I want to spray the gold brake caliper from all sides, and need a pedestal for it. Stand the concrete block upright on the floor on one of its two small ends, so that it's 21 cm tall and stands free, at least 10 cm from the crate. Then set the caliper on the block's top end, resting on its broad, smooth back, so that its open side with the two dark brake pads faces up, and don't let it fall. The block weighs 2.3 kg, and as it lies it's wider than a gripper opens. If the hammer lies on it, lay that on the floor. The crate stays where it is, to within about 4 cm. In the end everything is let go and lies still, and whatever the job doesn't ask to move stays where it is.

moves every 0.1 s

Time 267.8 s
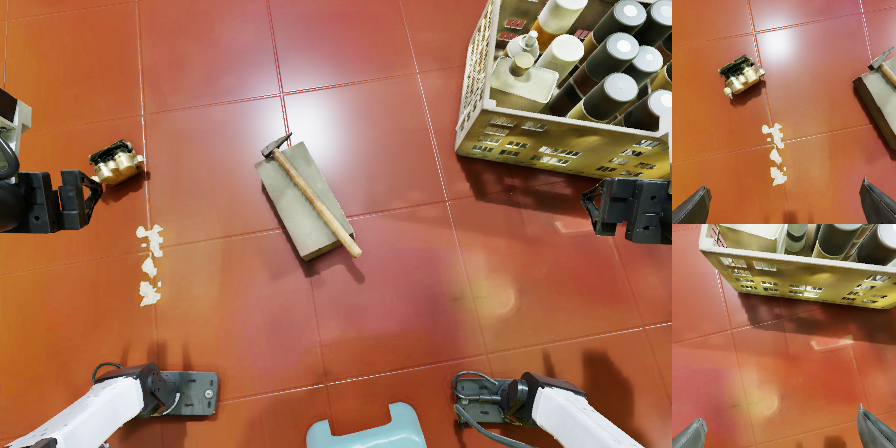C576 R587625286501588547600501498092 L411624287502588547600498500092

L517506506499495500494
L533513513497489499494
L549520519496482499489
L552525523495474499491
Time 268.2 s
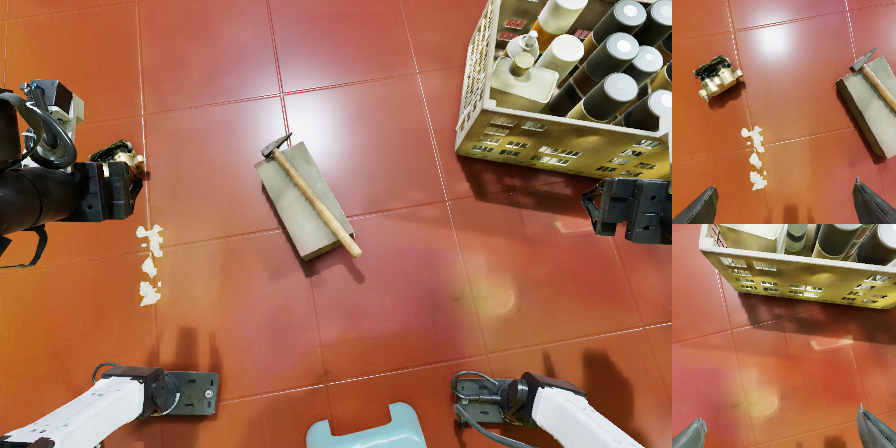C576 R587625286501588547600501498092 L426628291502590544600497502081

L553527525495468500487
L552526526496465500491
L553520529499464500488
L554514530501465499491
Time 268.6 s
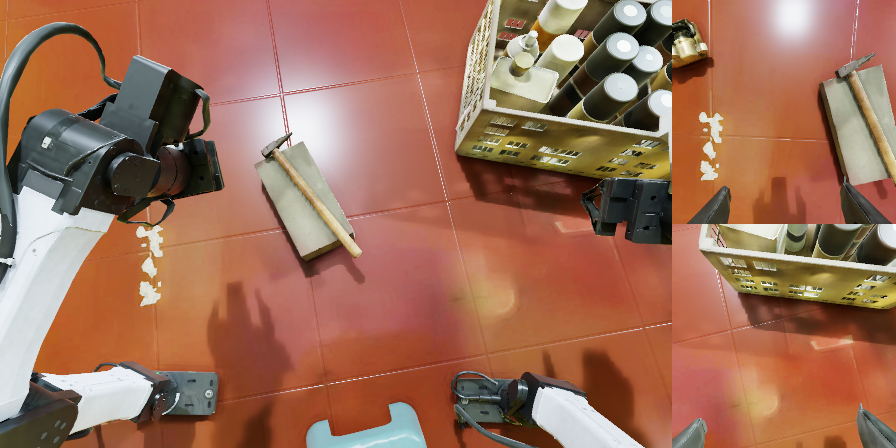C576 R587625286501588547600501498092 L448641299491594532597501526065

L555515530502466499488
L556518531503467499492
L551525531503471499491
L547530531503475499494
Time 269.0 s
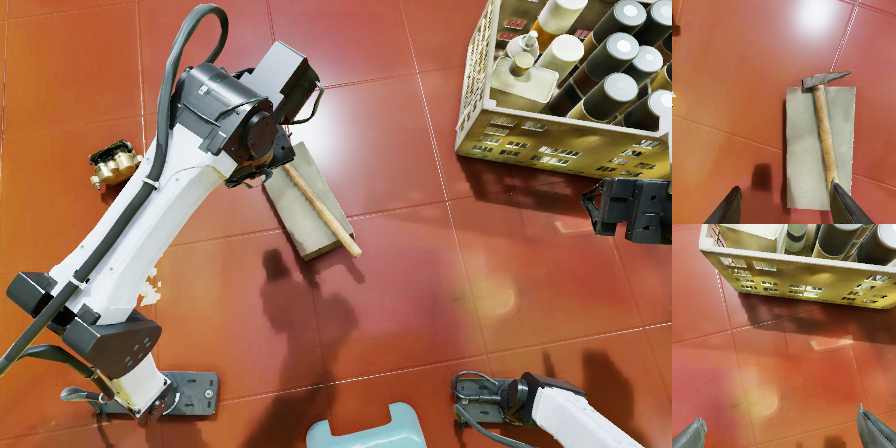C576 R587625286501588547600501498092 L467650309482595525586503551051

L532538529504481499500
L523544528504486499500
L513542523504491500500
L506543517501495502500
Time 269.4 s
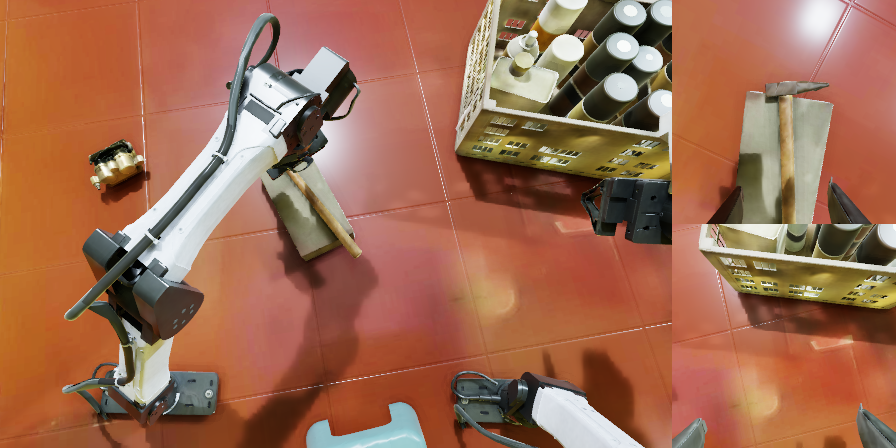C576 R587625286501588547600501498092 L476664317482595525579499561050

L500531509500497503500
L497517504500498503500
L497506502
L497503503
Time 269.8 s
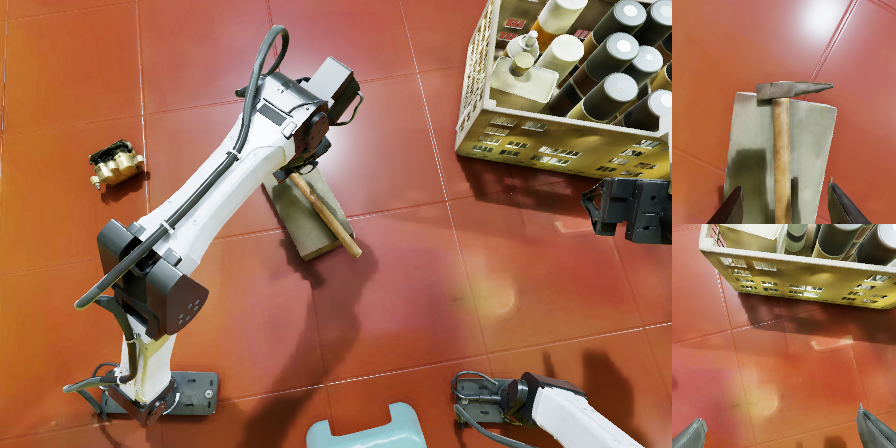C576 R587625286501588547600501498092 L476670318481595524579500562050

L497502503
L497502503
L497503502
L497502502
L497502502
L497502503
L497502503
L497502503
L498502502
L498502502
L498502502
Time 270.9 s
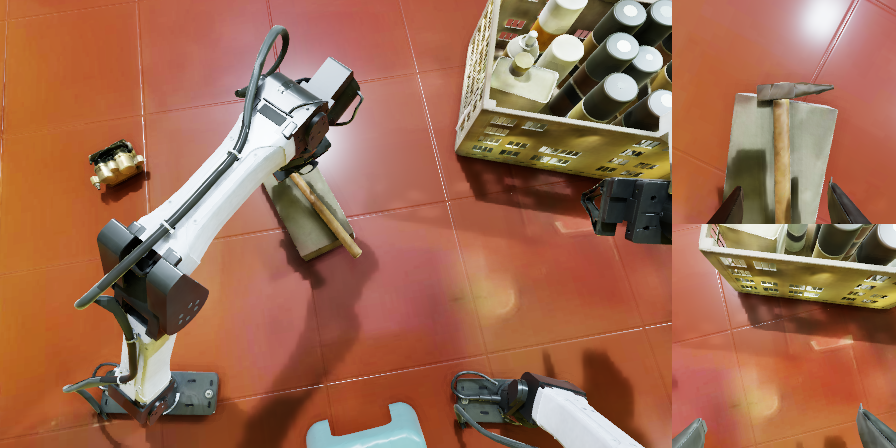C576 R587625286501588547600501498092 L476670318480595524578500562050

L497502502
L498502502
L498502502
L498502502
L498502502
L498502502
L498502502
L498502502
L498502502
L498502502
L499502501
L495514504
L491524507
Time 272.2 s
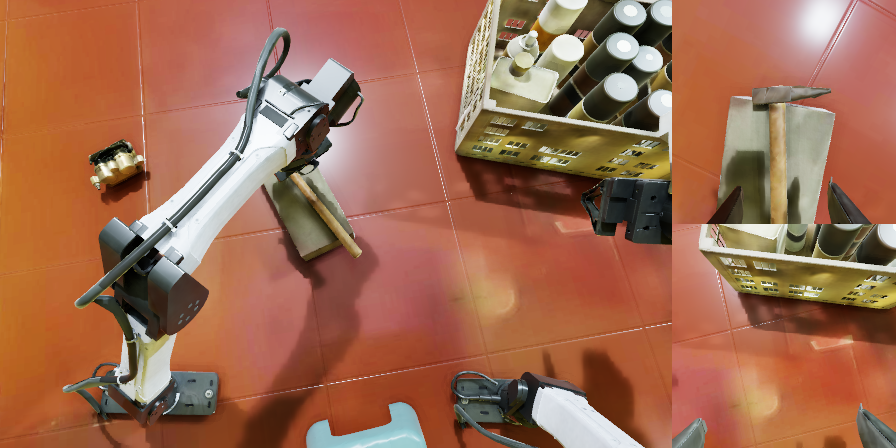C576 R587625286501588547600501498092 L476673319480595526578500562050

L490521504
L488516505
L489514507
L489514506
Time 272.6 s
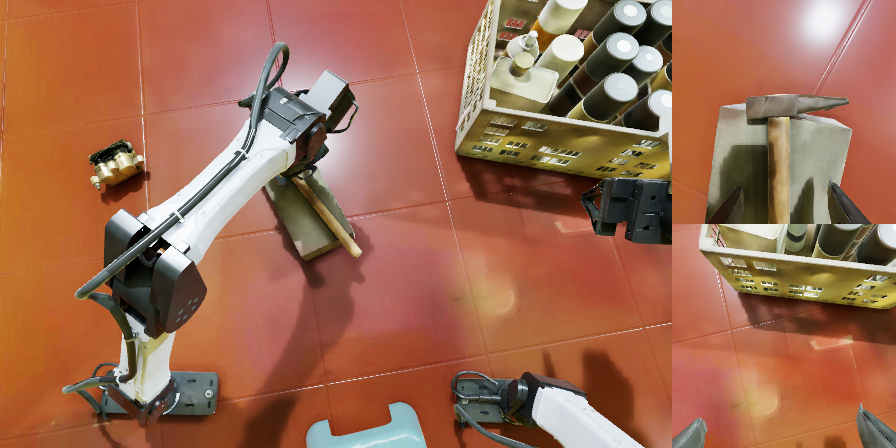C576 R587625286501588547600501498092 L475680320479595525577500563050

L490509504
L492507504
L493507504
L493507504
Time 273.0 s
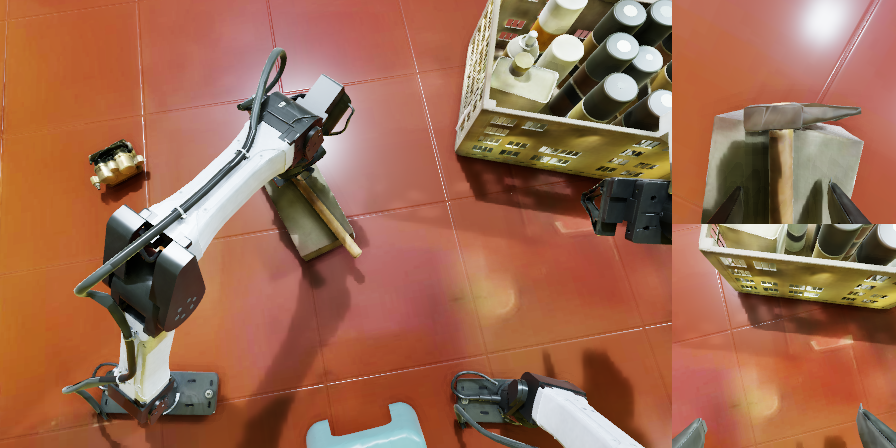C576 R587625286501588547600501498092 L474683321479595525578500563050

L492507505
L492508505
L492508504
L493508503
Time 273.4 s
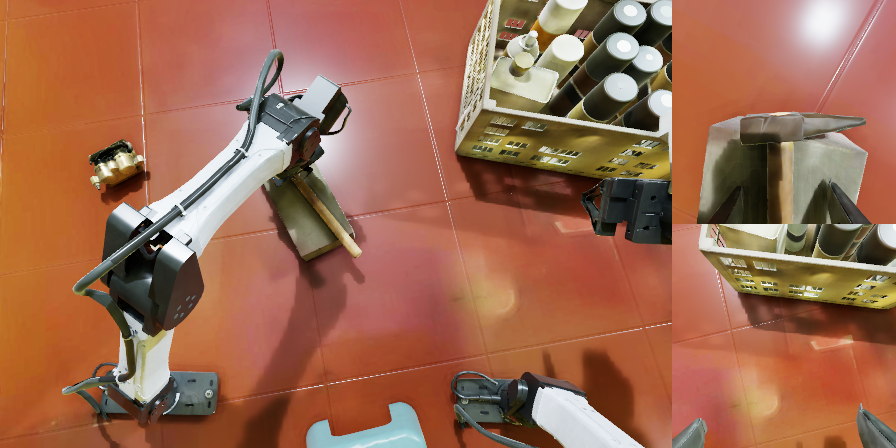C576 R587625286501588547600501498092 L473685322480594526578499563050

L494506502
L494504502
L494504502
L494504502
L495504502
L495504502
L495504502
L495504502
L495504502
L495504501
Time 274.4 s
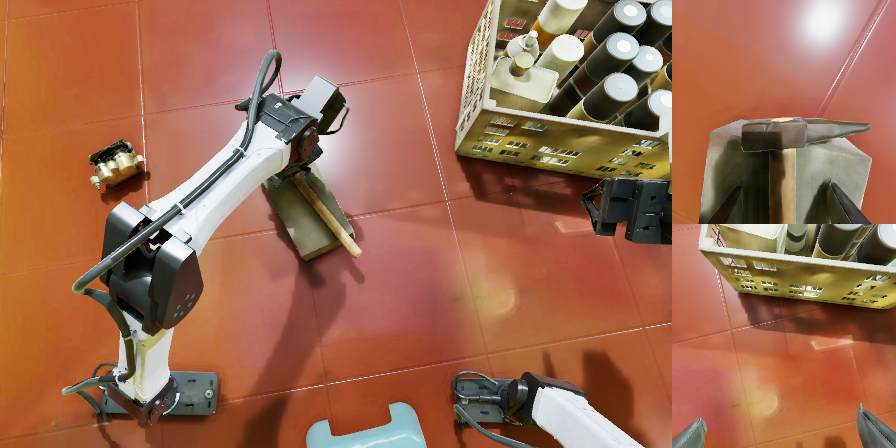C576 R587625286501588547600501498092 L472686322480594526578500563050

L497503500
L498503500
L498502501
L498502501
L498502500
L498502501
L498502501
L499502501
L499502501
L499502501
L499501501
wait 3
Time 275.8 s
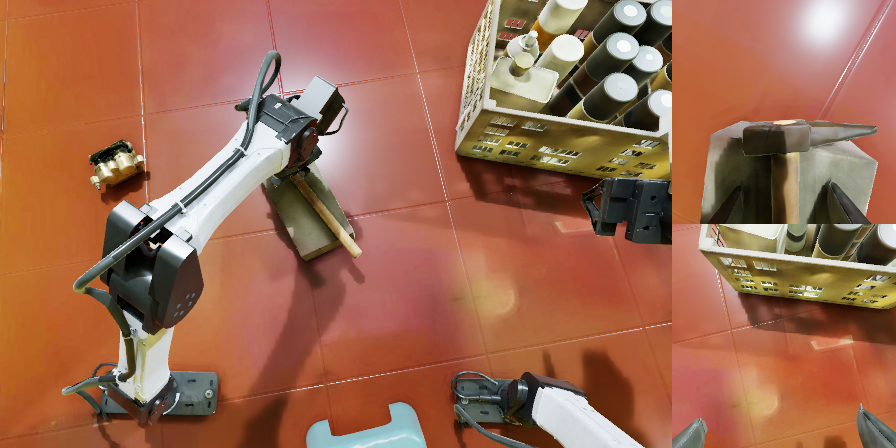C576 R587625286501588547600501498092 L472686322479595525578501563050

L499500501500499501460
L499500501500499501460
L499500501500500500472
L499500501500500500486
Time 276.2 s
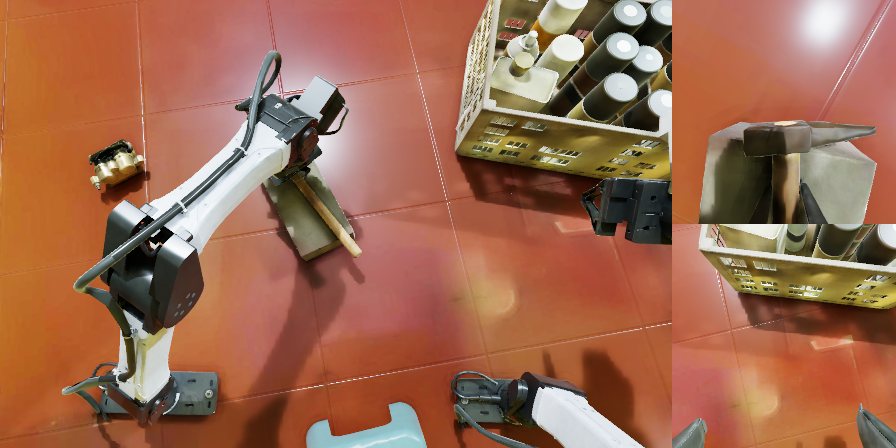C576 R587625286501588547600501498092 L472686323479594525578500563015

L499500500500499500486
L499500500500500500486
L498485501
L498470501
L500458504502499500490
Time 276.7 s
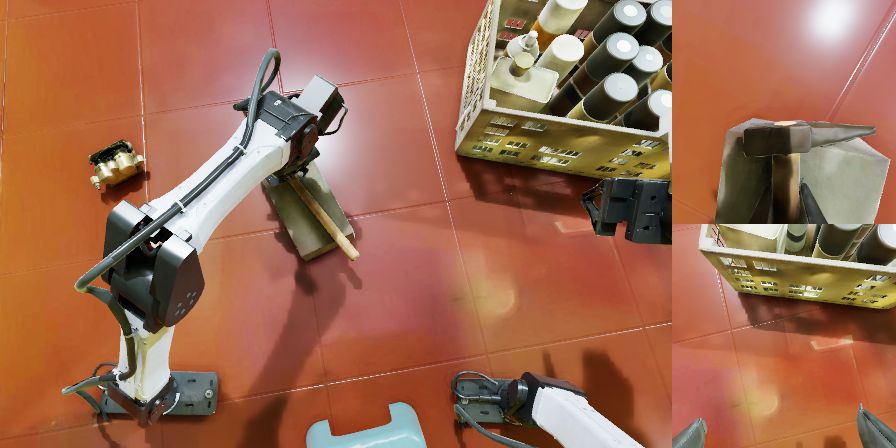C576 R587625286501588547600501498092 L470684321477595522578505563015

L505449510506500497490
L505460511507500497490
L504474508506500497490
L502483504504500498490
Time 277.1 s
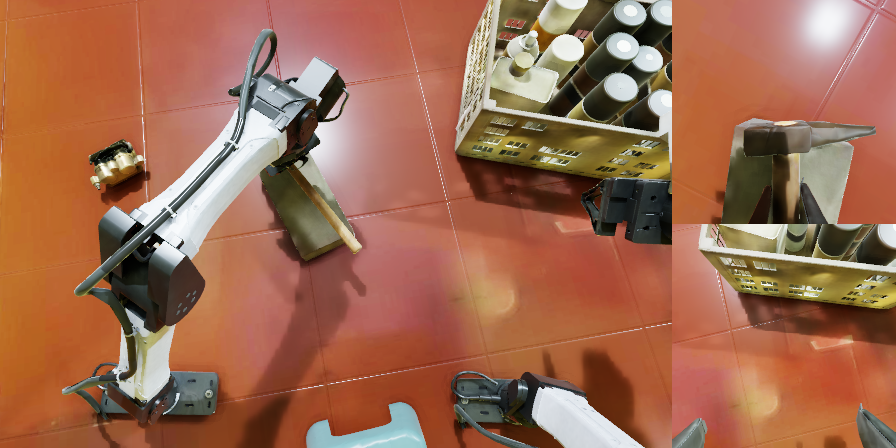C576 R587625286501588547600501498092 L471677323477594524578502563015

L502484503503500498490
L502484503503500498490
L502484504503500498490
L503484504504500498490
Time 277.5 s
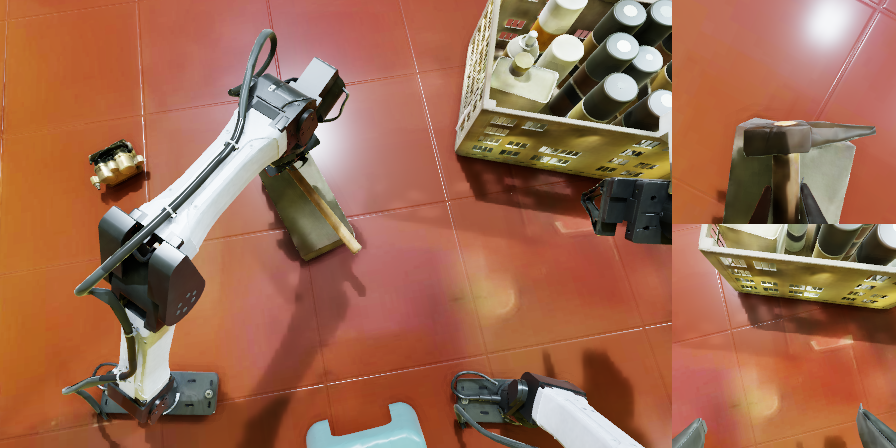C576 R587625286501588547600501498092 L471676323477594524578503563015

L503484504504500498490
L503484504504500498490
L503485504504500498490
L503484504504500497490
L503485504503500497490
L503485503503500498490
L503485503503500498490
L503485504504500497490
L503485504504500497490
L503485503503500498490
L502485503503500498490
L503485504503500497490
L503485504504500497490
L503484504504500497490
L502485503503500498490
L503485503503500498490
L503485503503500498490
L503484504504500497490
L486485508504506497490
L469486511503512497490
L446485512502520498490
L435477513502526498490
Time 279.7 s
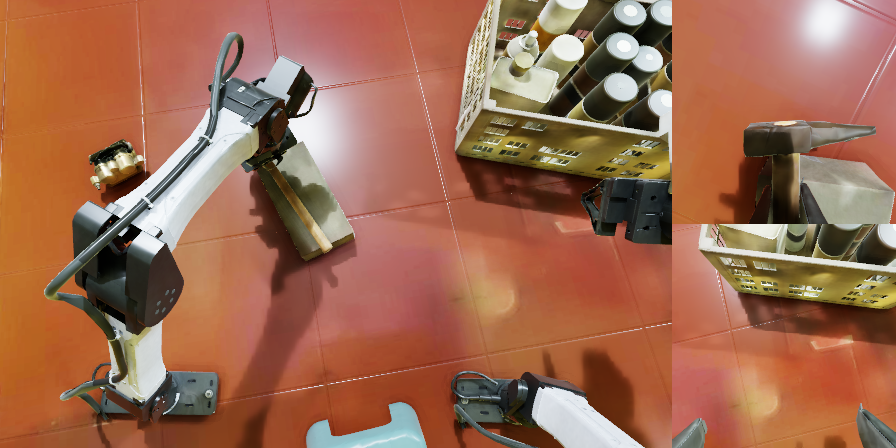C576 R587625286501588547600501498092 L458681327479594526583503556015

L433474513503531497490
L436477512502535497490
L447490510501534498490
L456501509501533498490
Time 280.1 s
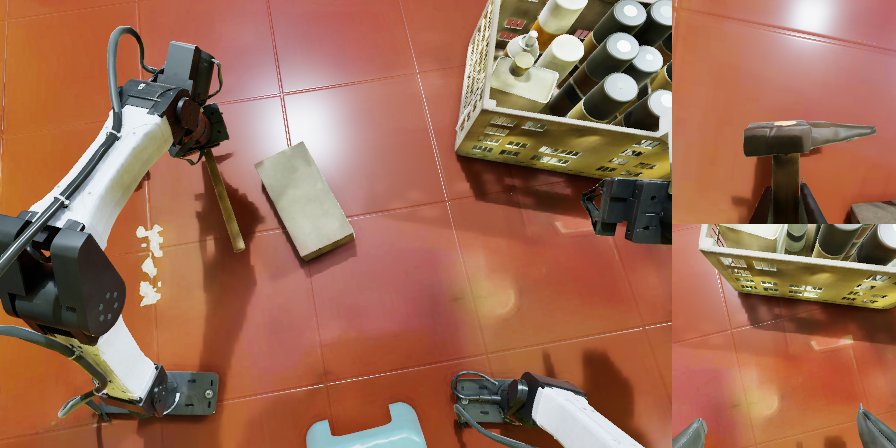C576 R587625286501588547600501498092 L432681332486594530594503535015

L475514505501527497490
L488521503501520497490
L499526501501514496490
L503532500500509496490
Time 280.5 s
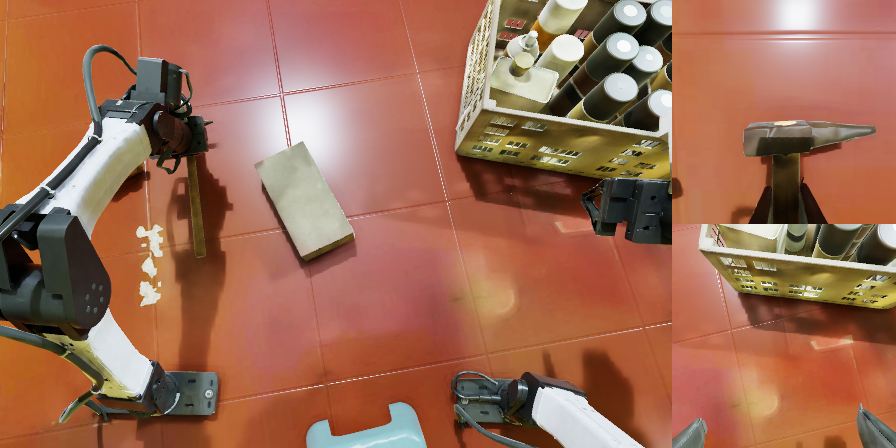C576 R587625286501588547600501498092 L424691334491594533598503519015

L503532496498506496490
L503527493497504497490
L505519494498503497490
L506515496499502497490
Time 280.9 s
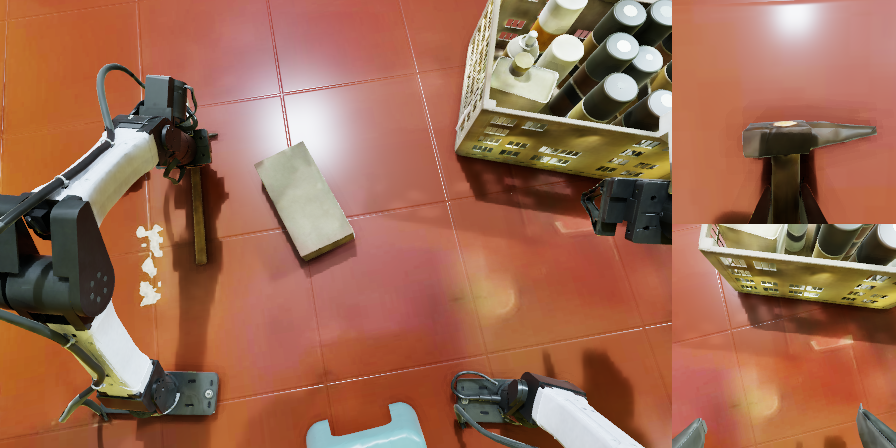C576 R587625286501588547600501498092 L424700332492595531599503516015

L506514494498502497490
L505514493497502497490
L505514491496502497490
L505514491496502497490
L505514491496502497490
L505514491496501497490
L505514491495501497490
L505514491495501497490
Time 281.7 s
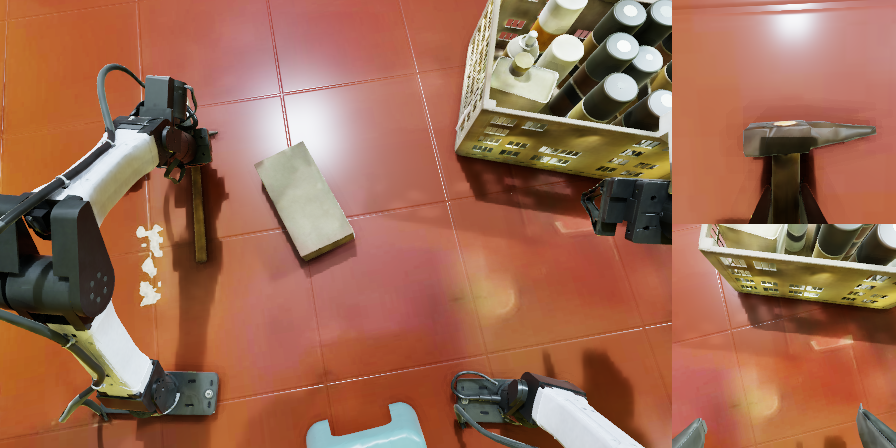C576 R587625286501588547600501498092 L424700333492594533599503516015

R483510504498494506500 L505513491496501497534
R466520508496488511500 L505513491496501497534
R449530512494482517492 L506513491496502497524
R440534514493478521492 L509514491495502496500
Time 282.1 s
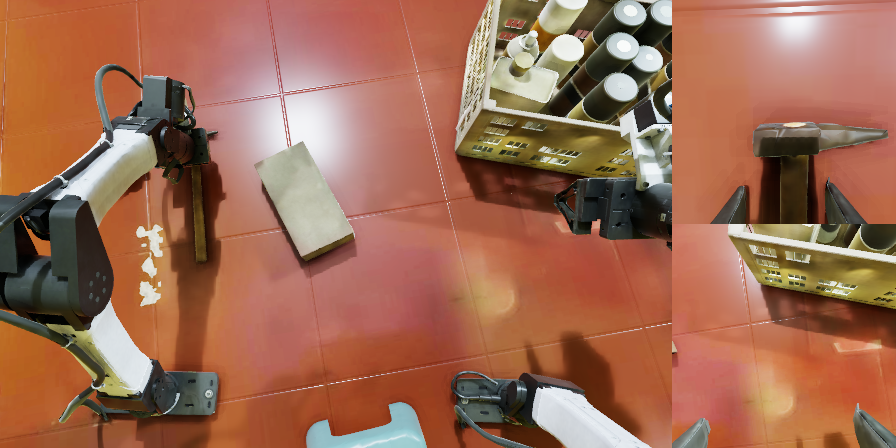C576 R578631288487590542599510509086 L423700333491594533599503517047

R436534513493477523492 L510494489496502496500
R434533512494476524495 L510475488496503496500
R432532511494476524494 L511448488498503496500
R432532509493475525500 L512423497504502496500
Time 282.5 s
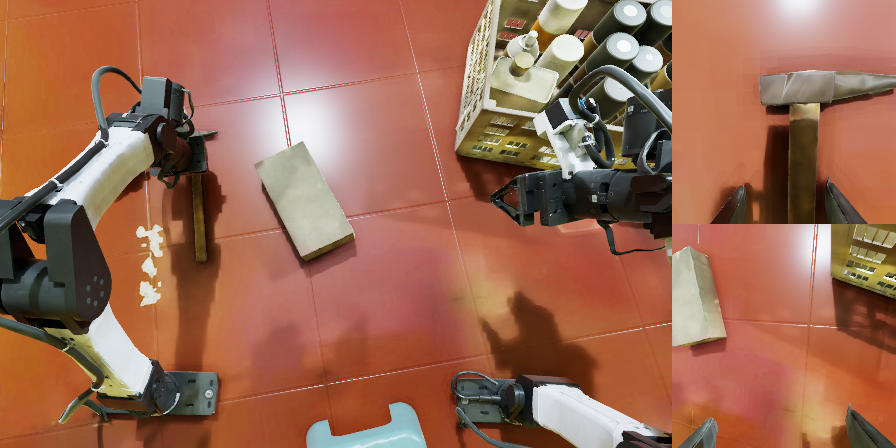C576 R561642293463587531592530527078 L422699326491597522599505516047

R432531508493475525493 L527415495511500486500
R432531507493475525495 L541419484514498476500
R432529506493475525494 L556442462510496466506
R433529505493475526500 L567467443504495460506
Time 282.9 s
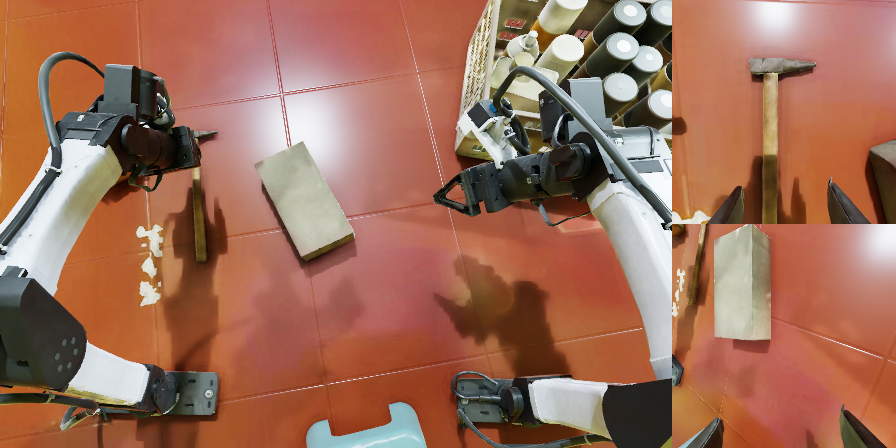C576 R538656298436577509571554545069 L430676318508594532597485519051

R433529504493475526494 L574480436501495456506
R433528504493476526495 L575480435500495453500
R438523501496479523495 L574476435500494452505
R443516501500484520500 L573474433499495452500
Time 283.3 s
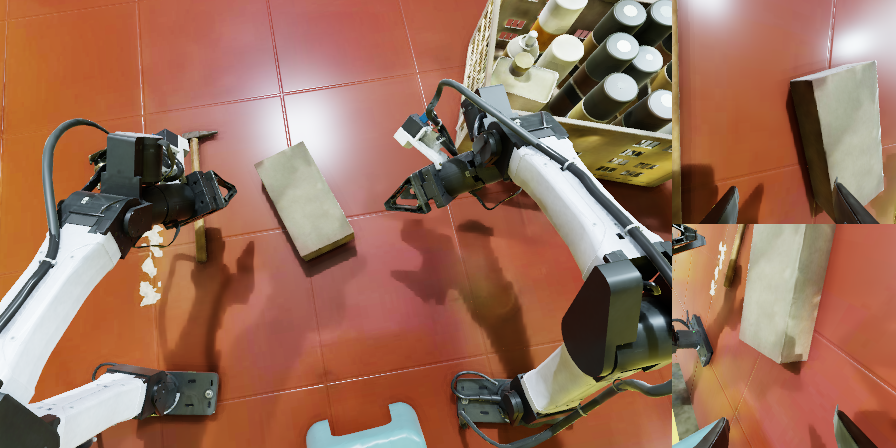C576 R519670299423562485547571552062 L449674299542582539582447522057

R452510494502490515500 L572477433496496453505
R458510488501494511500 L568481433494496455500
R474507484496498506500 L558497452491497465500
R487504486493500503500 L547512470488498476500
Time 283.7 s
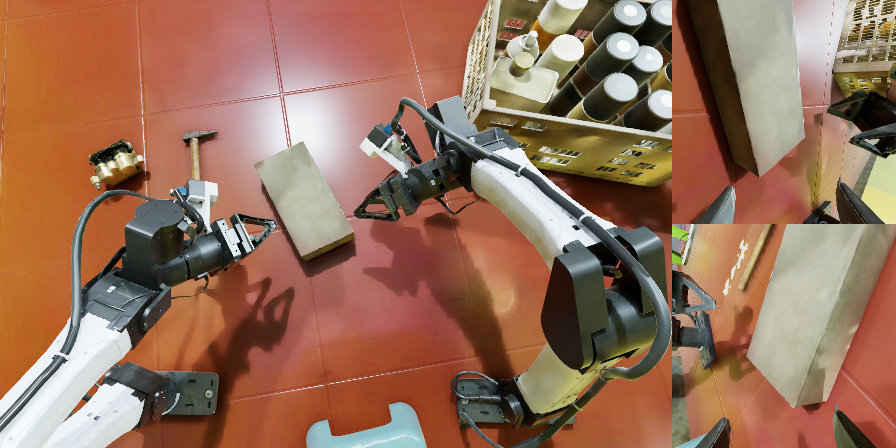C576 R508675297419556482537572558062 L470671284569556545554418519061

R495498493495500503500 L527514484488498487500
R496496496497500503500 L513510488489499493500
R496496496498500503500 L506499493495499495500
R497496496498500503500 L507495495498501496500
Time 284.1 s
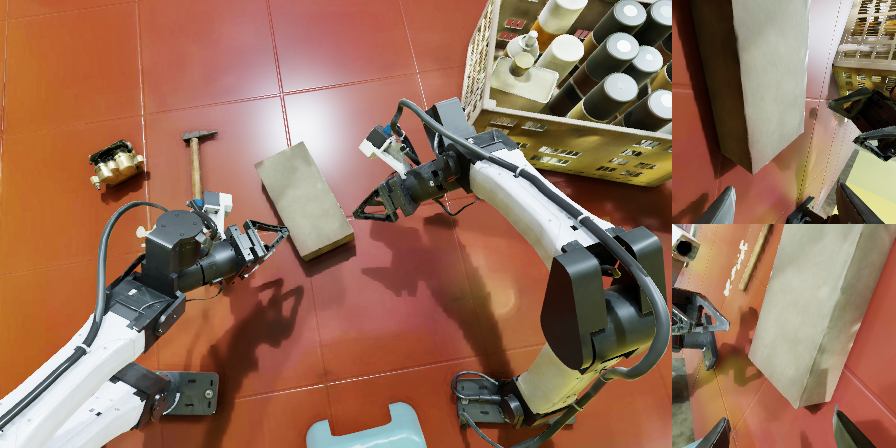C576 R508675297419556482538573557062 L473675282572555542548417528061

R497497495498499503500 L506496494499502497500
R497496495498499503500 L506496494499502497500
R497496496498499503500 L506496494499502498500
R497496496498499503500 L506496494499502498500
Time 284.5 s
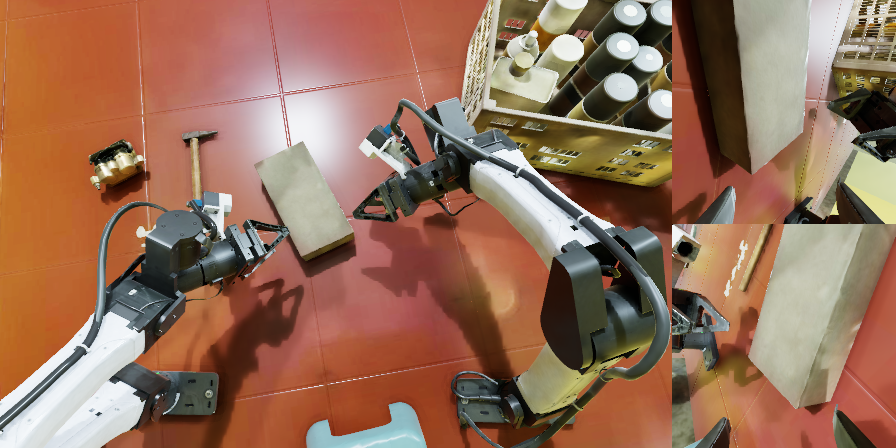C576 R508675297419555482538573556062 L473675282572555542547417529061

R497497496498499503500 L506496494500503498500
R497497496498499502500 L506496494500503498500
R497497496498499502500 L506496494500503498500
R497497496498499502500 L506496494500503498500
R497497496498499503500 L506496494500503498500
R497497496498499502500 L505496494500503498500
R497497496 L504496495
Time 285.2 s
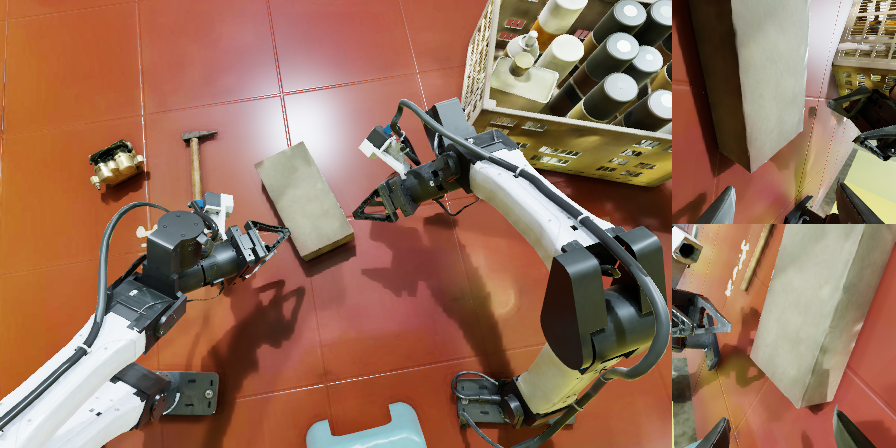C576 R508675297419555481537574556062 L474675282572555541547417528061

R497497497 L503496496
R497497497 L503496496
R497497497 L503496496
R497497498 L503496496
R497497498 L503497497
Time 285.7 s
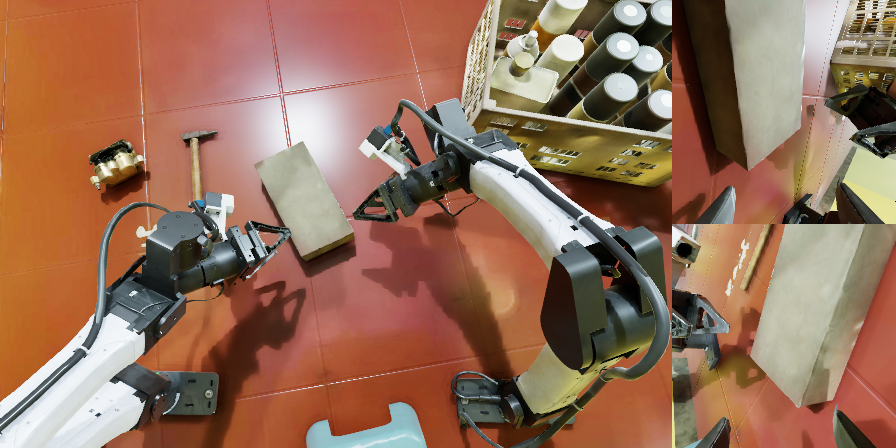C576 R508675296419555481537574556062 L474674281573554541547416527061

R497497498 L502499498
R497497498
R497497498
R497497498
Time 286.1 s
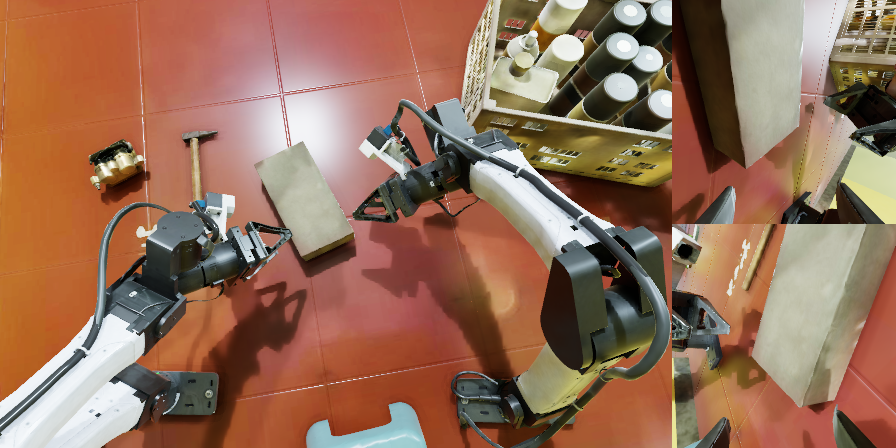C576 R507674296418554481537575555062 L475674281574554540547416527061

R497498499
R498499499
hold
hold
R497510498 L503512501
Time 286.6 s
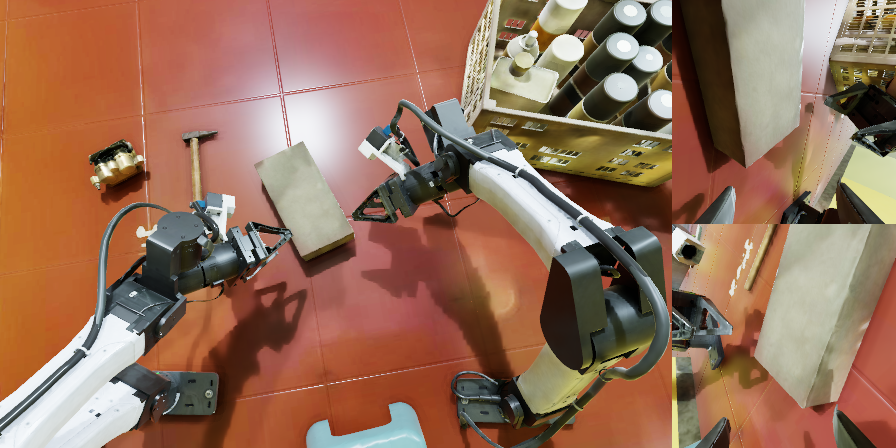C576 R507674296418554480536575556062 L475674281574553541546415527061

R495520497 L507523502500499500500
R496520495 L505524500
R497524493497500499500 L503526500496497502500
R496522494 L503521505499497502500
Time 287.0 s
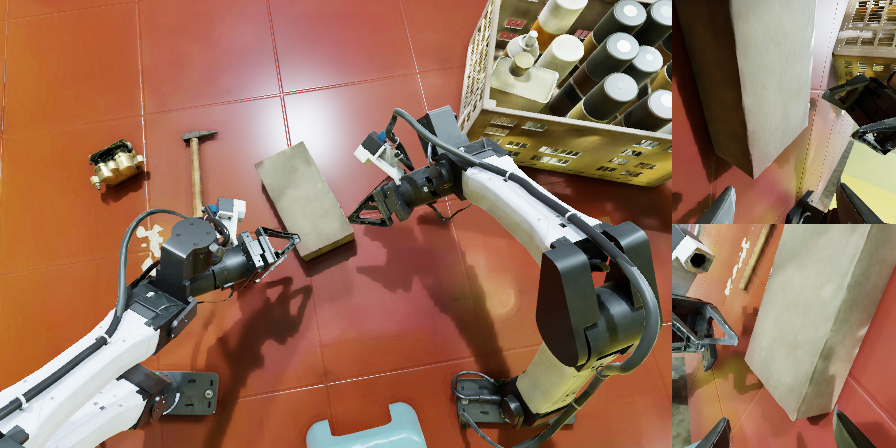C576 R505679296417553481534574558062 L478679280576552539545414526061

R496522494 L502523506498497502500
R497521493496500499500 L500523504498496503500
R498518494497500499500 L501518505499496502500
R497515494 L501514506499497503500
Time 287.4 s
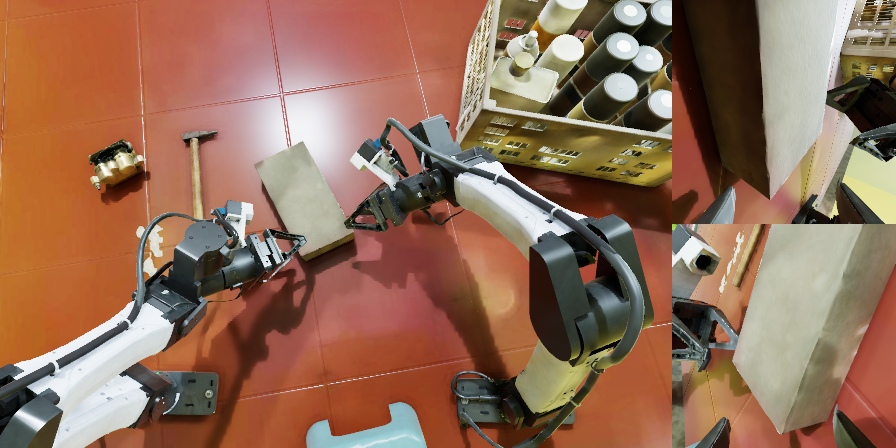C576 R504683295418553480534574558062 L480685281576552539545415527061

R497513494 L501513507499497503500
R497513494 L501510507500497502500
R497513494497501499500 L502509508501497502500
R497514494497501499500 L502510508500497502500
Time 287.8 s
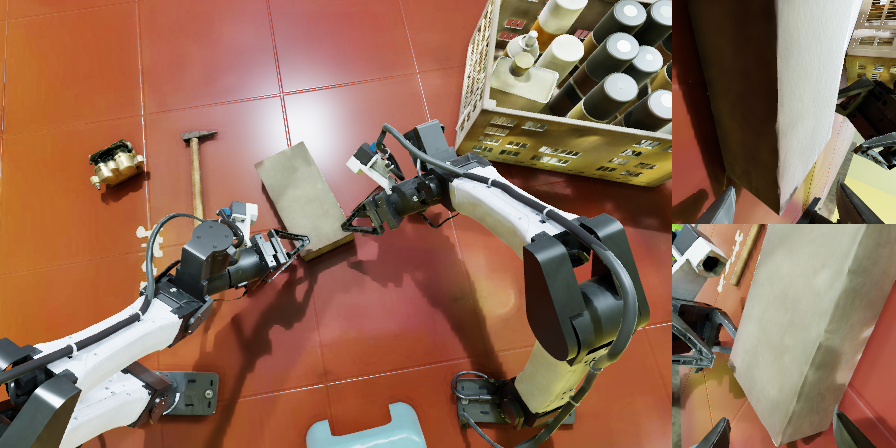C576 R502685294417553481534574558062 L481688281576553538545415527061

R498511495497501498500 L500508507500497502500
R500509495497500498500 L499505507500497502500
R501508497 L498502507501497502500
R502508497 L498502507501497502500
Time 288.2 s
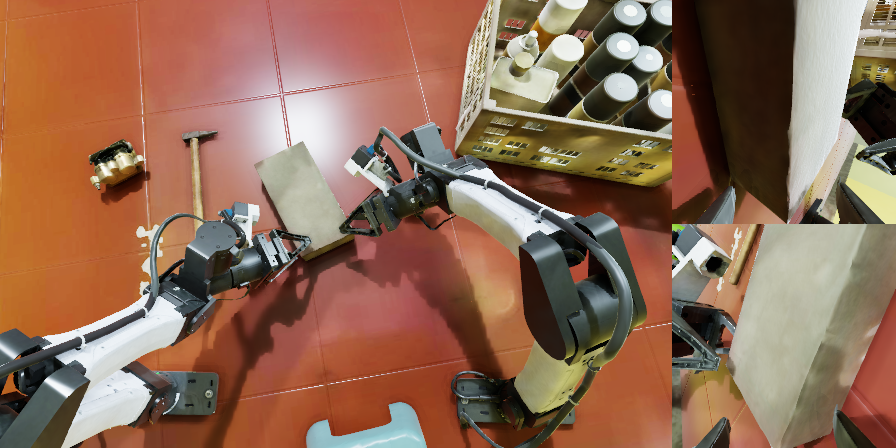C576 R502686293417553480534575557062 L482689281576553538546416528061

R502507498 L499502507501497502500
R502506498 L499501506501497501500
R502506498 L498501507501497501500
R501505498 L498502507501497502500
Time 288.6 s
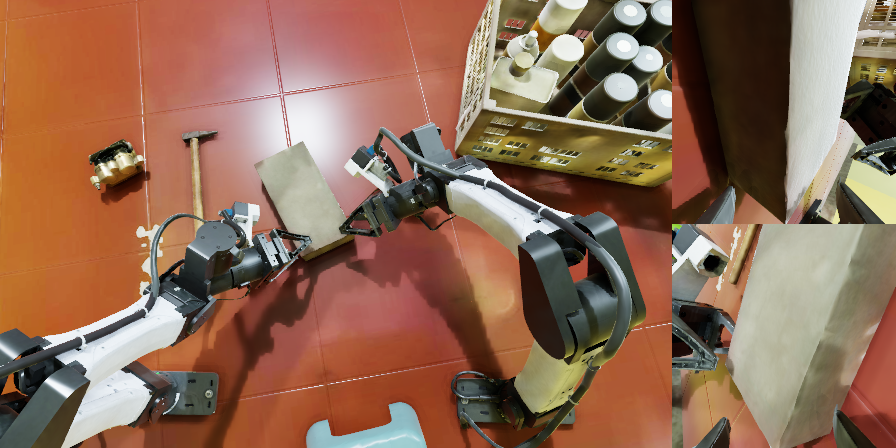C576 R502686293418553480534575557062 L482689282576553538545415528061

R502505498 L498502506501497502500
R502505498 L498502506501497502500
R502505498 L498502506501497502500
R501505498 L498502506501497502500
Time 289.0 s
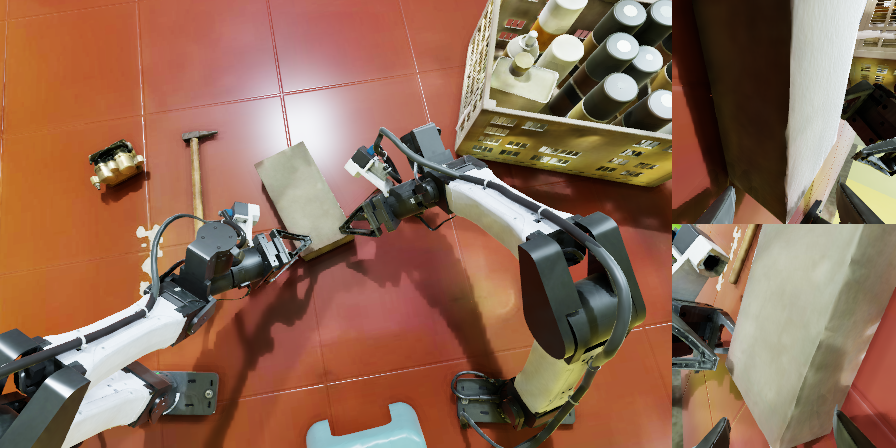C576 R502686293418553480534575557062 L482689282575553539545415528061

R501505498 L498502506501498502500
R501505498 L498502506
R502505498 L498502506
R501505498 L498502506501498502500
R501505498 L498502506501497502500
R501505498 L498501506
R501505498 L498501506
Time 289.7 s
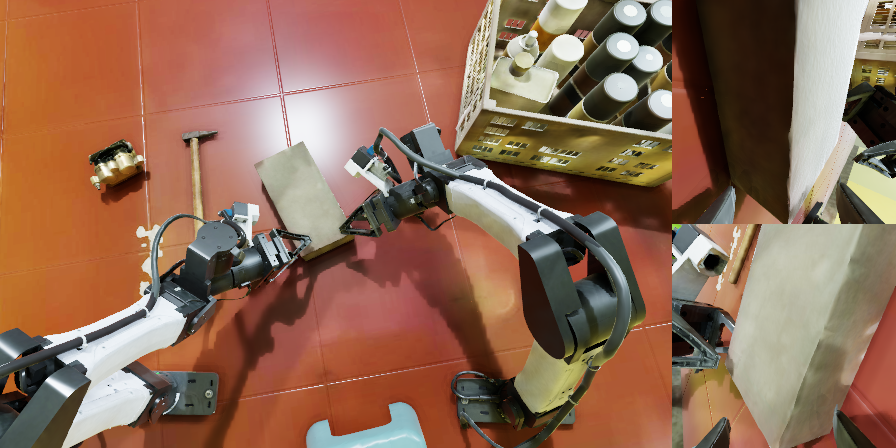C576 R502687293418553479534575557062 L482689282575554539546416528061

R502505499 L499501505
R501504499 L499501505
R501503499 L499501505
R501502499 L499501504
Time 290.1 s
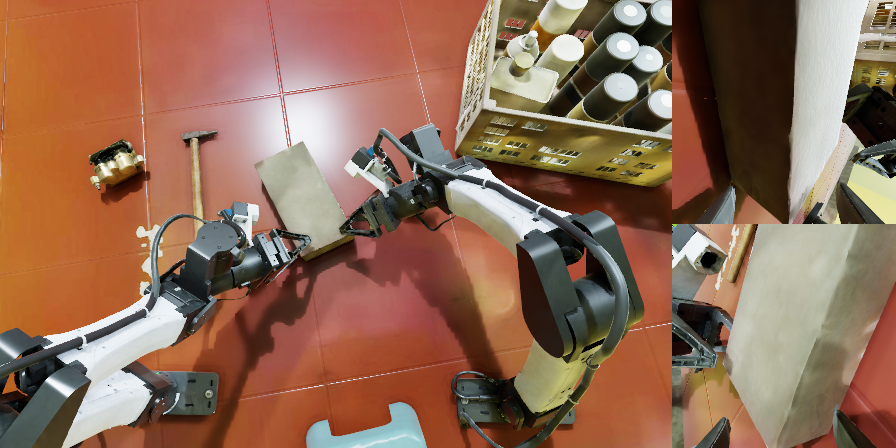C576 R502687293418553479534575556062 L481689282574554540546416528061

R501502499 L499501504
R501502499 L499500504
R501502499 L500500504
R501502499 L500499504
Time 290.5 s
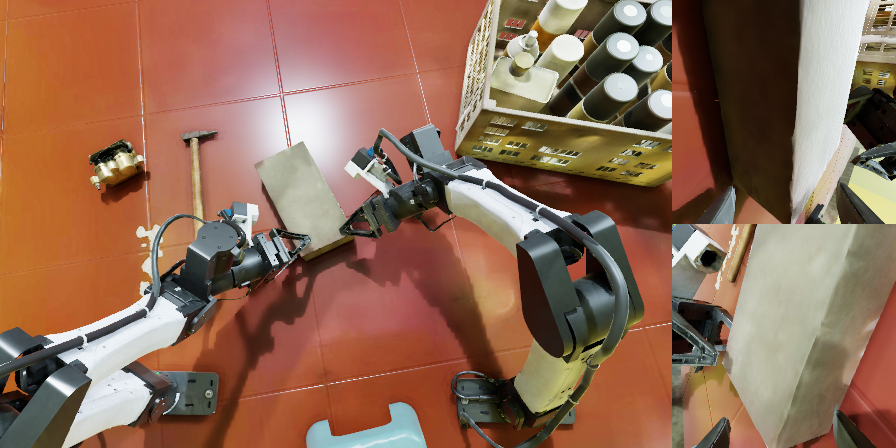C576 R502687293418553479534575556062 L481689282574554540546416529061

L500499504
L500499504
L500499504
R497501498 L504499506
R493500496 L508499508
R487497490499498503500 L512493510502500498500
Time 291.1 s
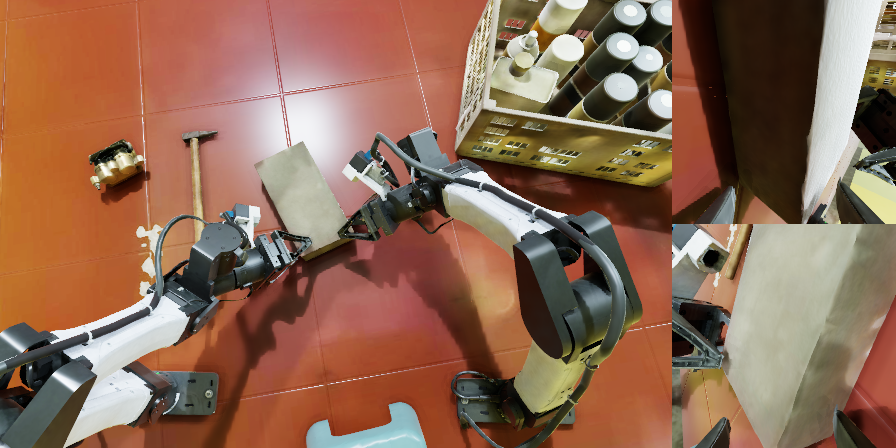C576 R501689291418553478534575556062 L482691281574556539547417530061

R485492485497496505500 L514483514505501496500
R480485477494493509500 L518472516508502493500
R472478467492489514500 L521467516509504492500
R465467457490485519500 L527457517512505490500
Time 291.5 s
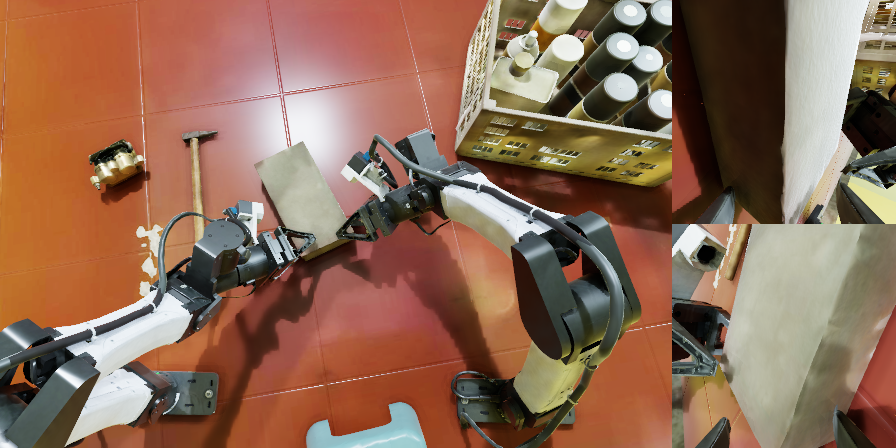C576 R500689291418553479535576555062 L483690283574554539546416528061

R458457447488481525500 L534444520515507486500
R455446444488479530500 L538433521518508484500
R452435440488476534500 L542422523521510482500
R450420441489475536500 L545406523523512479500
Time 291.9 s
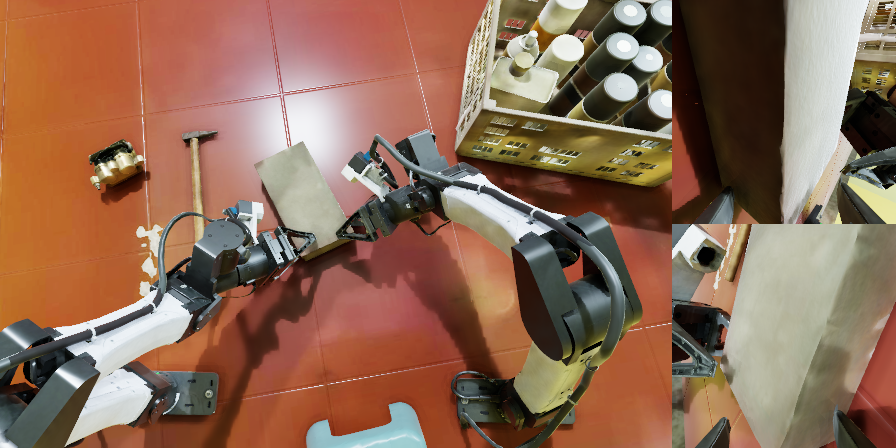C576 R500689291418553479535576555062 L483690283574554540546416529062

R449405443491473539500 L548391523526514477500
R449398443491473539500 L547384521525514477500
R449390444492474540500 L545378518525514477500
R450378443492474542500 L545366513526515476500
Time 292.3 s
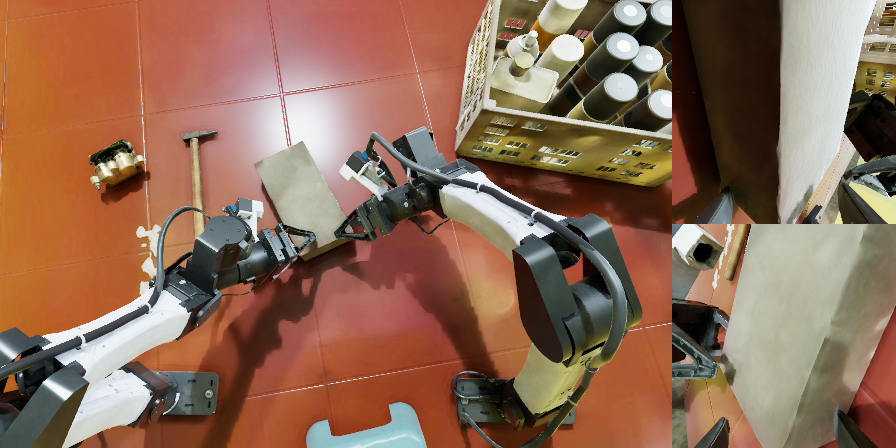C576 R500687291419555478537576554063 L483688283573557538548418532063

R451367442492474542500 L545357508526516474500
R453365442494474543500 L544356507526516474500
R455368441495475543500 L543360505526515475500
R455372440495475543500 L540364505526515475500
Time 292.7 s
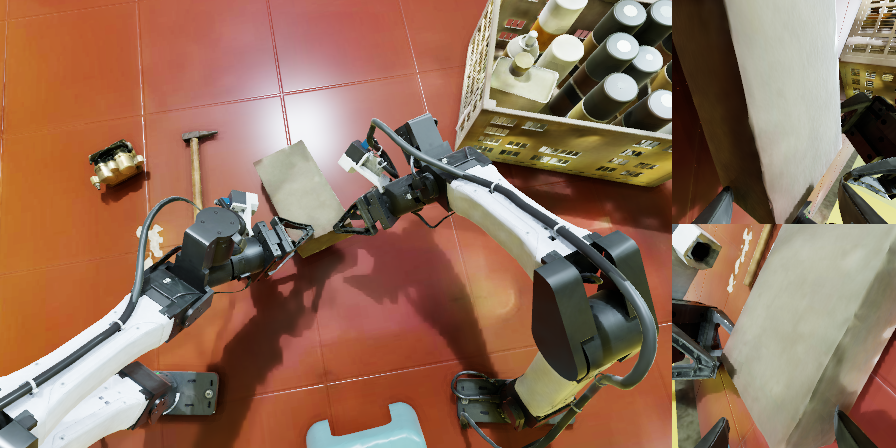C576 R500676291419555478537575554063 L483677283572558539548418532063

R455374439495475542500 L536365506526514476500
R453379442494477540500 L533368509524514477500
R451383445493478538500 L530372511523514478500
R450387448492480535500 L527380515522514479500
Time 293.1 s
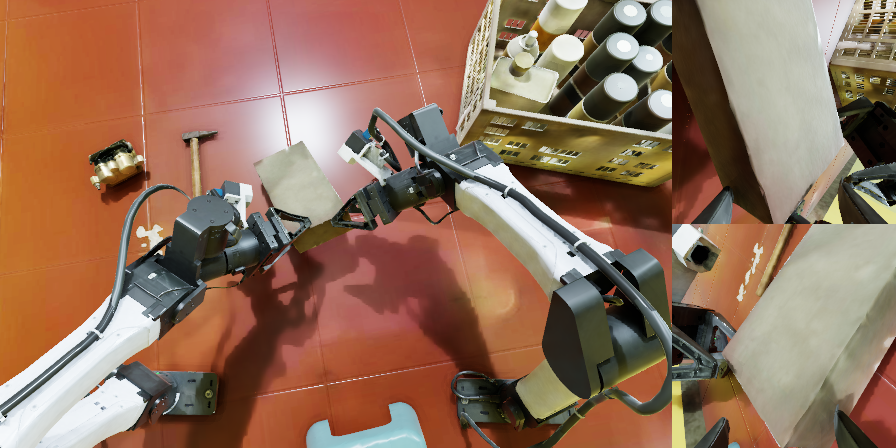C576 R499669292418555482539575554063 L482669285570560539549420534063

R449388450493481533500 L525388518520514481500
R448393454492484530500 L521395522520513482500
R447400459492485527500 L519402526520512483500
R451408453493482527500 L523411520520513483500
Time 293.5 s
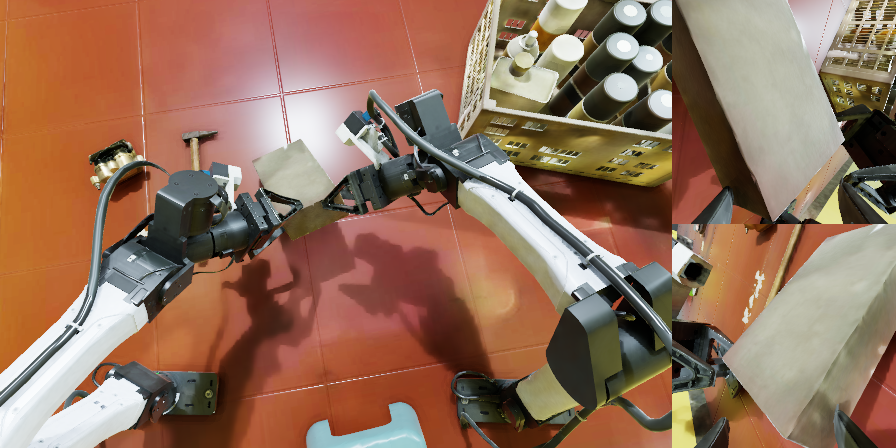C576 R496661297417555490545576547063 L479662290570560539549420535063

R454416447494478528500 L526418515520513483500
R456421442496475529500 L527423511520513483500
R456421441497474529500 L528424510520512484500
R456421441498473530500 L528424510520512484500
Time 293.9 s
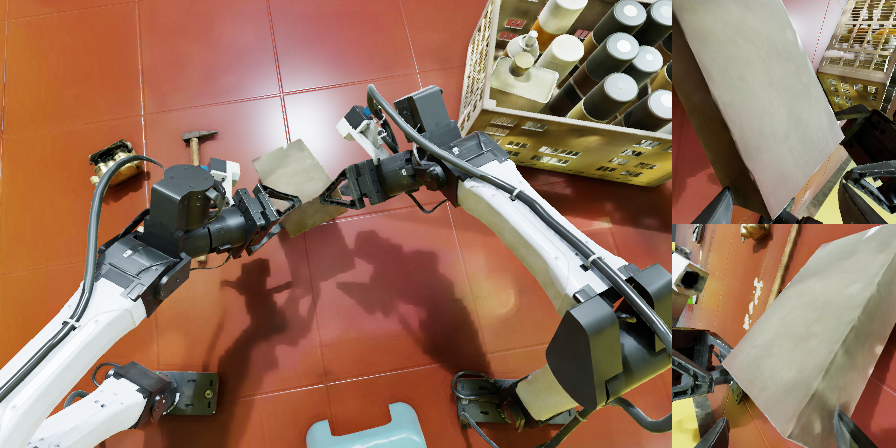C576 R495660298418556492547576544063 L479661290570560538549420535063

R456421441498473530500 L527424510520512484500
R456421441498473530500 L527424510520512484500
R456421440498473530500 L527424510520512484500
R451423453496480526500 L520427520518511486500
R446426466493487522500 L512429530517509487500
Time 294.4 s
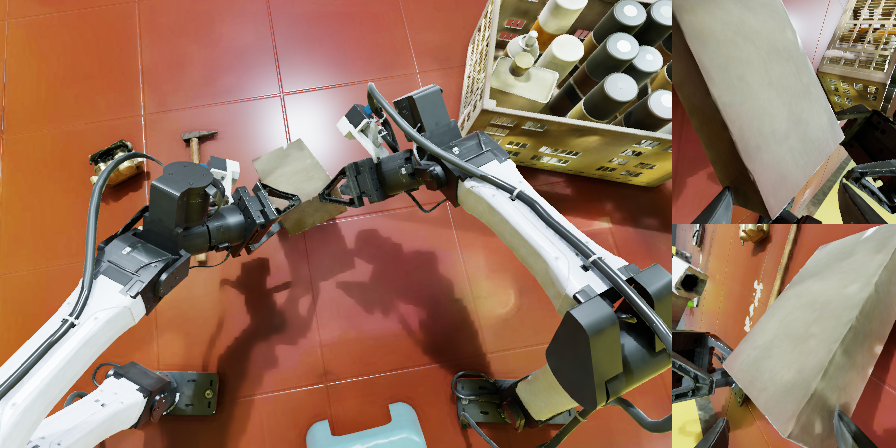C576 R495659300417556494549577541063 L478660291571560537549420536063

R441430480489494519500 L506433538516509488500
R438438490486498516500 L501441543516509491500
R437451495482499514500 L498452544515509493500
R438464498480500512500 L497464542513509494500
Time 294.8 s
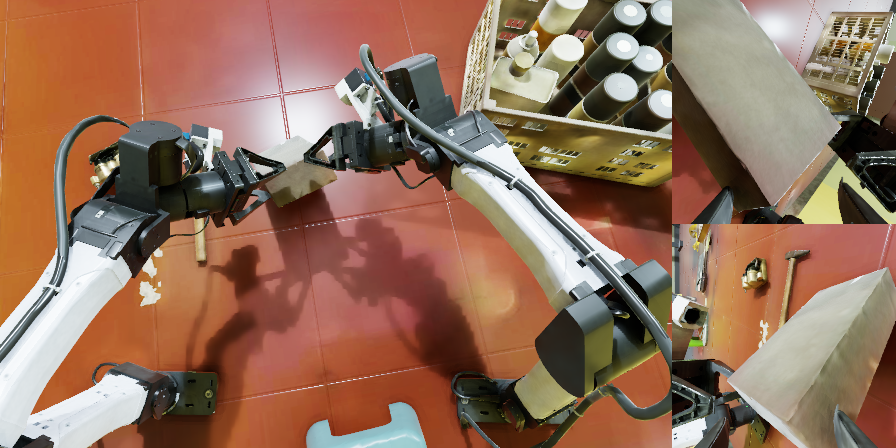C576 R489651313417555507555580525063 L473652302573556539544417535063

R437473496481497512500 L498471539511510495500
R437481493482494510500 L499478536508511495500
R438488489485490509500 L501484533507512495500
R438493486488486508500 L504488529506513495500
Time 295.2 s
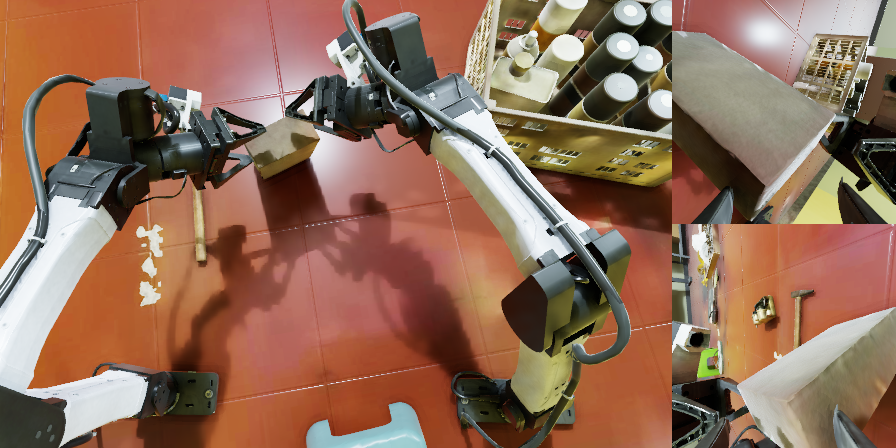C576 R483646327417554514555582513062 L466647315574553541543416533063

R441497479489484508500 L507492523505513495500
R443499474490483508500 L510494518504513495500
R446501467490482508500 L514495511503512494500
R447502463490482508500 L516496508503512494500
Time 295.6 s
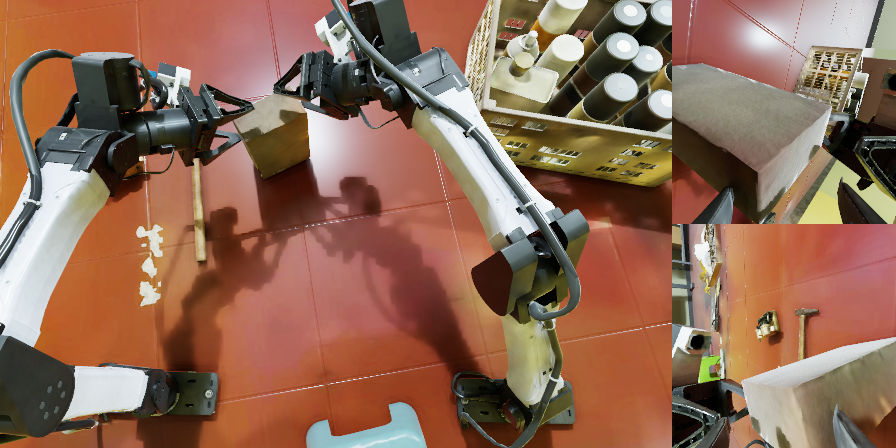C576 R478646335417553516555583513062 L462647323574553541544415530063

R448502458489482508500 L518496504502512494500
R449503456489482507500 L519496502502512494500
R451502452489482507500 L521496498501512493500
R453501449489481507500 L523495495501512493500
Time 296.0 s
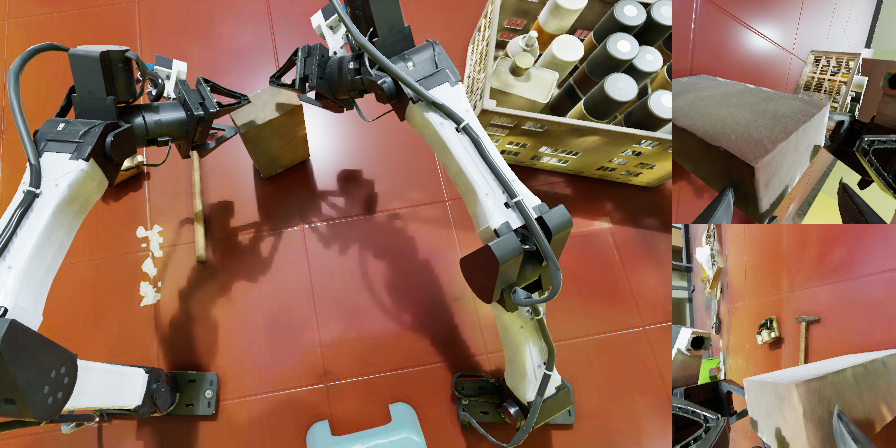C576 R477646338417553516555583513062 L460647326574552542544415529063

R453502447488481507500 L523495494501512493500
R453502448489481508500 L523495494501512494500
R453502448489481508500 L523495494501511494500
R454502447489481508500 L523495494501511494500
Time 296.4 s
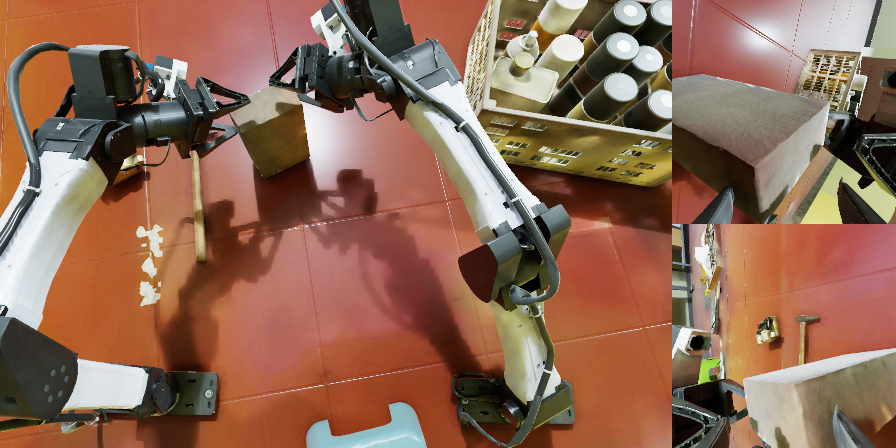C576 R477646338417553516555583513062 L460647326575552541544415529063

R454502447489481508500 L523495494501511494500
R454503447489481507500 L523495494501511494500
R453502451489482507500 L521495497501511494500
R453502456490483507500 L519495500501510494500
R461503464492486506500 L515498500501509495500
R468505472494489505500 L512501499501507497500
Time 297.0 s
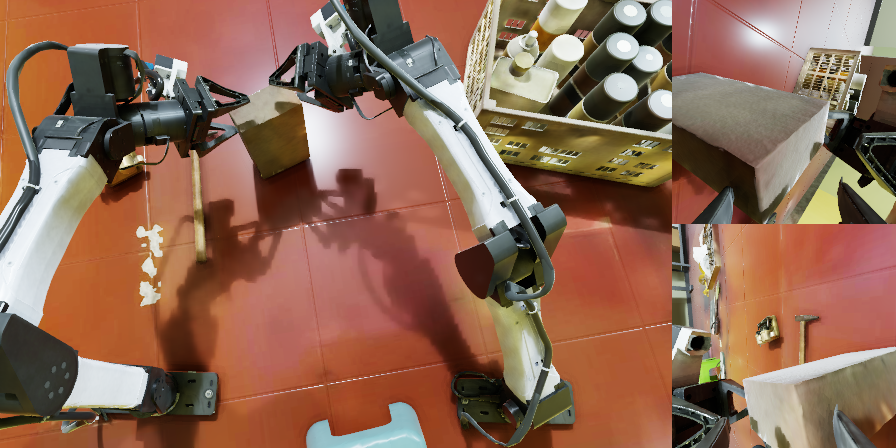C576 R477646338417553516555582512062 L460647326575552540543415529063

R475507479495492503500 L509503499500505498500
R482509486496495502500 L506506499500503500500
R493504497498500500500 L499503500500501502500
R503500507500504499500 L492500500501499504500
R517496512500506499500 L479497493501499503500
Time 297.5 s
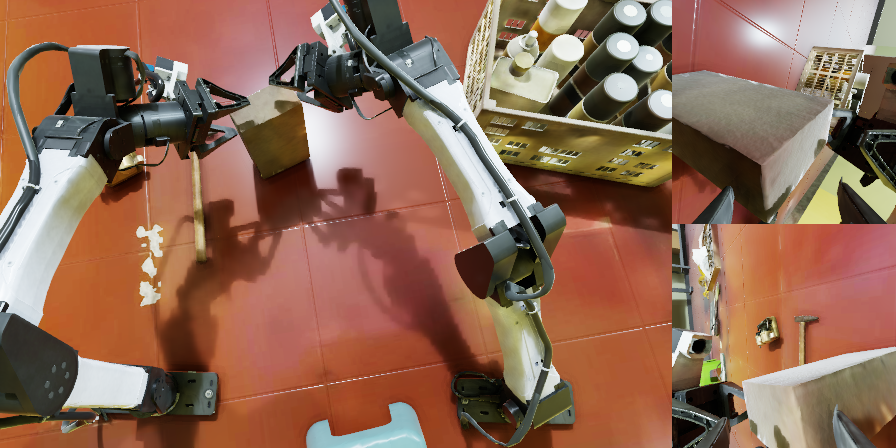C576 R477646339417554516555583510062 L460649325575553539544416531063

R532492518500507499500 L467492488502500503500
R550487511501506499500 L454490486509505506500
R565479505502504500500 L448488487517511508500
R571466489505498502500 L452490494526518512506
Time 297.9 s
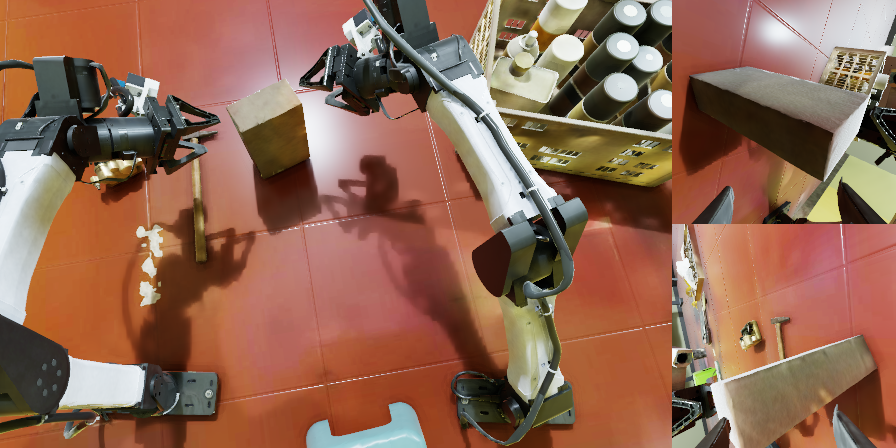C576 R491653341421559516560580499062 L445652319572560536550420532064

R568448474510493504500 L456491502532523514506
R555444469512490505500 L459496507534527516507
R545449470513489505500 L458504508532528517505
R527463481511491505500 L457508508532528518506
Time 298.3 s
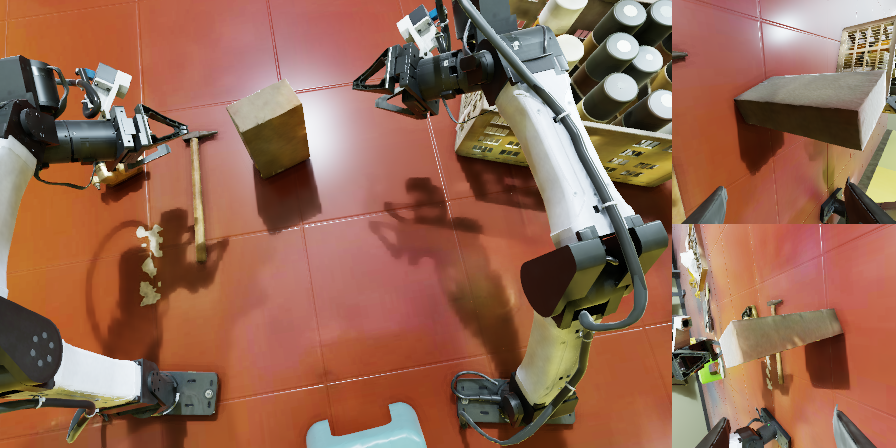C576 R510643333419558513558581503062 L432654318571563533566425502072

R512475489510493504500 L456506508534528518500
R505480494508495503500 L455506508534528519506
R504480495507497503500 L454508508533527519505
R503479496507498503500 L454510508532527520506
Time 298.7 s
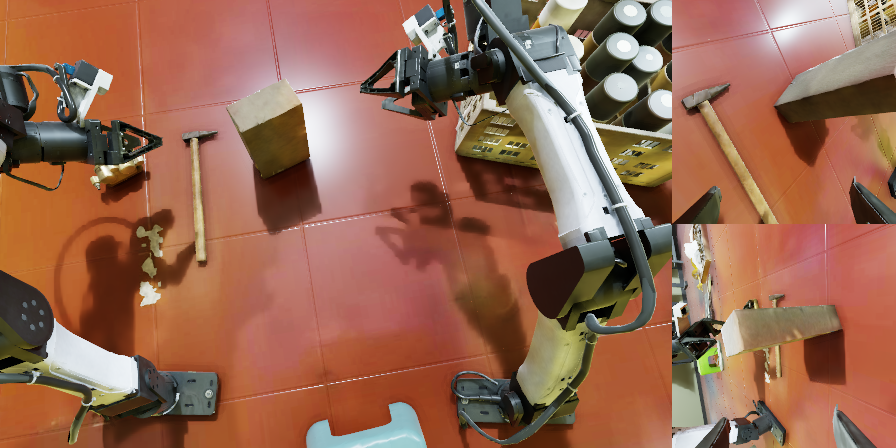C576 R511643332418556512557582507062 L418659319569565533573440466080

R503479496506498503500 L453512507531527521500
R503478497507499502500 L451513506531527521506
R503477497507499502500 L450514505530526521505
R504477497507499502500 L449516505529525520506
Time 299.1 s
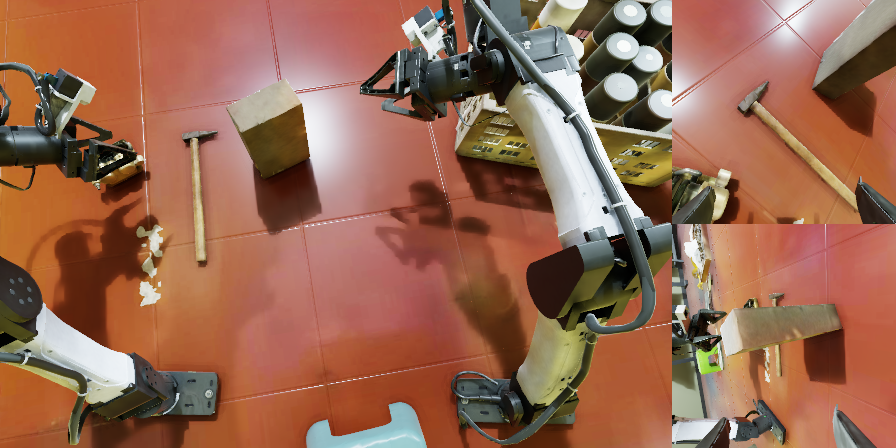C576 R511643332418556511557582507062 L404664320564569534570467436087

R505477498507499502500 L449518504527524520500
R504477498507499502500 L449522504523521517500
R504477498507499502500 L449526503519518514500
R504477498507499502500 L453528503513513510500
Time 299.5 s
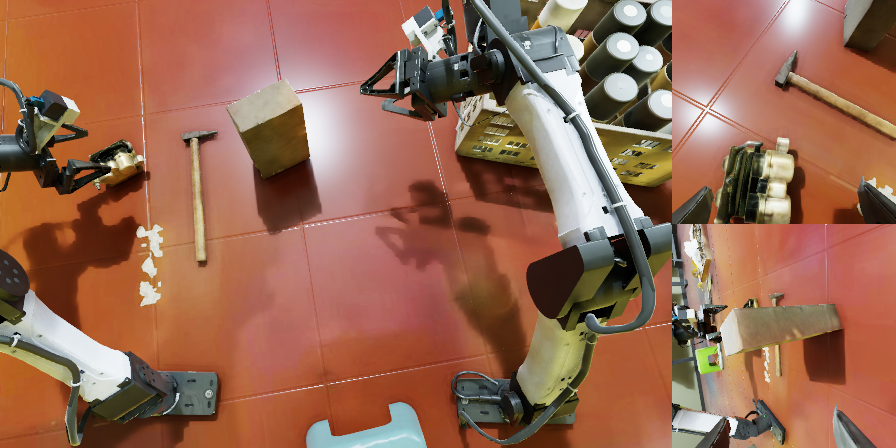C576 R511643332418556511557582507062 L389673321560571536560490420089

R504477498506499502500 L458529502509508506500
R504477498506499502500 L473517502506505504500
R504476498507499503500 L484506501505503502500
R503476500508499503500 L491497502504502502500
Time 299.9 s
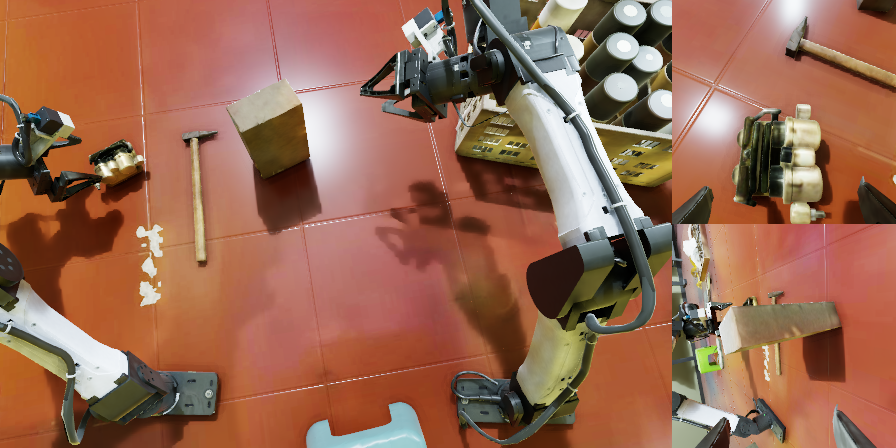C576 R511643332418556510557582506062 L382680321559572536555495417089

R503476499507499503500 L492495503504501501500
R503476499507499503500 L493495502
R503476499508499503500 L493496501
R503476499508499502500 L493496501
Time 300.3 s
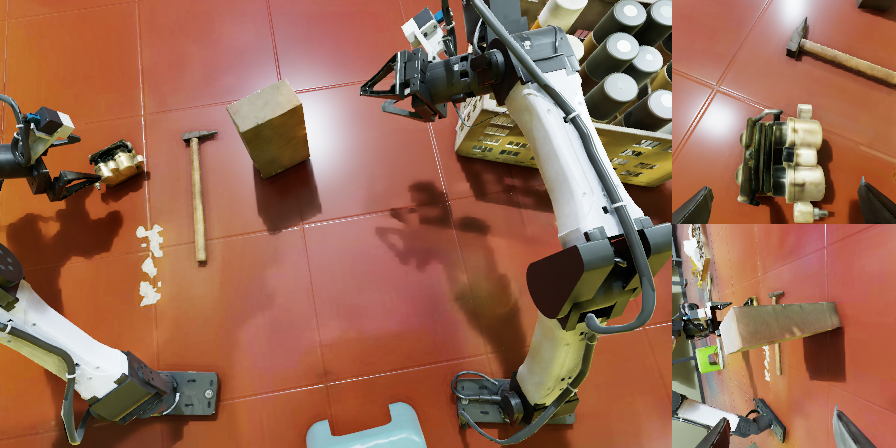C576 R511643332418556511557582507062 L382680321559572536555497416089

R503477499507499502500 L493496501
R504477499507500502500 L493496501
R504477499507500502500 L493496501
R504477499507500502500 L493496502
R504477499507500502500 L494497502
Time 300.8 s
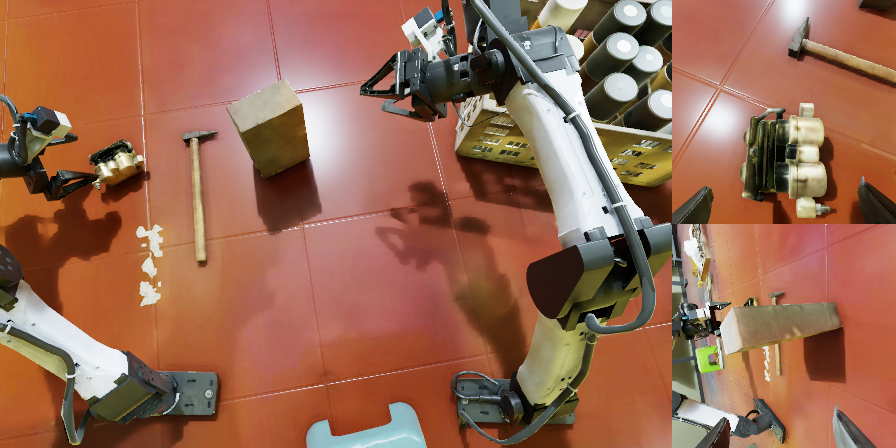C576 R511643332418556511557582507062 L381679321559572537555498416089

R504477499507500502500 L496499501
R504477499507500502500
R504477499507500502500
R503479498506499502500
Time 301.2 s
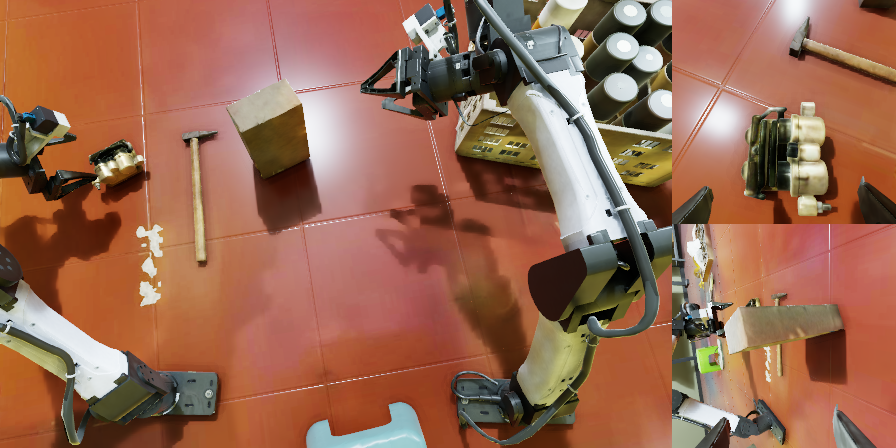C576 R511641331418555512556582509062 L381679321559572537555498416089

R502484498505499502500
R502491500503499501500
R502495501
R502496501
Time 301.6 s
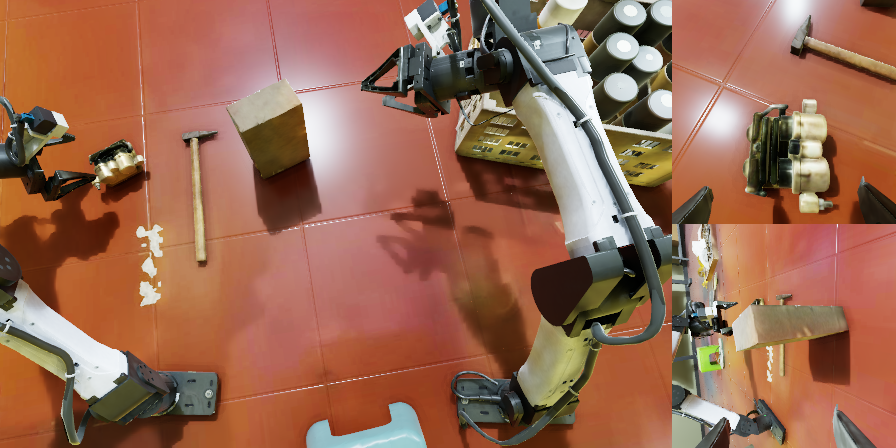C576 R511638331417555513556582512062 L380679321559572537555498416089

R502496501
R502496501
R502496501
R502496501
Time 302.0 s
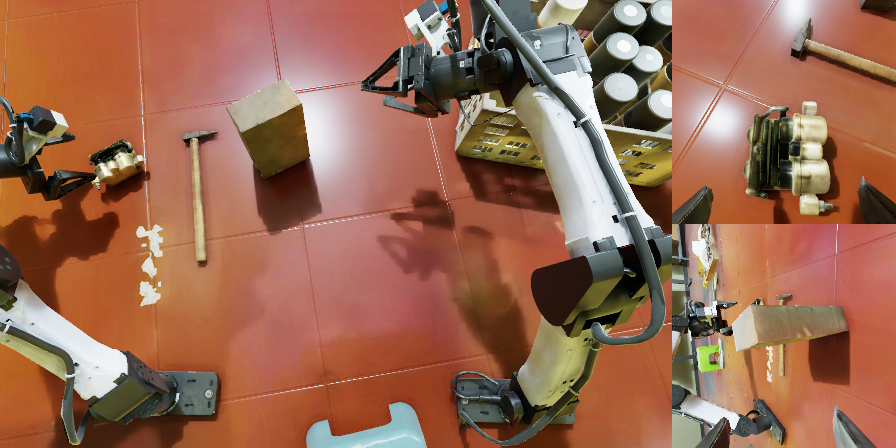C576 R511638331417555513556582512062 L380679321559572537555498416089

R502496501
R501496501
R501496501
R501496501
R501496501
R501496501
R501496501 L506513502
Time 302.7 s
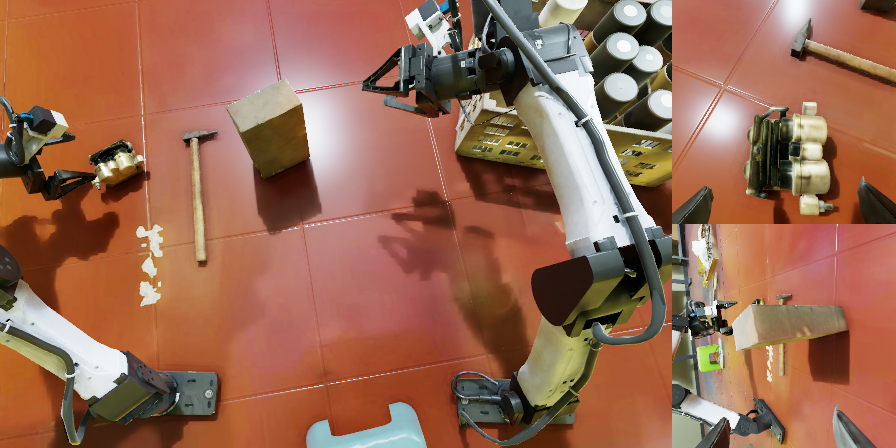C576 R512638331417554513556582512062 L380679322559571538555499416089

R501496502 L511523504500501500500
R500497501 L513525501
R500497502 L517525499496501497500
R500498501 L519525501496501498500
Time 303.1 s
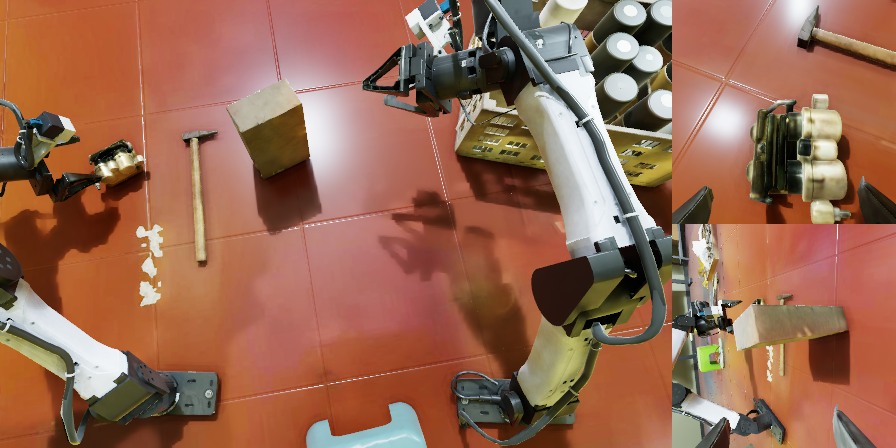C576 R512638331417554513556582512062 L380684323558572540555502416089

R500498502 L521525501496501497500
R500498502 L519520499496501497500
R500498502 L517522498495501498500
R500498502 L517525497494502500500
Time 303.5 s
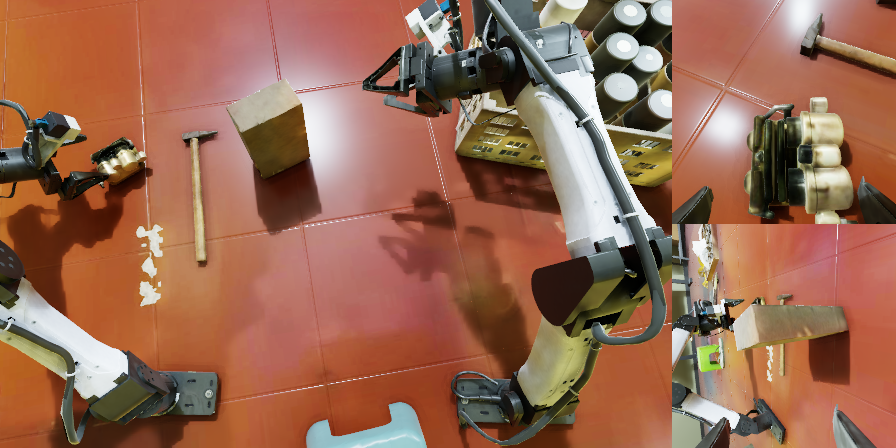C576 R512638331417554513556582512062 L382685324560569542556501417089

R500498502 L517527497494503501500
L517530496493503502500
L516532495493503503500
L516534494492503503500
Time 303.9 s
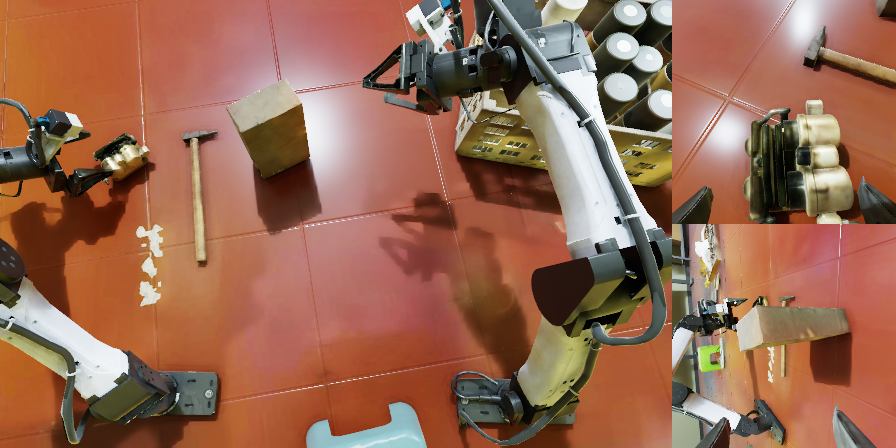C576 R512637331417554514555582513062 L384685327562565545557502418089

R501503500 L515535492491504504500
R500503500 L513535490490504506500
R500503500 L512535490490504506500
R500503500 L511535489490504506500
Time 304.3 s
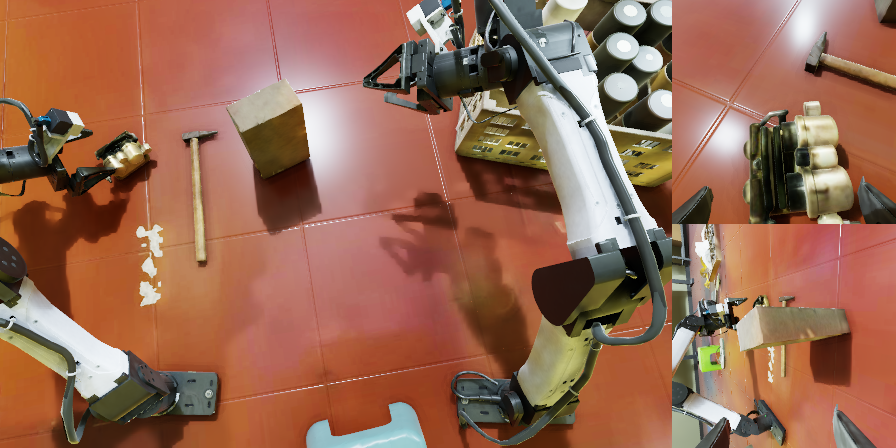C576 R512636331417554514555582513062 L384685327562564546558502418089

R500503500 L511535489490504507500
R500503500 L511535489490504507500
R500503500 L510535488489504507500
R500503500 L510535488489505508500
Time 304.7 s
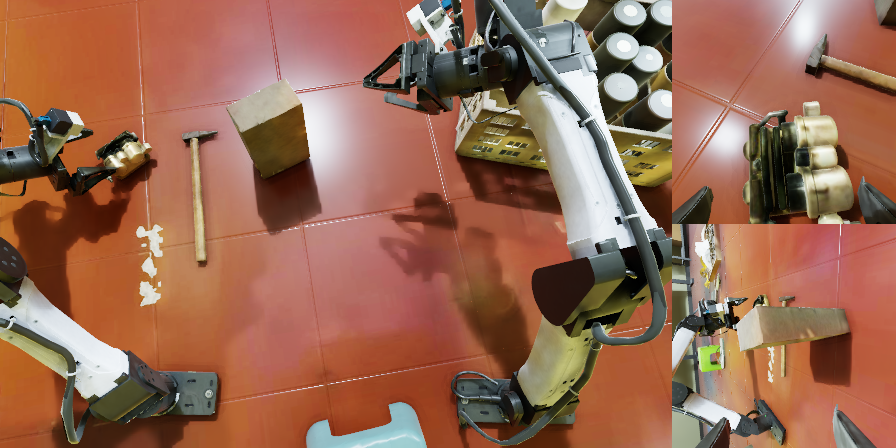C576 R512637331417554514555582513062 L385686327563563546558502419089

R500503500 L510535488489505508500
R500503500 L510535488489505508500
R500503500 L509535488489505508500
R500502500 L510535488489505508500
R500503500 L509535488489505508500
R500502500 L509535488489505508500
R500502500 L509535488489505508500
R500502500 L509535488489505508500
R500502501 L509535488489505508500
R500502500 L509535488489505508500
R500502501 L509535488489505508500
R500502501 L509535488489505508500
R500502501 L509535488489505508500
R500502501 L510535488489505508500
R500502501 L509535488489505508500
R500502501 L509535488489505508500
R500502501 L509535488489505508500
R499502501 L509535488489505508500
R500502501 L509524489489505508500
R500502501 L508513490489505508500
R500502501 L506502491490502508500
R500502501 L503488497495498507500
R499502500 L502480499498491505500
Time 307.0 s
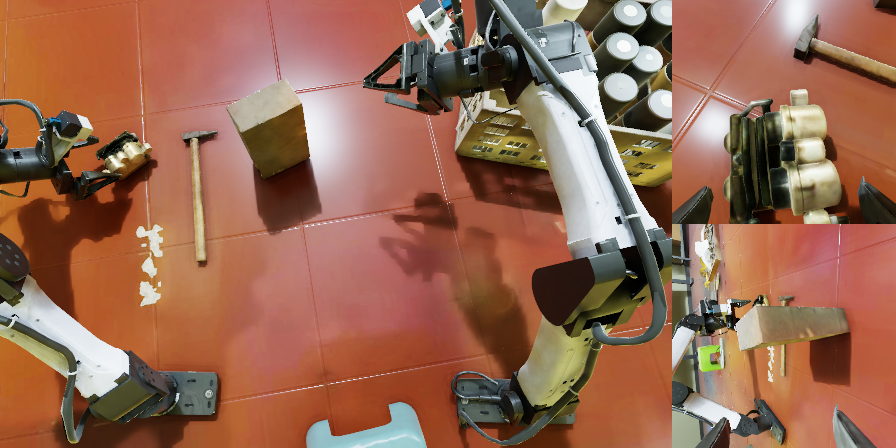C576 R512637331417554513555582513062 L386688325560569540557497418089

R500502501 L504475498499486505500
R500502500 L506477496498488503500
R499502500 L508485495496492501500
R499502500 L508495496496496501500
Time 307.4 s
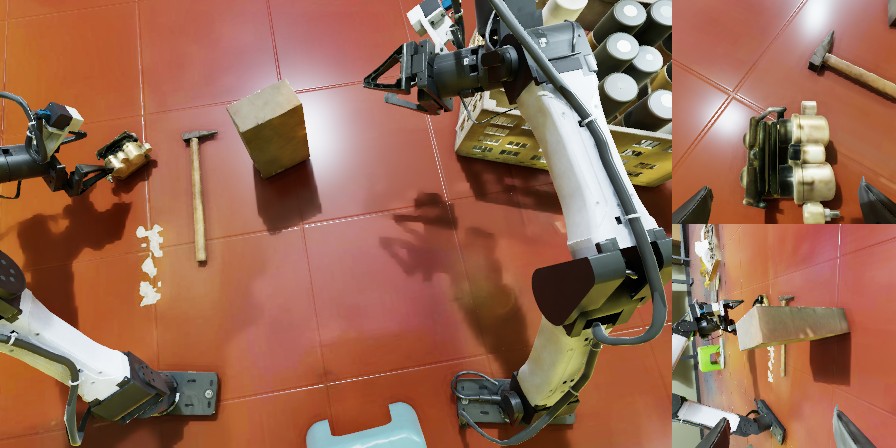C576 R512637331417554513555582513062 L385682325555570546566498425089

R500502500 L508499496497498501500
R500502500 L508498497
R499502501 L508497497
R499502501 L508497497
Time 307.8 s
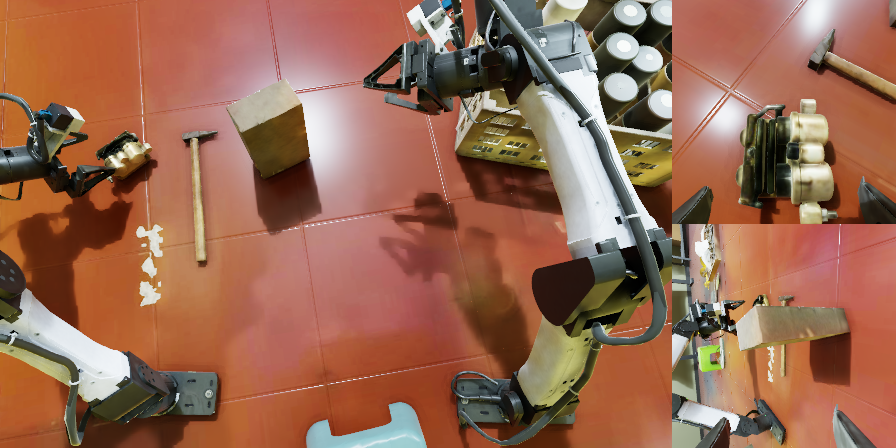C576 R512637331417554513555582513062 L385683325555570546567497426089

R500502500 L507496497
R500502500 L507496498
R499502501 L507496498
R499502500 L507496498
R500502500 L507496498
R500502501 L507496498
R499502500 L506495498
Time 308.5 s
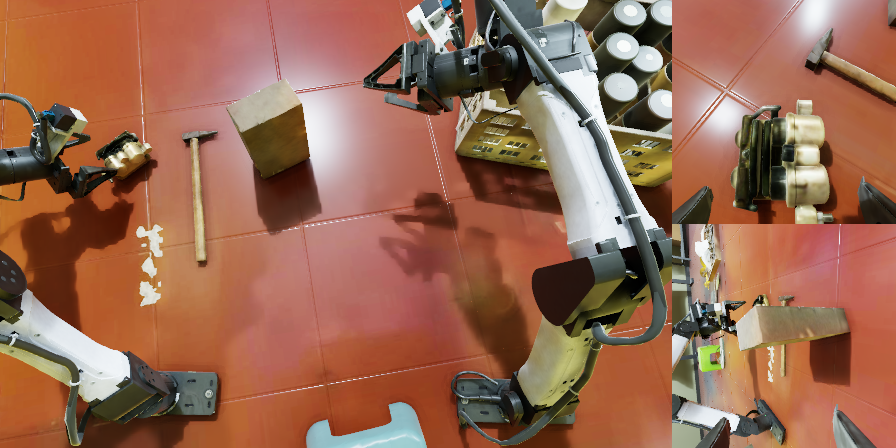C576 R512637331417554513555582513062 L386683325554571545567496425089

R499502500 L504495499
R500502501 L501497499
R500502501
R499502500
R499502500
R499502500
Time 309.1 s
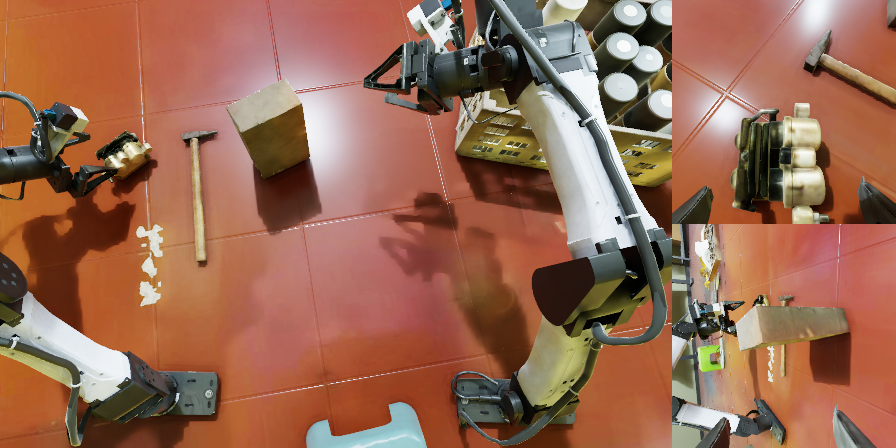C576 R512637331417554513555582513062 L387682324553571545567497426089

R499502500
R499502500
R499502500
R499502500
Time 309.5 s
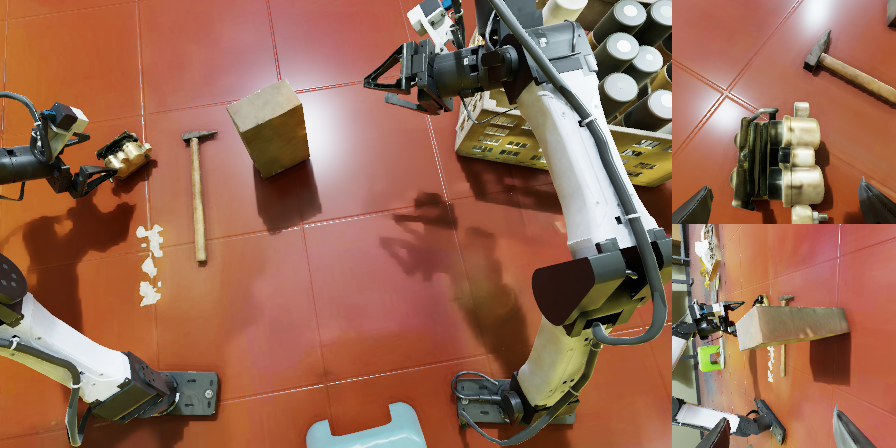C576 R512637331417554513555582513062 L387682324553572545567498426089

R499502500
R499502500
R500502500 L504512502
L508522503500499500500
R500502500 L509521500
R499502500 L509520500497498498500
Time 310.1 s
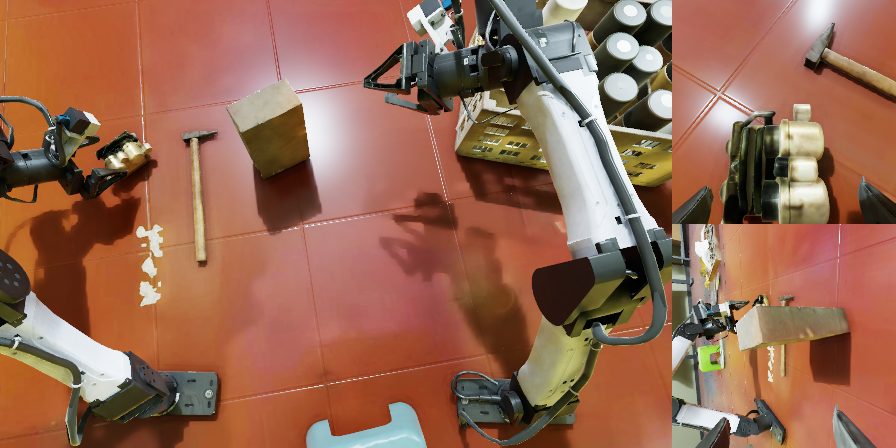C576 R512637331417554513555582513062 L389687325552571547567500426089

R500502500 L506518503
L506520503497499499500
L506518501497499498500
L504519502497499498500
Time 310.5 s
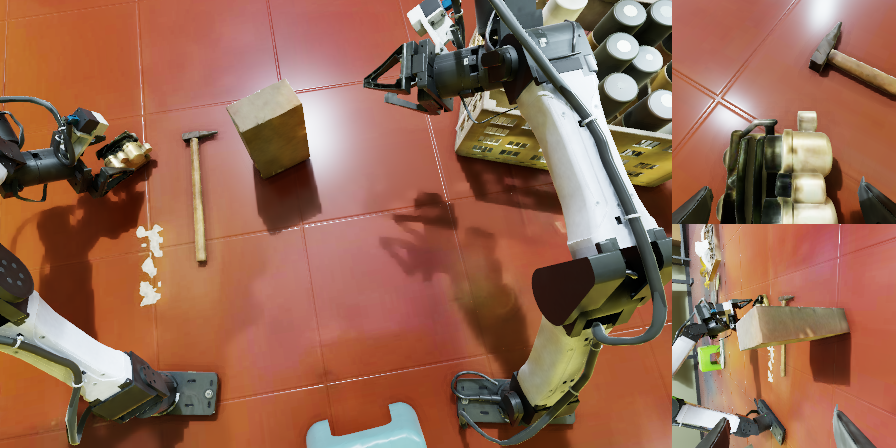C576 R512637331417554513555582513062 L390689327551571548567502426089

L504520501496499498500
R499502500 L504521501496500498500
R499502500 L505523500495500497500
L502523500495500497500
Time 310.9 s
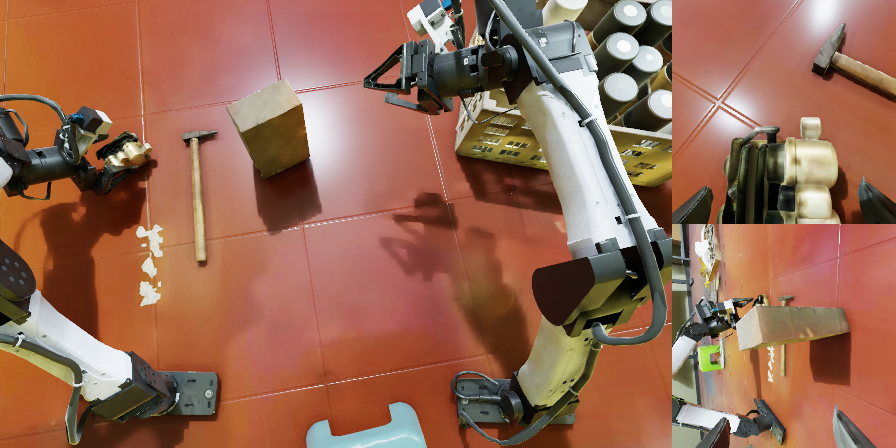C576 R512637331417554513555582513062 L391690329551571549567502426089

L499521501495499497500
L498518501496499498500
L498515502497500498500
R500502500 L498513502497500498500
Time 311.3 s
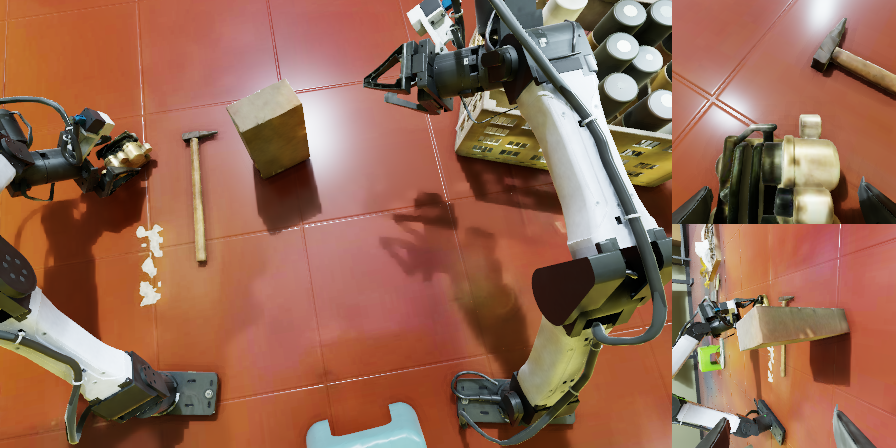C576 R512637331417554514555582513062 L391692328551571548568500426089

R500502500 L498513502
R501502500 L498512503
R501502500 L498511503
R500502500 L498511503
L498511503
R500502500 L498511503
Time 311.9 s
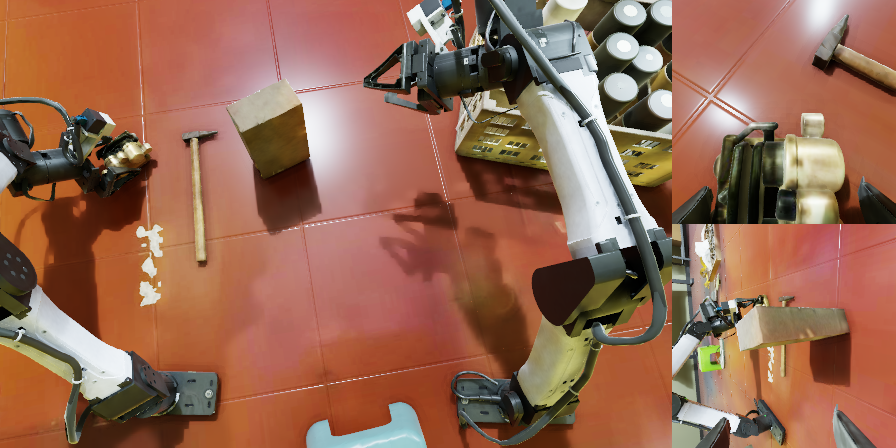C576 R512637331417554514555582513062 L391693329552571547568499426089

R500502500 L499508502
L499504501
L499503500
R500502500 L499503500
L499503500
L499503500
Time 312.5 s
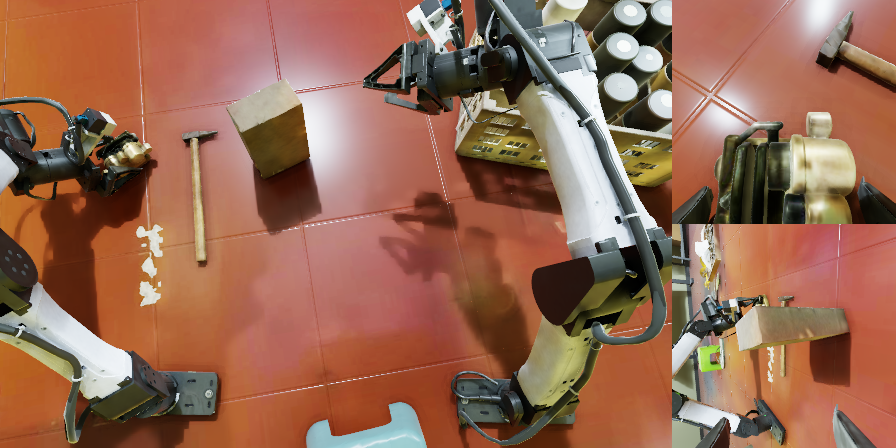C576 R512637331417554513555582513062 L391694329552571547568499426089

L499503500
L500502499
L500502499
L500502498
L500502498
L500502498
L500502498
L500502498
L500502499
L500502499
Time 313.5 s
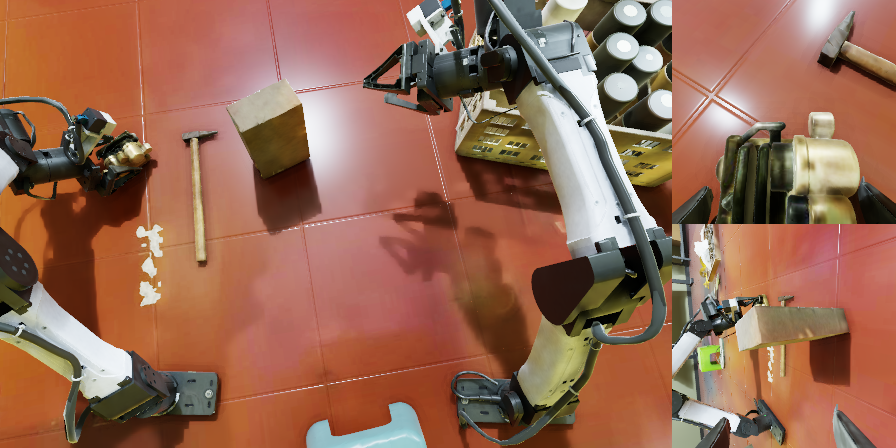C576 R512637331417554513555582513062 L391694330552571547568499426089

L500502499500500500460
L500502499500500500460
L500503497499500500460
L501503497499500500460
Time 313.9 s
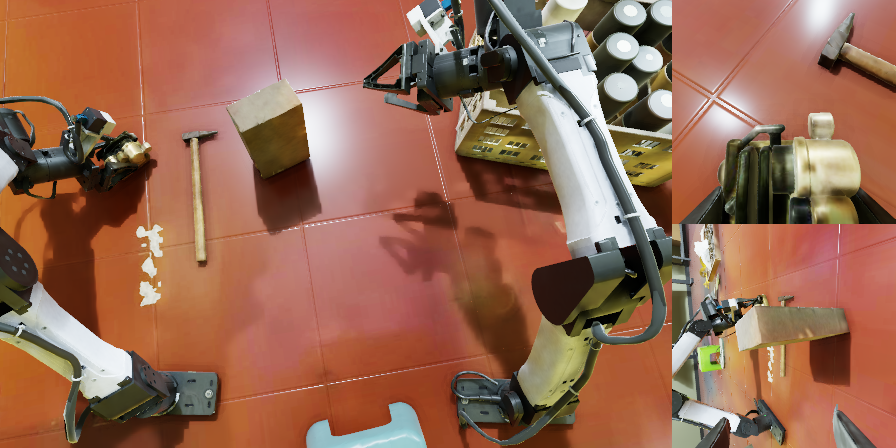C576 R512637331417554513555582513062 L391694330552571547567499426073

L500503498499499500460
L501487499500500500490
L502472500501500499490
L503451503504500499490
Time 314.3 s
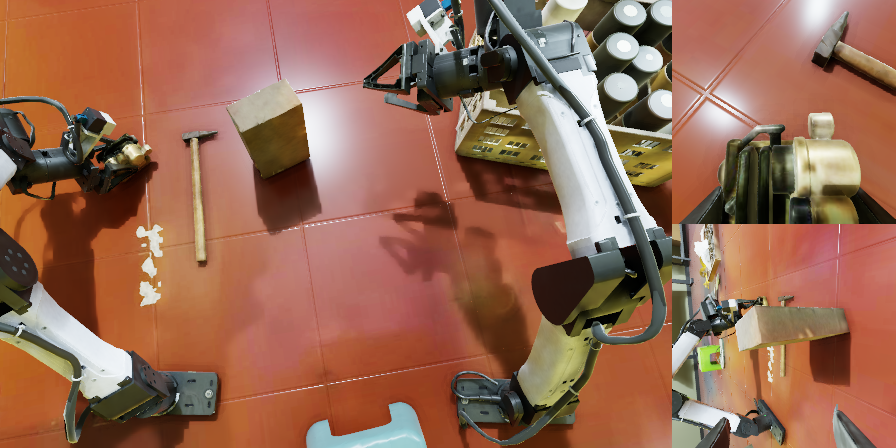C576 R512637331417554513555582513062 L391693328553573544567495426073

L502431509509501499490
L501421514514501500490
L500425520518501501490
L501420520520501500490
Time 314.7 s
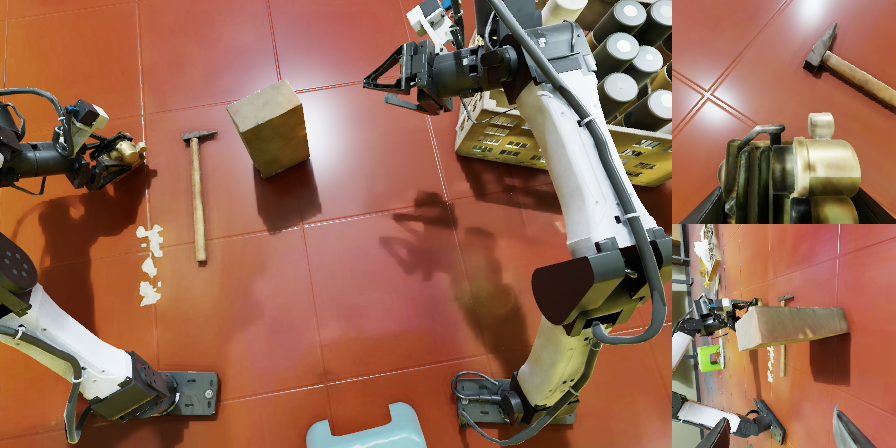C576 R512637331417554513555582513062 L391687327553574541568492427073

L504429516518502499490
L504437514517502499490
L505442514517502499490
L505444513517502498490
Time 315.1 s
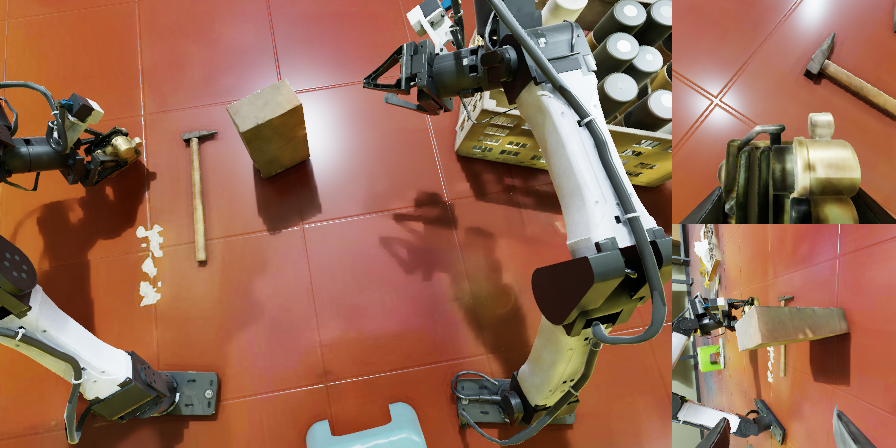C576 R512637331417554513555582513062 L391684328553574541568492427073

L505444513517502498490
L505444513517502499490
L505444513517502499490
L505444513517502499490
L518429513517498499490
L530413512517494499490
L547400509515489498490
L558402501510486495490
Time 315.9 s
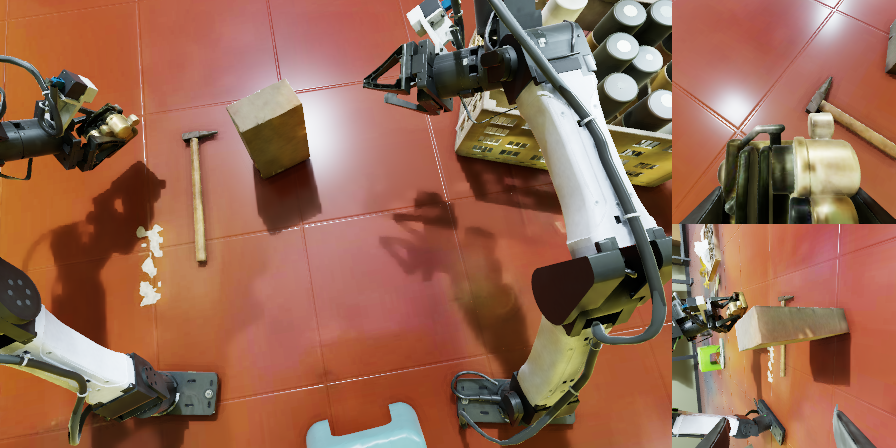C576 R512637331417554513555582513062 L398666331547571552572503431073

L560411497506484494490
L556419495503481493490
L552423495502480495490
L549423496503478496490
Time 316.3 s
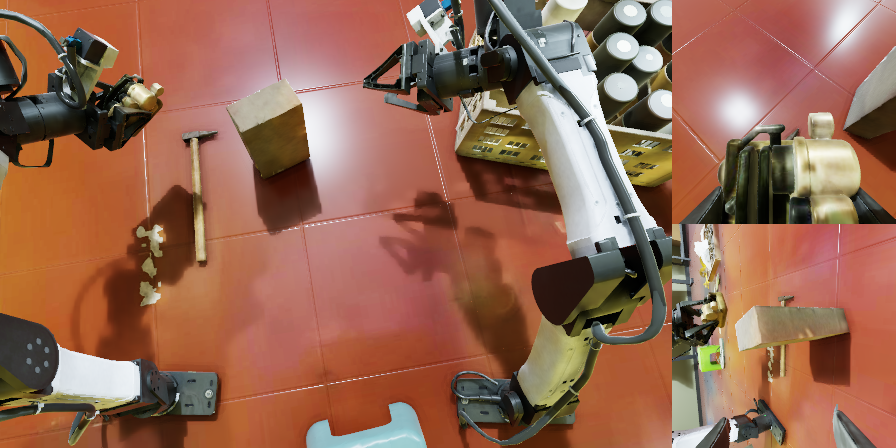C576 R512637331417554513555582513062 L419646331542571557581499442073

L550422498505479497490
L551417500508479498490
L553424499510481498490
L553433499511483497490
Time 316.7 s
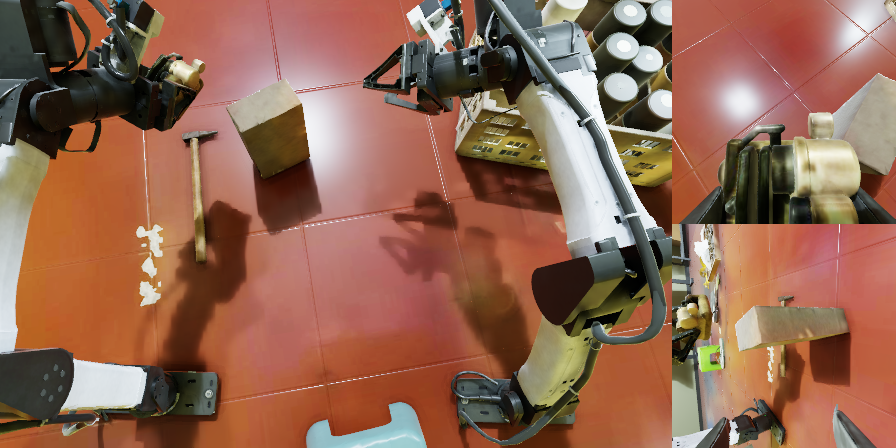C576 R512637331417554513555582513062 L440633331534573560588498452073

L553449498510486497490
L553459500510487497490
L549472502509489498490
L546481506509490498490
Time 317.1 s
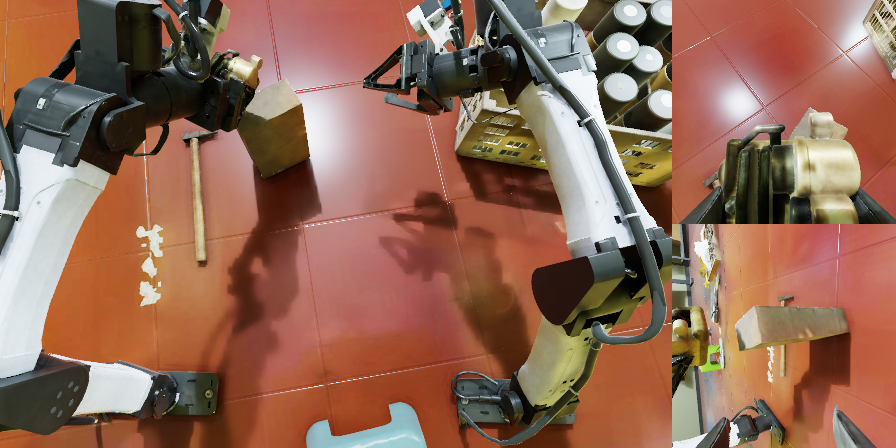C576 R512637331417554513555582513062 L460628328532572561590498456073

L533496510508490498490
L521505511507490499490
L505501508506491500490
L495498505505492501490
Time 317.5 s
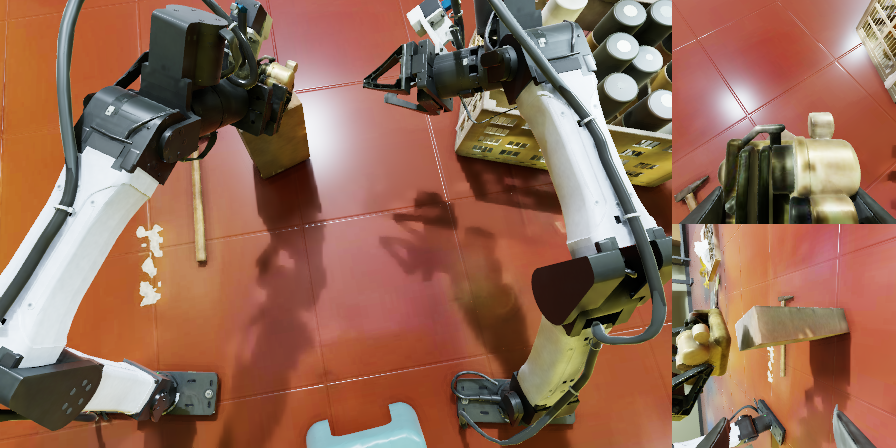C576 R512637331417554513555582513062 L472634329531571563591497459073

L492491506506493500490
L493486506507495500490
L495484505507496500490
L495484505507496500490
L495484505507496500490
L495484505507496500490
L494487505506496500490
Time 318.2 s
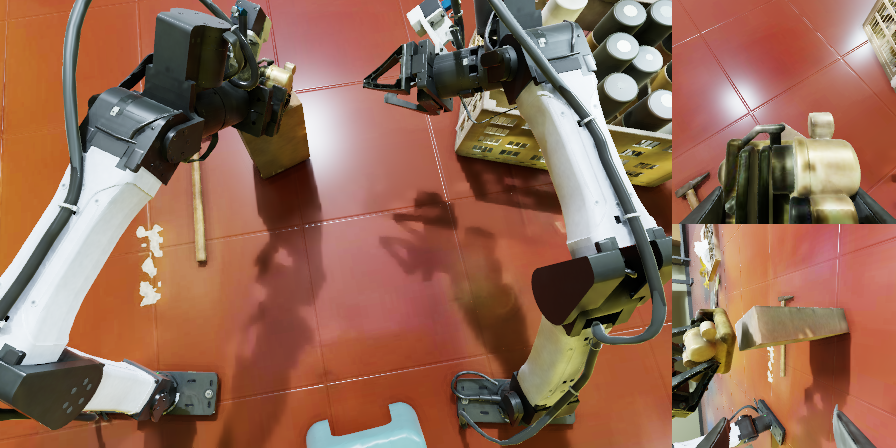C576 R512637331417554513555582513062 L471635330529572563592497460073

L494490505505496501490
L494494504504496501490
L494497504503496502490
L494500503502496502490
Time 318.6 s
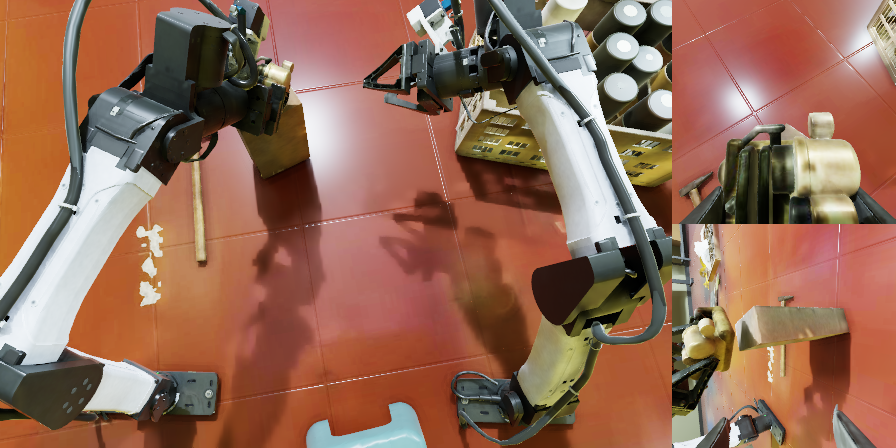C576 R512637331417554513555582513062 L470635330528572564592499462073

L494503503501496502490
L494505503500497503490
L494506502499497503490
L493506502499497503490
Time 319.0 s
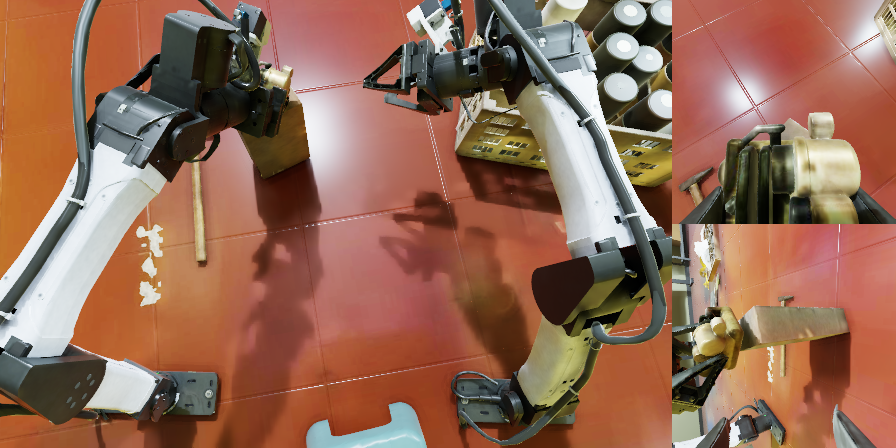C576 R512637331417554513555582513062 L470638330526574562593499463073

L493503503500497503490
L493499503502497502490
L493499503502497502490
L494500503503497502490
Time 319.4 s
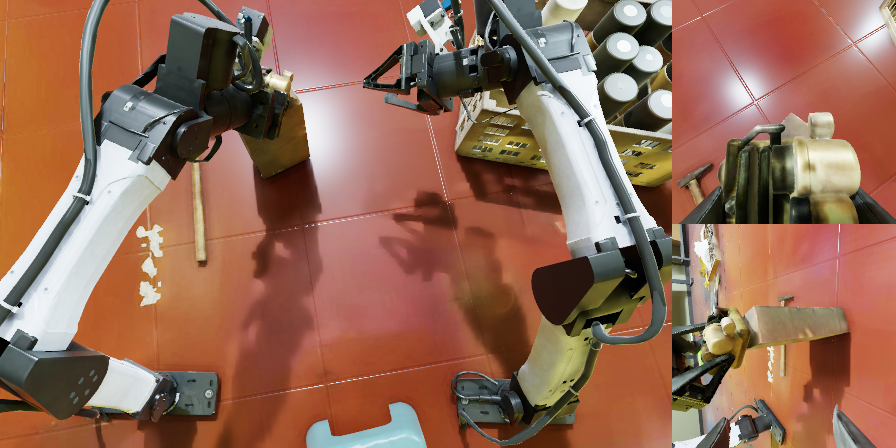C576 R512637331417554513555582513062 L470640330524576560593499463073

L493503503503497502490
L493505503502497502490
L494505503502497502490
L493507502501497502490
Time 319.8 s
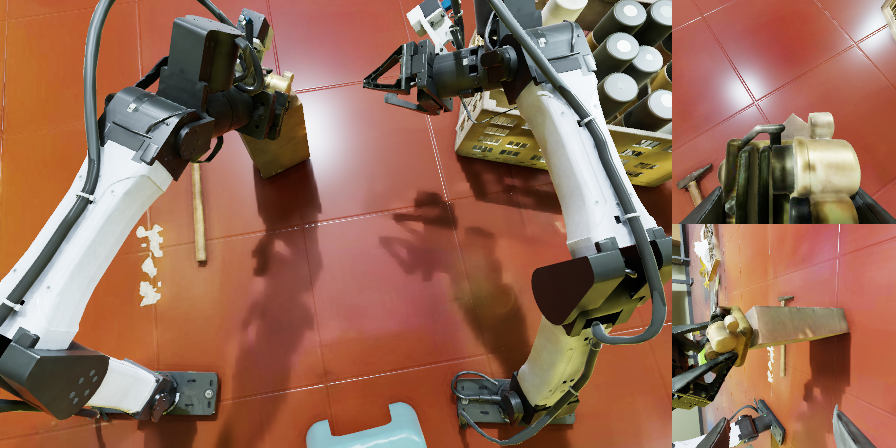C576 R512637331417554513555582513062 L470641331524576561593500463073

L493510501501497502490
L492513501500497503490
L500500500500500500490
hold
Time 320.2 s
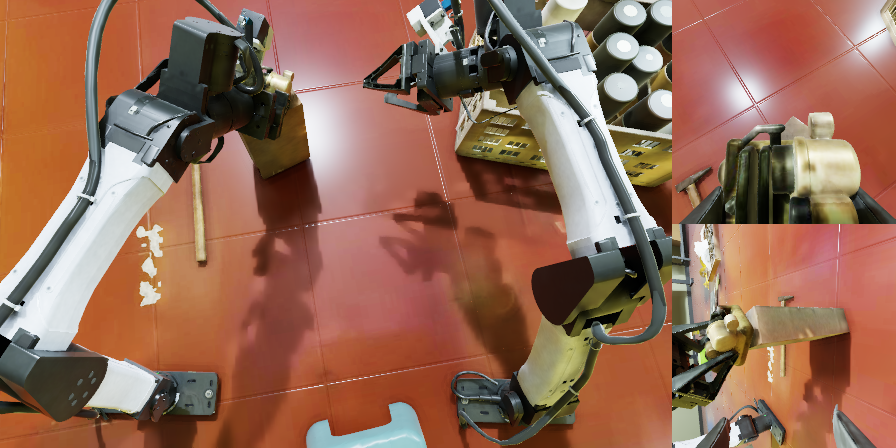C576 R512637331417554513555582513062 L470641331525575562593499463073

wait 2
L499502501
L499504501
L499504501
L499504501
L499504500
L499504501
L499504501
L499504501
L499504501
L499504501
L499504500
L499504500
L499504500
L500504500
L500504500
L499504500500500500520
L499504500500500500520
L499504499500500500517
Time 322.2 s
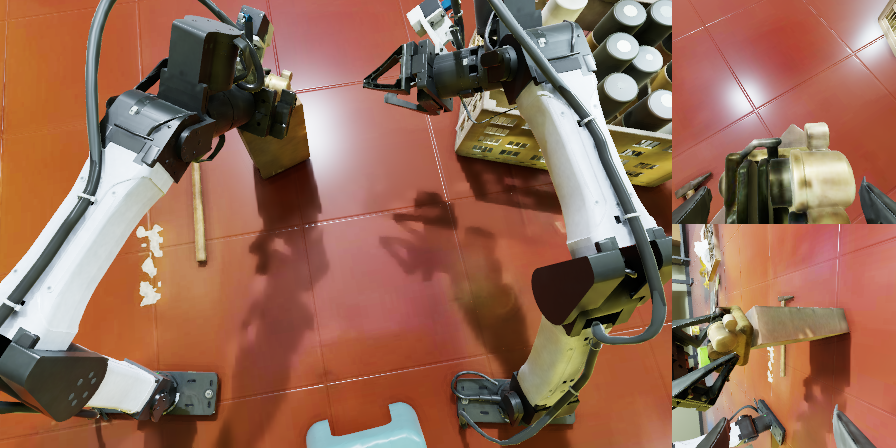C576 R512637331417554513555582513062 L470640332526573563593499463091

L498507496
L497508496497500501500
L497508495497500502500
L494496487497500502500
L490484479
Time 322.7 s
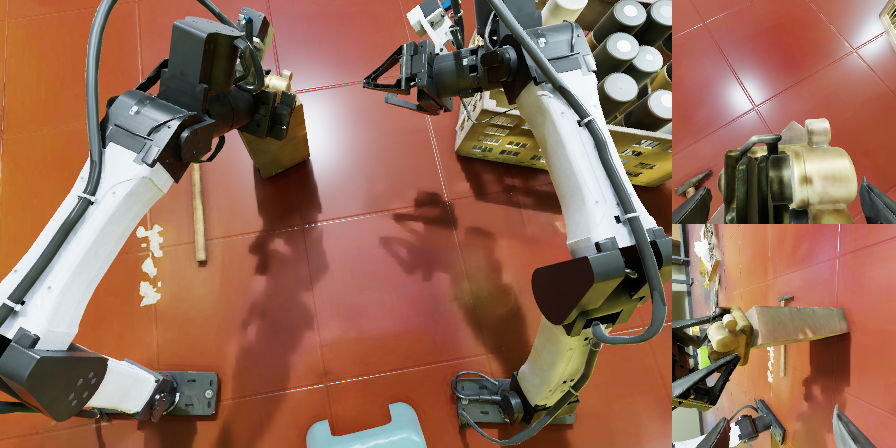C576 R512637331417554513555582513062 L470641330525575561593499463091

L488469472
L488451470503500499500
L486437465505500498500
L484435460505500498500
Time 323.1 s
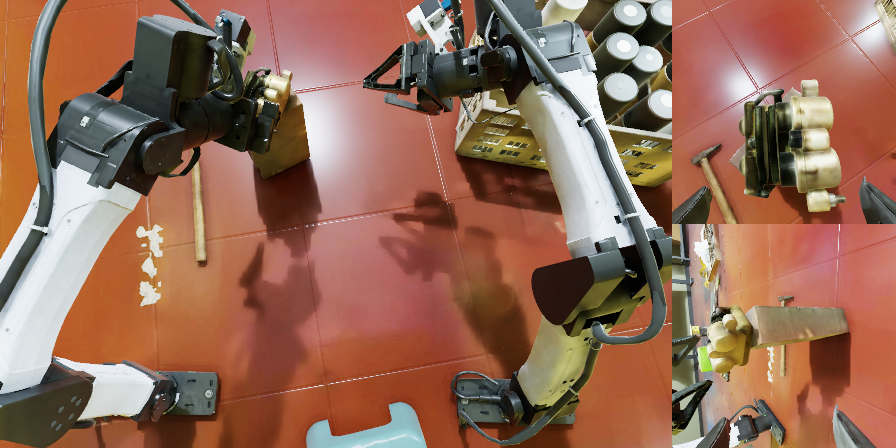C576 R512637331417554513555582513062 L465630320524577559593500463091

L485441462504500498500
L487449465504500499500
L493468478
L497484488
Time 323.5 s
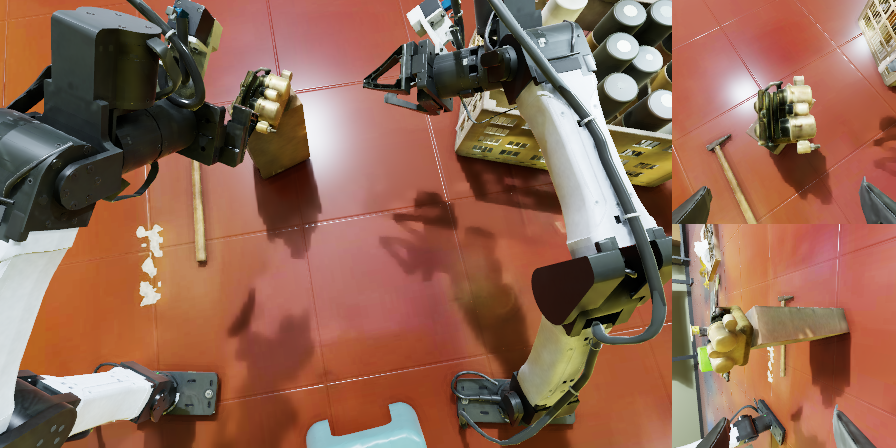C576 R512637331417554513555582513062 L462615311526574562593499463091

L498495494
L498498495
L498498495
L497498495
L497498495
L497498495
L497498495
L497498495
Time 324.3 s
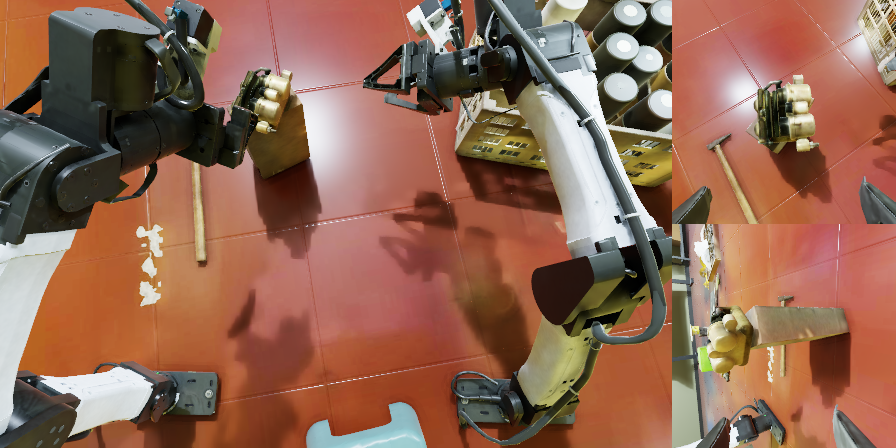C576 R512637331417554513555582513062 L462615311525574562593500463091

L498497497
L499496498
L499496498
L499496498
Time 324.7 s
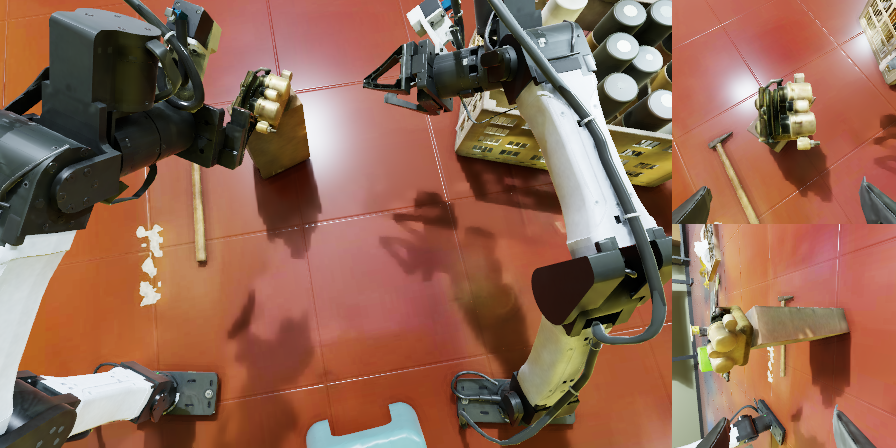C576 R512637331417554513555582513062 L462615310525575562593500463091

L499497498
L499497498
L499497498
L499497498
L500497498
L500497498
L499497498
L499497499
L499497499
L499497499
L499498499
L499498499
L499498499
L499498499
L499498499
L499498499
L499498499
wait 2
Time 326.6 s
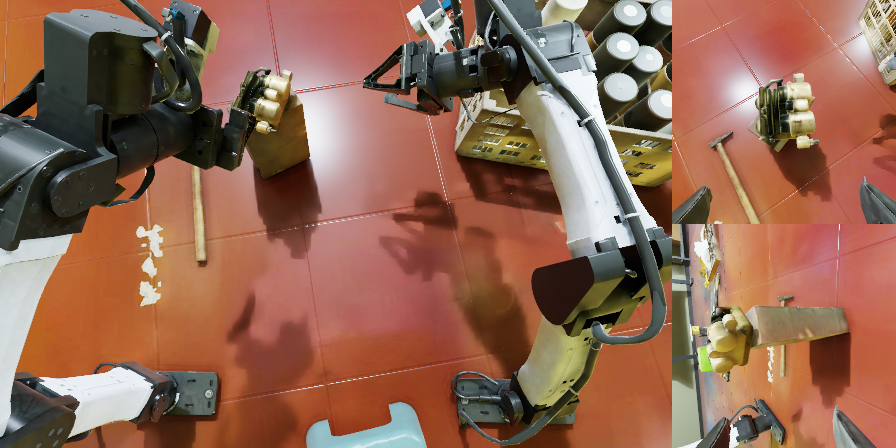C576 R512637331417554513555582513062 L461614310525574562593500463091

hold
hold
hold
hold
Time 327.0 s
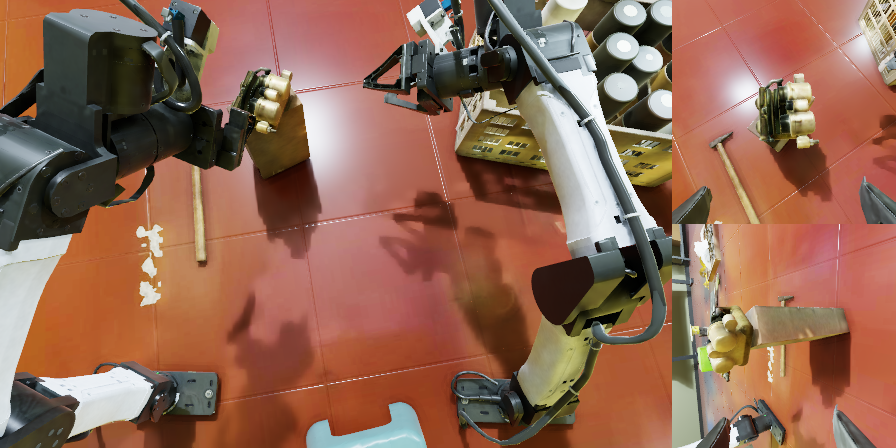C576 R512637331417554513555582513062 L461614310525574562593500463091

done
